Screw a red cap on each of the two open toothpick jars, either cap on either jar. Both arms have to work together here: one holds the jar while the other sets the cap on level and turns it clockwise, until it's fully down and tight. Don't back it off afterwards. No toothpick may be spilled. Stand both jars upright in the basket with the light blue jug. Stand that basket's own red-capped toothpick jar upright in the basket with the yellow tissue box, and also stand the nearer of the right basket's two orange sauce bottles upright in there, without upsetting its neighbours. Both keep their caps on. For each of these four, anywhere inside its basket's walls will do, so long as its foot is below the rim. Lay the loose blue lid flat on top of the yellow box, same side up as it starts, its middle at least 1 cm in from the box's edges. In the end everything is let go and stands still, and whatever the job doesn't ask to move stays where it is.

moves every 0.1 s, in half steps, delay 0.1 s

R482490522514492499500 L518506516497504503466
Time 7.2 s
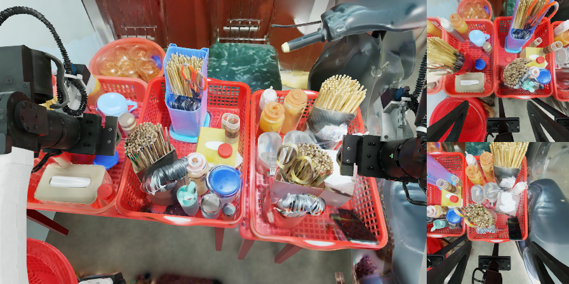C559 R571623312501590543599504489094 L444619326507589545599499488094

R465478546530484499500 L537512529495510504466
R444478548536476499500 L559518545491516505483
R432470540540472501500 L567514551494518505500
R426464529538470503500 L568506556498518504500
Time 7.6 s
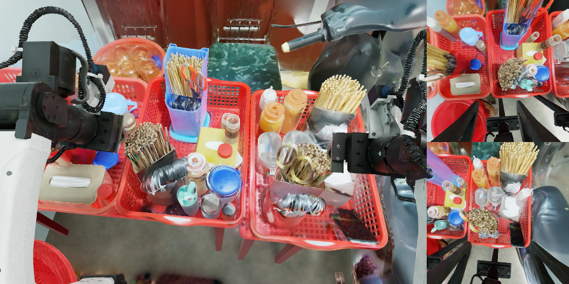C559 R565624317497587549600504499094 L453625331510592537598499478061

R446464523531480503500 L546494540503510503500
R446470523528478503500 L547494542504510502500
R441476522528478503500 L554498544503512503500
R425478519529472505500 L570504551501518504500
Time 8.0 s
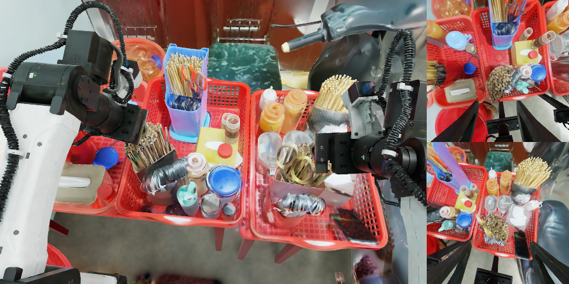C559 R557623319491582557599504510094 L461627336511594533595500469061

R440472515529478505500 L555504543503512503500
R443466518532478505500 L554508541503510503500
R442466521533478506500 L557508542503512503500
R429466524533474506500 L571512550501516502500
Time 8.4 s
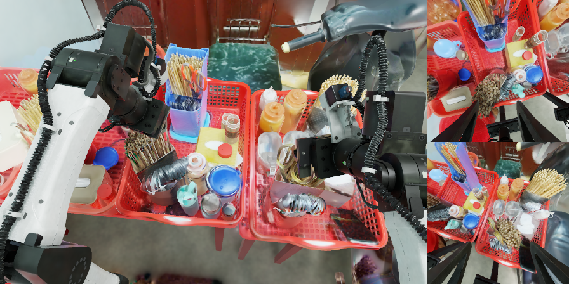C559 R548623321483577562597503522094 L471630341512595529592500460061

R444466520531478506500 L558510543503512500500
R437462520533476506500 L558516540501512502500
R430462518538472508500 L561516538501512502500
R423462516538470508500 L567516538503514500500
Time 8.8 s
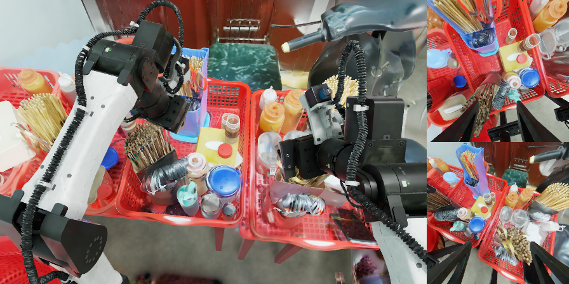C559 R539624323475571566594502534094 L480635346513596525588500453061

R416460517540468509500 L570530536500514503500
R410456519544466510500 L572534535500516503500
R423458516542470510500 L560524533501512502500
R419458514544466510500 L560524533503512500500
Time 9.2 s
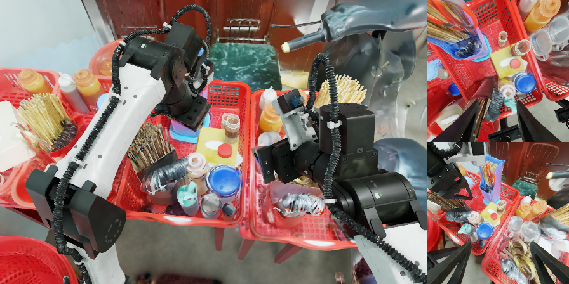C559 R529625324464564568589501546094 L490641349513597521585500447061

R412456512547464511500 L559526532503512500500
R421456507543468509500 L551518528503512500500
R418458504546466512500 L554524526503512500500
R416458504550464514500 L556528524501514502500
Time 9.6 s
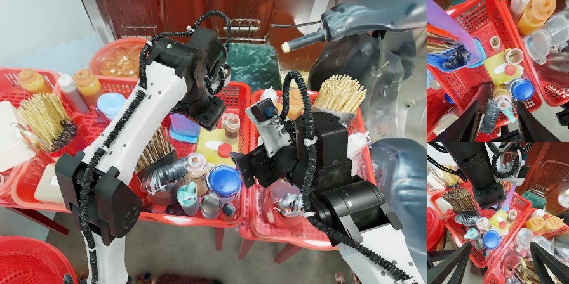C559 R517626325451553569581497559094 L498646353513597518581500442061

R429458501544468513500 L545520520503512500500
R429454498547468513500 L545520520503512500500
R429446501552466517500 L542520520503512500500
R420462493554462518500 L542518520503510500500
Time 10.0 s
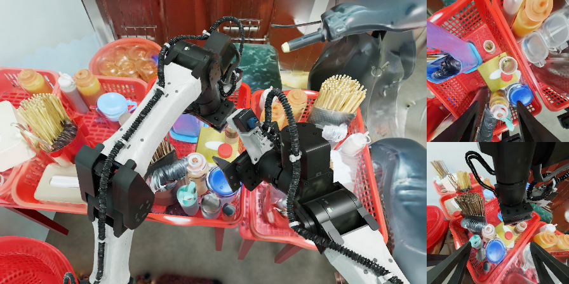C559 R507629325439542568572492569094 L504650355513598517579500438061

R419468489554460518500 L541520516503510500500
R419476486555458520500 L536518512501510502500
R419484486555458520500 L531514513503510500500
R424496482554456518500 L527510514503508500500
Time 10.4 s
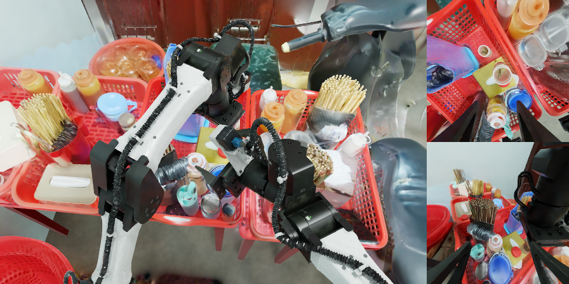C559 R498633323427529562561485578094 L508653356514598516577500436061

R426500478555454520500 L520510509503508500500
R434502476555452520500 L519506508503506500500
R442502473552454520500 L516506507502506499500
R459482474545464518500 L516504507
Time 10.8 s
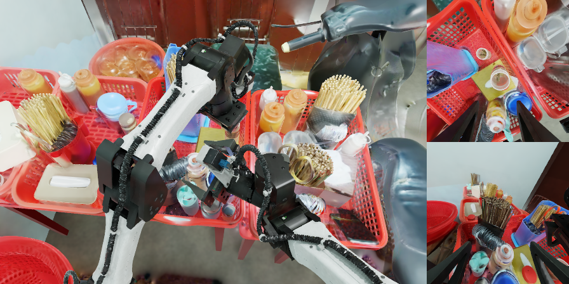C559 R488645321414517548544477587094 L510654356514598515576500435061

R468478477540470514500 L515504509
R475480482533474512500 L513502507
R477498485525476508500 L512502506
R483512485518480506500 L512502506
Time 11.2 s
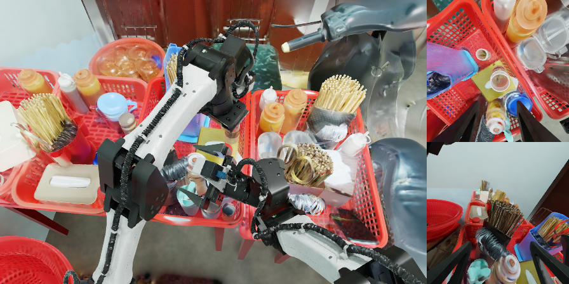C559 R484647320408508539535470589094 L510655357514598516576500435061

R490506488517484505500 L509502505
R491500489517486505500 L507502502
R492498491514488504500
R494502492513490503500
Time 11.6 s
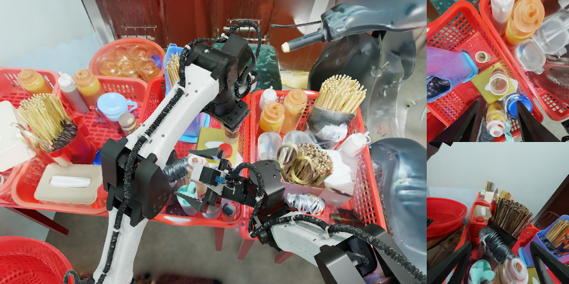C559 R483651318406507533530468590094 L512655358514598516575500433061

R495504494511490504500
R496506495511492504500
R497506497510492502500
R499500496510494502500
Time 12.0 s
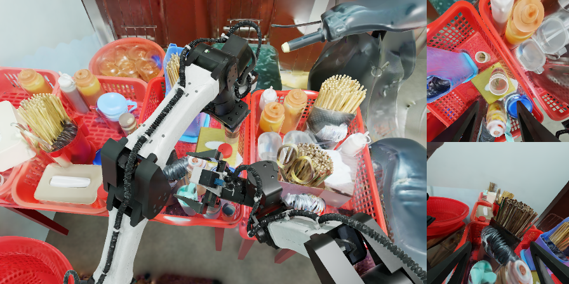C559 R482653318405506531527468591094 L512655358514598516575500433061

R502494496510496502500
R500492497510496502500
R502494499507498502500
R502496499507498502500
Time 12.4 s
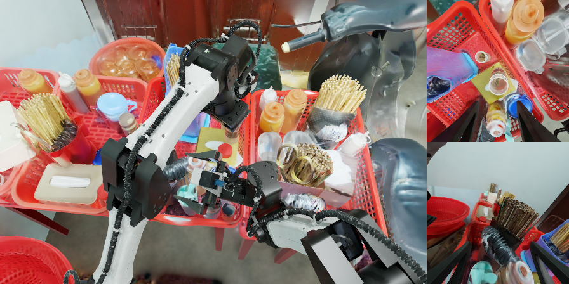C559 R482653318405505530526467590094 L512655358514598516575500433061

R502496499506498501500
hold
hold
hold
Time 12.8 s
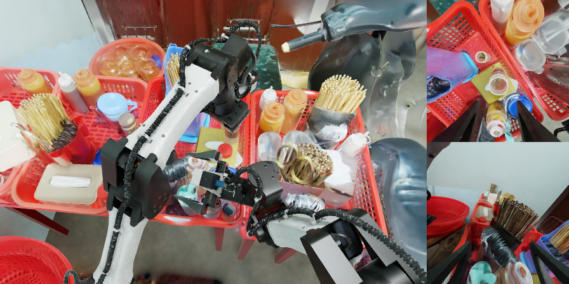C559 R482652318404504529526465590094 L512655358514598516575500433061

hold
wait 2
L508516507
L513530513
L517540517502500499500
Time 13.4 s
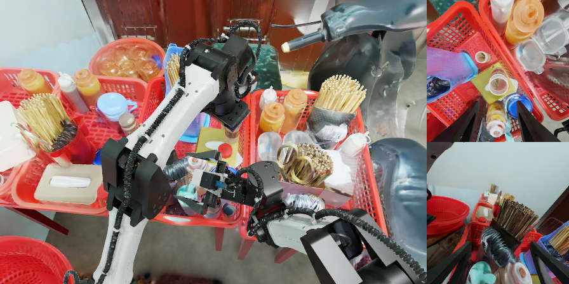C559 R482652318404504529526464590094 L512655358514598516574500433061

L517544517
L511542514
L509538511
L506536508
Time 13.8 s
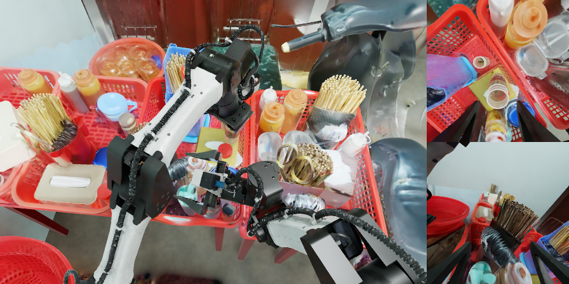C559 R482652318404504529526464590094 L514660360515597518574501433061

L505534506
L507534505497498503500
L505536503
L503534503495498504500
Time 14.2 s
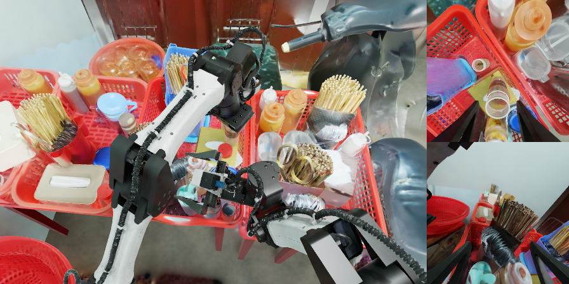C559 R482652318404504529526464590094 L515662361515597518574501433061

L500526503
L498520501
L498514501
L498510501
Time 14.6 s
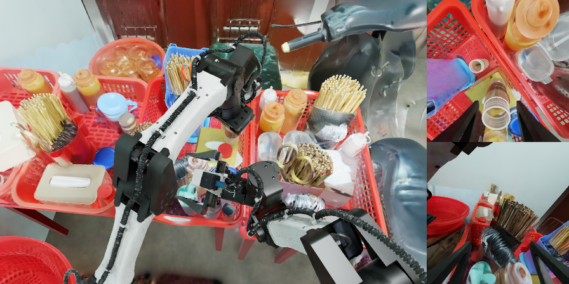C559 R482652318404504529526464590094 L516664361515598516574500432061

L497510500
L497510500
L497508500
L497508500
L496508498
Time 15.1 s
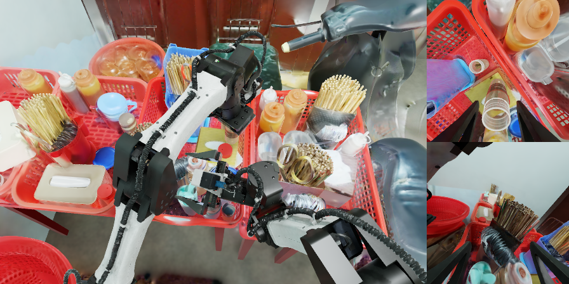C559 R482652318404504529526464590094 L516665362515597517574500433061

L497508497
L499504498
hold
hold
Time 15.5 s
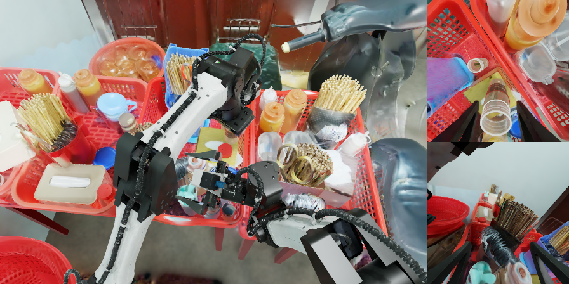C559 R482652318404504529526464590094 L516666361514598516574500433061

hold
L500496503
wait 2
L498494501
L500494503
L498494501
L498494501502500499460
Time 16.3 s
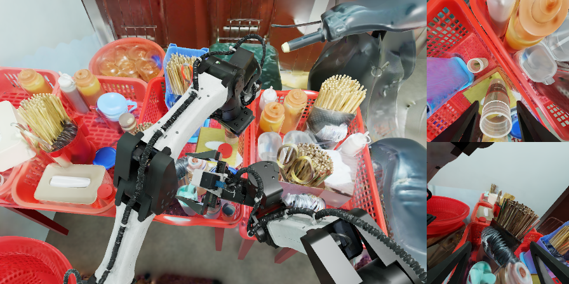C559 R482652318404504529525464590094 L516666361514598515574500433061

L498494501502500499460
L500494500502500499460
L500494500502500499462
L500494500502500499462
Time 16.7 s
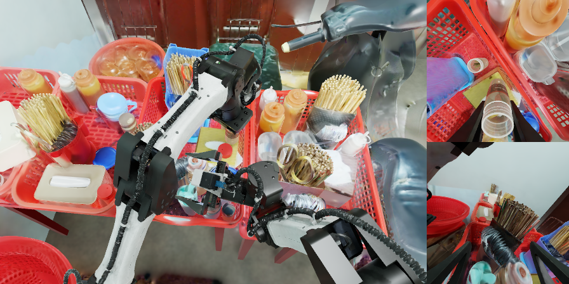C559 R482652318404504529525464590094 L516666361514598515574500433039

L500494500502500499462
L500480500
L500466500
L500452500
L496454495
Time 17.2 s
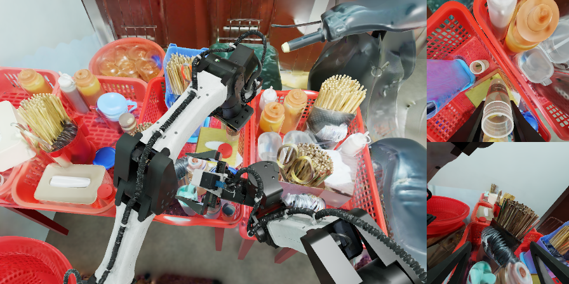C559 R482652318404504529525464590094 L517660363517596520574501433039

L490472485495500504490
L485488479492500506490
L483488475494502505490
L485470479498502501490
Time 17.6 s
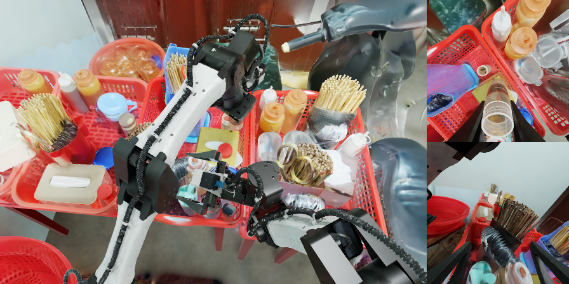C559 R482652318404504529525464590094 L517655364518596522574501433039

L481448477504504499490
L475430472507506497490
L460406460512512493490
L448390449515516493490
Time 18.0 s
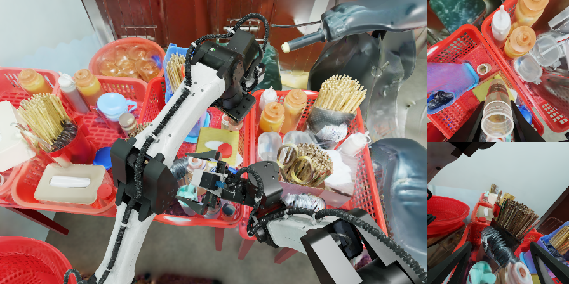C559 R482652318404504529525464590094 L516651362519595523574502432037

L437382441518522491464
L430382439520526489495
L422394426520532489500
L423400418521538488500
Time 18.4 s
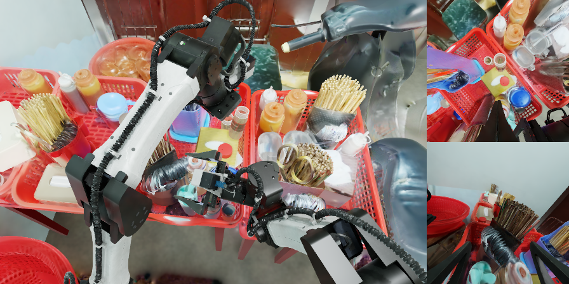C559 R482652318404504529525464590094 L504635352523593530568507427000

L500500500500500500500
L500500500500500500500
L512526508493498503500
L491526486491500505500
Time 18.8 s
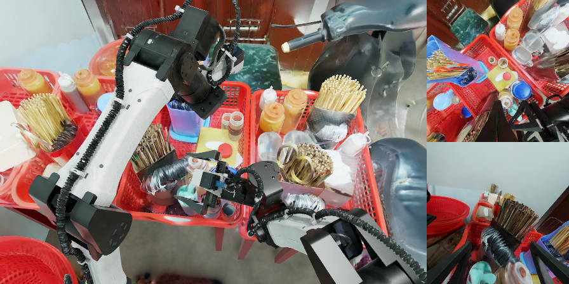C559 R482652318404504529525464590094 L501631350525592532565508425000

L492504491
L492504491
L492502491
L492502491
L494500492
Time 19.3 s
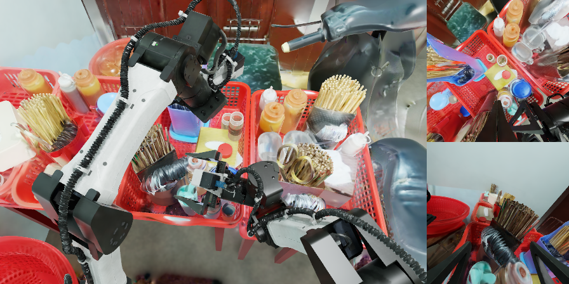C559 R482652318404504529525464590094 L501632350525592531565508425000

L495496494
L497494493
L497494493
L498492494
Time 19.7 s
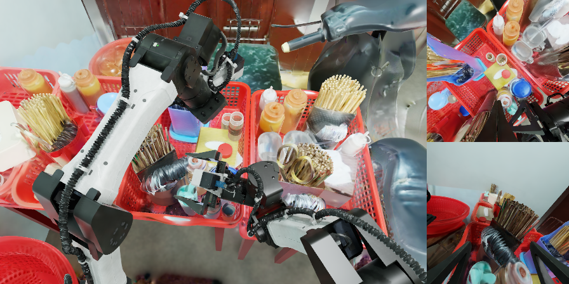C559 R482652318404504529525464590094 L501632350524592530565507425000

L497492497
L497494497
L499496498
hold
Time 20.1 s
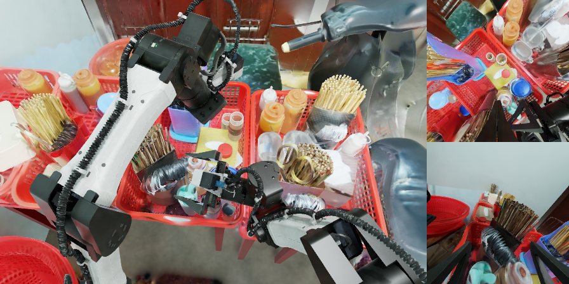C559 R482652318404504529525464590094 L501632349525592530565508425000

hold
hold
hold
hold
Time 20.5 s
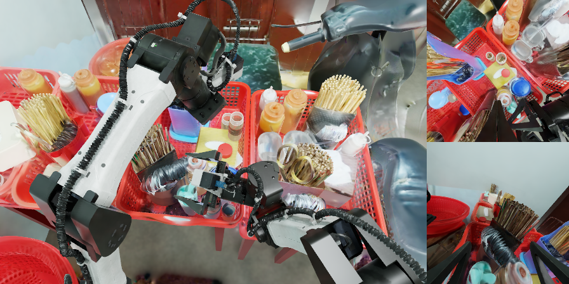C559 R482652318404504529525464590094 L500632349524592530565507425000

hold
L510514510496502501540
L519530518493502503540
L531558529485504507540
L541594538476504512521
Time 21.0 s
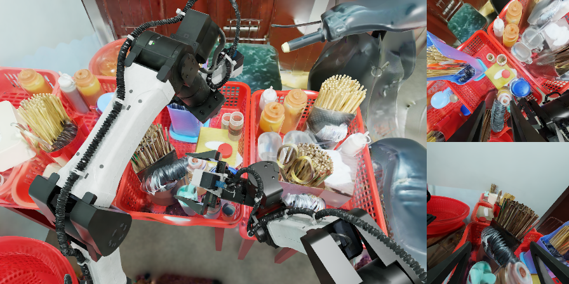C559 R482652318404504529525464590094 L501629350525591532565508425048

L539602533474504513513
L539602523474504513500
L533586515478504510500
L532574518482504509500
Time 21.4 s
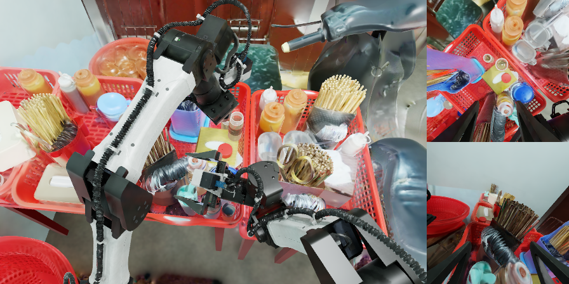C559 R482652318404504529525464590094 L506641356521595523564504423060

L528574516482504509500
L521568506483504508500
L517566502483502508500
L516560500485502507500
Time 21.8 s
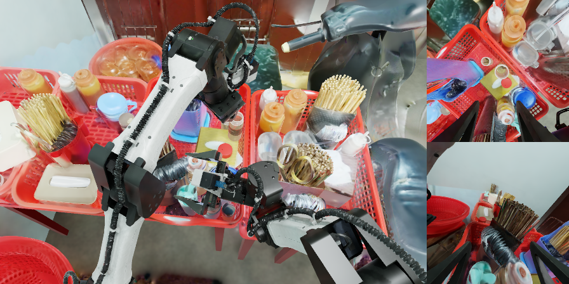C559 R482652318404504529525464590094 L509645358520596520563503422060

L518562503485502507500
L518564503485502507500
L517564502485502507500
L517562502485502507500
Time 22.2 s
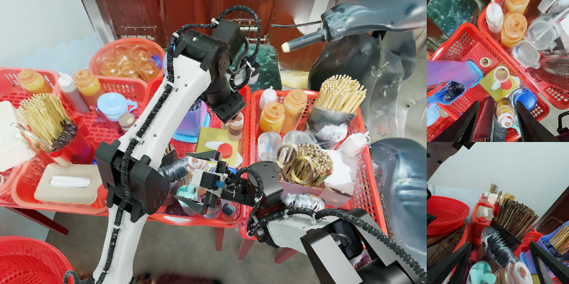C559 R482652318404504529525464590094 L510648359519596518563503422060

L517560502487502506500
L516556500487502506500
L512552496487502506500
L510550497487502506500
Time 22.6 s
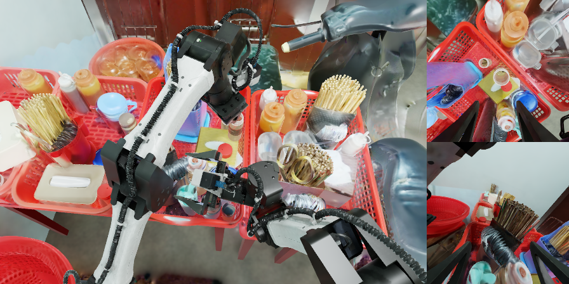C559 R482652318404504529525464590094 L511649360518597517562502422060

L510548497488502504500
L510548497488502504500
L510550497488502504500
L508546494488502504500
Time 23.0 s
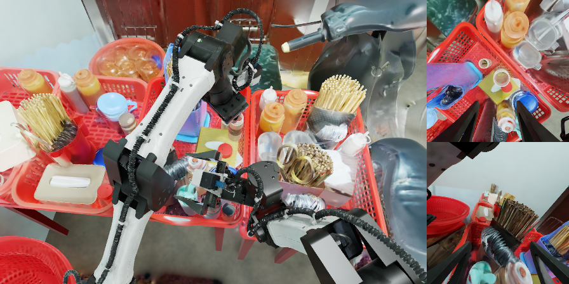C559 R482652318404504529525464590094 L511650360518597517562502422060

L506534495490502503500
L502516493494500502500
L502504496
L503496497
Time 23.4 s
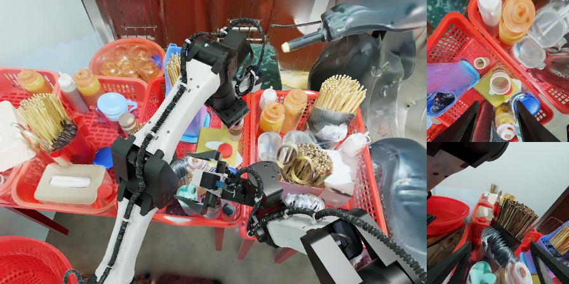C559 R482652318404504529525464590094 L512656360516598513562500421060

L500494497
L500494497
L500494497
L500496497
L500494497
L500496497
L500492500
L500494500
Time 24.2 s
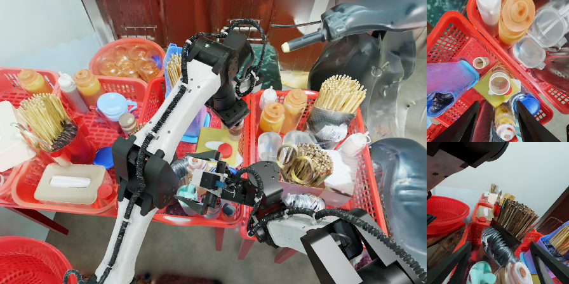C559 R482652318404504529525464590094 L513657360516598512562499421060

L500492500
L500492500
L511506507
L520516512
L525526515503500497500
L525532518
L523538522
L520544525
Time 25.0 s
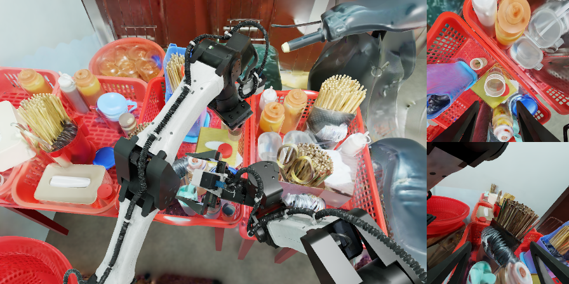C559 R482652318404504529525464590094 L515656359516598512562499421060

L517550525
L519554523
L519552523
L520550525
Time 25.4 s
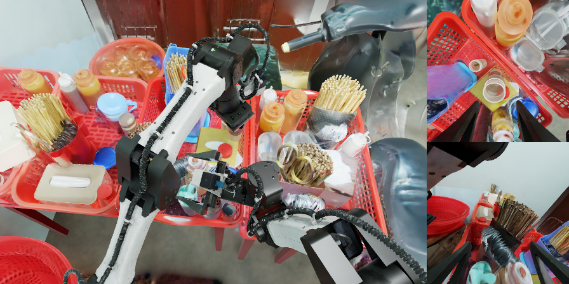C559 R482652318404504529525464590094 L516659360516598512562499421060

L517546525
L513542523
L512538521
L511536520
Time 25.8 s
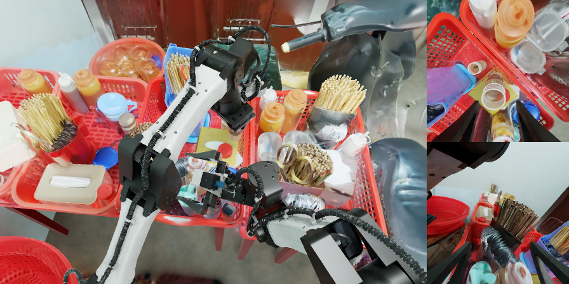C559 R482652318404504529525464590094 L516661360517598512562499421060

L511534520
L511532520
L508528517
L506514511
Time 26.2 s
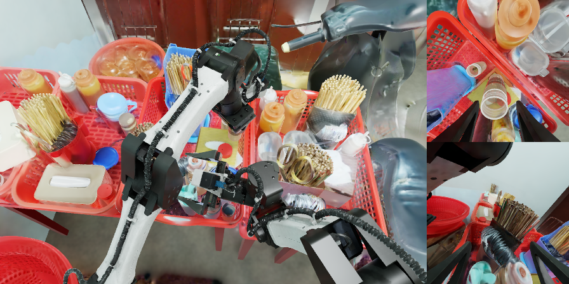C559 R482652318404504529525464590094 L517665362516598511562499421060

L503500507
L501492504
L498492501
L499494498
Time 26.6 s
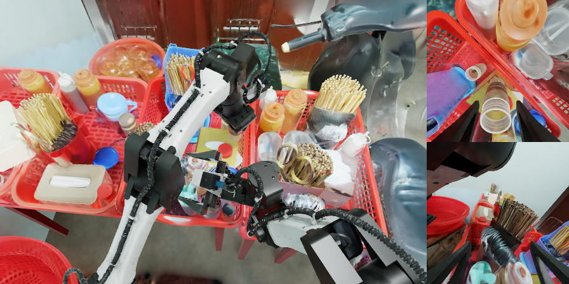C559 R482652318404504529525464590094 L518666363517598512562499421060

L499494498
L499494498
L499494498
L499494498
L499494498
L499494498
L499494498498500501460
L497494500498500501460
L499496498498500501460
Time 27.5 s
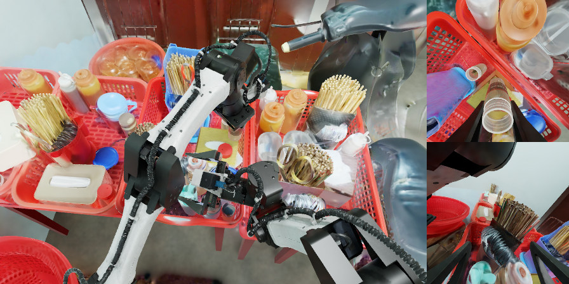C559 R482652318404504529525464590094 L518665363517598513562500421040

L495508494495500504462
L494516492494500505462
L495516494495500504462
L488496489
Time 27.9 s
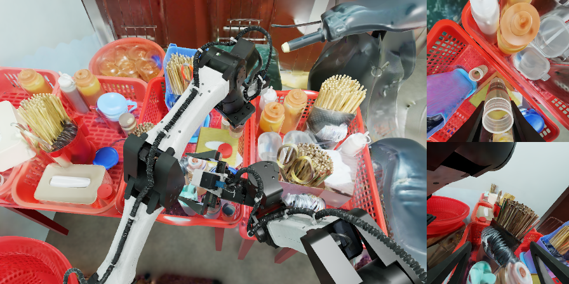C559 R482652318404504529525464590094 L518663363518597514562500421039

L480476485
L465442472
L453406464
L436368456509506495490
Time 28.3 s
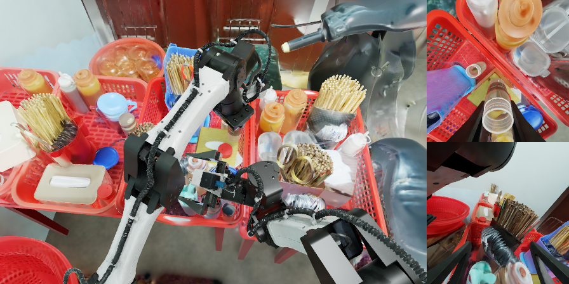C559 R482652318404504529525464590094 L516663360515599509562498422039

L450374466514506491490
L437362461518508491490
L429364454521514488490
L419370442521520488490
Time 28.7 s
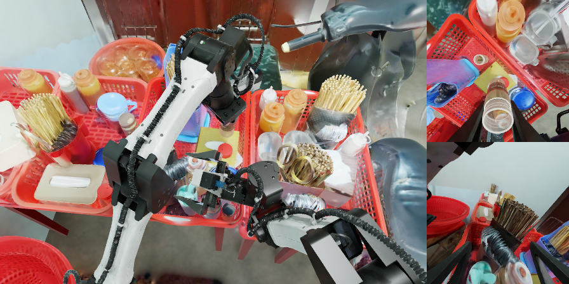C559 R482652318404504529525464590094 L509647355517597514560501420039

L412368430525524483490
L417364429531528480490
L419374419534532478490
L426384415535534477490
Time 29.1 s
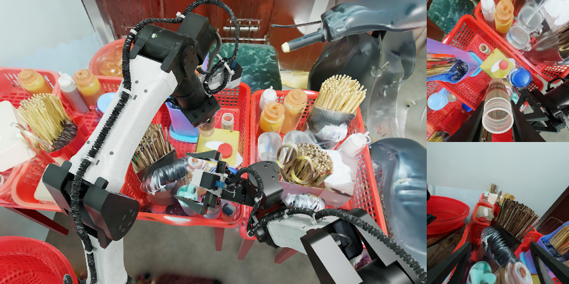C559 R482652318404504529525464590094 L496633345522596519555504416039

L438412417532534479490
L454428424532532479490
L465444428529532482490
L482458455525526483490
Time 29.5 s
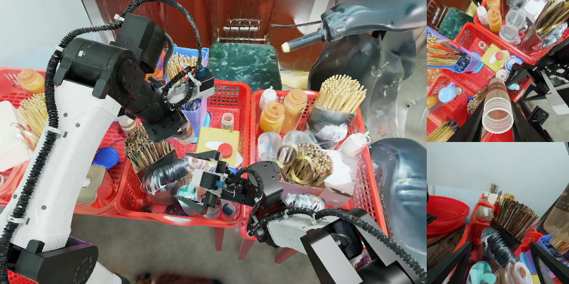C559 R482652318404504529525464590094 L483621329532592524544508411039

L485468453526526481490
L485480440526528481490
L482482427529528482490
L491488432536528478490
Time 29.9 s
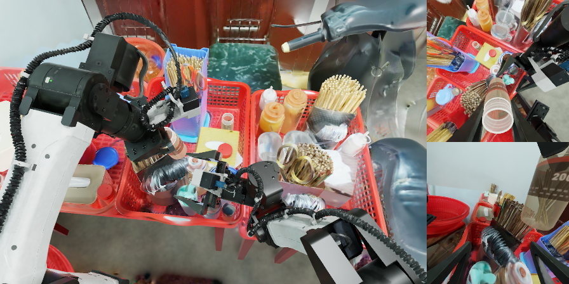C559 R482652318404504529525464590094 L478622319538589523536509407039

L502506442539528479490
L513520472533522481490
L523520502529516485490
L527510527527512486490
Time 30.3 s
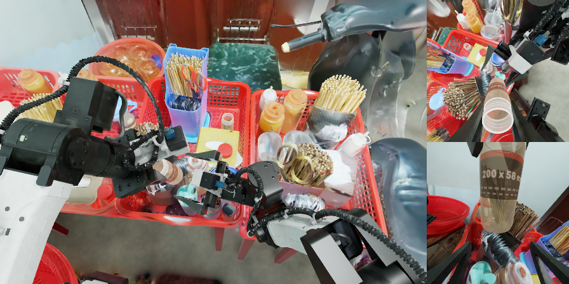C559 R482652318404504529526464590094 L477628309545586526529513405039

L527508530526508487490
L527504524524508488490
L526502520521508488490
L524500514520506489490
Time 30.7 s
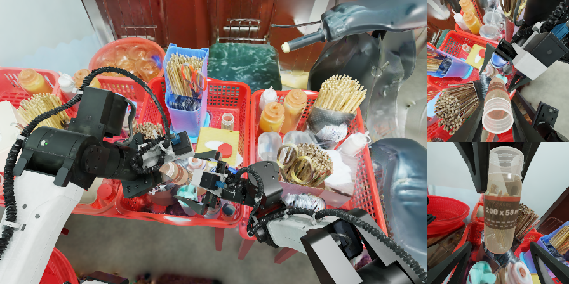C559 R482652318404504529526464590094 L479635312546585526527514405039

L519500511517504489490
L518498509515504490490
L513490507517502489490
L513488507517502489490
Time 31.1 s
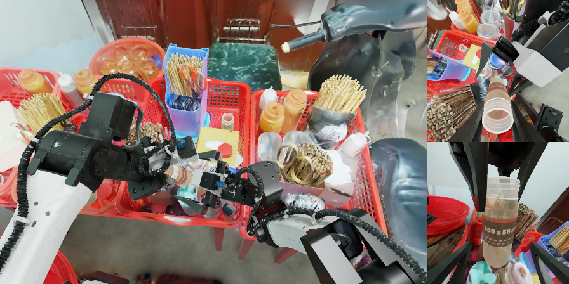C559 R482652318404504529525464590094 L480638312546585525526514404039

L513490507515502490490
L515492506515502490490
L515494506515502490490
L513492507514502491490
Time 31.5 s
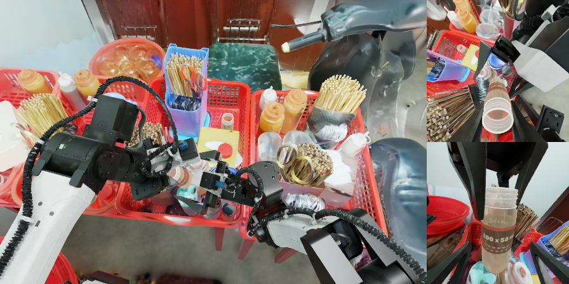C559 R482652318404504529526464590094 L481641312547585524526513404039

L509484508515500490490
L509478508517500492490
L508478509517500492490
L508480507517502492490
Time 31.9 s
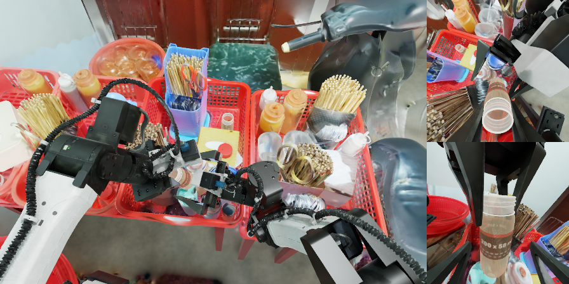C559 R482652318404504529526464590094 L481641312547585524526512404039

L506480508517500492490
L506482508514500491490
L505486506511500494490
L505492503505502496490
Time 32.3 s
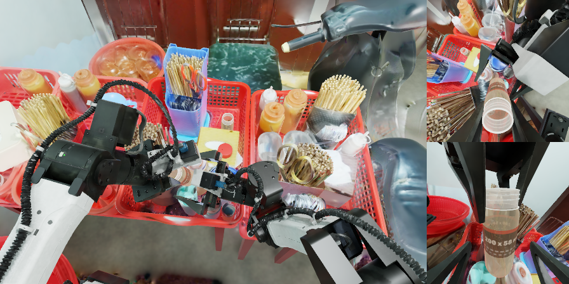C559 R482652318404504529526464590094 L482639313549582529526518405039

L504498502
hold
hold
hold
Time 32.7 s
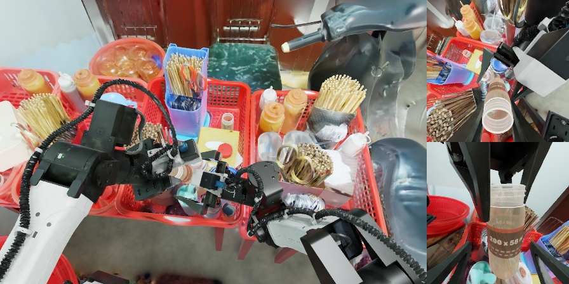C559 R482652318404504529526464590094 L482638313550581530526519405039

hold
hold
hold
R503498503503500500460
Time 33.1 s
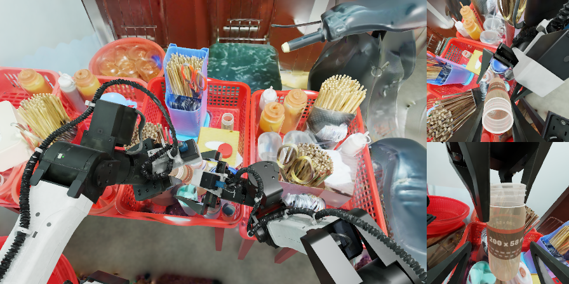C559 R482652318404504529526464590094 L482638313550581530526519405039

R502498506503500500460
R502498506503500500460
R501498504503500500460
R500498503503498500460
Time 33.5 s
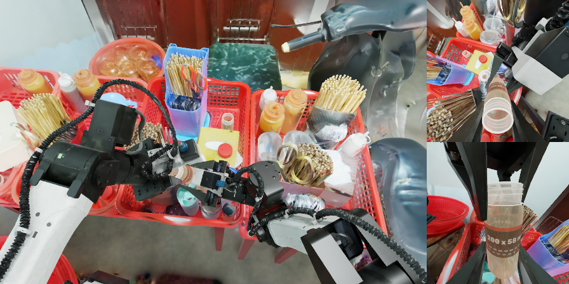C559 R482652318405504530526464590039 L482638313550581529526518405039

R498498501503498500462
R498498501503498500462
R498498501503498500462
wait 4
R497496500
R497496500
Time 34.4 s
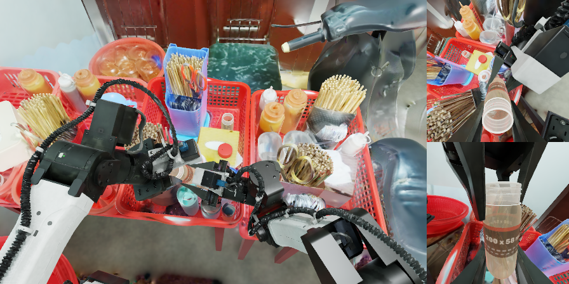C559 R483652319405504530526464590039 L483639313550581529526518405039

R496496498
R496496498
R496498498
R496498498
R497498497
R497498497
hold
L500500497500500500522
L500500497500500500522
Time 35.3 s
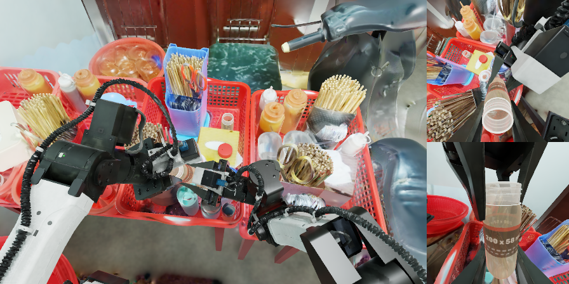C559 R483652319405504529526464589039 L482639313550581530526519405040

L499500498500500500520
R504502505
R503504507494504499490
R502504506494504499490
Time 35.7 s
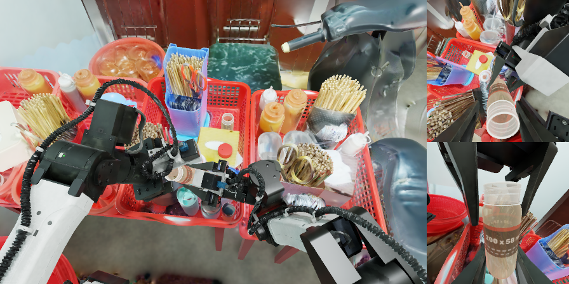C559 R482652318404503527524461589039 L482639313550581530525519405060

R501504504494504499490 L491476489
R502504506494504499490 L483452483
R502504506494504499490 L465428479497492503500
R502504506494504499490 L445418480495484507500
R501504504 L429452485487474516500
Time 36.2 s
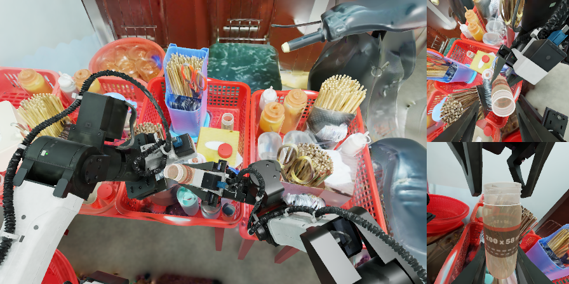C559 R482652318404503527524461589039 L478628312549581534529521407060

R501504504 L418492494479466525500
R503502503 L411526505474460531500
L406534514474454534500
L405532520478450533500
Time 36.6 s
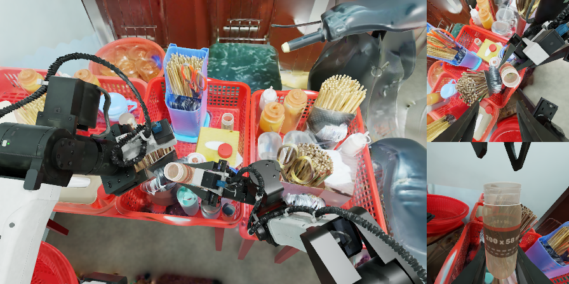C559 R482652319404504529525463589039 L467626313534588533541518411060

L402528522481448534500
L402528528482446535500
R499496498 L401528534484444534500
R499496498 L401530536484444534500
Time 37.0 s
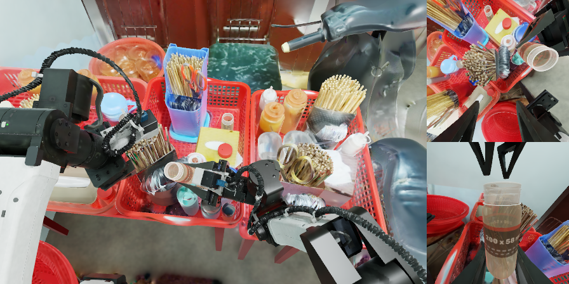C559 R482653319404504529526464590039 L455631318513594530558517420060

R499496498 L399532538485442533500
L403532540486442534500
L407532541489444534500
L410532545492444535500
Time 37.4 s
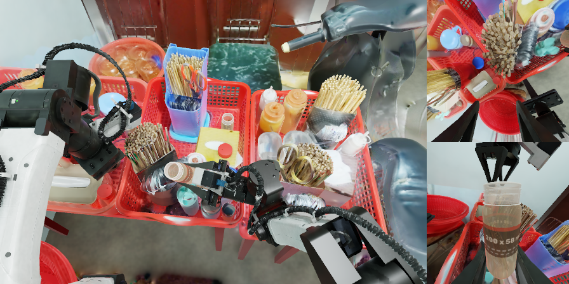C559 R482653319404504529526464590039 L443637323494598521573519434060

L411532549492444535500
L410532555495444535500
L413534558498446535500
L416536555499448537500
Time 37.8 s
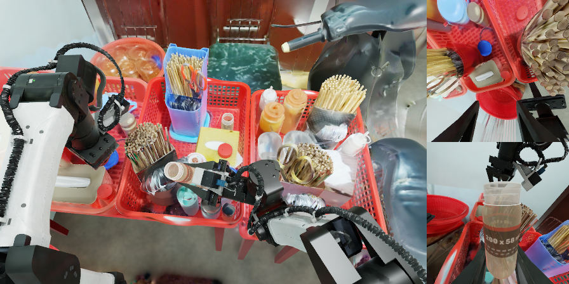C559 R482653319404504529526464590039 L433644329477597508583524450060

L418536554499448537500
L419538555499448537500
L418542554499450540500
L418546554499450540500
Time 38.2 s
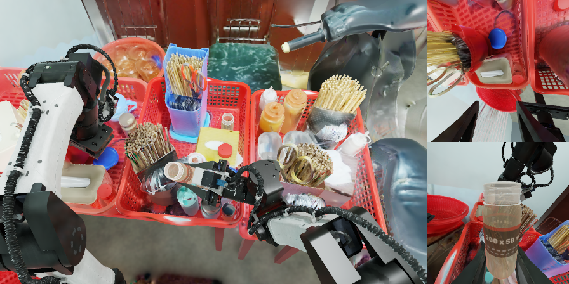C559 R482653319404504529526464590039 L424652337464593496588533466060

L421544549501452540500
L435528537504464533500
L443524531504468530500
L446520528503472529500
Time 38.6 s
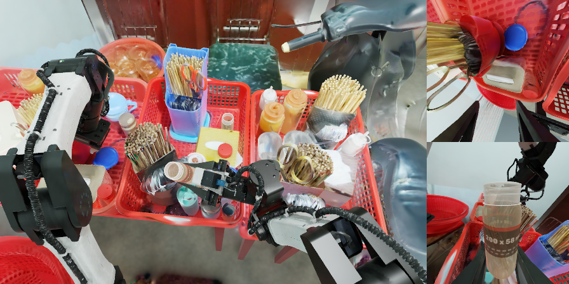C559 R482652319404504529526463589039 L417659343455588487588542480060

L447524527503474529500
L451526519499476527500
L460516511498482523500
L463510512499484521500
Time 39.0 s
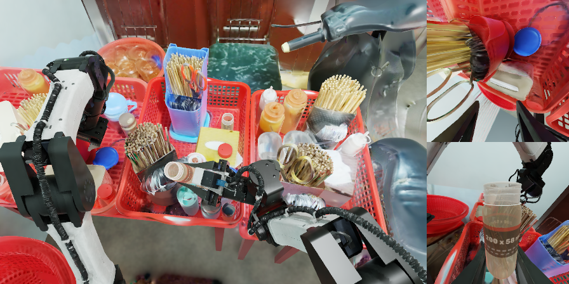C559 R482652319404504529526463589039 L413663346451585483587548487060

L465508508498486520500
L465512505498486520500
L466514502495486519500
L466516502495486519500
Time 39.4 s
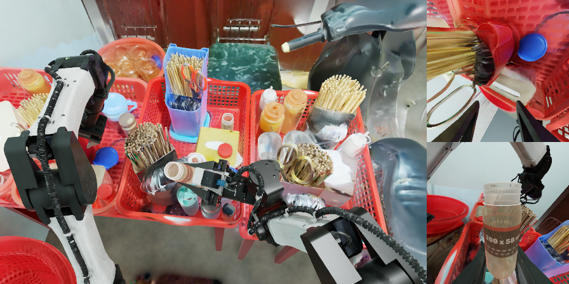C559 R482652319404504529526463589039 L411665349448584482586551492060

L466514502495486519500
L469510500494488518500
L473506496494492515500
L477502493494494515500
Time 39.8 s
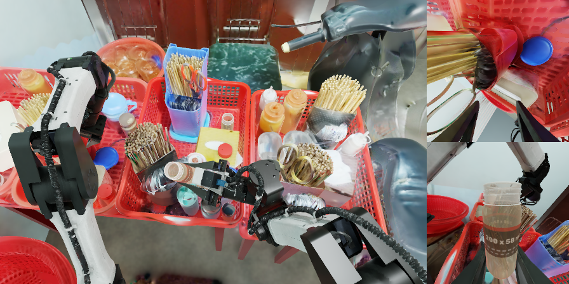C559 R482652319404504529526463589039 L410667351447583481585553496060

L478500489493494513500
L478500489493494513500
L478500489493494513500
L481502489493496511500
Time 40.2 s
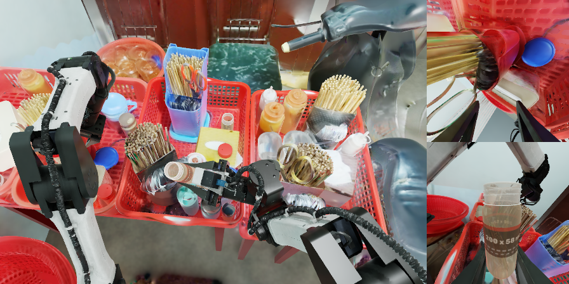C559 R482652319404504529526463589039 L408666350445581480583555497060

L487502490493498508500
L492500493495498504500
L497500497
L500500497
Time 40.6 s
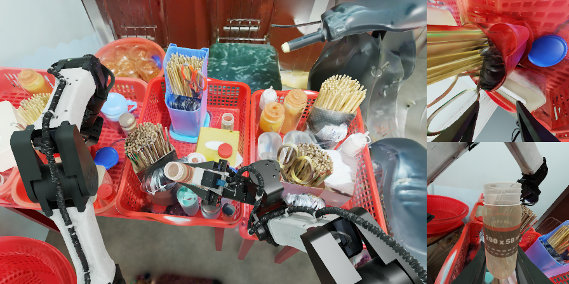C559 R482652319404504529526463589039 L407667350443579477581558496060

hold
hold
hold
hold
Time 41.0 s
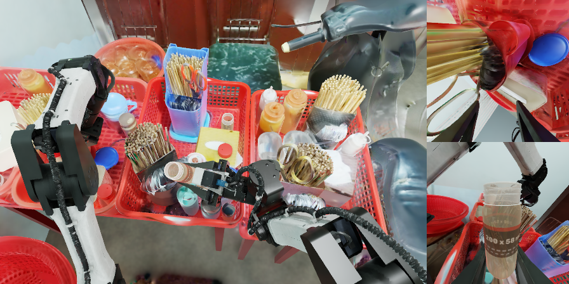C559 R482652319404504529526463589039 L406667349443578476581558496060

L501500502500500500460
L501500502500500500460
L501500502500500500460
L501500502502500499480
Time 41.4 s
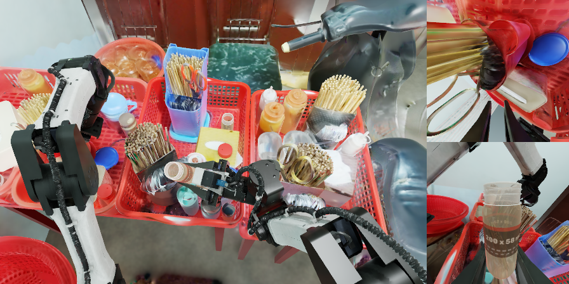C559 R482652319404504529526463589039 L406667349443578476581558496014

L501500502500500500494
hold
hold
hold
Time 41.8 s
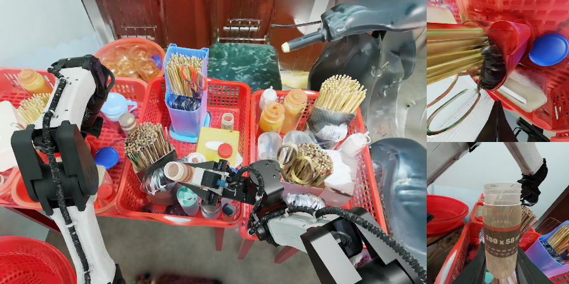C559 R482652319404504529526463589039 L406666349443578477581558496000

L499524514508502501500
L494546528514502501500
L493564523514502501500
L491570520513502503500
L489572514511502501500
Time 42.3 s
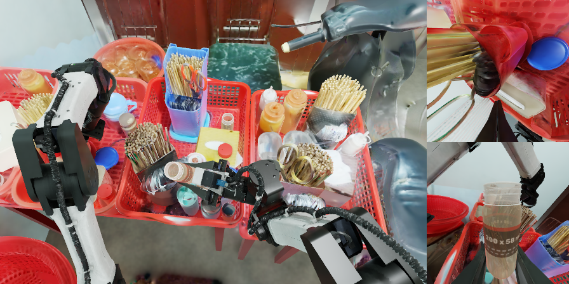C559 R482652319404504529526463589039 L406673350442579478581558497000

L487570513508502501500
L488568510508502501500
L489568509506502501500
L492568509506504501500
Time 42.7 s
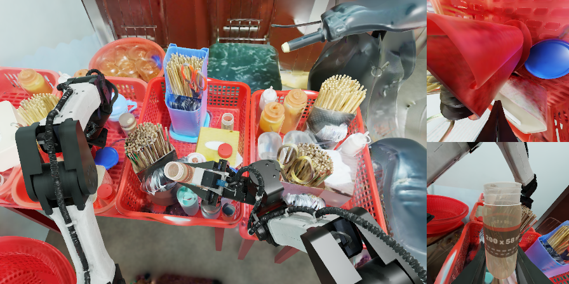C559 R482652319404504529526463589039 L405682349443579478581559499000

L493568511506504501500
L495566509506504501500
L495566509
L496564508503504500500
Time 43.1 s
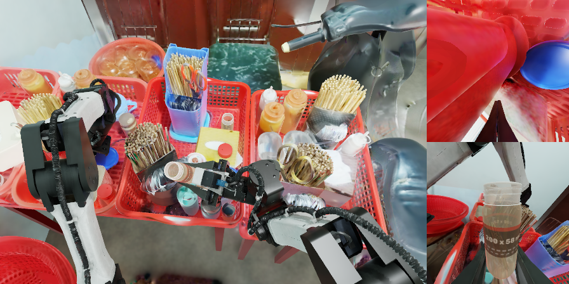C559 R482652319404504529526463589039 L405690348443579478581559499000

L497564505
L497548505
L497544503
L497540505503504500500
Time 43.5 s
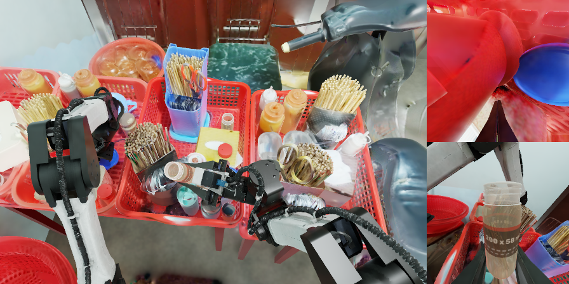C559 R482652319404504529526463589039 L405697348443579477581558499000

L495542504
L496538501
L496534498500504500500
L497530500
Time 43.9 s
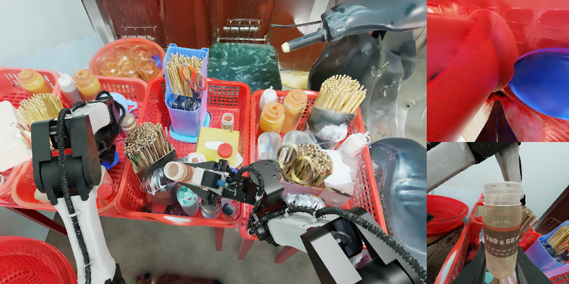C559 R482652319404504529526463589039 L405701348443579477581558498000

L496532498499504498500
L497528497
L499530496
L499530496
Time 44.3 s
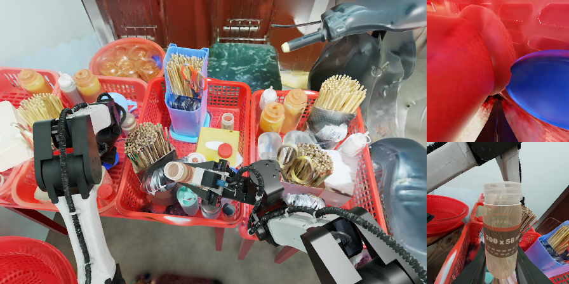C559 R482652319404504529526463589039 L405703348443579476581558498000

L499526496
L499522498
L497518500
L498516501
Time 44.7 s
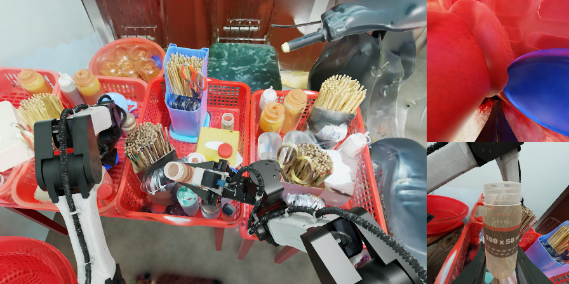C559 R482652319404504529526463589039 L405704347443579476581558498000

L498516501
L499516498
L499514498
L500510500
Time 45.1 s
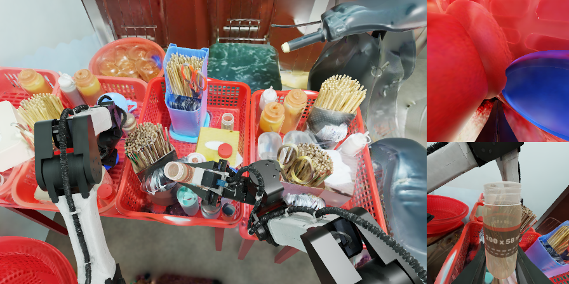C559 R482652319404504529526463589039 L405706347443579477581558497000

L498504501
hold
hold
hold
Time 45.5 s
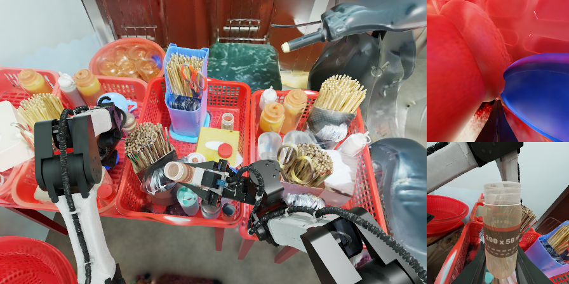C559 R482652319404504529526463589039 L404706348443579478581558497000

hold
L505500503500502497500
L510498510503506495500
L516498513504508492500
L518498516507510489500
L520494522510512487500
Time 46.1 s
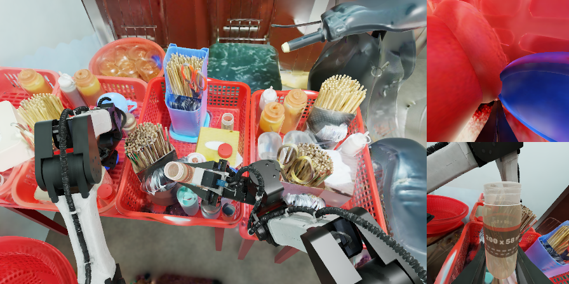C559 R482652319404504529526463589039 L405708348443580478582557494000

L521490526513512487500
L527490530516512485500
L530490534516512482500
L533490538518512481500
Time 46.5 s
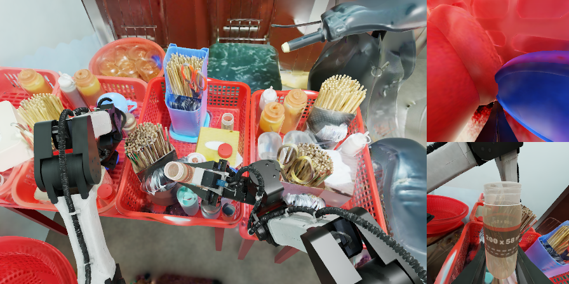C559 R482652319404504529526463589039 L405708348443580481582556490000

L536490538518514478500
L535488536519510479500
L537488539520510476500
L538488541520512476500
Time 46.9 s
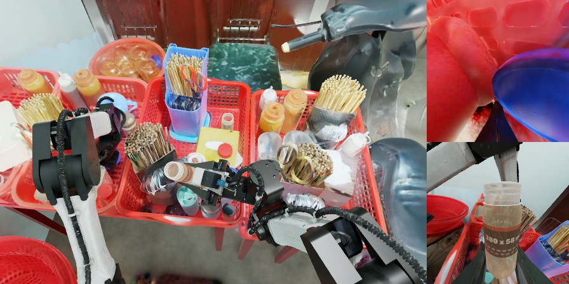C559 R482652319404504529526463589039 L406708349445582483583554487000

L537488539521510478500
L535488536521508481500
L533488535519506482500
L530488534517504483500
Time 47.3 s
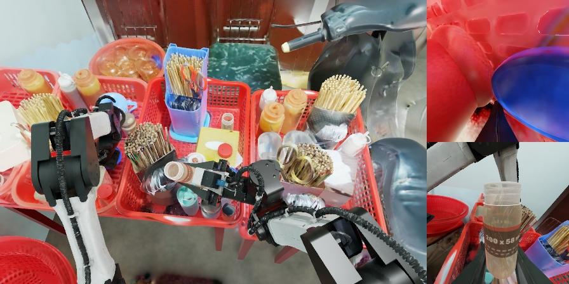C559 R482652319404504529526463589039 L407708349446583486584552486000

L530488534517504483500
L530488534517504483500
L528488531516504485500
L520490522512502490500
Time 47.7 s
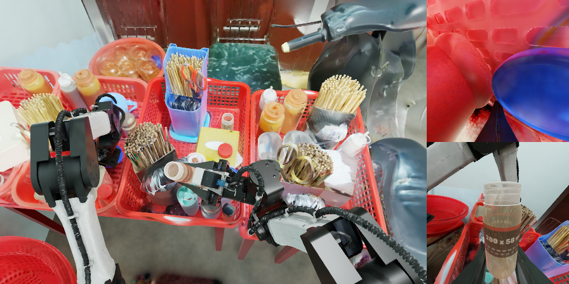C559 R482652319404504529526463589039 L409708352451587490587548488000

L512490511506502495500
L501490502
L493490495
L491490492498498507500
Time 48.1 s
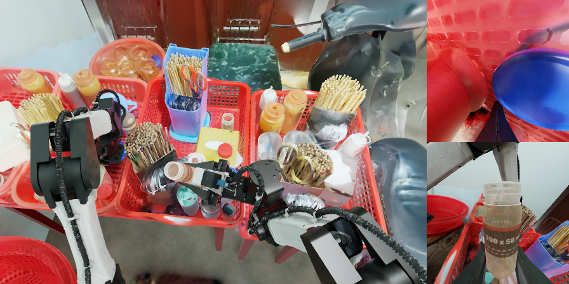C559 R482652319404504529526463589039 L412708354455589494589544488000

L491492492498498507500
L491492495498498507500
L491494495498498507500
L492496496498500507500
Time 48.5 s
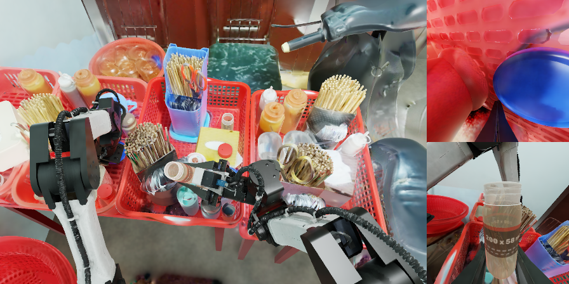C559 R482652319404504529526463589039 L412707354455589495589544489000

L492496496
L495498497
hold
hold
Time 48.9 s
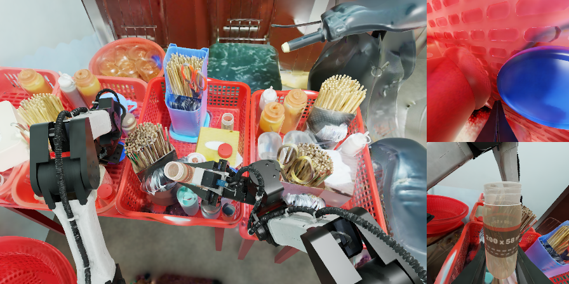C559 R482652319404504529526463589039 L411706354453588494588546489000

hold
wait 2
L502492499
L502484499
L502468499
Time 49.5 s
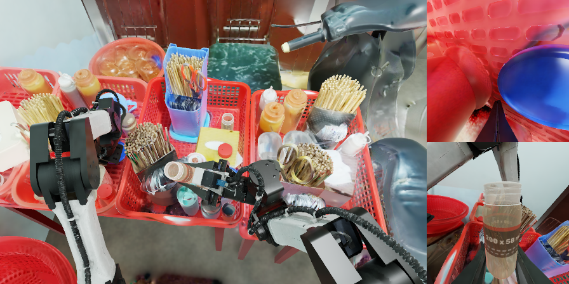C559 R482652319404504529526463589039 L411706354452588494588547489000

L502456499
L503438497
L503426497
L516404497506496495500
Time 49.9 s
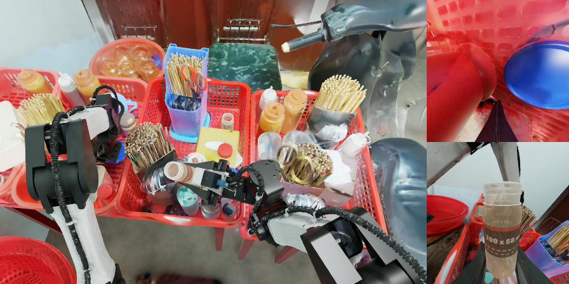C559 R482652319404504529526463589039 L411699354452588494588547489000

L529388492515492493500
L534410498524482488500
L535444505530472483500
L529490517534466478500
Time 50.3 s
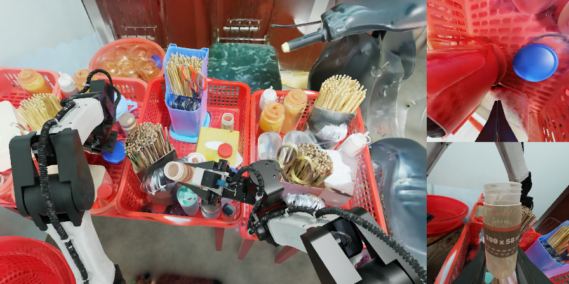C559 R482652319404504529526463589039 L414682354452588504588548498000

L524518527535464474500
L521526539541464474500
L517518556551462474500
L514512568558462476500
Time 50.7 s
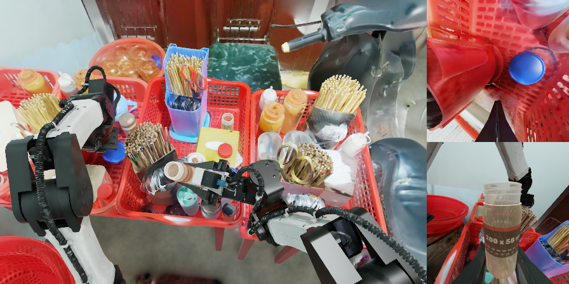C559 R482652319404504529526463589039 L416685356458591508590540517000

L511506574562464475500
L508508573561464474500
L505512570563462472500
L504516559555466473500
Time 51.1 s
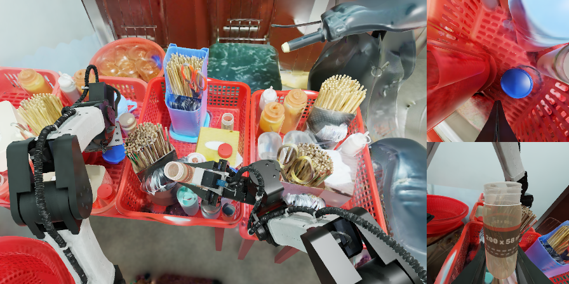C559 R482652319404504529526463589039 L418688361463590522588527539000

L499516547547470475500
L497508544539474479500
L496504542536478481500
L497500538530484486500
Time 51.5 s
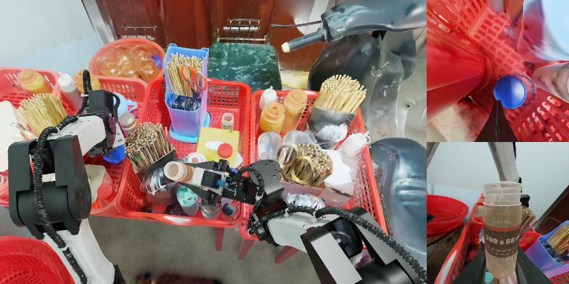C559 R482652319404504529526463589039 L417691363466589529584515553000

L498504530524486485500
L497506528524488485500
L497510525524486485500
L498508523520490486500
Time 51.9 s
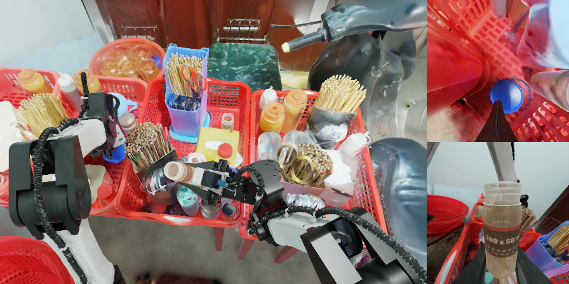C559 R482652319404504529526463589039 L417693363466589532581510558000

L497500525518492488500
L497496528518494491500
L496496527515496490500
L496498524514496491500
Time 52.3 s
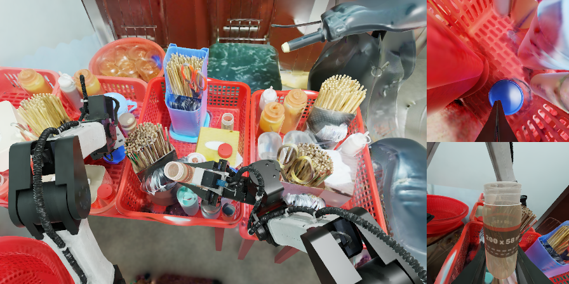C559 R482652319404504529526463589039 L417694364467588534580507560000

L498496523514498491500
L498498520511498494500
L501500514507498497500
L502502509
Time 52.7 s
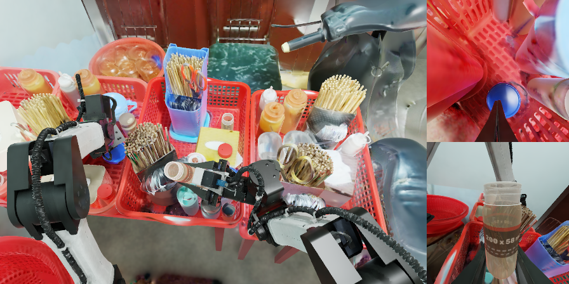C559 R482652319404504529526463589039 L417693366469587538579502561000

L501504504
L500506500
L502506499
L500506497
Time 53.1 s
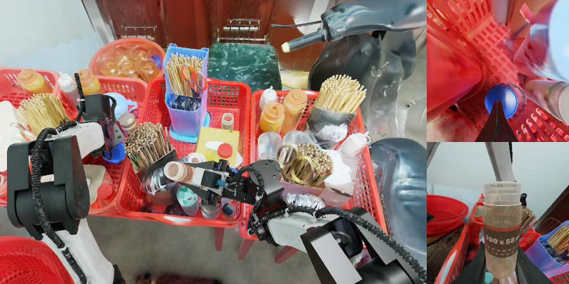C559 R482652319404504529526463589039 L417692367469587539579500561000

L500506497
L500506497
L500506497
L500506497
L500506497
L500506497
L500506497497502500540
L499506498497500500540
L499506498497502500540
L500504497497502500540
L500502500497502500540
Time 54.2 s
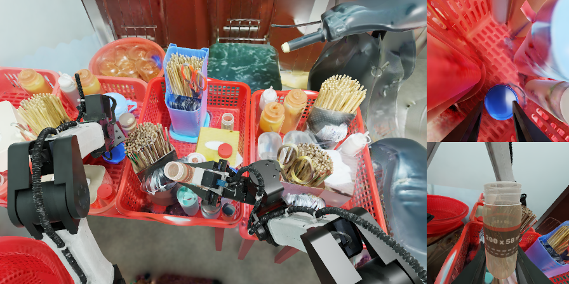C559 R482652319404504529526463589039 L417693367469587539579501561067

L500500500500500500522
L500500500500500500505
hold
hold
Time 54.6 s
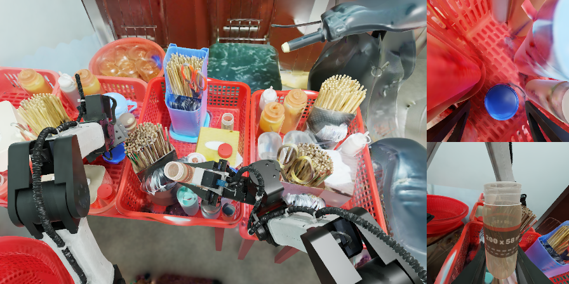C559 R482652319404504529526463589039 L417693367469587538579501561088

hold
L508518509501506494500
L512532518501510492500
L512532518502510490500
L506524521505508493500
L503514523506506495500
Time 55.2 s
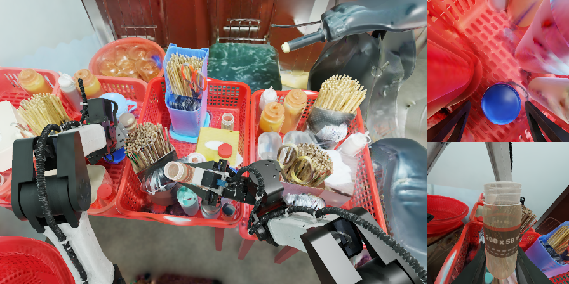C559 R482652319404504529526463589039 L418699366473589536580500560088

L505514522507506497500
L505518519506504498500
L504516515506504498500
L506516511
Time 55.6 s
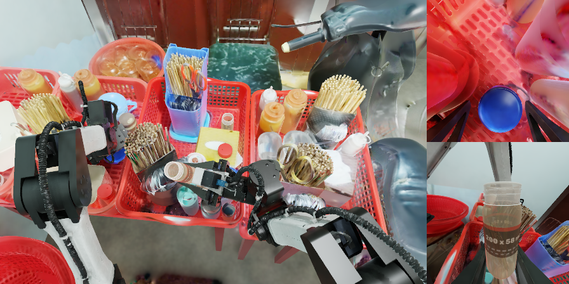C559 R482652319404504529526463589039 L417702368474589537580499559088

L506516508502504499500
L507518502
L507522499
L506524498
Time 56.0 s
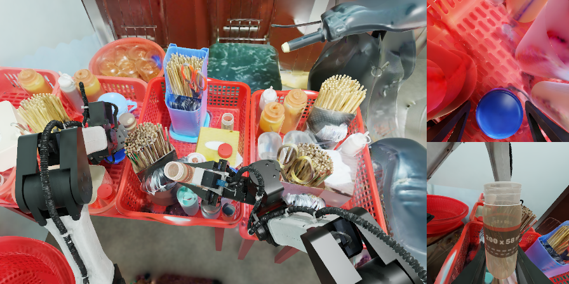C559 R482652319404504529526463589039 L417703368474589538580498559088

L506522498
L506520495
L506516495
L508516494
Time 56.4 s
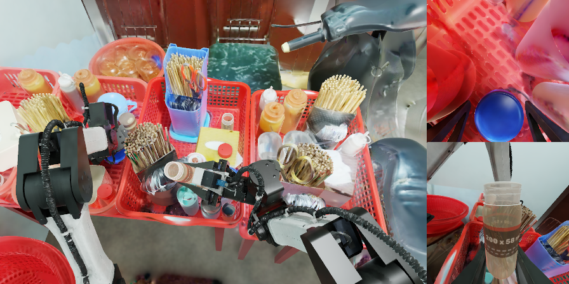C559 R482652319404504529526463589039 L417704369474589538580498560088

L506516495
L505516493
L505514493
L507512492
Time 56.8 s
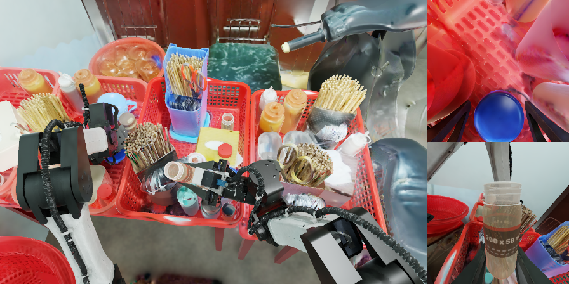C559 R482652319404504529526463589039 L417705369474588540580497559088

L507510492496502498500
L507510492493502498500
L505510491493502498500
L507508492494502499500
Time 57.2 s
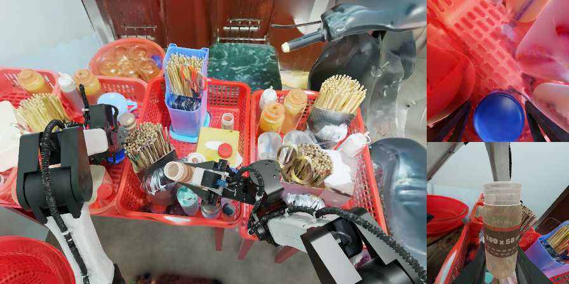C559 R482652319404504529526463589039 L417705369474588540581497559088

L507506492
L507504492
L507504492
L507504492
L507504492
L506504495
L505502496
L505502496
L505502496
L505502496
L505502496
L505502496
L505502496
L503502497
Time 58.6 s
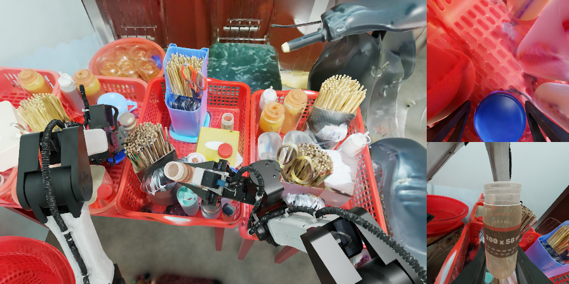C559 R482652319404504529526463589039 L417706368474588539581498559088

L506500501
L506500501
L506500501
L506500501500502497460
L506500501500502497460
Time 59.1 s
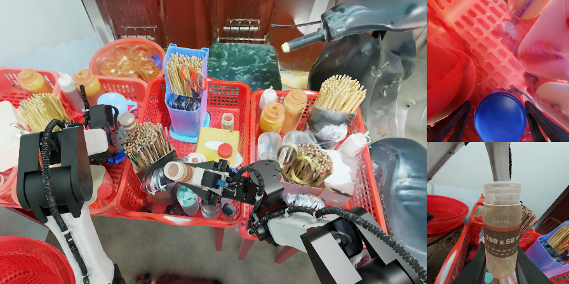C559 R482652319404504529526463589039 L418706368474589538581499558078

L498496504503500497460
L498496504503500497460
L498496504503500497460
L500478503
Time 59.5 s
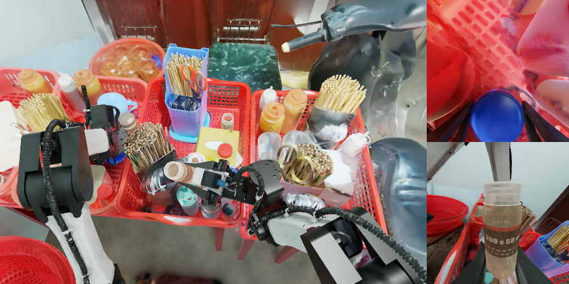C559 R482652319404504529526463589039 L418706368474589538581499558078

L500458500
L503424497
L503390495
L505354496507500499490
L507328505513500500490
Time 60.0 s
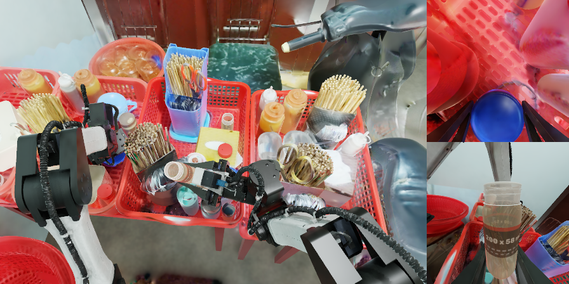C559 R482652319404504529526463589039 L419701364476592532581502558078

L500356516517498502490
L497352515518496503490
L485344510517492505490
L477362513518490506490
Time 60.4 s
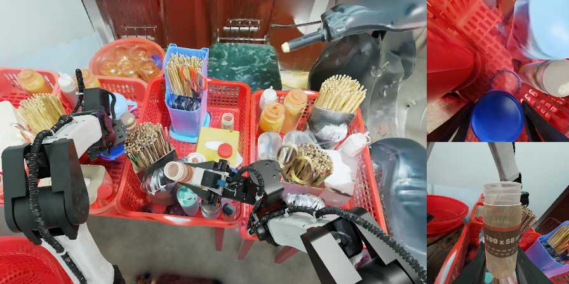C559 R482652319404504529526463589039 L423687362481594529584500554078

L485336520523488510490
L501328517522488511490
L497354515520488509490
L521354519523484510490
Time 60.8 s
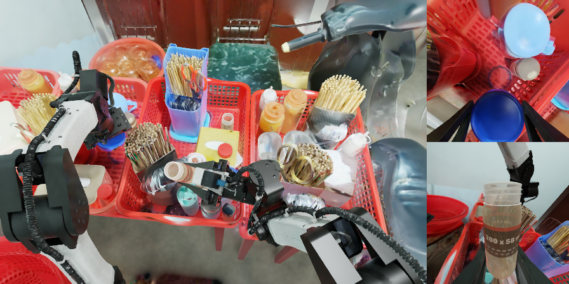C559 R482652319404504529526463589039 L429671364483594531586499551078

L538358515520478509490
L552364520520478509490
L547376523522476511490
L530404515517472512490
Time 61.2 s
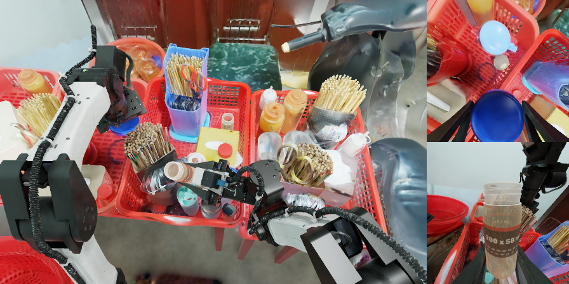C559 R482652319404504529526463589039 L444656366486593534588496548078

L500430510514470511490
L504440515514470511490
L512440518514470511490
L527432527519472511490
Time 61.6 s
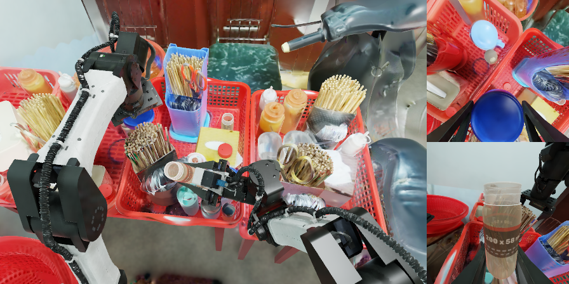C559 R482652319404504529526463589039 L453651365484594531586498551078

L516436526522474511490
L515440519522474511490
L517442517522472511490
L532440520523472510490
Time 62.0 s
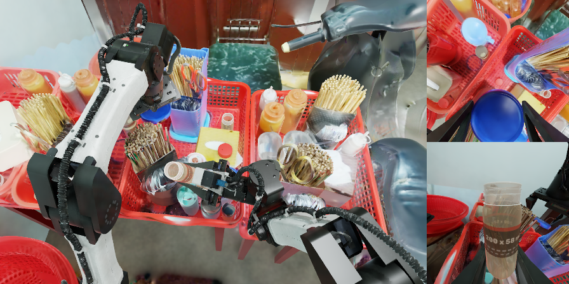C559 R482652319404504529526463589039 L464646366484594531586498552078

L520446522523474510490
L519454513523470510490
L516462507523468510490
L528464506526466510490
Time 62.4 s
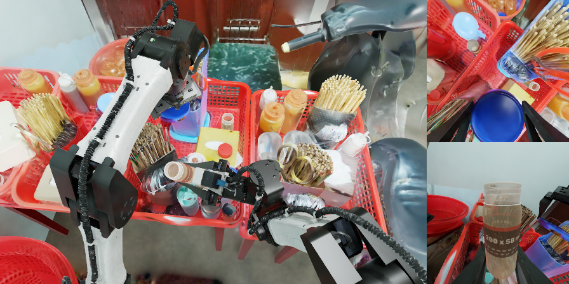C559 R482652319404504529526463589039 L476644364483593532585498553078

L520464512525470508490
L517480517526466507490
L510498522528464506490
L518512522528462506490
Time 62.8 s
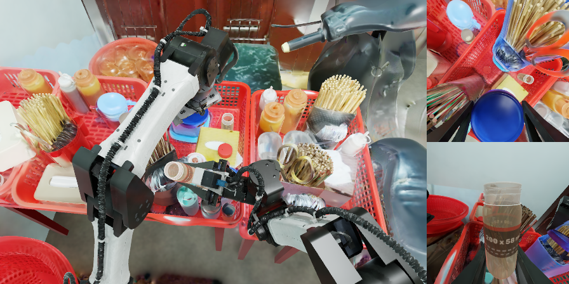C559 R482652319404504529526463589039 L486646361481593532582498557078

L511510527528468506490
L508526535526470507490
L497540544526470507490
L499552552528468506490
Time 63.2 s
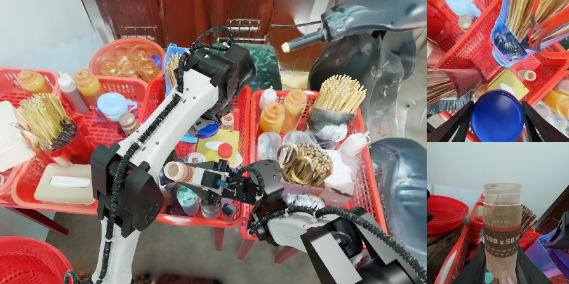C559 R482652319404504529526463589039 L492653357476593528579502562078

L500538554529472505490
L499538568532476502490
L492538579534478501490
L486546588534478504490
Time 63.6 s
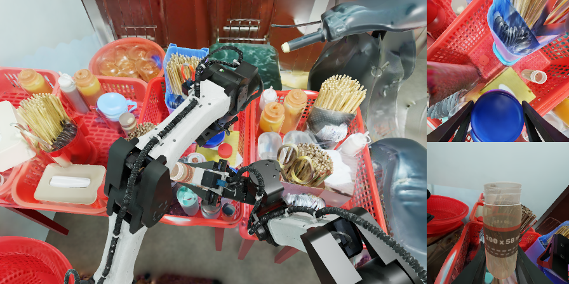C559 R482652319404504529526463589039 L495664358474593525576504565078

L484536585532480502490
L478532577531480503490
L473522568531482503490
L469518564531482503490
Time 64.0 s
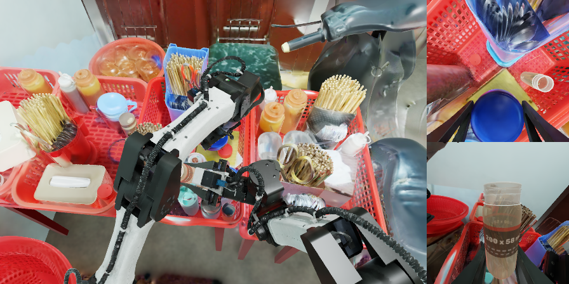C559 R482652319404504529526463589039 L498675361474593525576503565078

L468514562531482503490
L465508559529482505490
L465502559529482505490
L463504553528482506490
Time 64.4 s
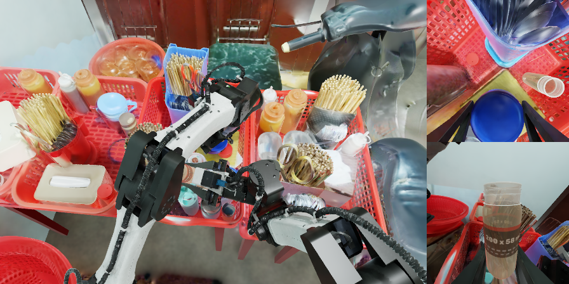C559 R482652319404504529526463589039 L498679361473593526576504565078

L463506550525482505490
L462512549525482505490
L461518547523482507490
L461522547522482508490
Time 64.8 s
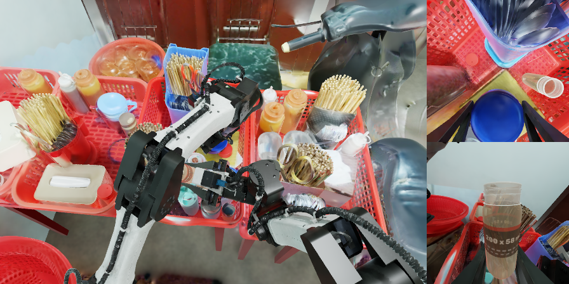C559 R482652319404504529526463589039 L498679361474593527576503565078

L461524547522482508490
L461524547522482508490
L461524547522482508490
L461522547520482509490
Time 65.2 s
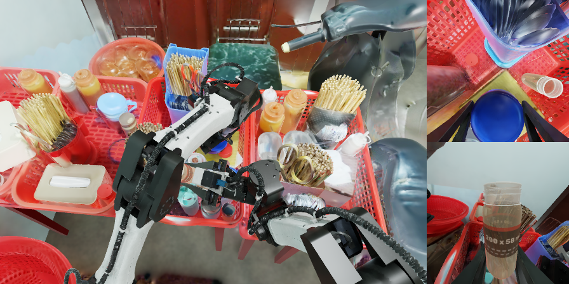C559 R482652319404504529526463589039 L498679362474593527576502565078

L460524546520482509490
L461522547520482509490
L461522547520482509490
L461524547520482509490
L460524546520482509490
L461522547520482509490
L460522546520482509490
L461522547520482509490
L461522547520482509490
L461522547520482509490
L500500500500500500490
hold
L495500507
L493500508
L492490509506490501490
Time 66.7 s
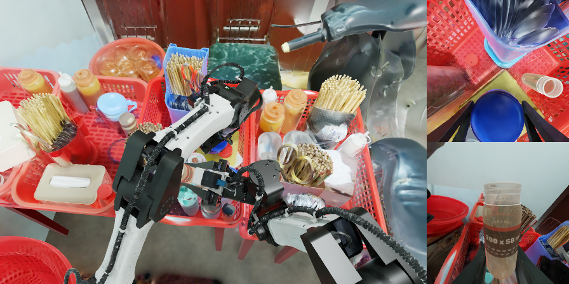C559 R482652319404504529526463589039 L498679362474593527576502565078

L489482509508484504490
L483478514513474507490
L472474525519464511490
L461474534524456514490
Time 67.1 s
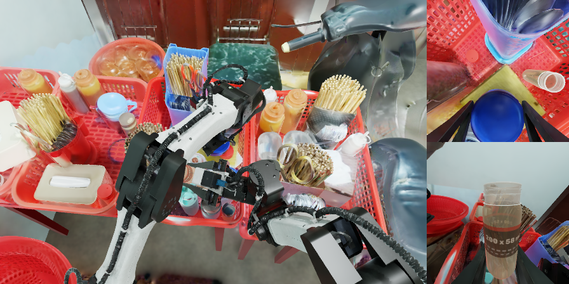C559 R482652319404504529526463589039 L499679359473593524574504567078

L452474539528454516490
L449474542529456517490
L447476540531458519490
L446480541531460519490
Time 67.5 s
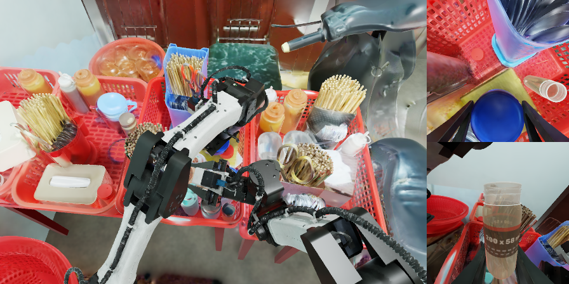C559 R482652319404504529526463589039 L498678360467592522563504577078

L446482541532460520490
L450482540528468519490
L455482539527476517490
L458484537523482515490
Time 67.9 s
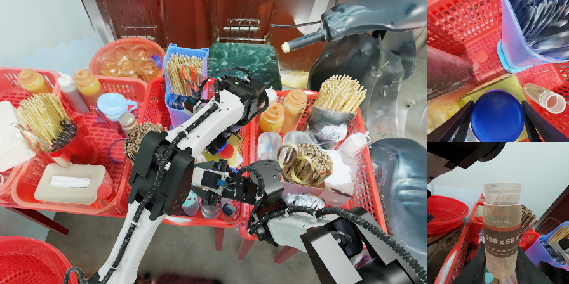C559 R482652319404504529526463589039 L496678361462590522555503584078

L459484536523484515490
L459484536521486514490
L461484537521486514490
L467484532520488512490
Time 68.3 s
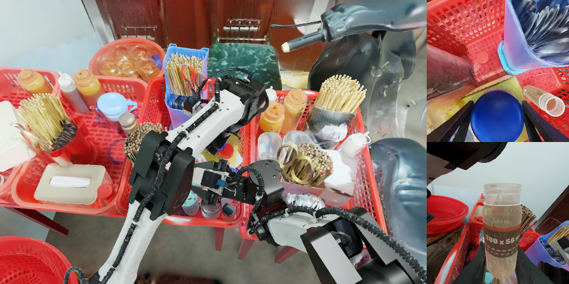C559 R482652319404504529526463589039 L495678361460589523553502585078

L471486528517492512490
L476488524513494510490
L484490521511496507490
L494492515507500502490
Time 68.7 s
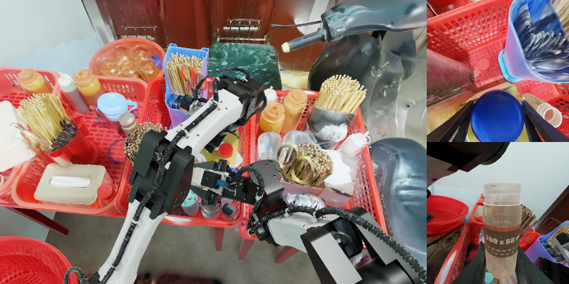C559 R482652319404504529526463589039 L491678364454585525549500587078

L505488509506502498490
L511486507505502496490
L511486504505502496490
L510488502503502495490
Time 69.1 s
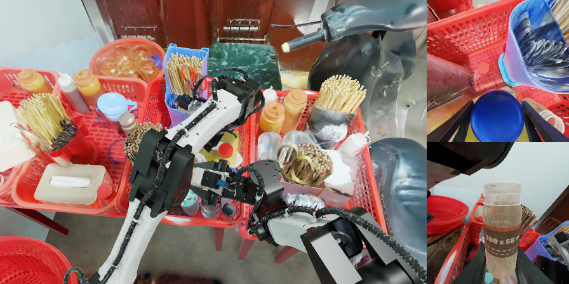C559 R482652319404504529526463589039 L491677365454585527549499587078

L507492499
L504494499
L503494497
L502494496
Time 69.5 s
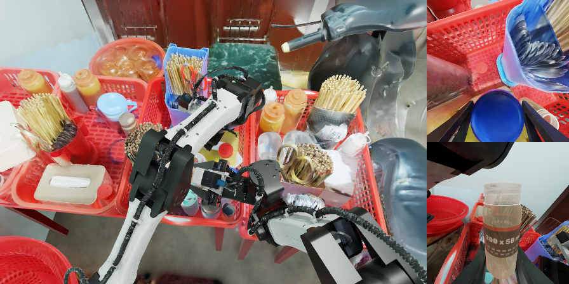C559 R482652319404504529526463589039 L491677366454585527549498587078

L502494496
L502494496
L500494497
L500494497
L502494496
L502494496
L502496496
L500498497
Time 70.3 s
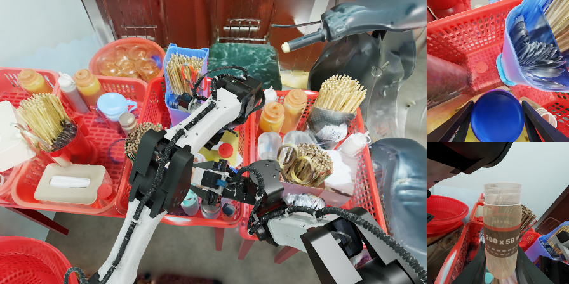C559 R482652319404504529526463589039 L491676365455585528548497587078

hold
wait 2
L501510502
L504516502503500500490
L505520503
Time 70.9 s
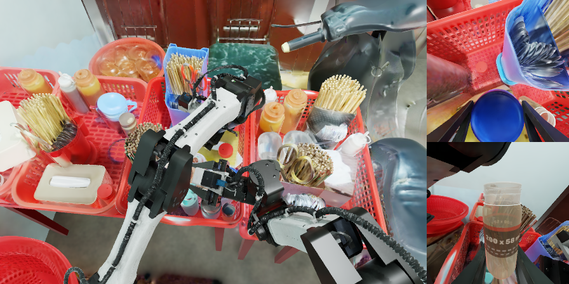C559 R482652319404504529526463589039 L491677365455585527549497587078

L505518503
L507512505
L505516503503500500490
L504514499
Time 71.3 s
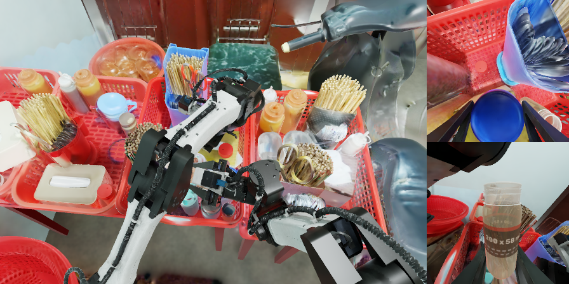C559 R482652319404504529526463589039 L491679365455585527549498587078

L506510501
L504512499500500500490
L506508501
L507504502
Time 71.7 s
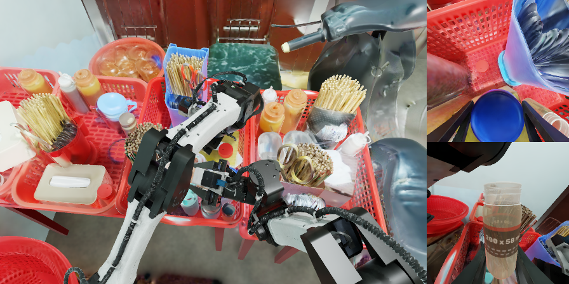C559 R482652319404504529526463589039 L491681364455585526549499587078

L507504502
L507504502
L507504502
L507504502
L507504502
L507504502
L507504502
L507504502
L504504502
L503504503
L500504503
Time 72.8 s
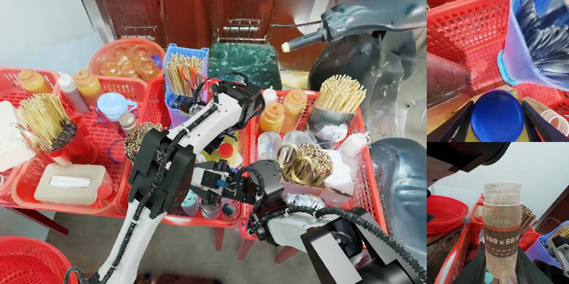C559 R482652319404504529526463589039 L492681364455585527549498587078

hold
L498504501
L498504501
L497506500
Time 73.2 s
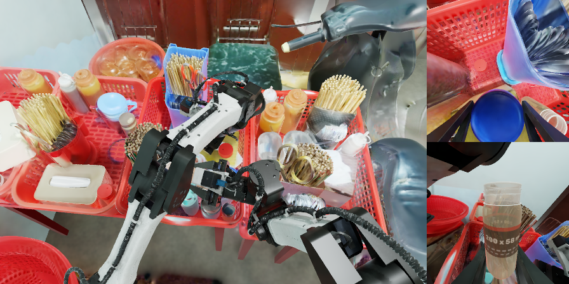C559 R482652319404504529526463589039 L492680365455585528549497587078

L497506500
L496508498
L496508498
L496508498498500501518
L496508498498500501518
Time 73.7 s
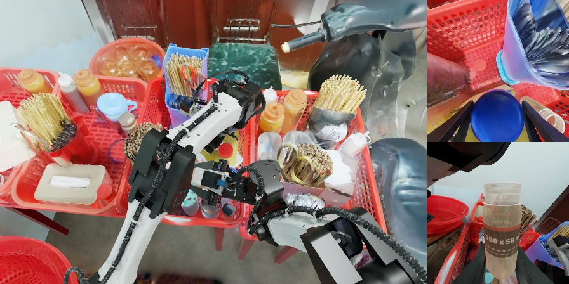C559 R482652319404504529526463589039 L492680365456585528549497587078

L497506497498500501516
L497506497
L497506497
L497506497
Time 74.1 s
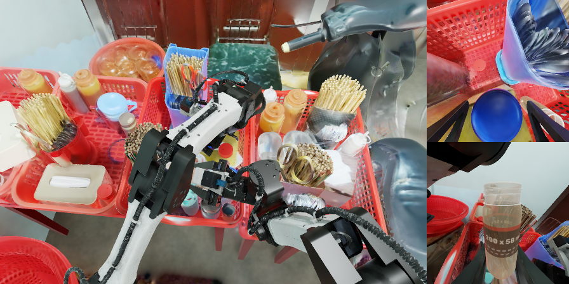C559 R482652319404504529526463589039 L492680365456585528549497587094

L497480497
L497454497
L511426488495504497500
L521406475489510493500
L536432455479518486500
L548466438466528481500
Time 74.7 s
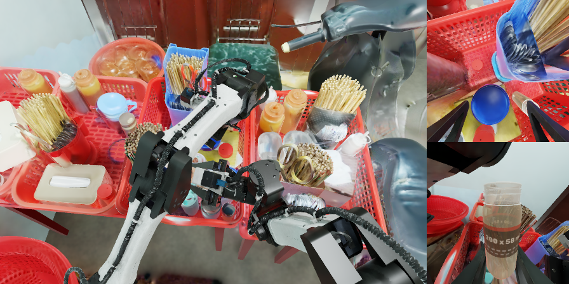C559 R482652319404504529526463589039 L496669367462587531550492586094

L554496430458536477500
L555496438459538471500
L541488452471530477500
L533486455471530477500
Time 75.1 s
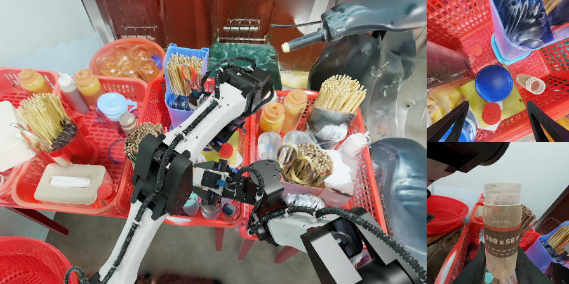C559 R482652319404504529526463589039 L503673360475595519560500580094

L530486458474530477500
L527484460476530476500
L519484464477528478500
L517478471482526478500
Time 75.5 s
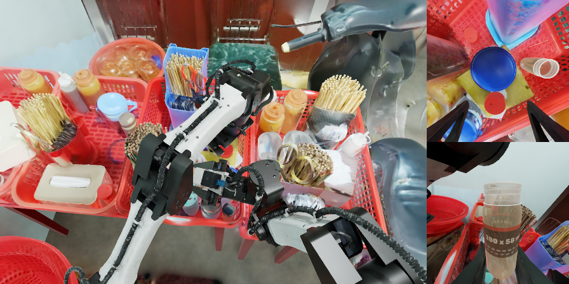C559 R482652319404504529526463589039 L508677355485599508569505572094

L512474477485522479500
L508472481488520479500
L507470487490518478500
L507472487490520478500
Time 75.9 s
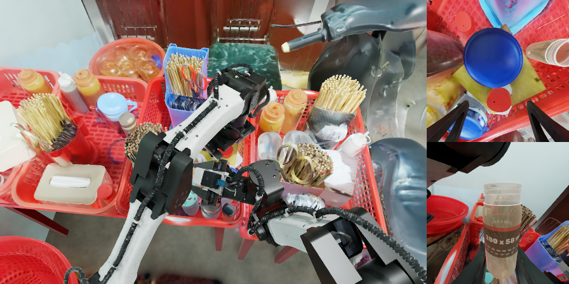C559 R482652319404504529526463589039 L508679352490600500574508566094

L508464491496516480500
L509462495500512484500
L509456498504508486500
L510452502507506487500
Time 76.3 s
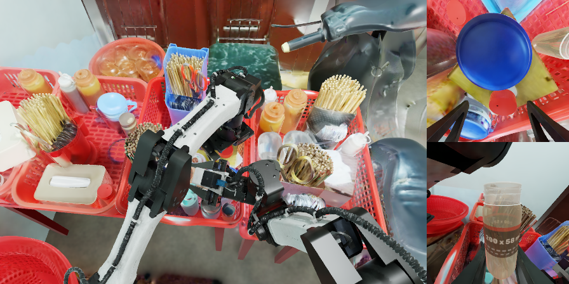C559 R482652319404504529526463589039 L508681351494600494578509562094

L508452504507506487500
L507452505508504488500
L505454503507504489500
L503466503505502493500
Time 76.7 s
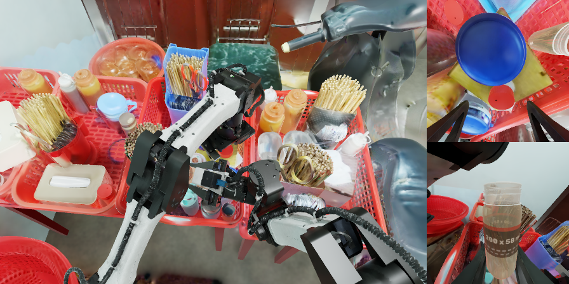C559 R482652319404504529526463589039 L509677351498600496579504561094

L501484502
hold
hold
hold
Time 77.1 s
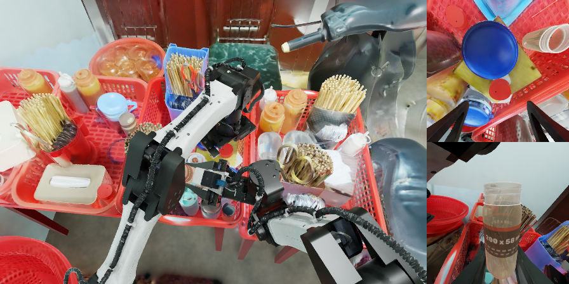C559 R482652319404504529526463589039 L509675351500600497580502560094

L502510506502500499467
L506520511502500499467
L506528513502500499483
L507534515
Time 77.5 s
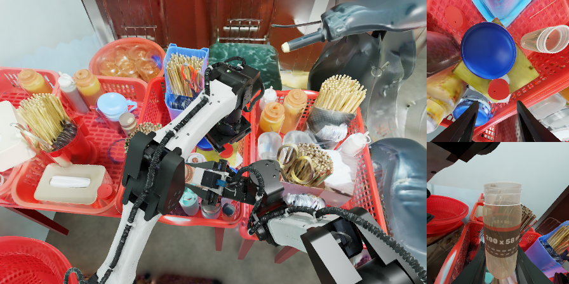C559 R482652319404504529526463589039 L510675352501600498580501560061

L505540509
L501544502
L497548497495500504500
L496544495495500504500
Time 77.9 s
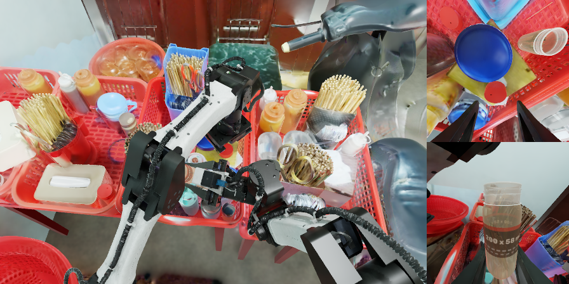C559 R482652319404504529526463589039 L510677352501600498580500560061

L499538498
L497540497
L497534497
L499526498
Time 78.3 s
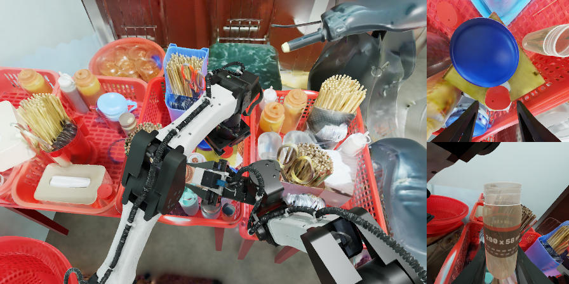C559 R482652319404504529526463589039 L510680352500600497580501560061

L500520500
L500518500
L500516500
L499516498
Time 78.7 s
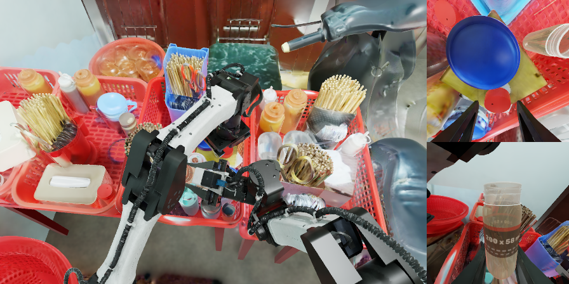C559 R482652319404504529526463589039 L510681352500600498580501560061

L499514498
L499510498
L500506500
hold
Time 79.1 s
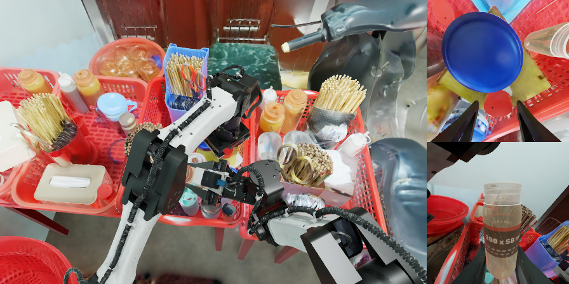C559 R482652319404504529526463589039 L510682352500600498580501560061

hold
hold
hold
L500500500498498501460
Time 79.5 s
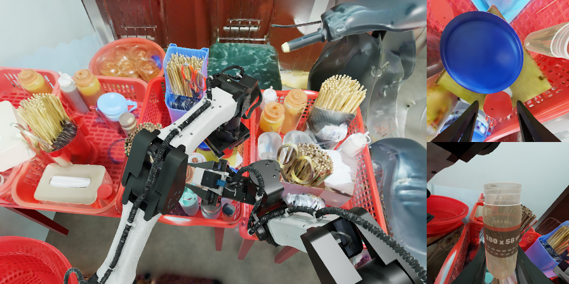C559 R482652319404504529526463589039 L510682352500600498580501560061

L500500500498500501460
L500500500498500501460
L502500499498500501460
L500500500498500501460
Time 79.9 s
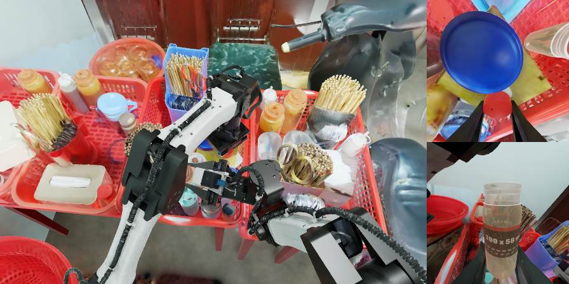C559 R482652319404504529526463589039 L510682352500600498580501560041

L500500500498500501460
L502480496
L501462489
L499428480498500501490
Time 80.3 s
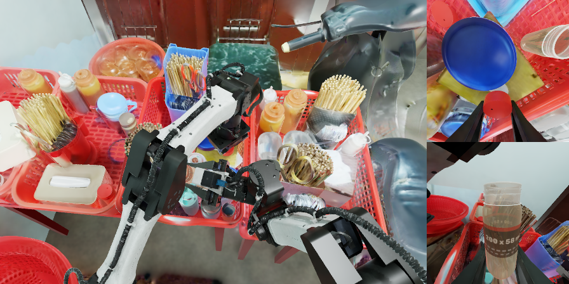C559 R482652319404504529526463589039 L511679353502600500580499560041

L496406470498500501490
L478386456503504497490
L464366446509506492490
L446352433514512489490
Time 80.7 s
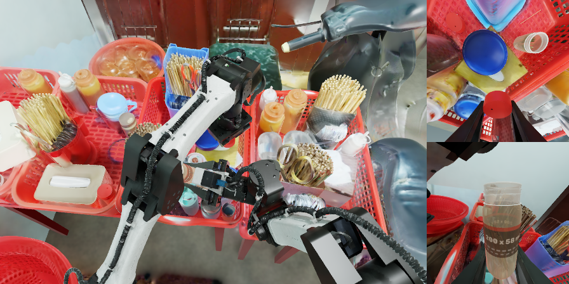C559 R482652319404504529526463589039 L509666352503600502580496560041

L435340432520514486490
L428350430523518484490
L422368432521518485490
L420388426520520486490
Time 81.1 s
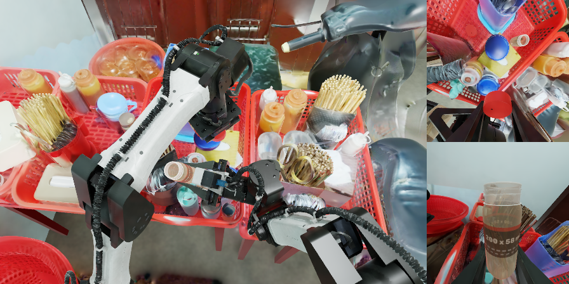C559 R482652319404504529526463589039 L500641342513598514583482553041

L421396422523522487490
L430418420520522486490
L438434424518522488490
L448448429517520489490
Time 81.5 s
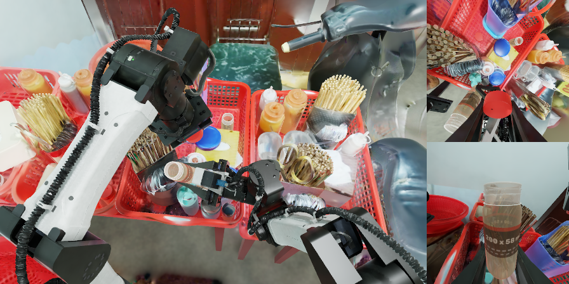C559 R482652319404504529526463589039 L488625331521595524585470544041

L466470448512516493490
L472484446509516495490
L473494445507516497490
L471496441506514495490
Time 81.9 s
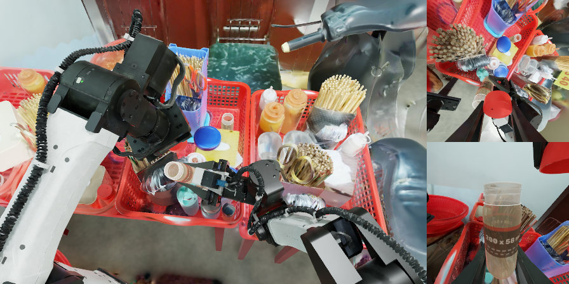C559 R482652319404504529526463589039 L482622323524594526586467538041

L473492447511512494490
L479490455511512494490
L488502466506510495490
L494510477505510496490
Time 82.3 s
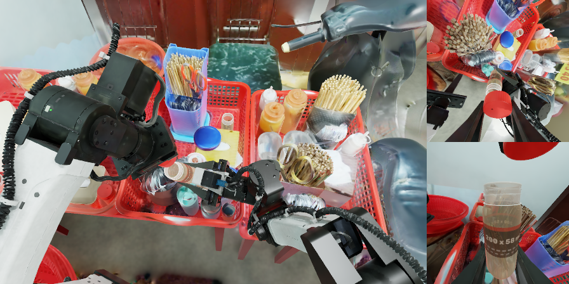C559 R482652319404504529526463589039 L478621315527592527588465533041

L496518483503508497490
L500514487505506496490
L500508490506506495490
L501506494509504495490
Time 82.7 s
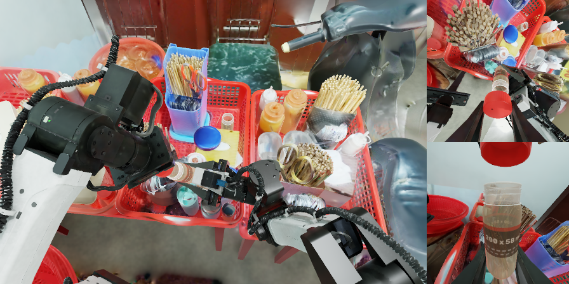C559 R482652319404504529526463589039 L477625311526594523589467532041

L502506496511504494490
L504500502511504494490
L506494508512504493490
L509490511514504491490
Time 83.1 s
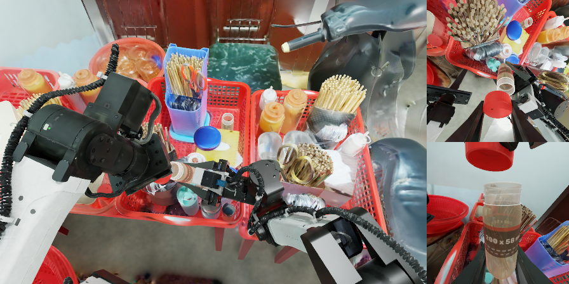C559 R482652319404504529526463589039 L476627310526594521589468532041

L509490511514502491490
L507490512513502494490
L507492512513502494490
L506492511511502494490
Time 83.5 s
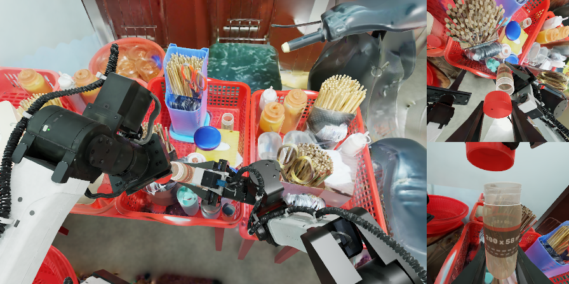C559 R482652319404504529526463589039 L476626310527593523589466531041

L506494508509502495490
L505496506506502498490
L503498503
L501500502
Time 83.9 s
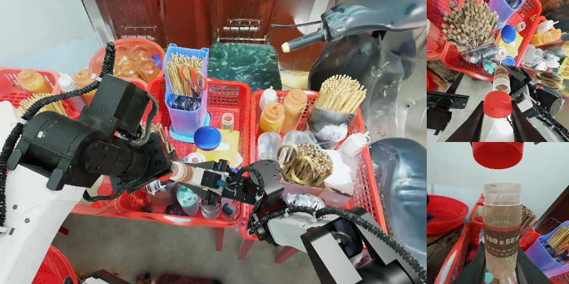C559 R482652319404504529526463589039 L477625311529592527588463529041

hold
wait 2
L509516505497498500505
L518526509497496500500
L520528512499494498500
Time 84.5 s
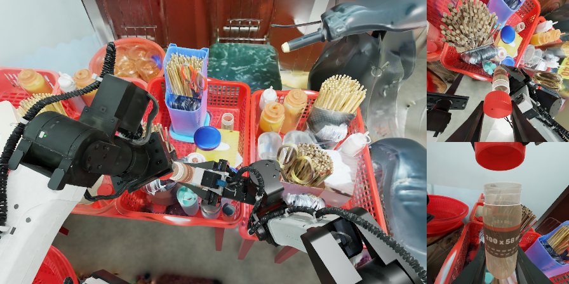C559 R482652319404504529526463589039 L477627311529592526589464529042

L519524513500494497500
L513520516502492499500
L507516515502492499500
L505516509500494500500
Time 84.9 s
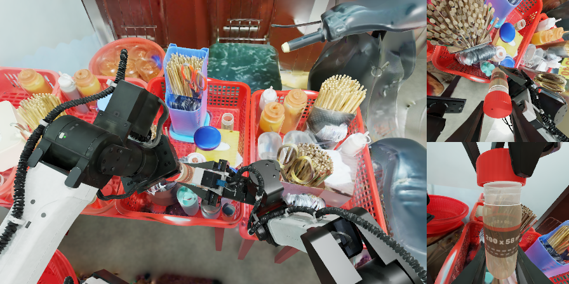C559 R482652319404504529526463589039 L480631313530592526588463529042

L503518507
L505518506
L504514505
R500496500 L504512505
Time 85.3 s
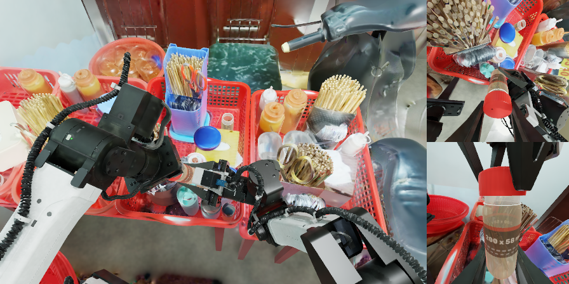C559 R482653319404505529526464590039 L480633314531591527588462529042

R500494500 L504510505
R500494500 L504510505506520511500
R500494500 L504510505514544520500
R500494500 L503510503521566526500
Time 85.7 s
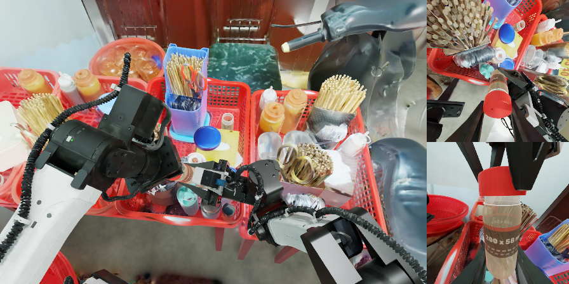C559 R483653319405505530526464590039 L481633314530591528590463523042

R502494499 L503510503525580531500
R500494497 L503510503526586533500
R500494497 L503508503528588534500
R500498497 L501508502528590534500
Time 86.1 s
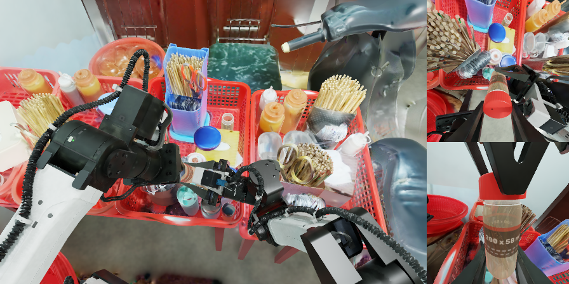C559 R483652319405504530527463589039 L481633314529591528595475483042

L501508502528590534500
R500506497 L501508502534608539500
R502506499 L501508502539624545500
R500506500 L501508502545638549500
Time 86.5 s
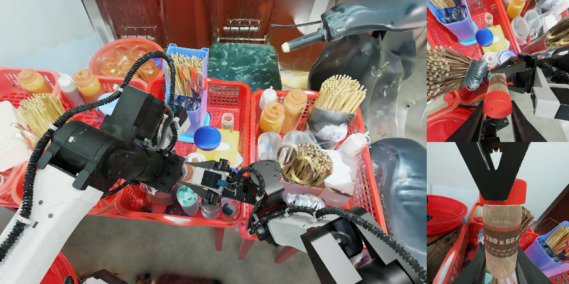C559 R483652319405503530527462589039 L482633313528592529578495438042

R500504500 L503506500547646552500
L503506500548650553500
L503506500548650553500
L503506500548652553500
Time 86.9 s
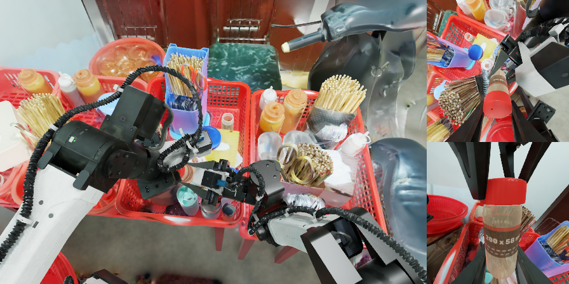C559 R483652319405503530526462589039 L482634312527591530519526405042

L504506499548654553500
L504506499548656553500
R497506497 L503508495549664558500
R497506493494494499490 L502510490538632547500
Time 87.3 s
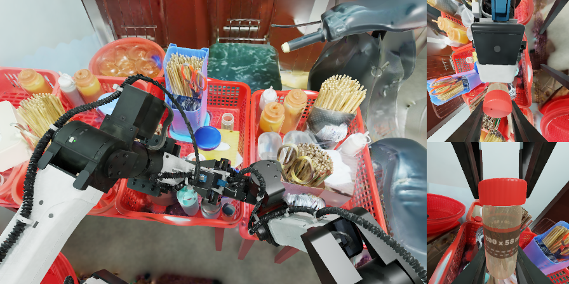C559 R483651320405502532529460587039 L481634312528590534458543420042

R497508493494494499490 L501510489526598535500
R495508491492494499490 L501510489516570526500
R497508493492494499490 L500510490508546519500
R497506493492496499490 L497510490504532515500
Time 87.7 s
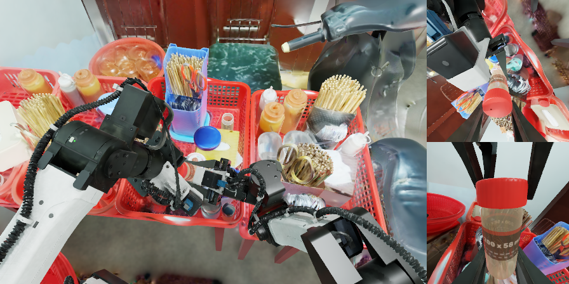C559 R483651320405502532528460587038 L481634312529589534431544442041

R498506494492496499490 L498510491502526512500
R496504495494496499490 L498510491500522510500
L498508491499518508500
L498506491498514507500
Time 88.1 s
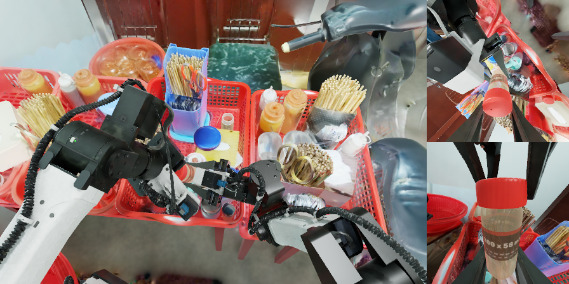C559 R483652319404504529526462589038 L481634312529590533427543448041

L499506493498510507500
L499504493498510504500
R501496504 L501502494498508504500
R499494506 L499502496500508503500
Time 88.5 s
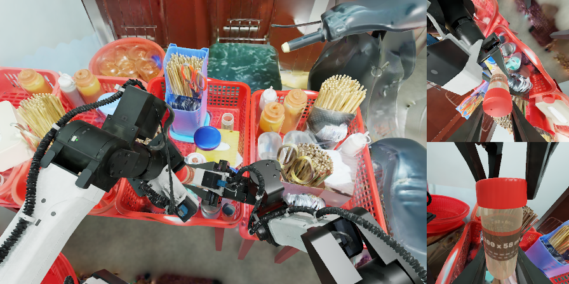C559 R483653318404504528525464590038 L481635312529590532426542448041

R499494506 L500500497501508502500
R499494506 L500500497501508502500
R499494506 L500500497501508502500
R499494506504504502540 L500498497501508502490
R501494504504504502540 L500500497501506502490
R501494504504504502540
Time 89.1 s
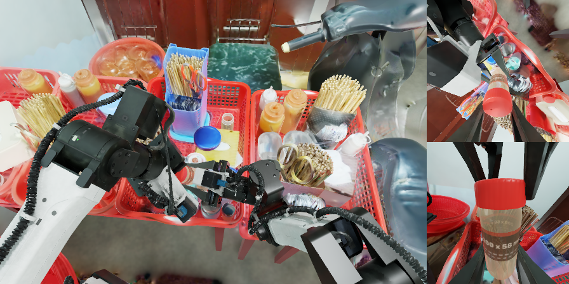C559 R482653318404505528525465590059 L481635311528591531424541450041

R503496507507504499520 L501496502
R503496507507504499515 L501496504
R503496507507504499506 L501496504500494497490
R505498506507504499500 L501496504500492497490
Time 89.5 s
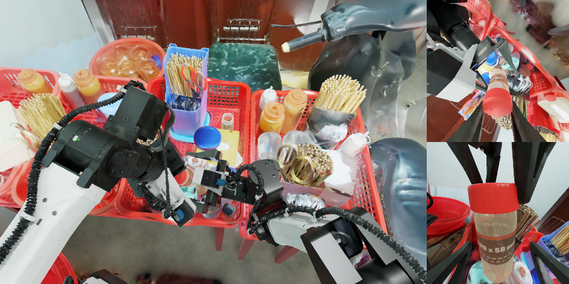C559 R482652318404504528525466591094 L481636311528591530421540454041

R504498505507504499500 L500496503500492497490
R504498505506502501500 L500496503497492497490
R504500505 L496478495497492497490
R504502505 L490458488497492497490
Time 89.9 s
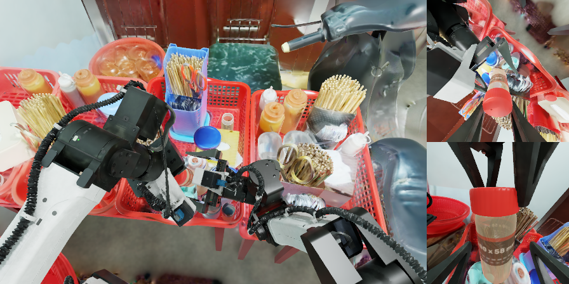C559 R482651318404503528525463590094 L481635311528591531421540454041

R503506503 L482434484500490497490
R501506502 L472424479500488497490
R501508502 L471434477499486498490
R501508502 L457448501502478499490
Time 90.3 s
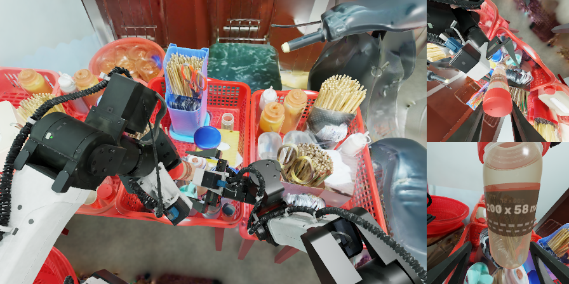C559 R482651318404502528525462589094 L479622309530588535422544455041

R501508502 L448456524504468499490
R500508500 L446464536506466498490
R500508500 L445468547507464499490
R500506500 L442470555507462499490
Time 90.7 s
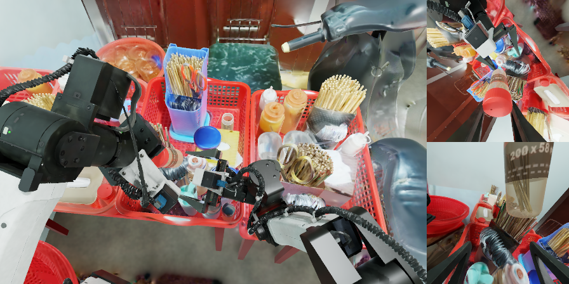C559 R482652318404503528525463589094 L472616313527587542429548448041

L436468564507460499490
L452478549506468501490
L449486549503470500490
L442492555501468502490
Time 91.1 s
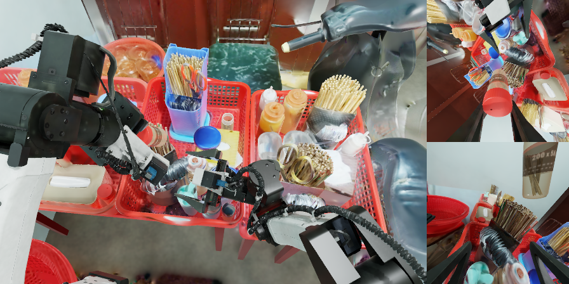C559 R482652318404503528525463589094 L466612321522585547436549441041

L429490571503462500490
L446494554500470500490
L448502553498472501490
L443506557497470500490
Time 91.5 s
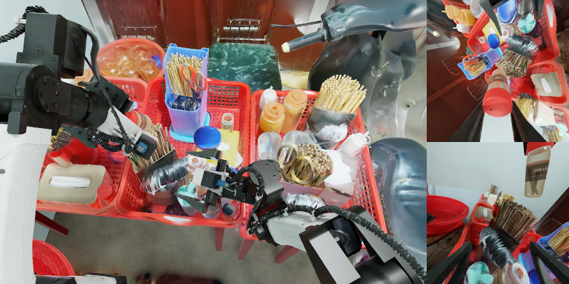C559 R482652318404503528525463589094 L458612330516586549444549433041

L432514565494466499490
L446514551494472499490
L449524549493474501490
L449532549490472500490
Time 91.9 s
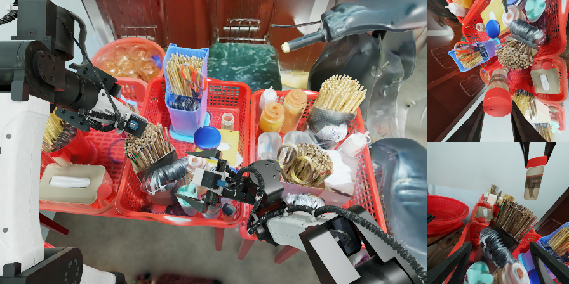C559 R482652318404503528525463589094 L451615338511588546451545426041

L438540558487468500490
L448534547490472500490
L448540544489470499490
L447542543489470499490
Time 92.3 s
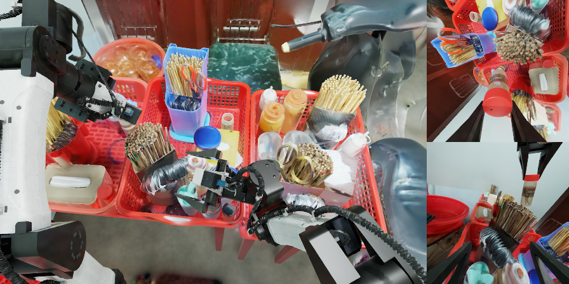C559 R482652318404503528525463589094 L445622345508591540456539419041

L439552552486466499490
L448544544487470500490
L452550542487470500490
L449550539487468500490
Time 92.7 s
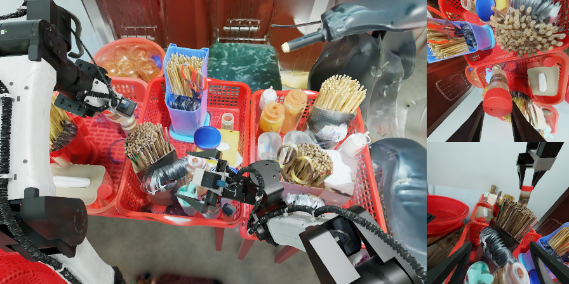C559 R482652318404503528525463589094 L440629351507594533460533414041

L442560542484464500490
L449550536487466500490
L451556535487466500490
L451558535487464500490
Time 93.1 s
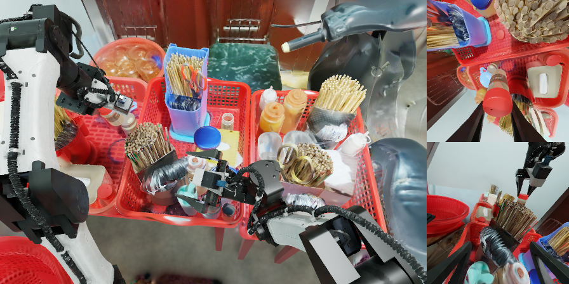C559 R482652318404503528525463589094 L435638355506597525464526410041

L443566541486462501490
L451556535488464502490
L451562532486462501490
L453564531487462500490
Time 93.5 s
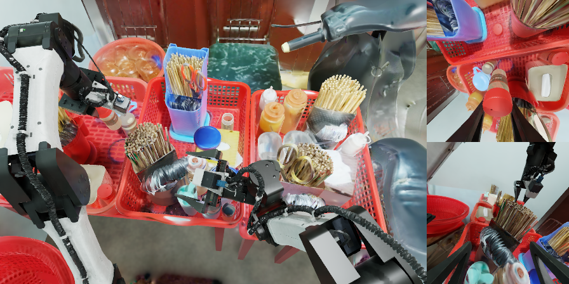C559 R482652318404503528525463589094 L431647360506598518468519407041

L446574536486460501490
L453566528487462503490
L454566532490462503490
L455564536493462503490
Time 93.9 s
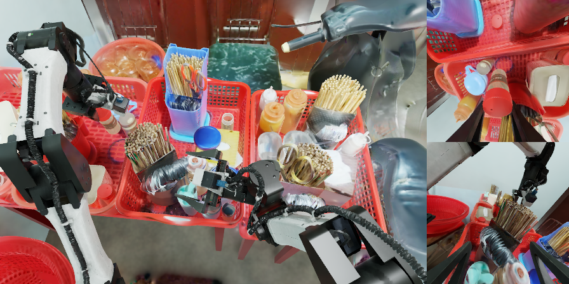C559 R482652318404503528525463589094 L427657364506599512472513405041

L450572546495462504490
L452568539495464504490
L459578526493466503490
L466576515494468505490
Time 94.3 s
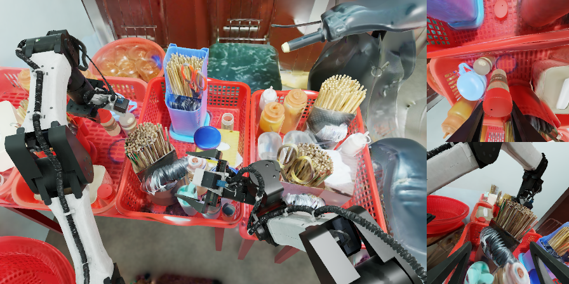C559 R482652318404503528525463589094 L423667369506599509476511404040

L469576510494468505490
L471576503491468505490
L473566501491468505490
L475562497491470505490
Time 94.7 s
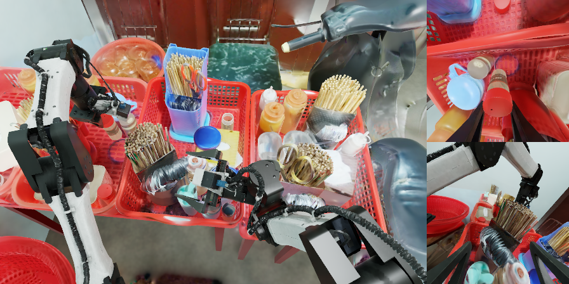C559 R482652318404503528525463589094 L422673370506599509477510403040

L478560492490470503490
L478556489490470503490
L478550489490470503490
L478542492491470505490
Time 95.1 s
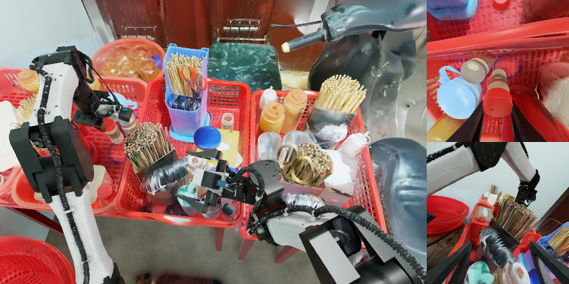C559 R482652318404503528525463589094 L422679370507600507477509403040

L480540491491470505490
L480542488490470503490
L480546485488470504490
L481540487490470503490
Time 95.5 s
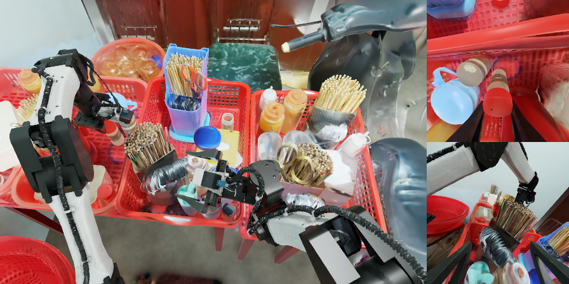C559 R482652318404503528525463589094 L422681370507600507477508403040

L480536488491470505490
L480530491491472505490
L480526491491472505490
L480524491491472505490
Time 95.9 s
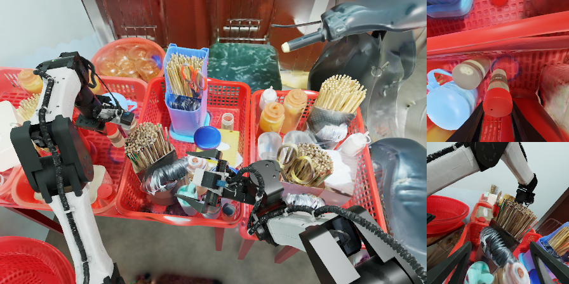C559 R482652318404503528525463589094 L422682369507600506477508403040

L480524491491472505490
L482524491493472503490
L487518493494476502490
L493512495496482501490
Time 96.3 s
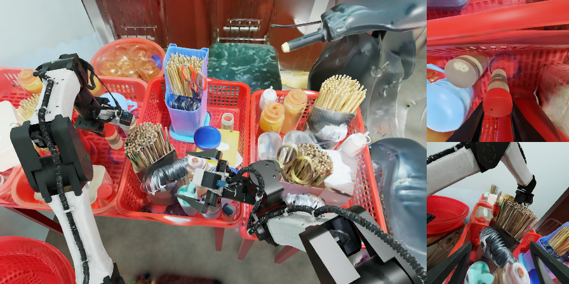C559 R482652318404503528525463589094 L420684368505600504484505401040

L499504498498486501490
L502500499500492500490
L503500500
L503496500
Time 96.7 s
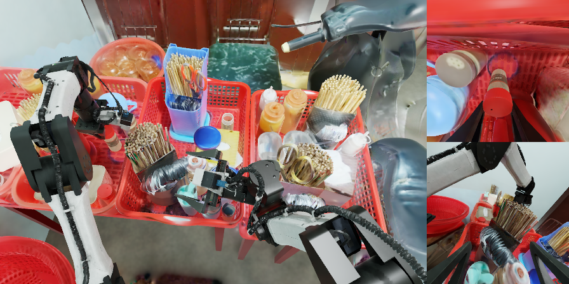C559 R482652318404503528525463589094 L420686368504600503490503401040

L503496500
L503496500
L503496500
L503496500
L503496500
L501496502
L501496502500502500521
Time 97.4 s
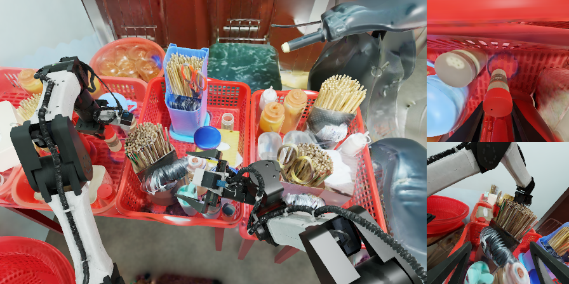C559 R482652318404503528525463589094 L420686368504600503490503401040

L501496502500502500521
L501496502500500500514
L500496500
L500496500
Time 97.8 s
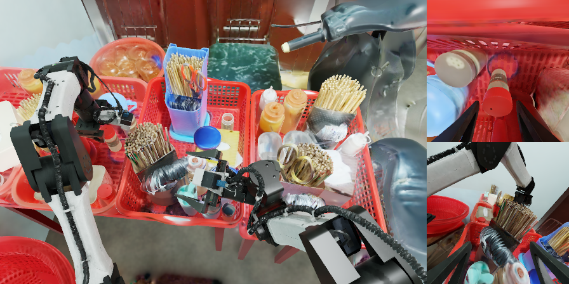C559 R482652318404503528525463589094 L419685368504600503490503401060

L500496500
L501476502
L500454500
L513424500502496499500
L527410491499492496500
L558404479498484491500
L586398476499476486500
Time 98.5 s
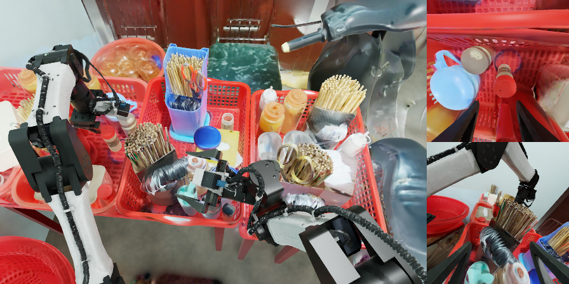C559 R482652318404503528525463589094 L420675371503600508493508401060

L618390474502468483500
L630372480511462481500
L596392482510468484500
L596396482513464481500
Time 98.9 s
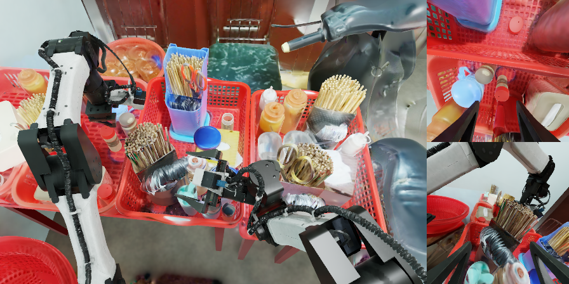C559 R482652318404503528525463589094 L437663370506599510504510401060

L603404481512460480500
L607414480509458480500
L615420477509462480500
L606430476509462480500
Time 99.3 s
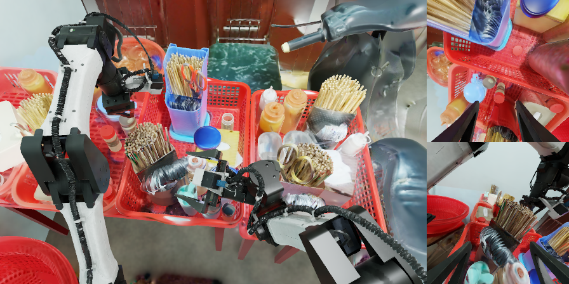C559 R482652318404503528525463589094 L451653369509598517521515403060

L573448479506468482500
L568452486509466482500
L575456488511466481500
L591454488513464481500
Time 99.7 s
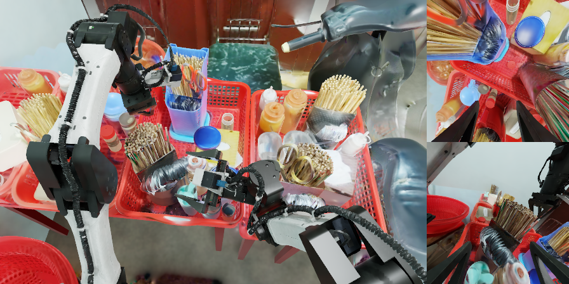C559 R482652318404503528525463589094 L462649366511598518535513407060

L577452497516472485500
L576454508520466484500
L575460514523458484500
L565466514521458485500
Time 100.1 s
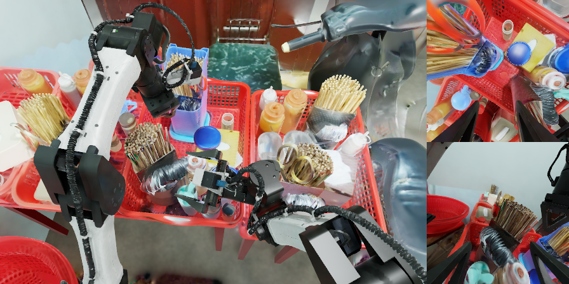C559 R482652318404503528525463589094 L475647364514597521548512413060

L576472518524456485500
L579476524526450484500
L563478527524454485500
L565484530525454483500
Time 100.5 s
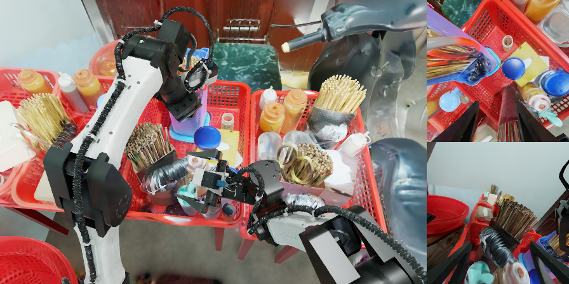C559 R482652318404503528525463589094 L488649363513596526562513423060

L566492531526450481500
L558494530525454483500
L564500531525456480500
L563504537525454480500
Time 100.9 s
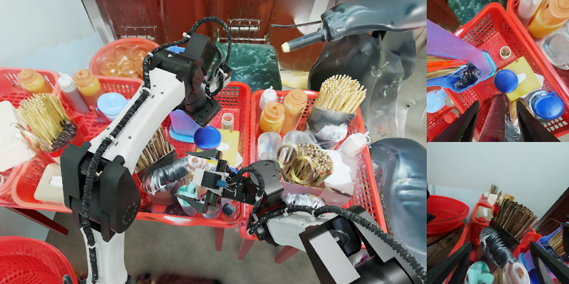C559 R482652318404503528525463589094 L497654363512594531576512436060

L563516537522454480500
L561528541521454481500
L559546545518454481500
L552562548513454484500
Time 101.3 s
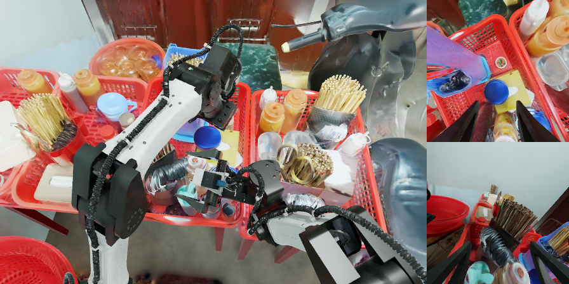C559 R482652318404503528525463589094 L506658365512592539587509451060

L543572553511456486500
L534568552513460487500
L525546547514468489500
L518536545512474490500
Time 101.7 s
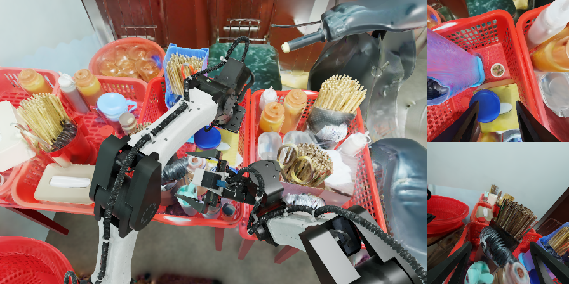C559 R482652318404503528525463589094 L510669368509591540594506465060

L516532541511478491500
L516534539511480494500
L513532536511482494500
L514518533512486496500
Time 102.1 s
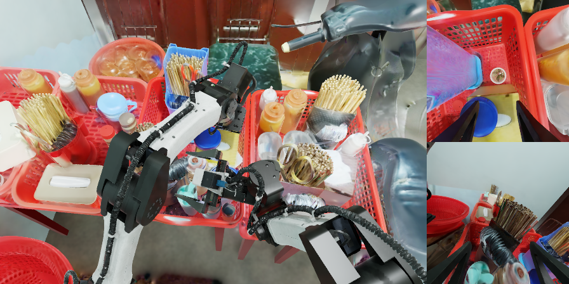C559 R482652318404503528525463589094 L511675371507591540597504474060

L514512533513488494500
L512512531512488496500
L512518531510488497500
L511524532510488497500
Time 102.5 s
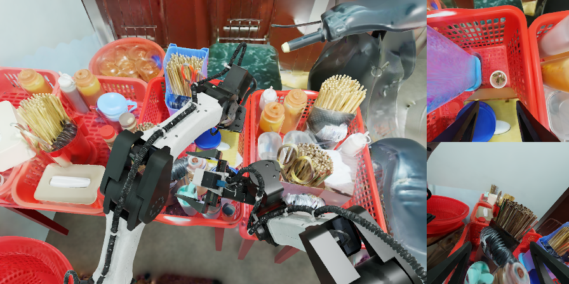C559 R482652318404503528525463589094 L511676372507591541597503478060

L511520532510488497500
L511508532512490496500
L511500530513492497500
L511496530513494497500
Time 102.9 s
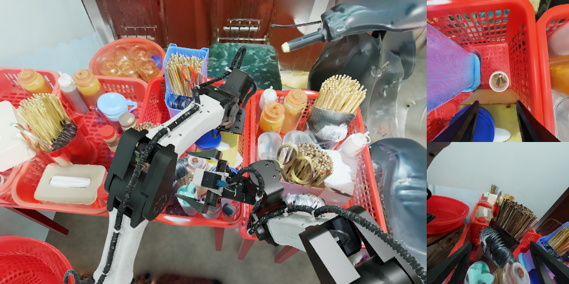C559 R482652318404503528525463589094 L511679373506591540598502480060

L511496530513494497500
L511496527513494497500
L510496528513494497500
L509496524510496497500
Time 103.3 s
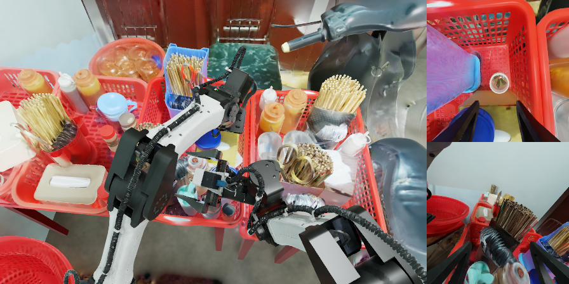C559 R482652318404503528525463589094 L511679374506590543598503482060

L508496517509498498500
L509492511506498498500
L507492505
L504494502
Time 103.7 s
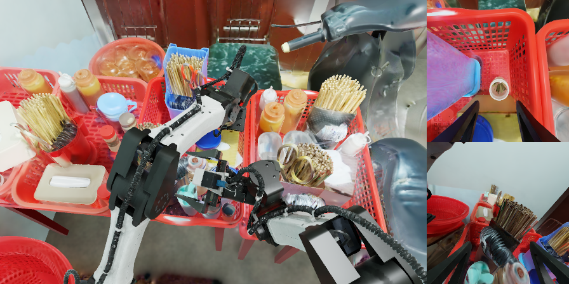C559 R482652318404503528525463589094 L512679377506589546599502483060

hold
hold
hold
L501512507
L503522513
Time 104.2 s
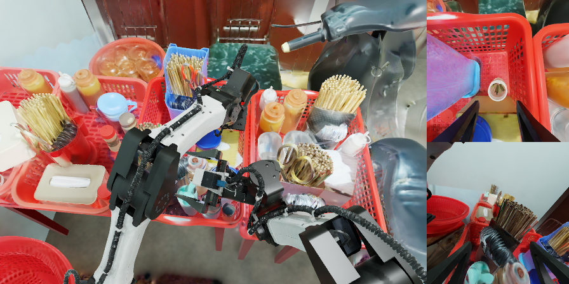C559 R482652318404503528525463589094 L513679377506588547599502483060

L503522513
L500522510
L498516510
L499512514
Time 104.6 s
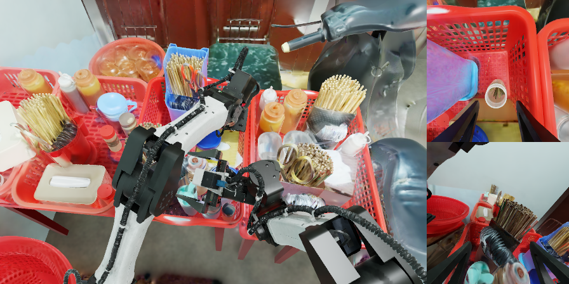C559 R482652318404503528525463589094 L513683378505589546599503483060

L499514514
L499518514
L497520513
L496514511
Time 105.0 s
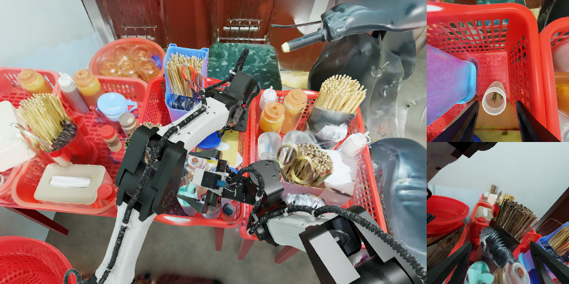C559 R482652318404503528525463589094 L514685379506589546599502483060

L498512510
L496512511
L496512511
L496510508
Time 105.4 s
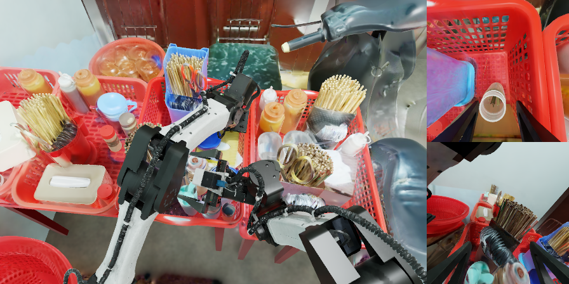C559 R482652318404503528525463589094 L515687380506589546599502483060

L495506507
L494502505
L494502505
L494502505
L494502505
L494502505
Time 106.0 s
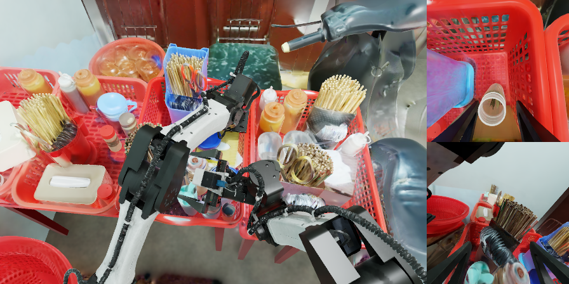C559 R482652318404503528525463589094 L514687380506588546599502484060

L497502503
hold
L503502497
L503500497
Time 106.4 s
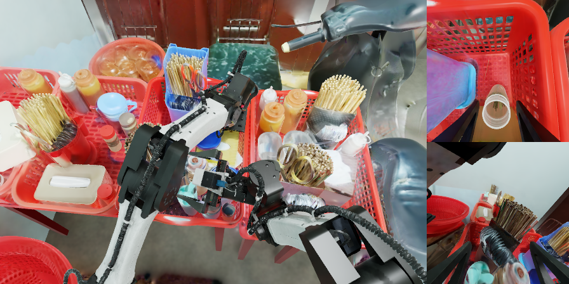C559 R482652318404503528525463589094 L513687381505588546599503484060

L503502497
L503502497
L503502497
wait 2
L502502499500500500460
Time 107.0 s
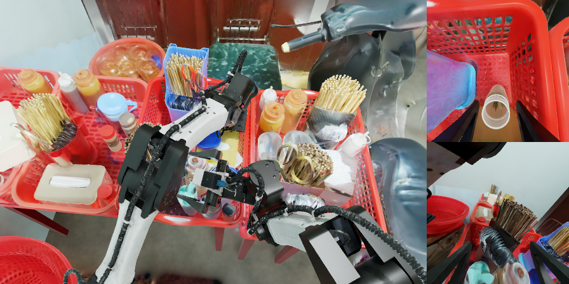C559 R482652318404503528525463589094 L514687381506588546599502483060

L502502499500500500460
L500502497498500501460
L500502497498500501462
L500500497498500501462
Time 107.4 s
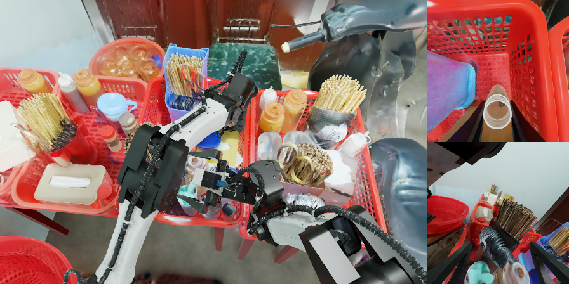C559 R482652318404503528525463589094 L514687381506588546599502483039

L500500497500500500462
L499478496
L498456494
L502414493503500503490
L505376491507500505490
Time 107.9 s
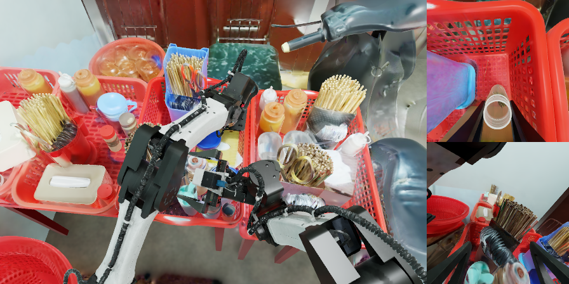C559 R482652318404503528525463589094 L514685382506588546599502483039

L503346485519506513490
L500332472528510521490
L479322445528518521490
L475344456524514514490
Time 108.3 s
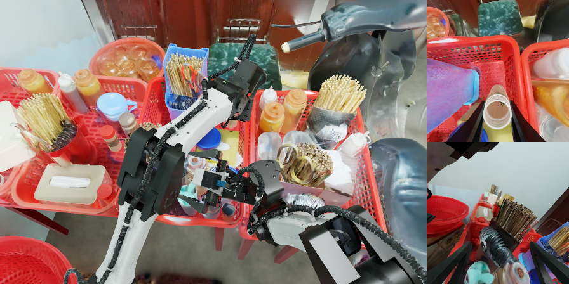C559 R482652318404503528525463589094 L518670380505585552597508477039

L456336448523516510490
L440354433516520507490
L424368410511526507490
L436398428507522505490
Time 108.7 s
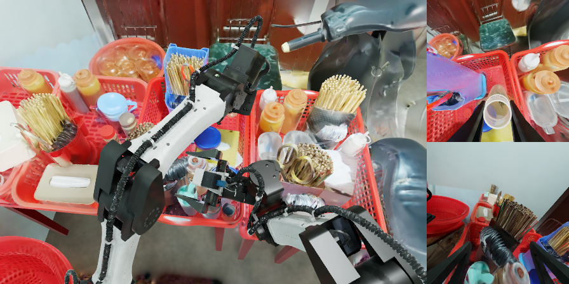C559 R482652318404503528525463589094 L514650372510580559594512468039

L433396423506524498490
L432402413505530496490
L419408388502536493490
L413394377507540489490
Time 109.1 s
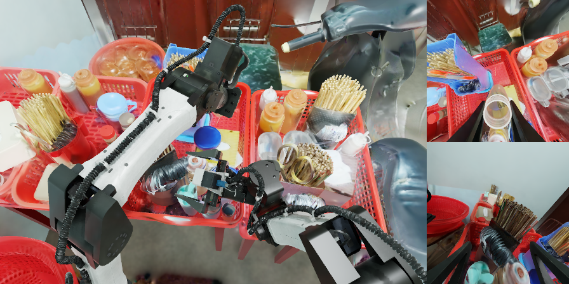C559 R482652318404503528525463589094 L504637362519579559590511457039

L439414405508532491490
L455434416507528492490
L466460420502528493490
L457474409498530494490
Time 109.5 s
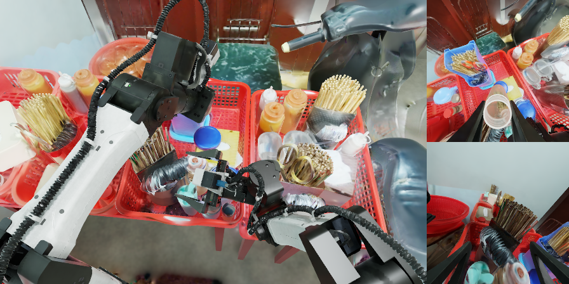C559 R482652318404503528525463589094 L495625352531574560584509446039

L457468419501524494490
L458456413507524492490
L462458405507526489490
L454468396505528491490
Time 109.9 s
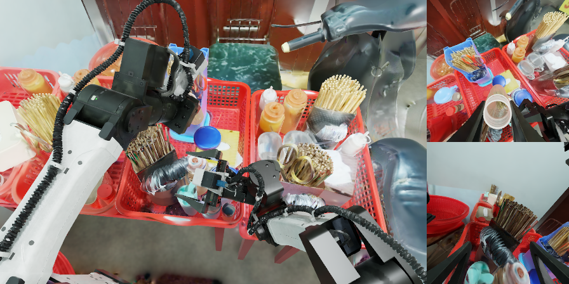C559 R482652318404503528525463589094 L488620343538572558579507439039

L465472410504524492490
L473480403505526491490
L480492395506530488490
L472500383506532488490
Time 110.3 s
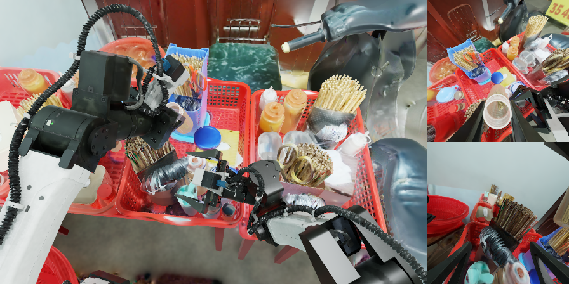C559 R482652318404503528525463589094 L482617333546569556573506432039

L482492399506528488490
L489502401513530487490
L494522400514530486490
L493530408513526487490
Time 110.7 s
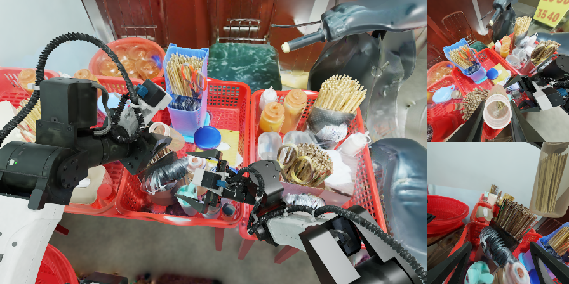C559 R482652318404503528525463589094 L476619321555564554567506426039

L507528435514520489490
L519534459512516490490
L524542478509512492490
L522530492512508493490
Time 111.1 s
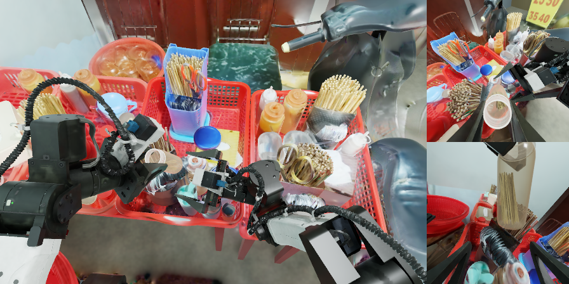C559 R482652318404503528525463589094 L476627314559563551563504422039

L524514498515508493490
L523512500513506494490
L520514496509504492490
L516516495506502495490
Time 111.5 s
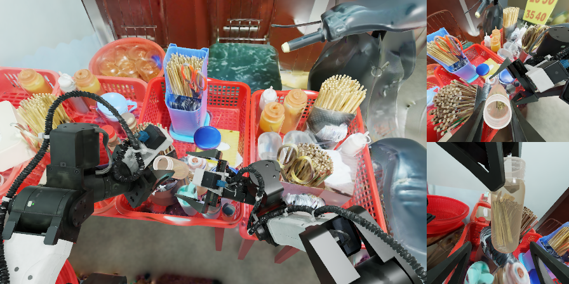C559 R482652318404503528525463589094 L478632314561561550560505420039

L511514494506500495490
L508504494506498495490
L505504493506498495490
L505504493506498495490
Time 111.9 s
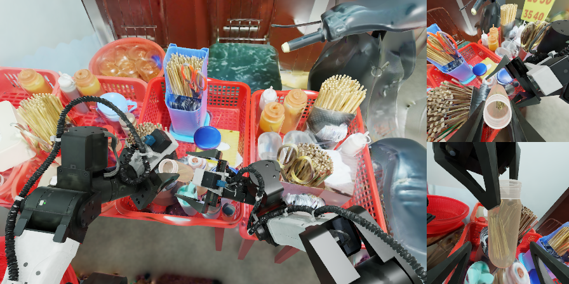C559 R482652318404503528525463589094 L480636315563561548559504419039

L507508492505498496490
L508508491505498496490
L507506492506498498490
L502502493506498498490
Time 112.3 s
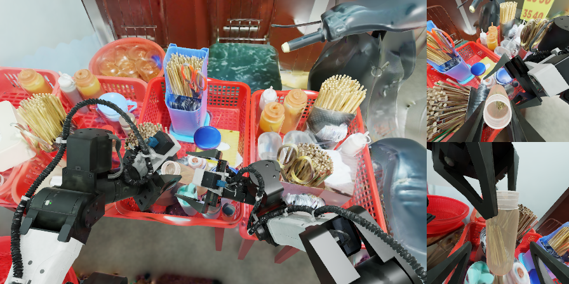C559 R482652318404503528525463589094 L481638314563562547558503419039

L499496493507496497490
L499494493507496497490
L499494493507496497490
L499494493507498497490
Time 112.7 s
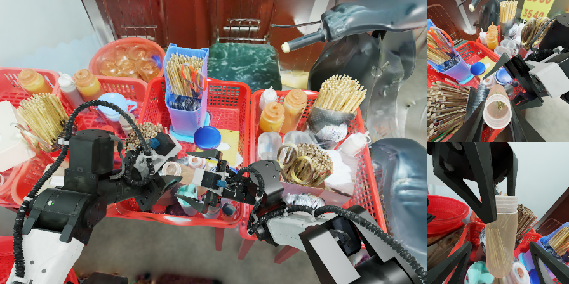C559 R482652318404503528525463589094 L481639315563562547558503419039

L501494492506498498490
L501494492
L500494497
hold
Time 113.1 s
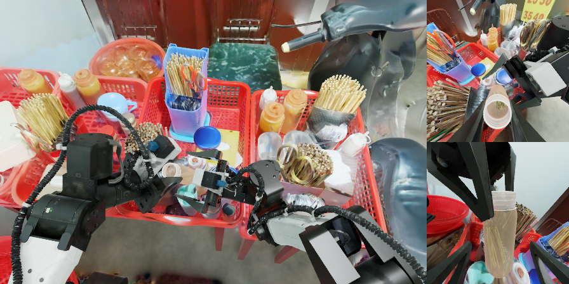C559 R482652318404503528525463589094 L481638313563560549559504419039

hold
hold
R500498500500500500460
R500498500500500500460
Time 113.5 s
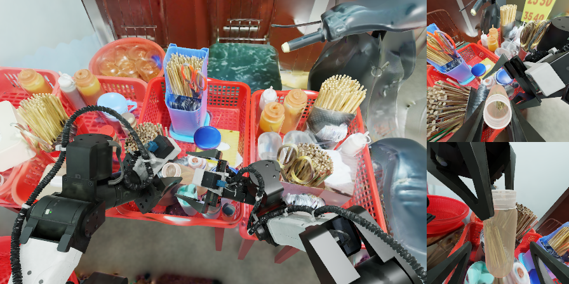C559 R482652318404503528525463589076 L481638313563560550559505420039

R500500500499500498460
R500500500500500500460
R500500500500500500460
R501500502500502500462
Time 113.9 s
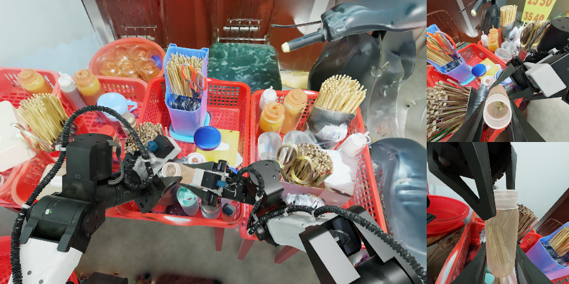C559 R482652318404503528525463590039 L481637314563560550559505420039

R501500502500502500463
R501500502500502500463
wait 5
L502502499500500500522
L502502499500500500522
L500502500500500500521
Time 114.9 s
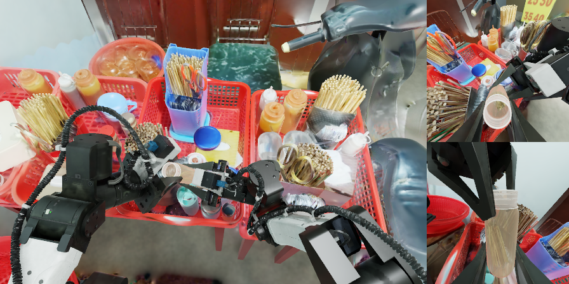C559 R482652319404503529526463589038 L481637314563560550559505420060

hold
R499498496
R499498496
R499498496 L491478492
R499498496 L483454483
R499498496 L468426505498502504500
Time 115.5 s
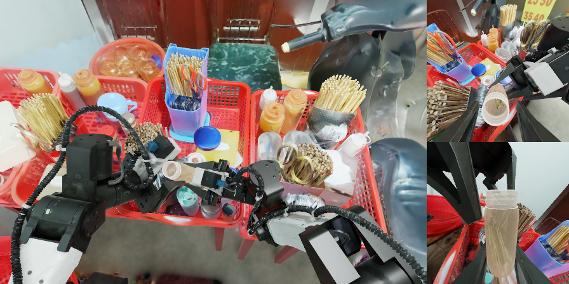C559 R482652319405503530526463589038 L480637313562560550560504420061

R499498496 L457404527499506506500
R499498496 L461426550496514508500
L473472555490520510500
L482496551489524512500
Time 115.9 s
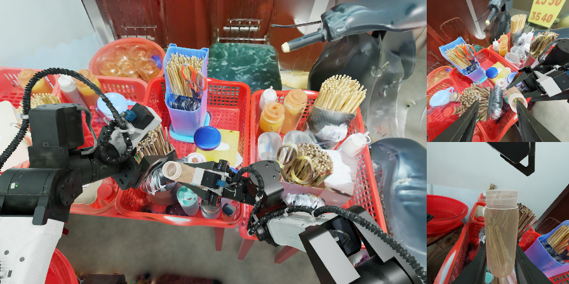C559 R482653319405503530526463589038 L473624323558561554562509422061

L491494528493522508500
L490482532501520504500
L489486540501520504500
L482494561498520507500
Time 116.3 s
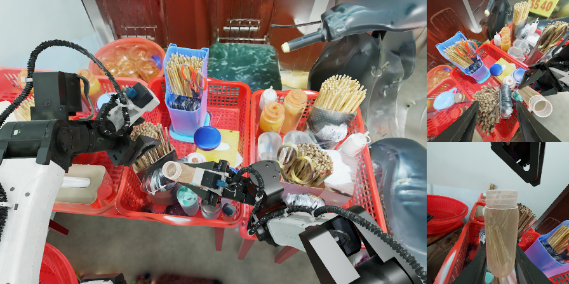C559 R482653319405503530526463589038 L468625333557567547556511418061

L488500546497518505500
L488506543497518505500
L486508543497518505500
L479510560498518507500
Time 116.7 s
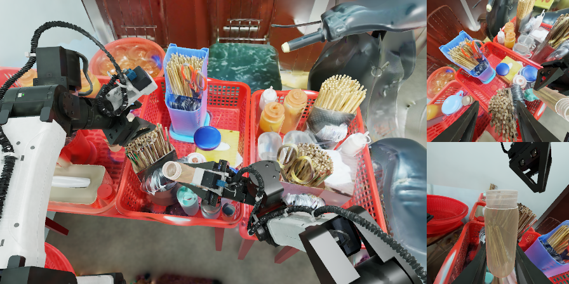C559 R482652319405503530526463589038 L465627344555571544551513415061

L485514545497516505500
L487526538494516505500
L487532538493518508500
L482540554492518509500
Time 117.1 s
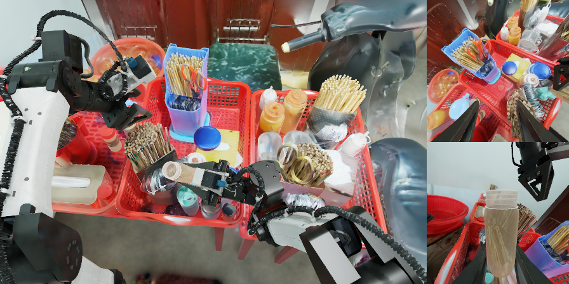C559 R482652319404503529526463589038 L463631354555573540545515412061

L483536539491514508500
L485550530490514510500
L487556526492514512500
L486566534493516513500
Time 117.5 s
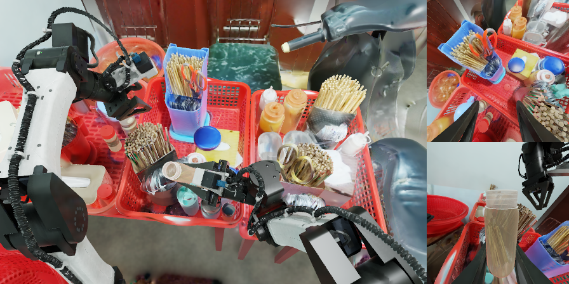C559 R482652319404503529526463589038 L460638363554576536538516409061

L490558529492514509500
L495566519490516510500
L500570516493518511500
L503580516492518512500
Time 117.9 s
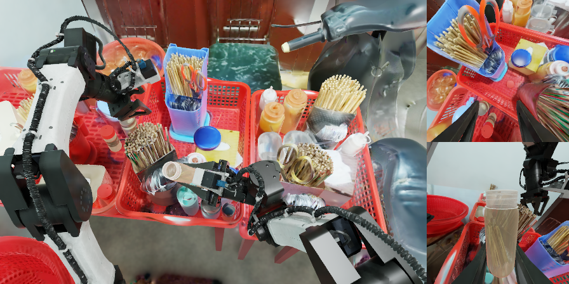C559 R482652319404503529526463589038 L458648367551581530533514406061

L504566515495516509500
L510574510495516509500
L515580503493518511500
L519596498490520510500
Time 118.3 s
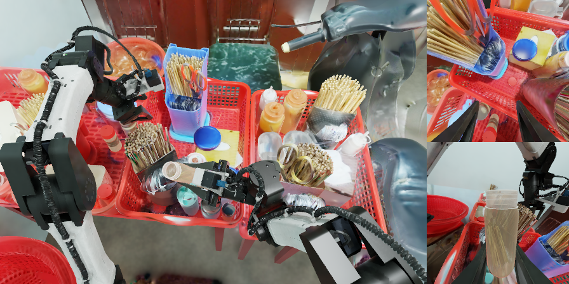C559 R482652319404503529526463589038 L458657369548584526527514405061

L516588497488516507500
L518592491488516507500
L520590486489516509500
L523600481488518510500
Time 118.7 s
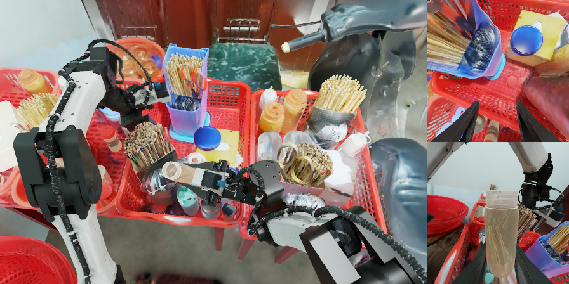C559 R482652319404503529526463589038 L460669368546587519520511403061

L520586484488516507500
L522588480487514506500
L521584478487514506500
L524586473487514506500
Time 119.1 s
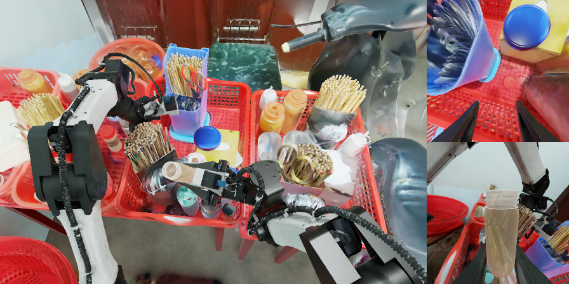C559 R482652319404503529526463589038 L463680367544589513514508401061

L524582473487514506500
L517564476488510504500
L513552481490510503500
L512548483490508503500
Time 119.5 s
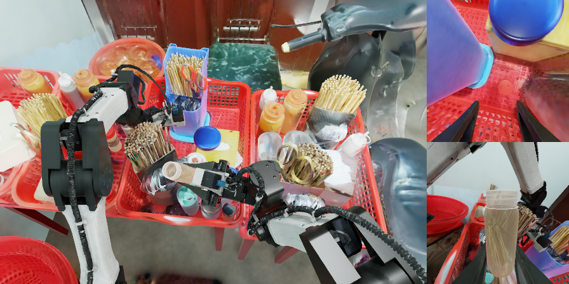C559 R482652319404503529526463589038 L466688365542590509510506401061

L512550477488508502500
L514550473487508503500
L513546474487508503500
L512542477488508502500
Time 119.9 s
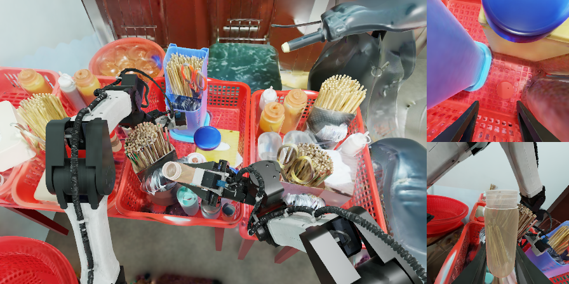C559 R482652319404503529526463589038 L467692364540591508509505400061

L511542476488508502500
L510542474486508501500
L510540474486506501500
L510534477487506500500
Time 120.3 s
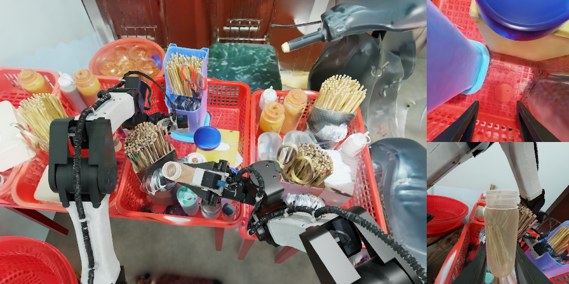C559 R482652319404503529526463589038 L468695364540592507507504400061

L508526478490506500500
L506524479490506500500
L507524477489506499500
L507522477489506499500
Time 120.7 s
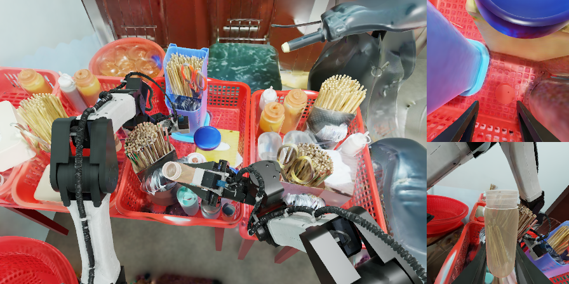C559 R482652319404503529526463589038 L468696364540592507507505400061

L506520479489504499500
L505514481490502500500
L503506485492502499500
L501500486494500499500
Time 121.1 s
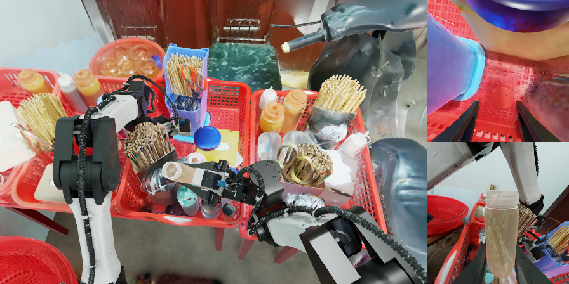C559 R482652319404503529526463589038 L469698363539592504505502400061

L500500487
L501500492
L499496496
L500494500
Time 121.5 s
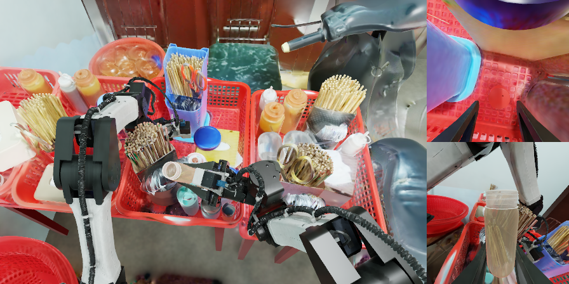C559 R482652319404503529526463589038 L468699361539592502505500400061

L501494502
L500496503
L500496503
L500496503
L500496503
L500496503
L500496503
L500496503
L501504507
L500514510506500498500
L502520509
L502526506
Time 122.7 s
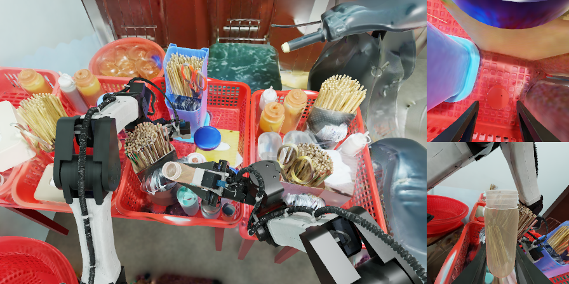C559 R482652319404503529526463589038 L468700360539592501505499400061

L502526509504500499500
L502526506
L501526504
L503532503
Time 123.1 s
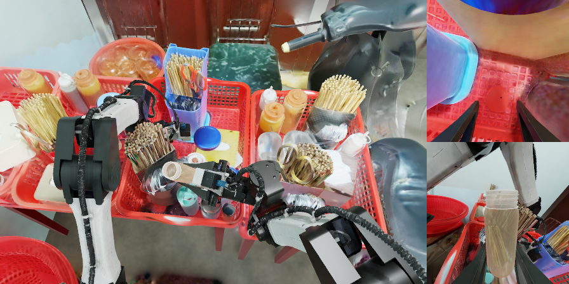C559 R482652319404503529526463589038 L468701360539592503505501400061

L501534502499500498500
L502534499
L502532499
L503526500
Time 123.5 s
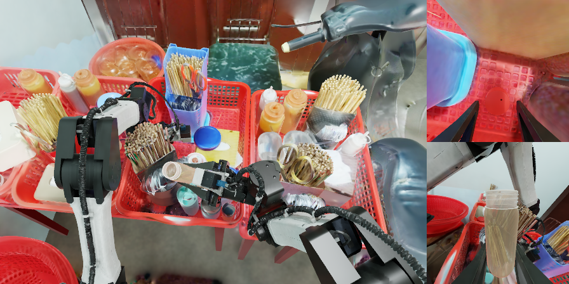C559 R482652319404503529526463589038 L468703360539592503505501400061

L501522502
L503522500
L501522502
L501522502
L501520502
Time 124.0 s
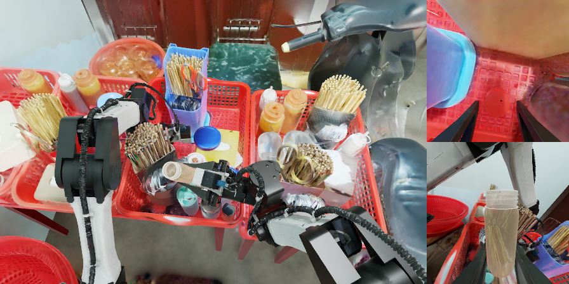C559 R482652319404503529526463589038 L468704360539592502505500400061

L501510502
hold
hold
hold
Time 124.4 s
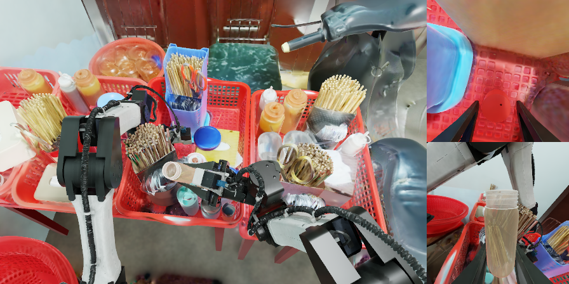C559 R482652319404503529526463589038 L469706360540592502505500400061

hold
hold
hold
L500500500500500500495
L500500500500500500495
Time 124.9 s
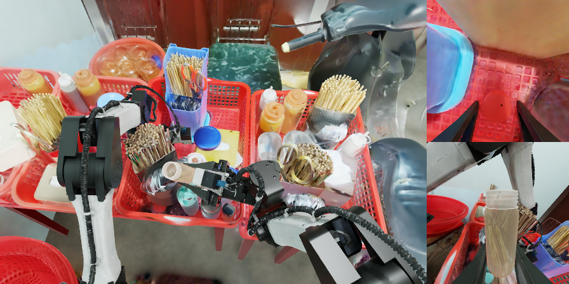C559 R482652319404503529526463589038 L469706360540592502505500400059

L500500500500500500495
L500500500500500500495
L500500500500500500495
L500500500500500500495
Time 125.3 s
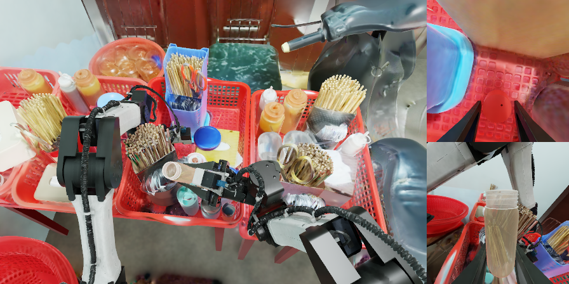C559 R482652319404503529526463589038 L469706360540592502505500400051

L500500500500500500495
L500500500500500500495
L500500500500500500495
L500500500500500500495
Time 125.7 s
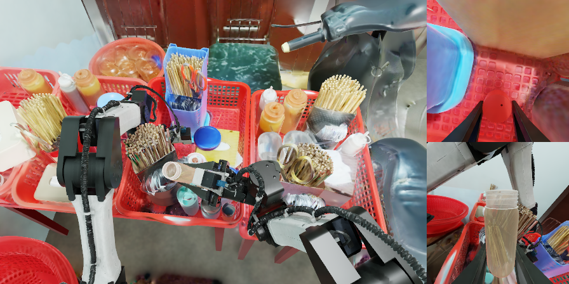C559 R482652319404503529526463589038 L469706360540592502505500400044

L500500500500500500495
L500500500500500500495
L500500500500500500495
L500500500498500501495
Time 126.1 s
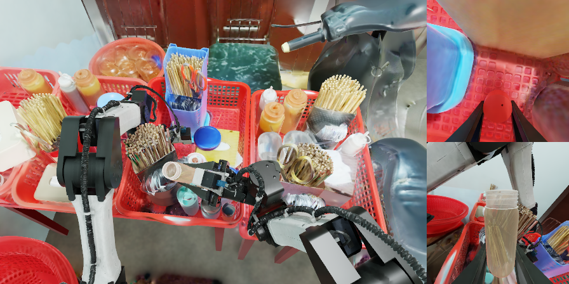C559 R482652319404503529526463589038 L469706360540592502505500400041

L500482500500500500509
L500464500
L500438500
L498412501
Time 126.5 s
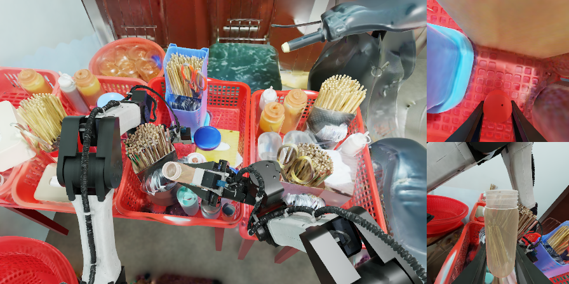C559 R482652319404503529526463589038 L469706360540592502505499400042

L492386509
L486366521506502501500
L482358522508504501500
L477362516507504499500
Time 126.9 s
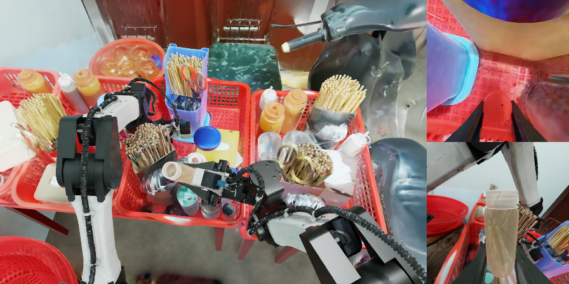C559 R482652319404503529526463589038 L469696363540592500504499400042

L473368504506504501500
L474370500
L483362498507504502500
L489352499508504504500
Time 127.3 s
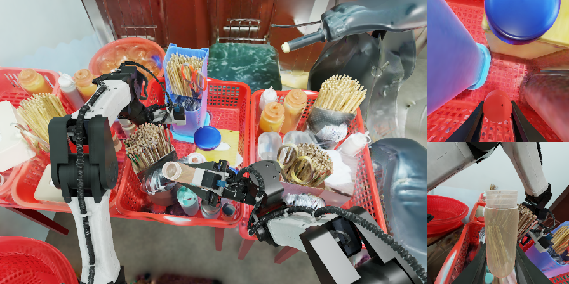C559 R482652319404503529526463589038 L465684366540592501504500400042

L499348493509504508500
L508342488509502511500
L529348479511502517500
L549352471510502522500
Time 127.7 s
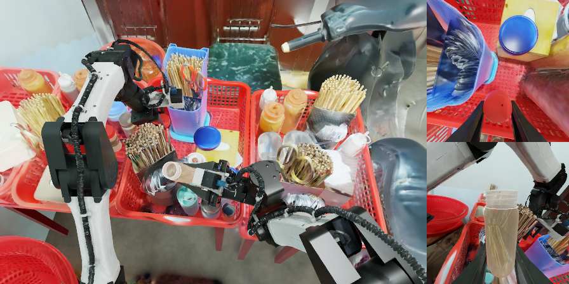C559 R482652319404503529526463589038 L466668370539592506503506400042

L567378459509500527500
L570396456510496528500
L559416455507490528500
L553434460508486529500
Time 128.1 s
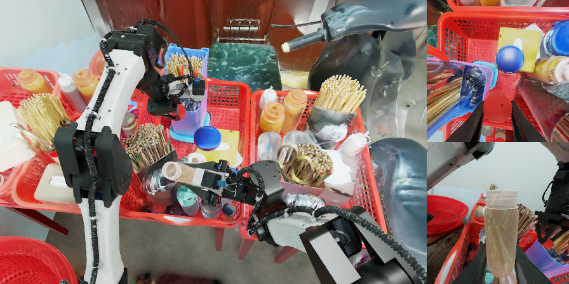C559 R482652319404503529526463589038 L482659365531595506497507400042

L551444464510482531500
L550456460508480532500
L548468461507482531500
L545480464507480528500
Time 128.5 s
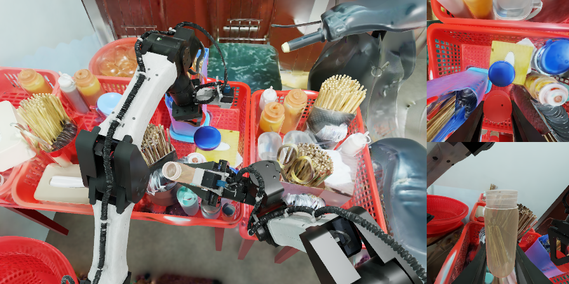C559 R482652319404503529526463589038 L495659360519598506498506400042

L542492469506480526500
L521490481505482522500
L521506488505484519500
L527524496504486517500
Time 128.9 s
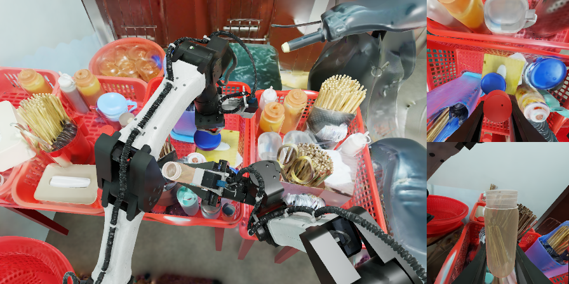C559 R482652319404503529526463589038 L504660355512599506502506400042

L542540497504488517500
L540536501505492516500
L539540504507494512500
L536542512510496510500
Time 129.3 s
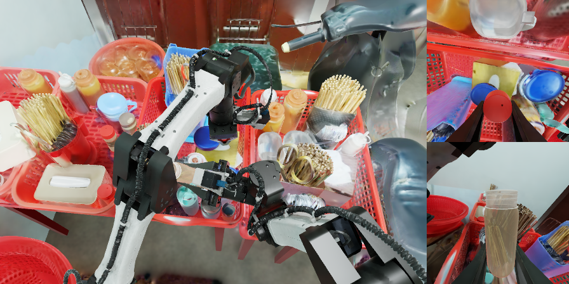C559 R482652319404503529526463589038 L511669351505600501503501400042

L537550517512496508500
L525544515512498508500
L503554503504498512500
L483554495501496514500
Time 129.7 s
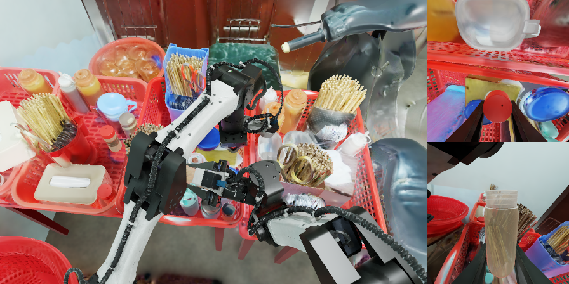C559 R482652319404503529526463589038 L516676350504600501502501400042

L479544499503496513500
L482528507506496511500
L483522504506496511500
L483518504506496511500
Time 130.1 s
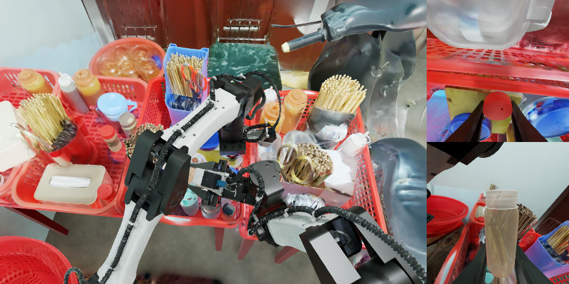C559 R482652319404503529526463589038 L515683348502600498503497400042

L483516504504496512500
L483516504504496512500
L483514504504496512500
L483516504503496513500
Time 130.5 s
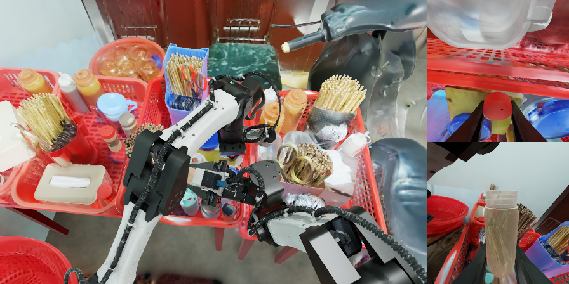C559 R482652319404503529526463589038 L515683348502600498503498400041

L483484504503496513500
L484452505504496512500
L474418503503486507500
L465390498503474503500
L450384486502460499500
L444378478501452494500
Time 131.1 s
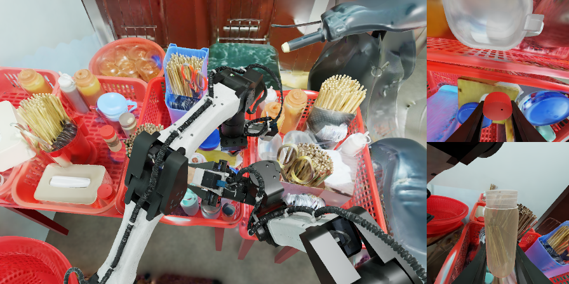C559 R482652319404503529526463589038 L514676349502600498510498401041

L440368477504444489500
L443362471506442485500
L445370464505442483500
L449382462503442485500
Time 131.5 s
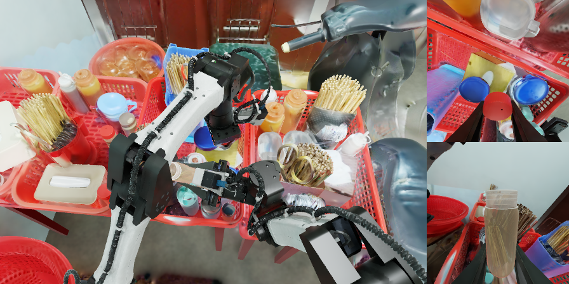C559 R482652319404503529526463589038 L507661347509600501535497406041

L447392460502442483500
L446396459502442483500
L446396456502442483500
L448394458503440482500
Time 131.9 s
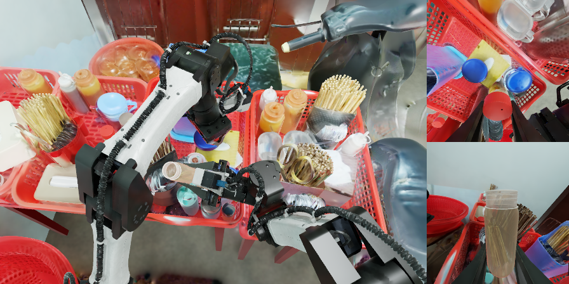C559 R482652319404503529526463589038 L502652344515599502555493417041

L449398453503440482500
L447402450503440482500
L446408449503442482500
L447410448503442482500
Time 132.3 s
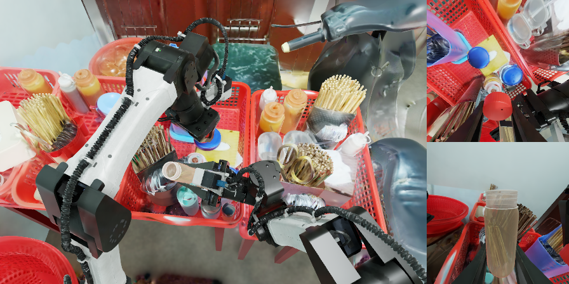C559 R482652319404503529526463589038 L495640339523597508577487438041

L448416445503442482500
L448420445503440482500
L449426441502440483500
L449430441502440483500
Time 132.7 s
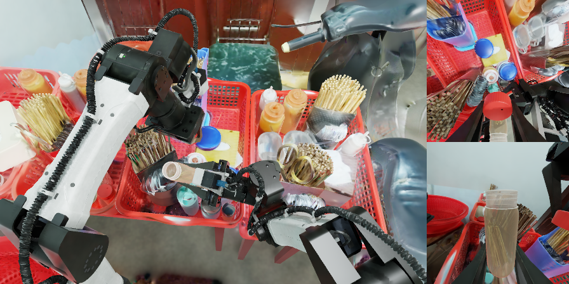C559 R482652319404503529526463589038 L488631332528595514589480460041

L451438437500440484500
L450444432499440483500
L453454430497438484500
L456462430497440484500
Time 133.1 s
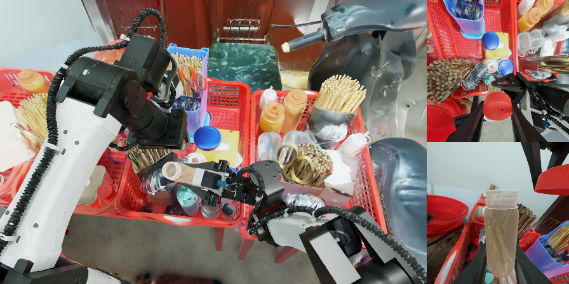C559 R482652319404503529526463589038 L482626324530593519595472486041

L466470448498454488500
L469478456500458490500
L473484460501460492500
L473488460501462492500
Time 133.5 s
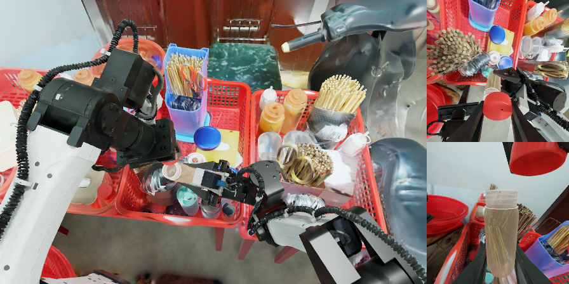C559 R482652319404503529526463589038 L479626317531593519594467507041

L478478469508468494500
L482480481511476494500
L486486489510482497500
L487492493512486498500
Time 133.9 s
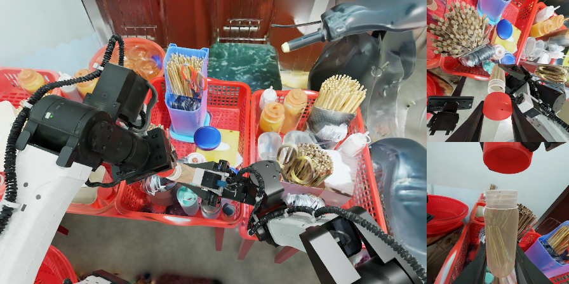C559 R482652319404503529526463589038 L477627312531593519592465519041

L490490498514488499500
L492488499517488499500
L494482502519490498500
L494478505520490499500
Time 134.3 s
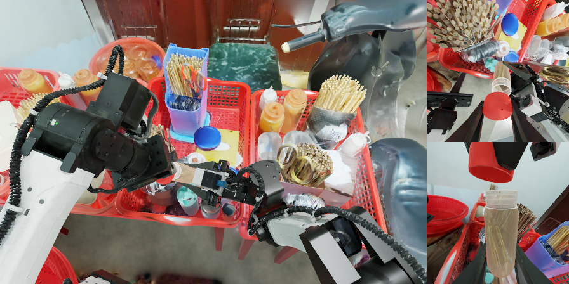C559 R482652319404503529526463589038 L477630310531594517591466523041

L492474509520492499500
L492472509520494499500
L489472509521494501500
L489472509520494502500
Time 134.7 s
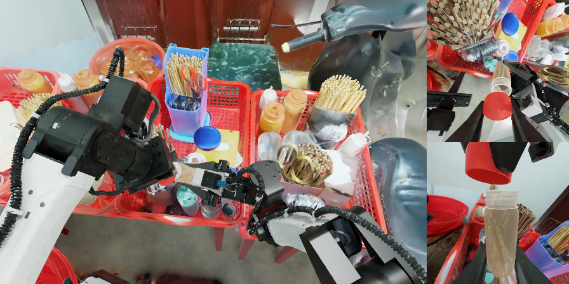C559 R482652319404503529526463589038 L477630310531593518591465524041

L488472507520494502500
L489476506517496502500
L491482508514498501500
L496490508508498501500
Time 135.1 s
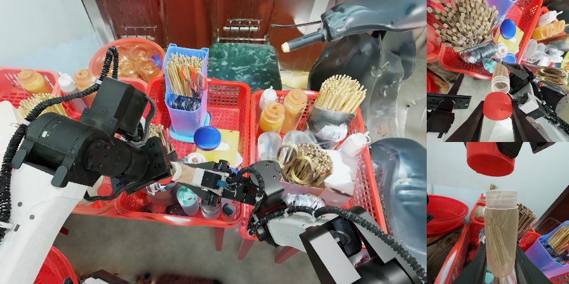C559 R482652319404503529526463589038 L476628310531592525590463524041

L499496508
L499498506
hold
hold
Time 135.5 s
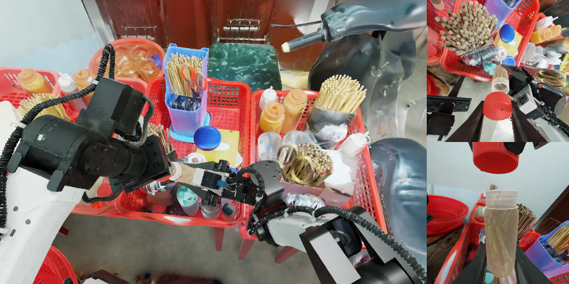C559 R482652319404503529526463589038 L476627311530592527590463523041

hold
L501498502487466487505
L501498502476430476500
L501498502465400466500
L501498502459384462500
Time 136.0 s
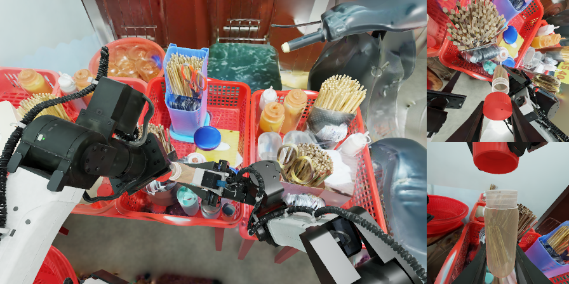C559 R482652319404503529526463589038 L476627311531591527579460547041

L501498502456376458500
L500500500455372457500
L508516507465406466500
L513530513477442478500
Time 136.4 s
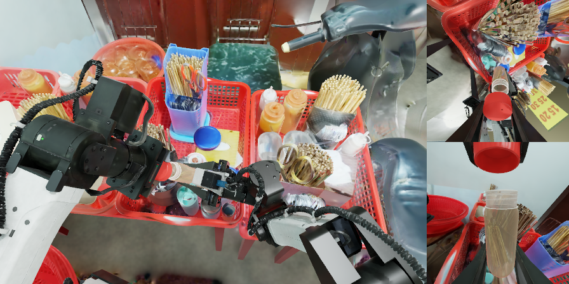C559 R482652319404503529526463589038 L475627312532590528532461586041

L517540515486472486500
L516542510488486492500
L516536507492494493500
L517530505495498497500
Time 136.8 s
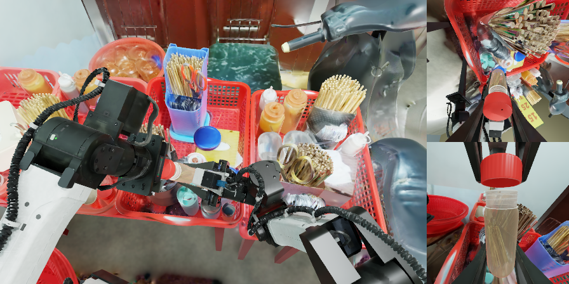C559 R482652319404503529526463589038 L476631314532590529520464591041

L514530501495500497500
L513528500
L511528504
R500496500 L508524504
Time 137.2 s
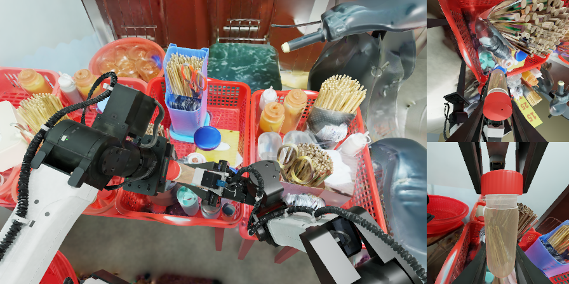C559 R482653319404504529526464589038 L478635315533590528519464591041

R500496500 L506518501
R500496500 L504514499
R500494500 L504514499503524507500
R500494500 L504514499513548516500
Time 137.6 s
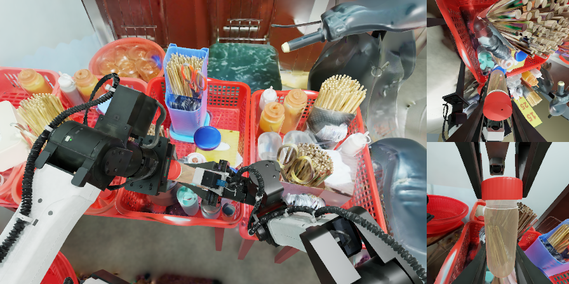C559 R483653319405504530526464589038 L478635315534590529520464591041

R499494498 L504514499522570524500
R499494498 L504514499525582528500
R499494498 L504514499528588529500
R500496500 L504514499530590530500
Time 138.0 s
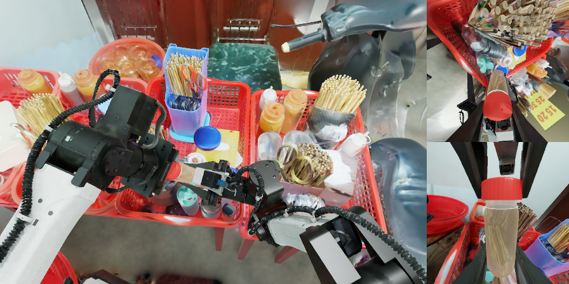C559 R483653319405504530526464589038 L478635315533590528551458575041

R500496500 L504514499531592532500
R499496498 L504514499531594532500
R499496498 L504514499537610537500
L504512499544628544500
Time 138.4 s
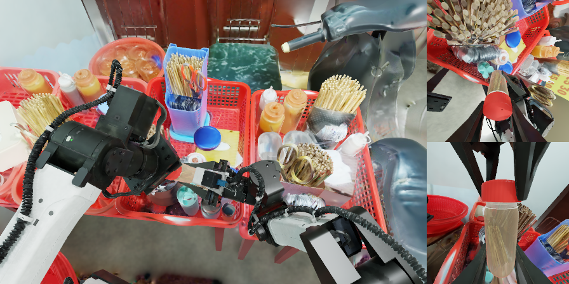C559 R483652319405503530527463589038 L479635315533590527582459539041

L504512499549640548500
L504510499552648551500
L502510499553650552500
R500504500 L502512499553652552500
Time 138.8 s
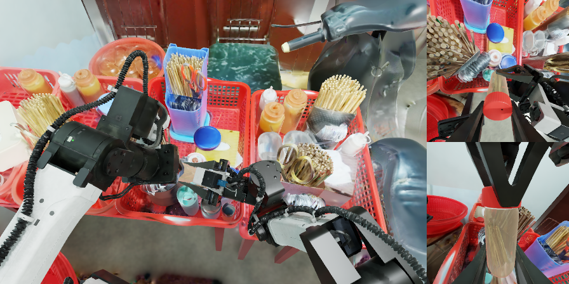C559 R483652319405502530527463589038 L481635315531591528593477471041

R500506500 L503512497553654552500
R500506500 L502512496556656553500
R499506498 L502512496556658553500
R499506498 L502512496557658554500
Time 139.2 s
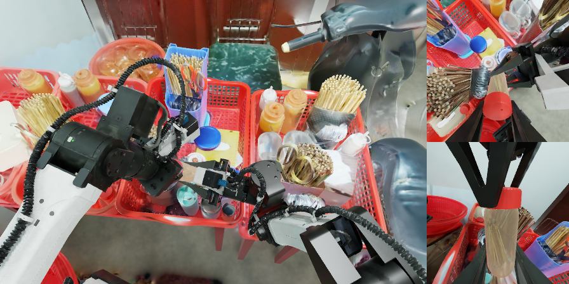C559 R483651319405502530527462589038 L481635314531591529560505421041

R497508500 L500514497541618541500
R497508497 L499512496527580530500
R497508493493496498490 L499512493516556520500
R495508491492494499490 L500512490510544515500
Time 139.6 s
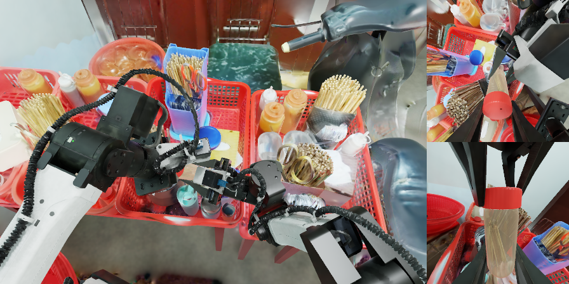C559 R483651320405502533529460587038 L481635314530590531519527405042

R495508491490494498490 L500512490509536514500
R495508491492494499490 L500512490507532512500
R495508491493494498490 L500512490504528512500
R497504493494494499490 L498510491505526509500
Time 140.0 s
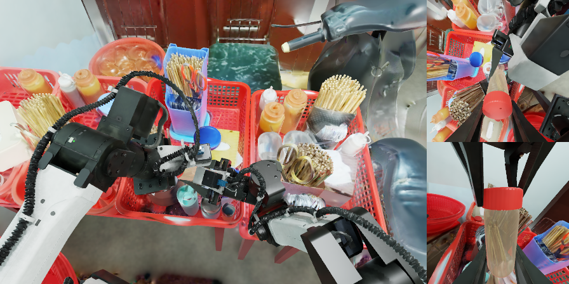C559 R483652320405503532528461588038 L481636313530590531511529405042

R496502495 L499506493503520507500
R497498497 L502504493501516504500
R497496500 L503500495501510502500
R498494501 L502500496
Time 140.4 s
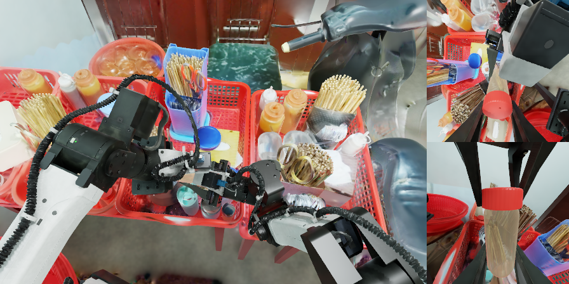C559 R483653319404505529526463589038 L480637313529591530502531405042

R500494503 L503498497
R498494504 L503498497
R498494504 L504498499
R499494506 L504498499
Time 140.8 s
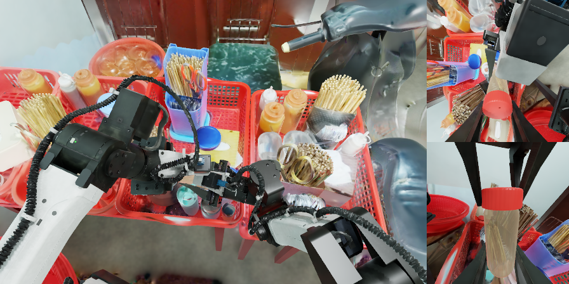C559 R483653318404505529525464590038 L480637313529591530500531405041

R499494506 L504498499
R499494506
R498494504
R499494506
R501494504
R501494504503502500540 L504500499497496497490
R501494504503502500540
R501496504503504500540
R508504507502506499520 L495500504499494498490
R508506507502508499515 L494500505499492498490
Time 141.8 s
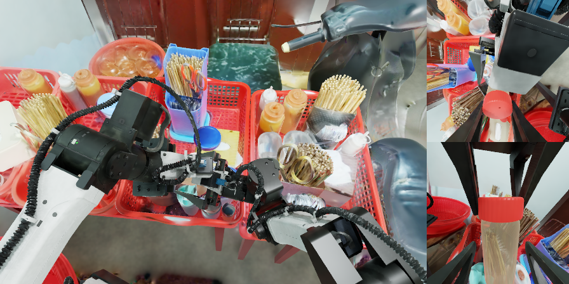C559 R482651318404503526523464590088 L482637312531591529498531405041

R508506507503508497507 L494500505499492498490
R508506507502506499500 L495500504
R507506505502506499500 L495500504
R507506505502506499500 L495500504
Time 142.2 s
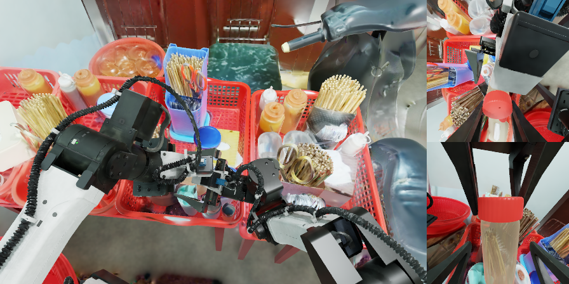C559 R482651318404503527524464590094 L482637312530591529500530405041

R507506502 L492486499
R506504501 L491474495
R503502500 L487458490
L485446484
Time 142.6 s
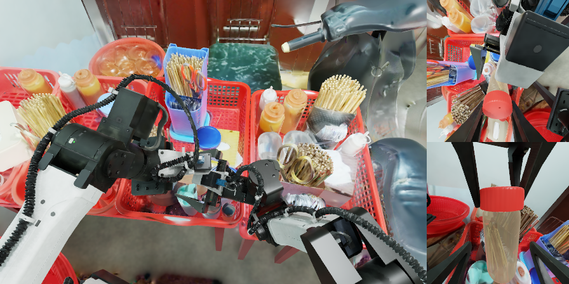C559 R482653319404504529526465590094 L480634312531590531503531405041

L478440479
L474442475495504504490
L465442485499500506490
L458446496502496506490
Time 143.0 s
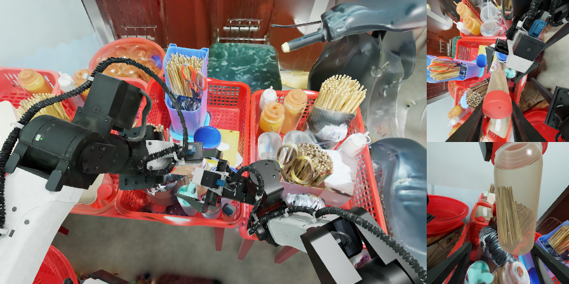C559 R482652319404504529526463589094 L477623312532588535506535407041

L447452514505490506490
L443456528508488507490
L453468528507490505490
L452474533505490506490
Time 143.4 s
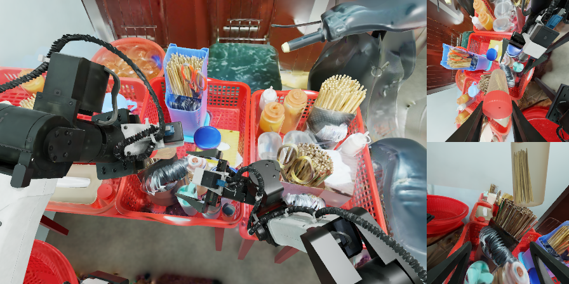C559 R482652319404504529526463589094 L468615317527586544517541410041

L449478539503488507490
L442476547505486509490
L438486550502484509490
L433496551499484511490
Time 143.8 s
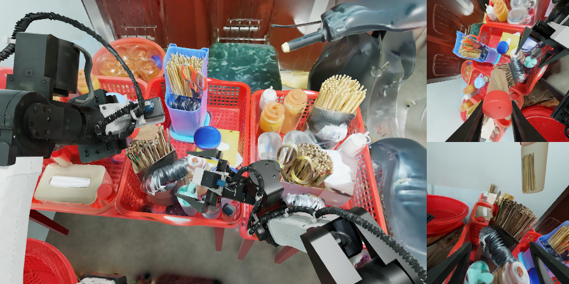C559 R482652319404504529526463589094 L460611325520584550526544414041

L437502546499486511490
L438514548494486512490
L435522550493484513490
L447518543494488512490
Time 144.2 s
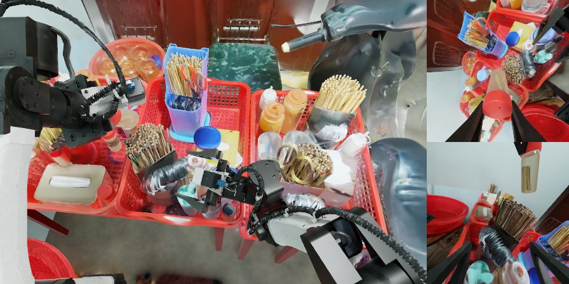C559 R482652319404504529526463589094 L452612331515586550534543416041

L444530545491486515490
L441536548491484515490
L450528543494488515490
L450538546493486513490
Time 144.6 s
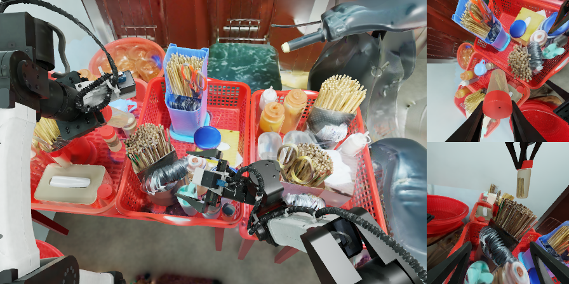C559 R482652319404504529526463589094 L444618337508590543540537416041

L450548546489486512490
L453546541490486510490
L453564541485486510490
L455576539482486509490
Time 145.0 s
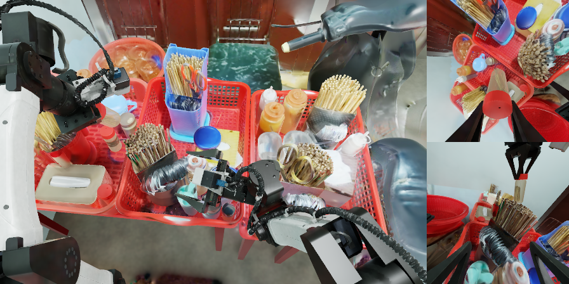C559 R482652319404504529526463589094 L439624342505592539544533417041

L455582536479484509490
L453590538476484509490
L454592535476484509490
L454596532476484509490
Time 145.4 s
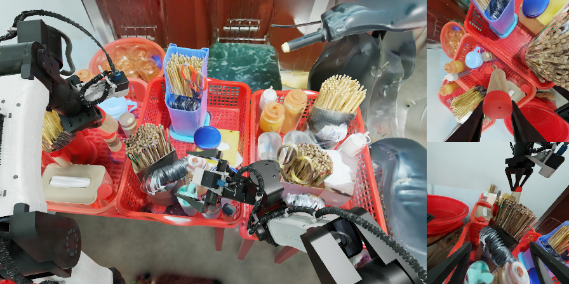C559 R482652319404504529526463589094 L434636347502596529550524417041

L462574523482488509490
L465576520483490508490
L465580520483490508490
L461596521481488508490
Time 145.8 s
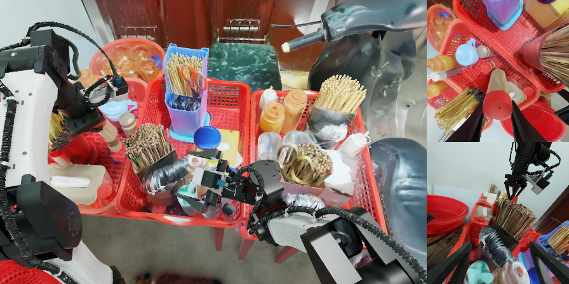C559 R482652319404504529526463589094 L431645349501597523554519418041

L467582516482490509490
L469584515483492508490
L470582517486492509490
L470586517486492509490
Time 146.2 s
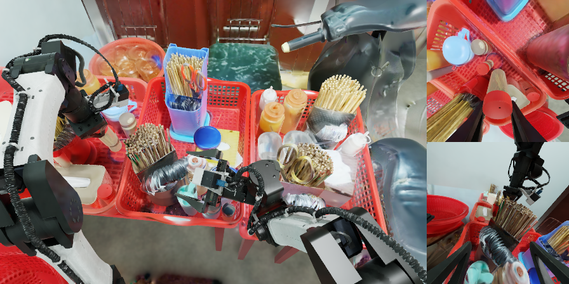C559 R482652319404504529526463589094 L428656352500599517557514419041

L470600514483492508490
L472602510485494507490
L477582506489496509490
L480574501489498509490
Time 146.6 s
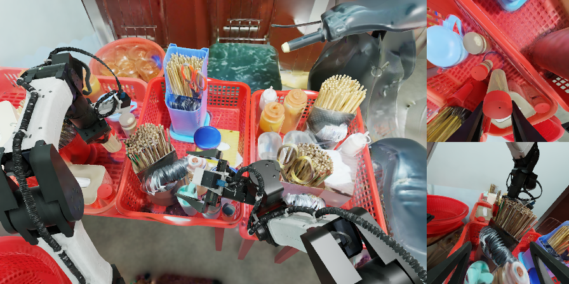C559 R482652319404504529526463589094 L426669354500599511560509421041

L485566497491500508490
L487564493491500508490
L489564486488500507490
L489556486488500507490
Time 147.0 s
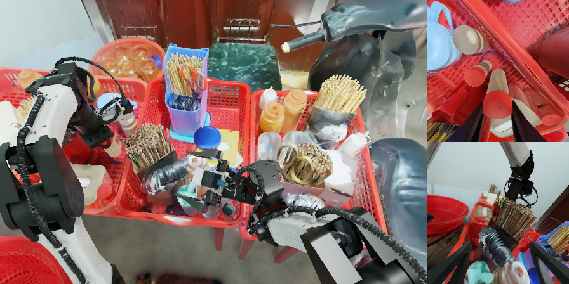C559 R482652319404504529526463589094 L426676354499599510560509421041

L488550489488500507490
L489546486488500507490
L489540486489500506490
L489540483487500506490
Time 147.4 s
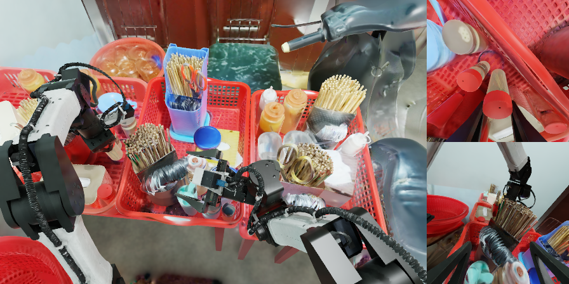C559 R482652319404504529526463589094 L426679354499600510561508421041

L490540485488500507490
L489542483487500506490
L491542482487500506490
L490536485487500506490
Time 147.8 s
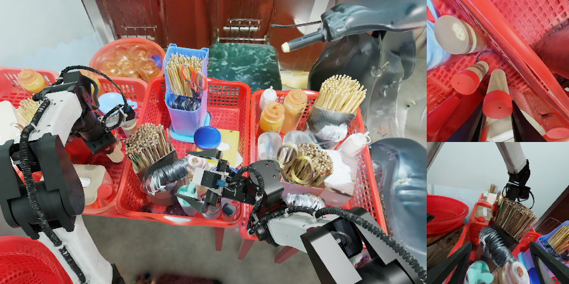C559 R482652319404504529526463589094 L426681354499600509561507421041

L490530485488500507490
L490528485488502507490
L490528485489502506490
L490528485488502507490
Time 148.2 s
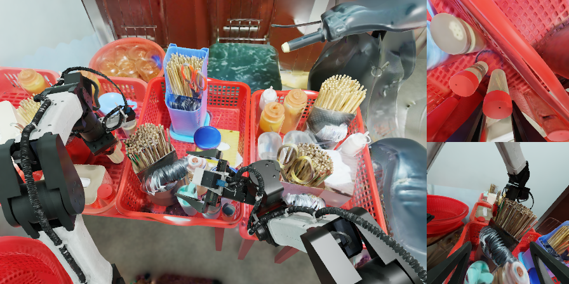C559 R482652319404504529526463589094 L426682354499600509561508421041

L491524486489502506490
L494514489493502503490
L497504493
hold
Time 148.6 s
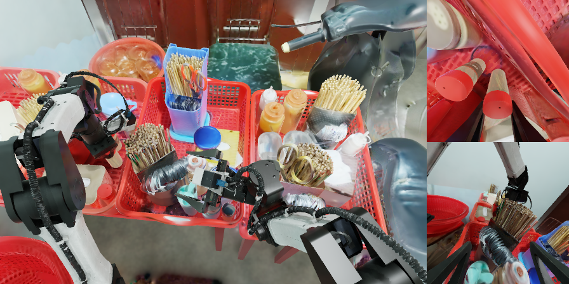C559 R482652319404504529526463589094 L424685352497600505561506421041

hold
hold
hold
R500500500500500500495 L500498500500500500520
R500500500500500500495 L500498500500500500520
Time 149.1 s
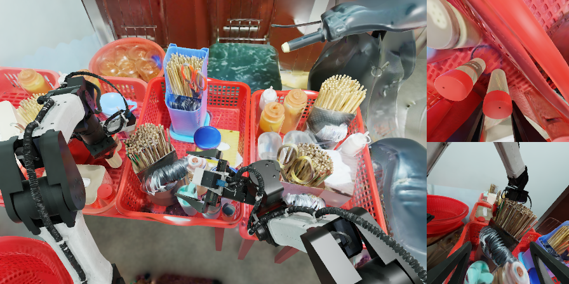C559 R482652319404504529526463589092 L424685352496600505560506421046

L500498500500500500514
hold
hold
hold
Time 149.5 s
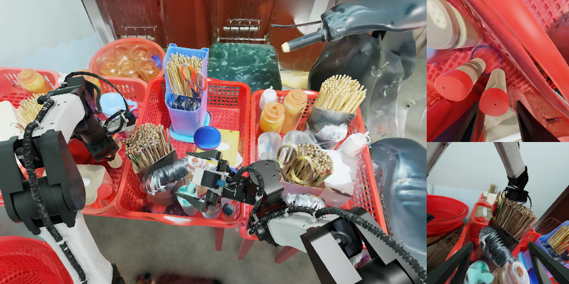C559 R482652319404504529526463589089 L424685352496600505560506420060

R511500520493516501500 L500472500
R520502538486530501500 L500446500
R527502550477542500500 L502426493500486500500
R533500553470548501500 L504416486502472499500
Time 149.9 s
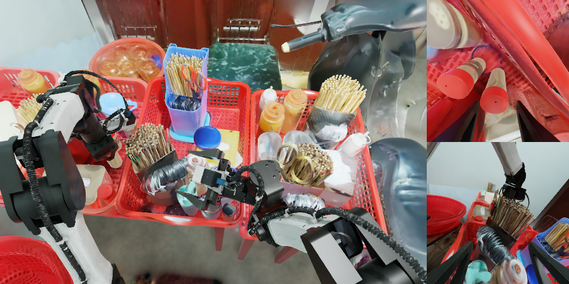C559 R484652322407505537533465588089 L424682353496600505561506421060

R538502554466550502500 L509426472499458498500
R540510553463552502500 L509430467500448497500
R542518551460552501500 L509436470503442497500
R540518550457552501500 L509442470504438499500
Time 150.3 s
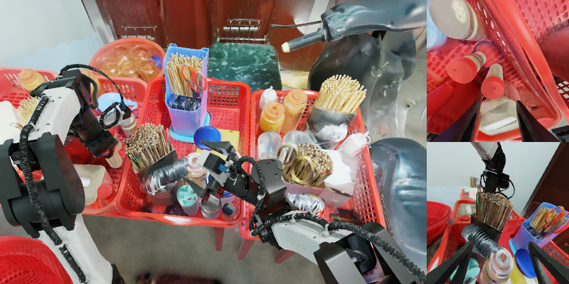C559 R489652329418510556553476581089 L425677350497600502575504434060

R539512548460552501500 L510452468504436499500
R539504551463552505500 L511464463502434499500
R538494554465552505500 L511472460500434497500
R541488554468552505500 L511474463502434499500
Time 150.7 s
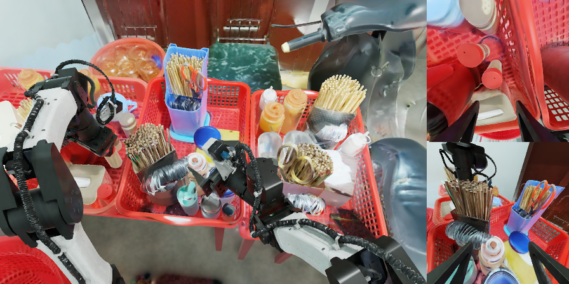C559 R494655334431522569569489572089 L425674348497600503589504454060

R542486551469552507500 L509474464502432499500
R543488550469552507500 L509472467503432500500
R543488547469552507500 L511474466503432500500
R545488546471552505500 L512476464503434500500
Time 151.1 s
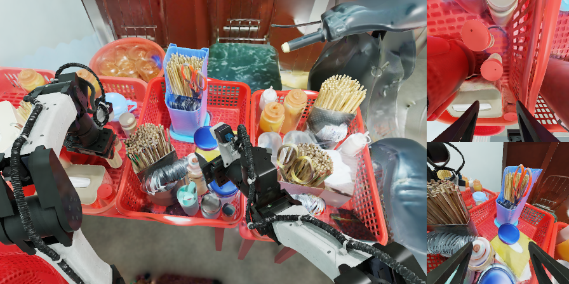C559 R500655342451534580585500552089 L426674344497600501599503487060

R545488543471552505500 L514478463503434500500
R545492543471552505500 L514478466506434501500
R547500542471552505500 L515480467506434501500
R547510542468552505500 L513480469506434501500
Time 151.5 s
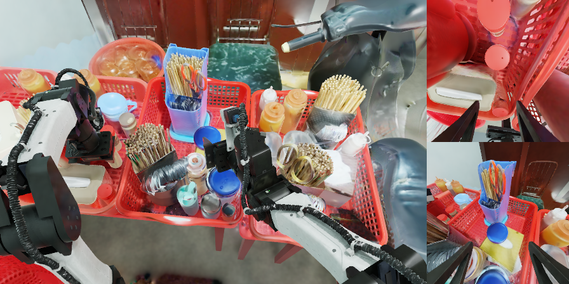C559 R506652348469542585595507531089 L426674338498600498599502517060

R551522541466552502500 L511482473507434502500
R556526540464554503500 L511484473507434502500
R559524537466556502500 L511484476507434502500
R561522538466556502500 L511484478508434504500
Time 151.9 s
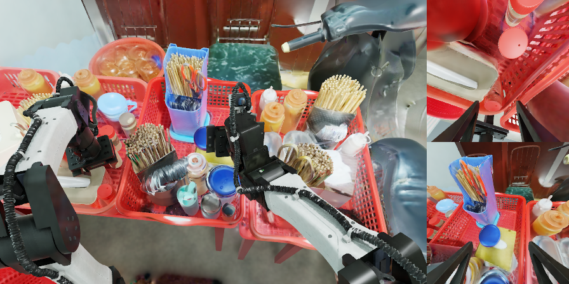C559 R510652354485554583599512509089 L427675333499600496589503545060

R566524537467558501500 L509486480510436502500
R568526533467558501500 L508488481510438502500
R570528529469558500500 L505488483510440502500
R570528526469558500500 L504488486510440502500
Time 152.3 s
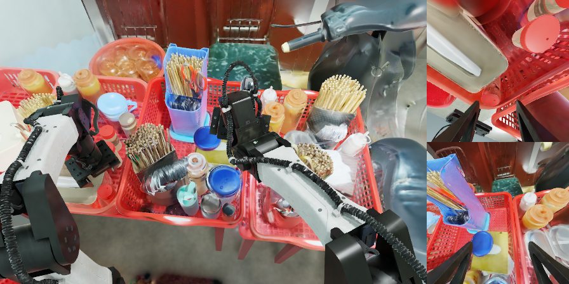C559 R517653361503564577598514484089 L428676328500600495573504568060

R571528525468558498500 L503488487510442502500
R572530522466556496500 L501490486508444501500
R574532518466556496500 L500490487508448501500
R573534511467554494500 L500490490508452501500
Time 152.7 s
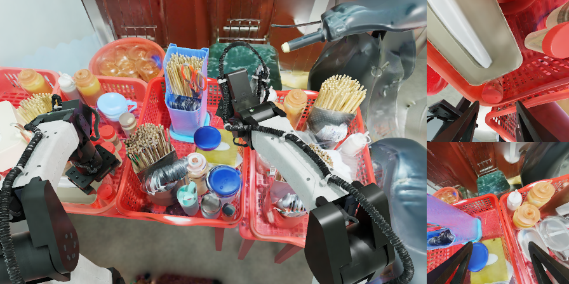C559 R524654369518573566591514460089 L428677325501600494555505583060

R558532499474542493500 L499488496508464501500
R555532492475538492500 L499486498510470500500
R551530490475534492500 L500486500510476500500
R548524499478532492500 L499486498510478500500
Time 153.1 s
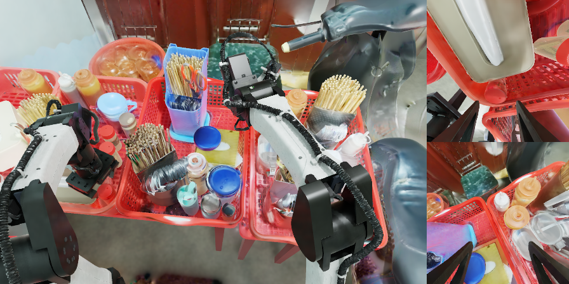C559 R530656371527579555583510445089 L428678323501600493543506590060

R548524499480530491500 L500486500510480500500
R542526489481522489500 L503486503510484500500
R538524487483520488500 L503486503510486500500
R537524488484520490500 L503486503510486500500
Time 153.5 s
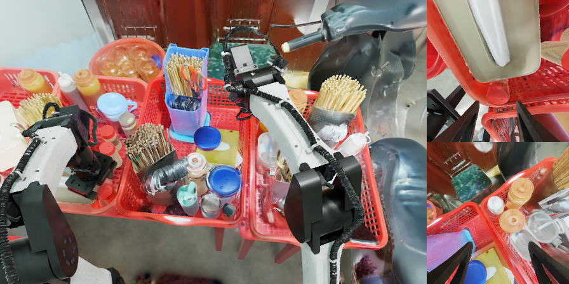C559 R533657372532582548577507437089 L427678322501600493538506592060

R536520497486522489500 L503486503510486500500
R542522497486522489500 L503484503509486498500
R539524494486520489500 L503484503509488498500
R534522488486516489500 L503484503509490498500
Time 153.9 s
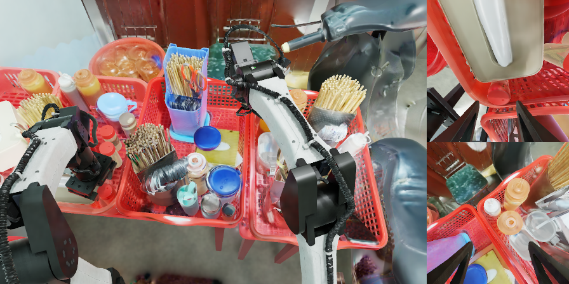C559 R535657374534583544573506432089 L427678322501600493534506594060

R528520487488512489500 L503484503510492500500
R524518488490510490500 L504484505510492500500
R522516490490510490500 L504486505507494499500
R522516490491508489500 L504492505504496499500
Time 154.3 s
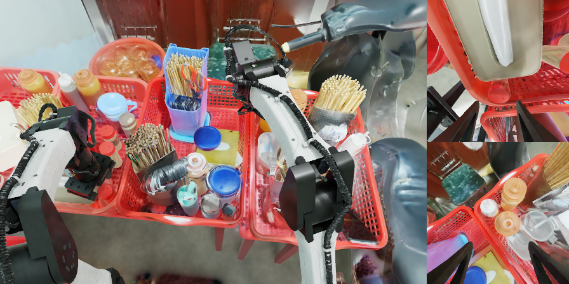C559 R536658374536583542572504430089 L427676322501600497532503595060

R521516491492508491500
R515512490494504492500
R508508494496502495500
R503504497
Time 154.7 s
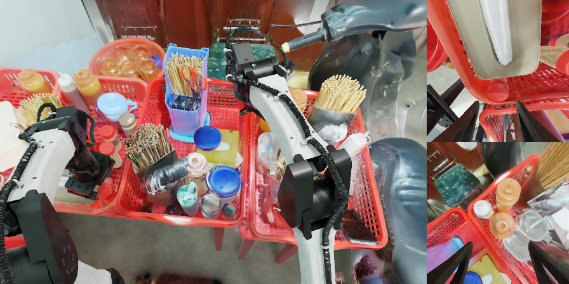C559 R539660373540583539570500428089 L427676322502600497530502595060

hold
hold
hold
R497510518505496503500 L498508507503500500500
R495518538512492506500 L494516512507500502500
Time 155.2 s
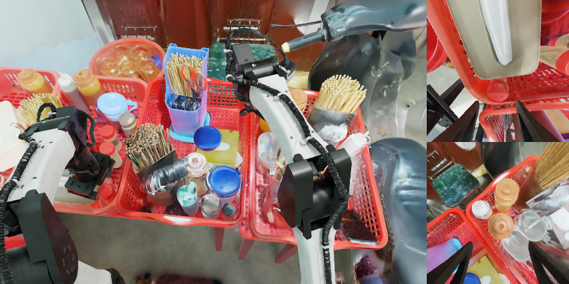C559 R539660373541583538569499428089 L427676323502600497530502595060

R499530537511488504500 L496524511
R502538532508484504500 L498528504
R505538522505482503500 L498528501
R504526520507482505500 L498528501
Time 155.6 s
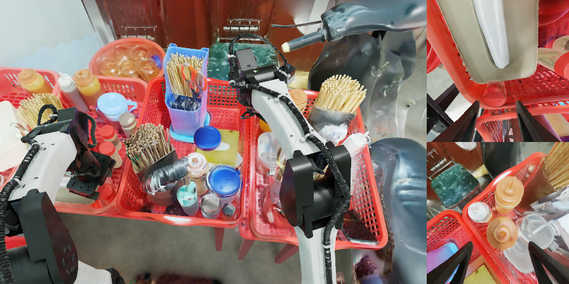C559 R542668375541582539571498429089 L427679324501600501530499595060

R499516521508484507500 L501530494494500499500
R496506521511486507500 L503532487492500499500
R492506522511488507500 L503528487490500498500
R492512519509488508500 L503526487490500498500
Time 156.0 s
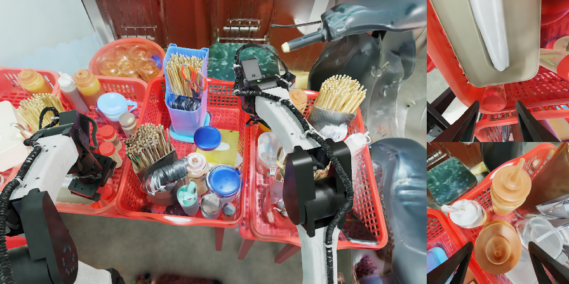C559 R544675375541583538573496431089 L427681323501600501530499595060

R492510519508490507500 L501522492492500499500
R494512515506490508500 L501520492492500499500
R493512513505492506500 L501522492492500499500
R490512510503492507500 L501522489492500499500
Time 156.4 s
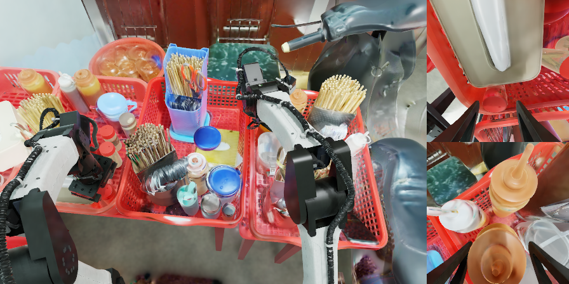C559 R546678376541582539573496432089 L427681323501600501530499595060

R489510512503492507500 L502518490493500498500
R489516512502492506500 L501512494
R489522509501492507500 L499504498
R491528508499492506500
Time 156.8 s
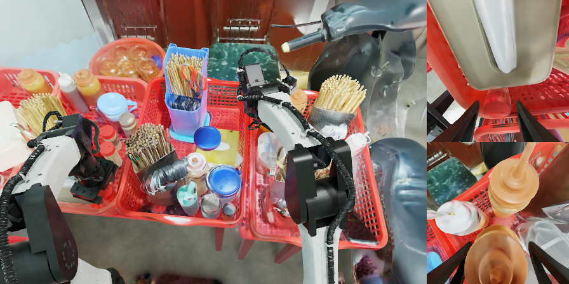C559 R546678376541582540573497431089 L427684322502600498530502595060

R491528508499492506500
R491524508499490506500
R488518507499490506500
R488512507501492507500
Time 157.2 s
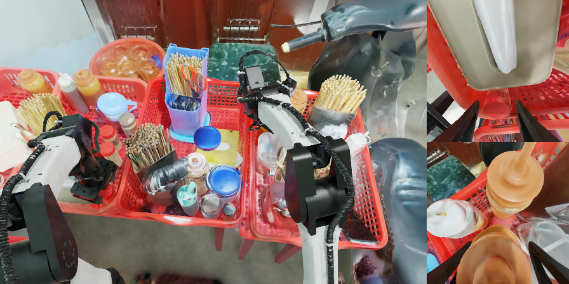C559 R546680376541582539573497432089 L427684322502600498530502595060

R486510509502492506500
R486510509502492506500
R489508506501492504500
R491504505501494504500
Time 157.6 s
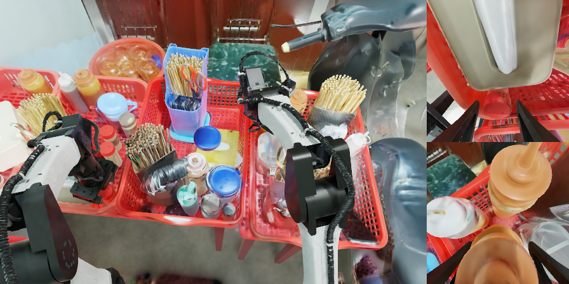C559 R545681377539583540574498433089 L427684322502600498530502595060

R495500504
hold
hold
hold
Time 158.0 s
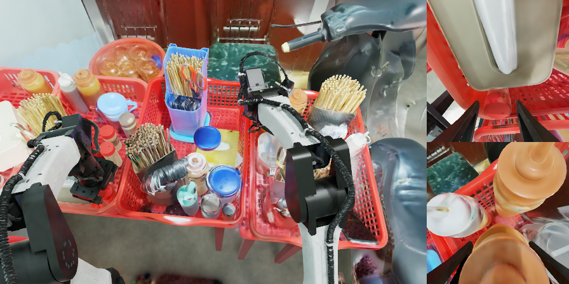C559 R545682377537583541576499435089 L427684322502600498530502595060

R499496498
R499496498
R499496498
R499496498
R499496498
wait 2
R500496500500500500460 L500500500500502500460
R502496499500502500460 L500500500500502500460
R500496500500502500460 L500500500500500500460
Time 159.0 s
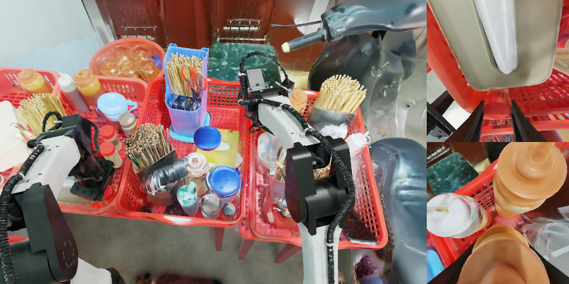C559 R545682377537583541576499435066 L427684322502600498530502595042

R500496500500500500460 L500500500500500500460
R500496500500500500460 L500500500500500500460
R500496500500500500460
R502482499 L500484500
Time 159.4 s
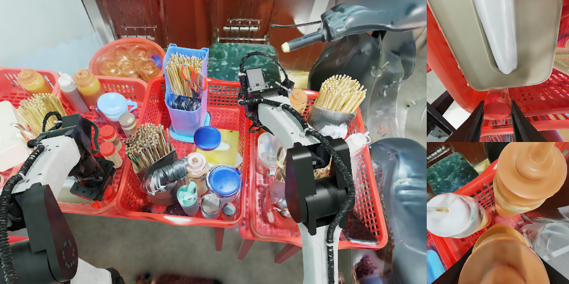C559 R545682377537583541576499435065 L427684322502600498530502595042

R502468499 L500470500
R500454500 L500452500
R500438503 L500436500
R501426507 L503422503
R502418512507502499490 L503418500500502500490
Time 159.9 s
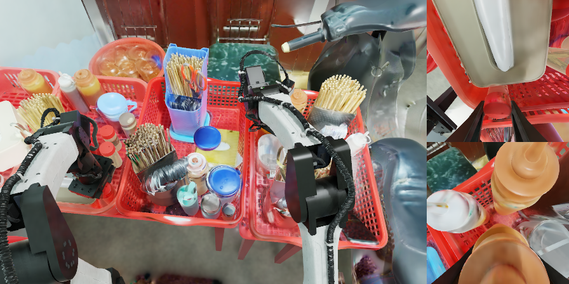C559 R545679376536585538576497435065 L427680323502600497530502595042

R502416512509502498490 L507416499500504500490
R502414512509502498490 L513416500503508500490
R503416510510502500490 L513418500503508500490
R503418510510502500490 L514420501504510502490
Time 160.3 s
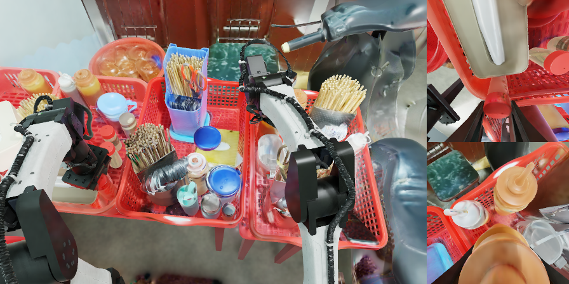C559 R544672376536585538576496435065 L427672325502600498531501595042

R502418509509502498490 L515422506506512501490
R502416509509502498490 L516426507506514501490
R503420510509502498490 L516428510504514502490
R505432509509502498490 L519430513504516502490
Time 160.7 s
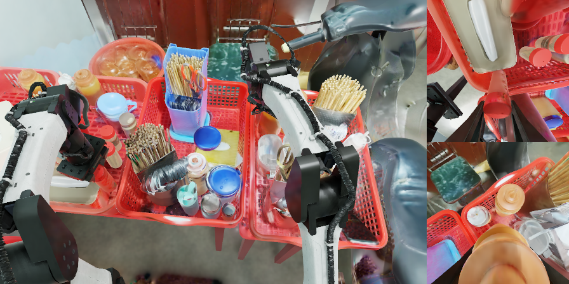C559 R544660377536584540576499435065 L427663329501600501535498594042

R504444502503500497490 L521436516503516500490
R503450495 L522444518502518499490
R501448489499494496490 L526454523497520497490
R499446486499490496490 L530458527499522496490
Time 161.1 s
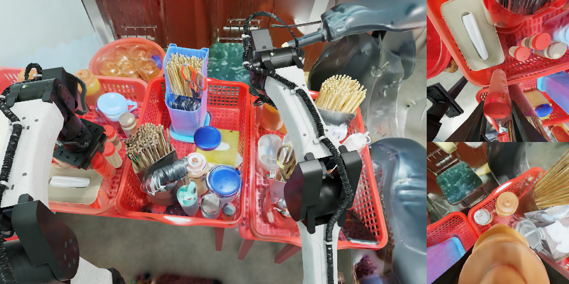C559 R545653375536585539576498435065 L429654333501600506542494591042

R496446488499486496490 L538460534499524496490
R492440491502482496490 L541460538501526494490
R492438496505480496490 L552466548501532492490
R489438499506480498490 L560472555501538492490
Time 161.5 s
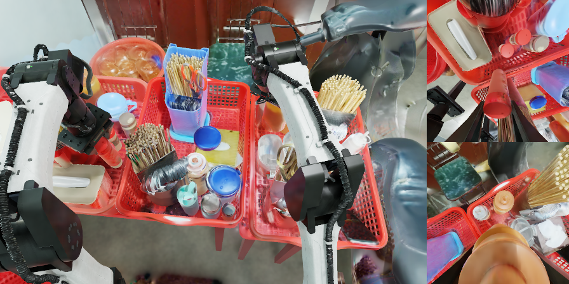C559 R544650373535586537580494440065 L434649342504600508552491585042

R491442502509484498490 L549482535499530493490
R488440504512484498490 L552492535498530494490
R487444503510482497490 L556498540498532494490
R488444504512484498490 L549496538499528496490
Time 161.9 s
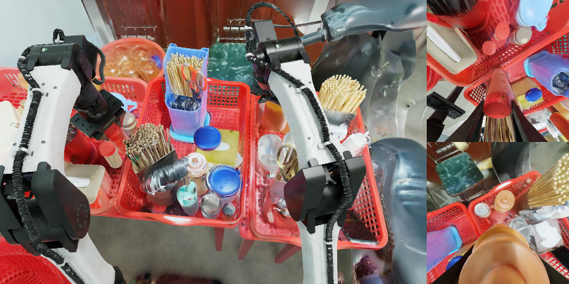C559 R544648372533587537583492445065 L441649350508599507564489576042

R484434505514480499490 L551508541499528496490
R479426506516476500490 L548514541499528498490
R473418509518470501490 L547524549498528501490
R469410510520464502490 L549536548498526504490
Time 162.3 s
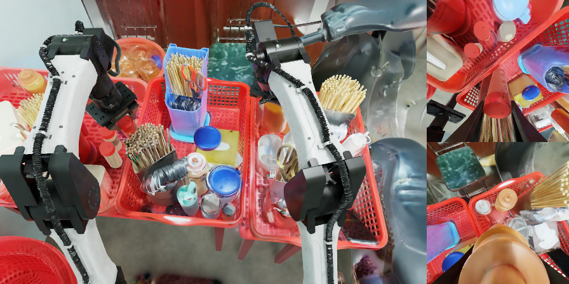C559 R542648372530588537588490453065 L447653358509599506573489567042

R462404513523456502490 L542546543499522508490
R455394518525450503490 L535548546503520513490
R449386526531446503490 L538550547507518515490
R444384532535442505490 L540556543508518517490
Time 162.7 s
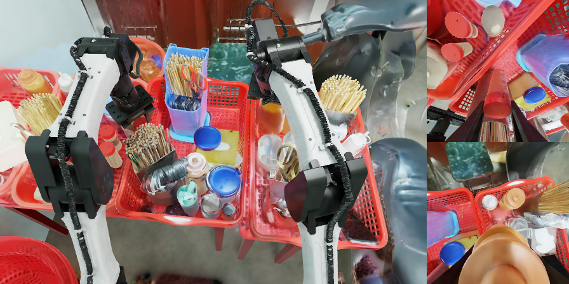C559 R539647371522590538595489471065 L454662361508600499580494559042

R441386538536438507490 L531558529507514515490
R439388542540436509490 L522562511501510514490
R436388544542434510490 L508560507500504513490
R434388548544434510490 L501554507502502512490
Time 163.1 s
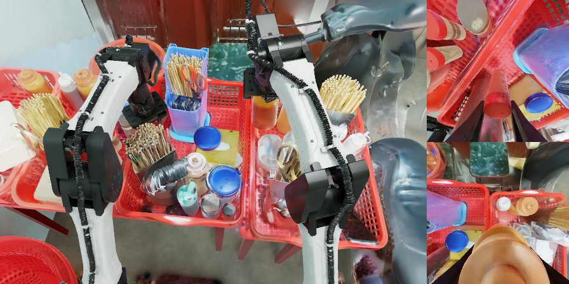C559 R533645374510590543599492494065 L459670362505600499584497555042

R435394547544434510490 L500546510503502510490
R435396550547434511490 L500540510503502507490
R433398551548434512490 L502532512503502507490
R431402551548434512490 L502532509503502507490
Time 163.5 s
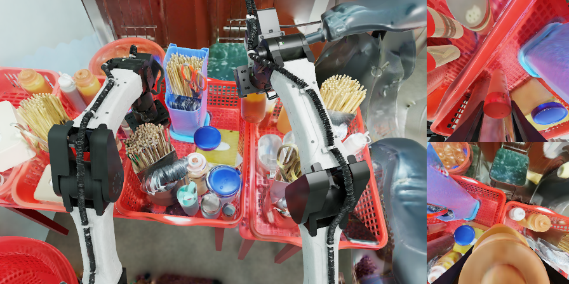C559 R524643377492587549597495526065 L459677362503600497584499554042

R431412548548434512490 L501528507501502507490
R434420548548434512490 L501526504501502507490
R435450553543434514490 L501522504501502507490
R436482552536436512490 L500520503501502507490
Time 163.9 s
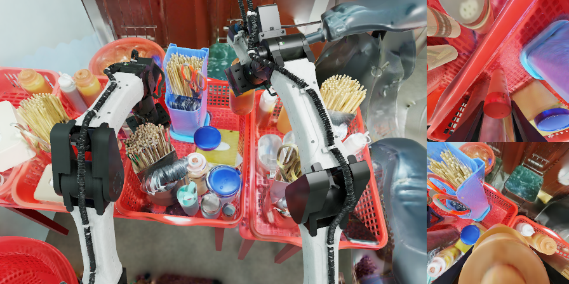C559 R517640380474582551586495551065 L459680361503600497584499554042

R447518548522450511490 L501516504501502507490
R455550546511464507490 L501514504501502507490
R463562540503476507490 L501514504501502507490
R470552545509484508490 L501514504501502507490
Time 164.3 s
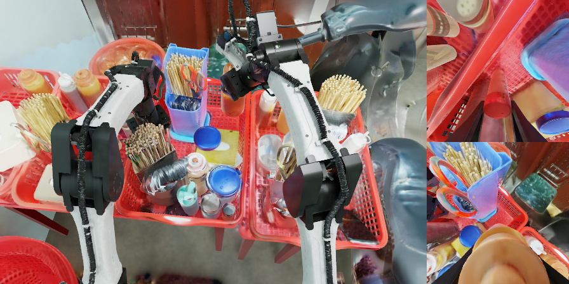C559 R513652382466584542576498565065 L459681361503600497584499554042

R472538548513488510490 L501514504501502507490
R473532553517490512490 L501512504501502507490
R474546544517490512490 L501512504501502507490
R477562532513490510490 L501512504501502507490
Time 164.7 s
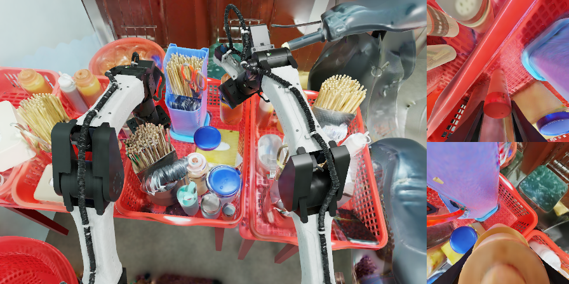C559 R512661384466585539575499566065 L459682361503600497584499554042

R479560525512490511490 L501512504501502507490
R479526528519492513490 L501510502499502506490
R482506535523494510490 L498506501
R485496533523494510490
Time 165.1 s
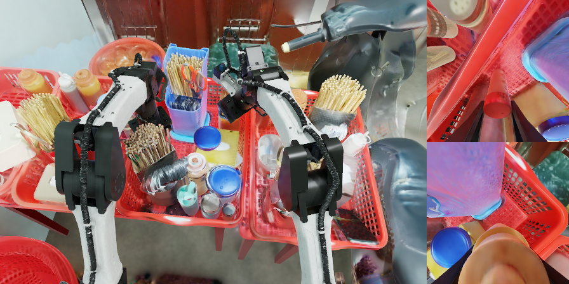C559 R511678382464587533574505567065 L459683361501600496585501553042

R487486531522494508490
R488482530521494506490
R490478529521496506490
R490480526519496505490
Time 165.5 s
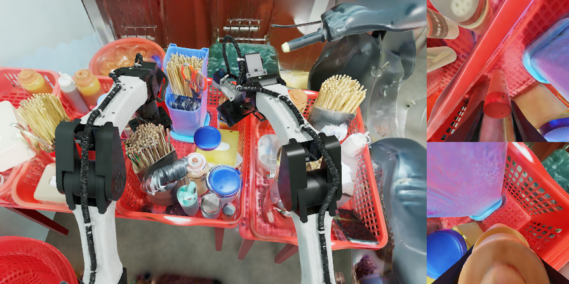C559 R511681382464587534574505567065 L459683361500600497585502553042

R490486523518496506490
R492492519515496506490
R493498516514496504490
R493500516512496506490
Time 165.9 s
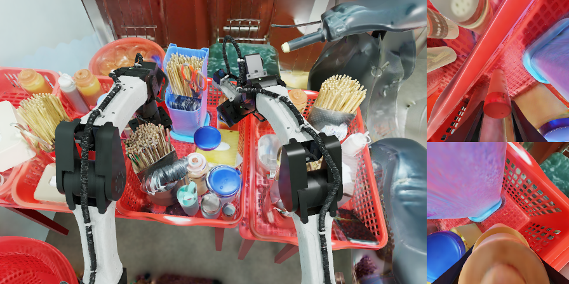C559 R511681382463586536574503568065 L459683361500600497585502553042

R493500516511496504490
R493500516511496504490
R494498515509496505490
R494500515509496505490
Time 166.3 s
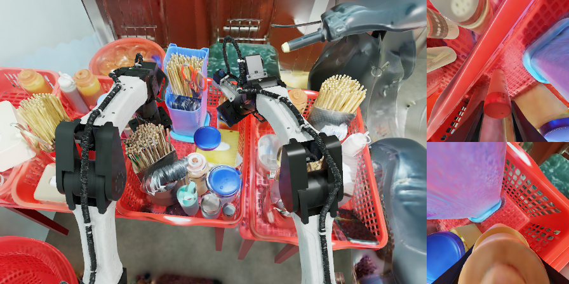C559 R511681383463586536574503568065 L459683361500600497585502553042

R493500513509496505490
R493498513509496505490
R494498512508496504490
R493498511507496502490
R495498509507496502490
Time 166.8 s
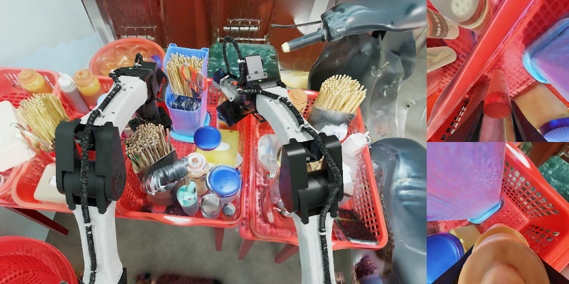C559 R511681383463585537573502568065 L459683361500600497585502553042

R495498509505496503490
R495498507505496503490
R497498505
R497498503
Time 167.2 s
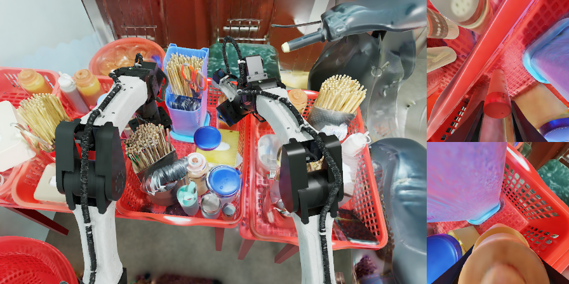C559 R510681384462584539573501569065 L459683361500600497585502553042

hold
hold
hold
hold
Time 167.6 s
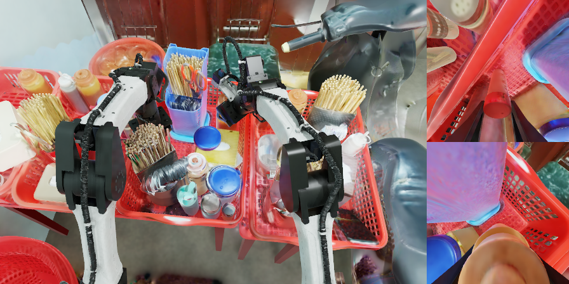C559 R510681385461583539572501569065 L459683361500600497585502553042

R499498498498500501519 L503498500500500500518
R497498500498500501519 L503498500500500500518
R499498498498500501517 L500500500500500500516
hold
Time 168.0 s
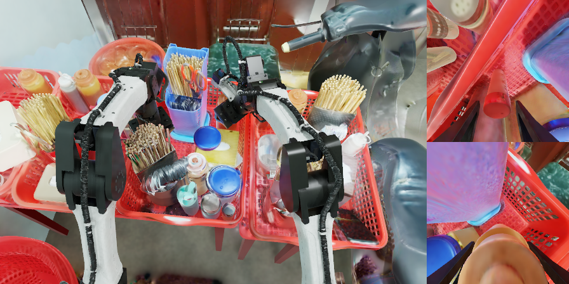C559 R510681384460583539572502570083 L459683361500600497585502553059

hold
hold
R506484498 L500472500
R508470494 L500444500
R511458491 L490418503503500497500
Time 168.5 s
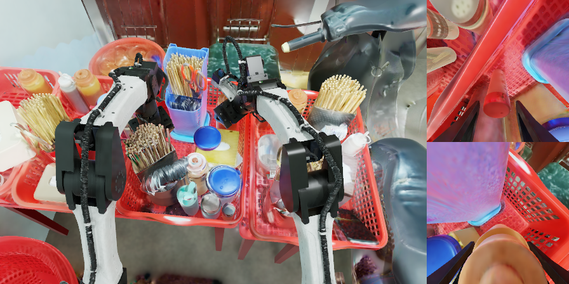C559 R510681384460583539572502570083 L459681363500600498585501553059

R514444489 L480410498503502497500
R512430490 L472408491502502496500
R511430494 L475430485
R509416492507500499500 L478422476503502495500
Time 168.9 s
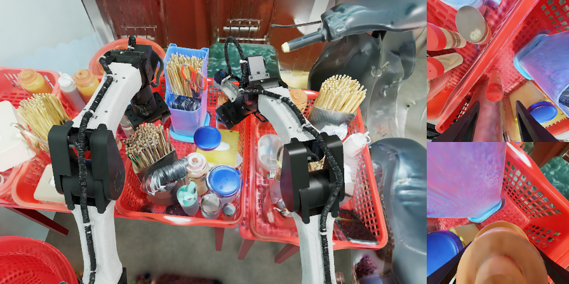C559 R511681383461585536572504569083 L456669367501600503584497554059

R509406492508500501500 L484414464506504495500
R510396490508500501500 L487390462513506494500
R509404492508500501500 L490392472518504493500
R511398488508498501500 L494372461525504493500
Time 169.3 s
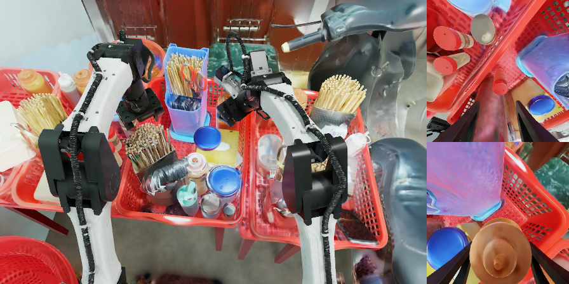C559 R512675382461584537573503569083 L454663364502600504585496553059

R515394483506498501500 L500364449528502493500
R517382471 L506360431529502495500
R520372458 L510366420530500496500
R518364436 L514388419526500497500
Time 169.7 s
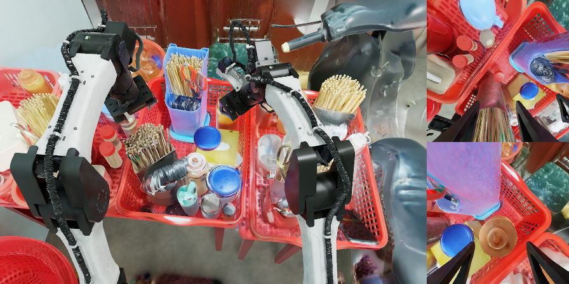C559 R514666381461584537573503569083 L453644358503598520585487552059

R516360425 L515410426523498497500
R514372419 L517436442516498497500
R511398419 L512456454512498498500
R510430423 L507466464509498498500
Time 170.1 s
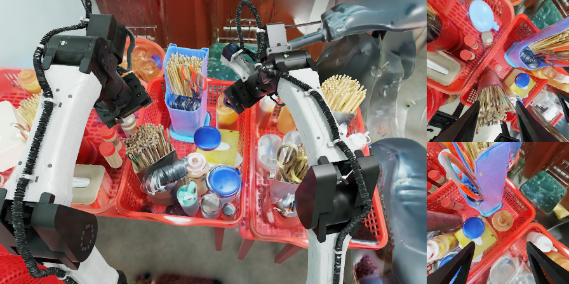C559 R516646373460582542573500569083 L456633350505596528585481550059

R510456433492498496500 L503472469507496499500
R507474448492498496500 L501472473507496499500
R505476452493498498500 L503472472507498499500
R503470453 L501472473508498501500
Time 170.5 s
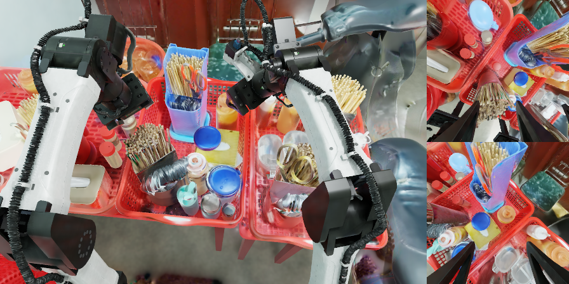C559 R517642367460583540573502569083 L456632349505596529584480550059

R503464453 L500472472508498501500
R503460456 L500472472508498501500
R503462459 L500474474508498501500
R503468459 L498474476508498501500
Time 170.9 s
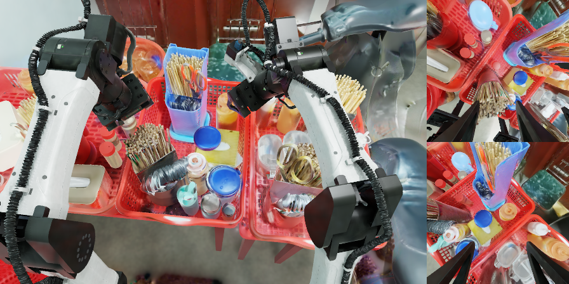C559 R518639364460583540573502569083 L457631348506595530584480550059

R503472459 L498476476508498501500
R503474462 L500474477508498501500
R501476466 L500476477508498501500
R500478472 L499476480508498501500
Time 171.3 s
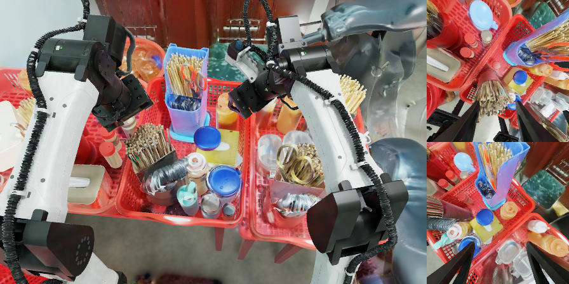C559 R518638362460583539573502569083 L457631347506595530584479550059

R501480473 L498478481508498501500
R501482473 L498478481508498501500
R500482474 L498476481508498501500
R500482477 L497476487508498501500
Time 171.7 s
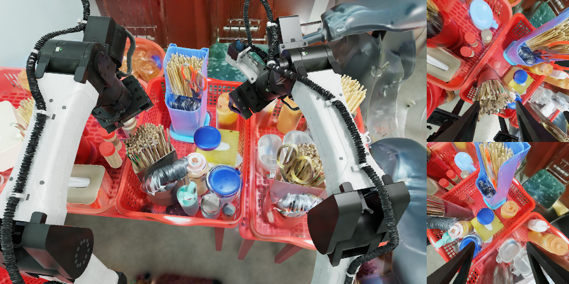C559 R518637361461583539573502569083 L457630346506595531584479550059

R501488486 L497484493506498501500
R502498493
R502506499 L498506501
R500508500 L500506503
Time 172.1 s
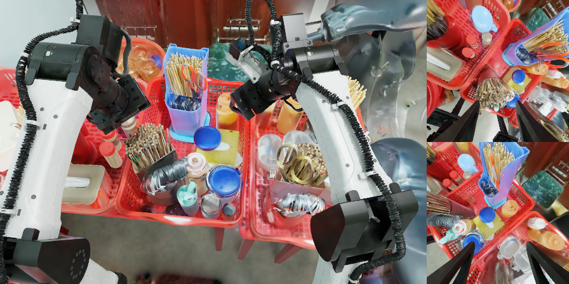C559 R519635359460583539572502569083 L456627345505594534584477550059

R500506503 L500504503
R500504503 L500504503
R500504503 L500502503
R500504503 L501502502
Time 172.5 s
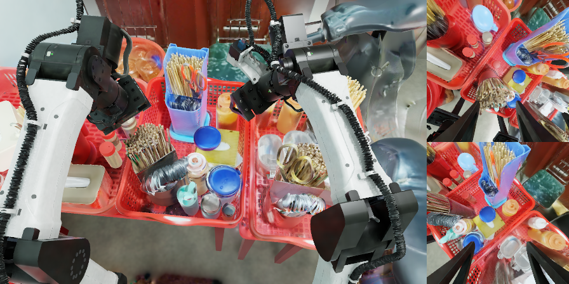C559 R519635359461583539572502569083 L456628345505594534584478550059

R500504503 L501502502
R500504503 L500502503
R500504503 L501502502
R500504503
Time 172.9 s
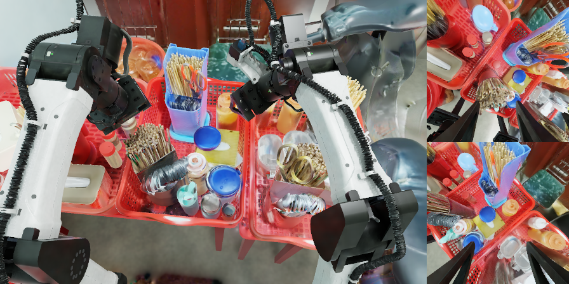C559 R519635359461583539572502569083 L456628345505594534584478550059

R500504503
R500504503
R500504503
R500504503
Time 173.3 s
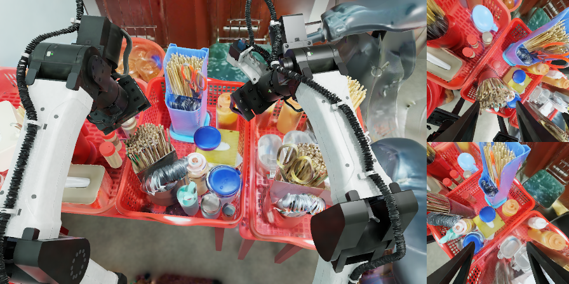C559 R519635359461583539572502569083 L456628345505594534584478550059

R500504503
R500504503
R500504503
R500504503
R500504503
done
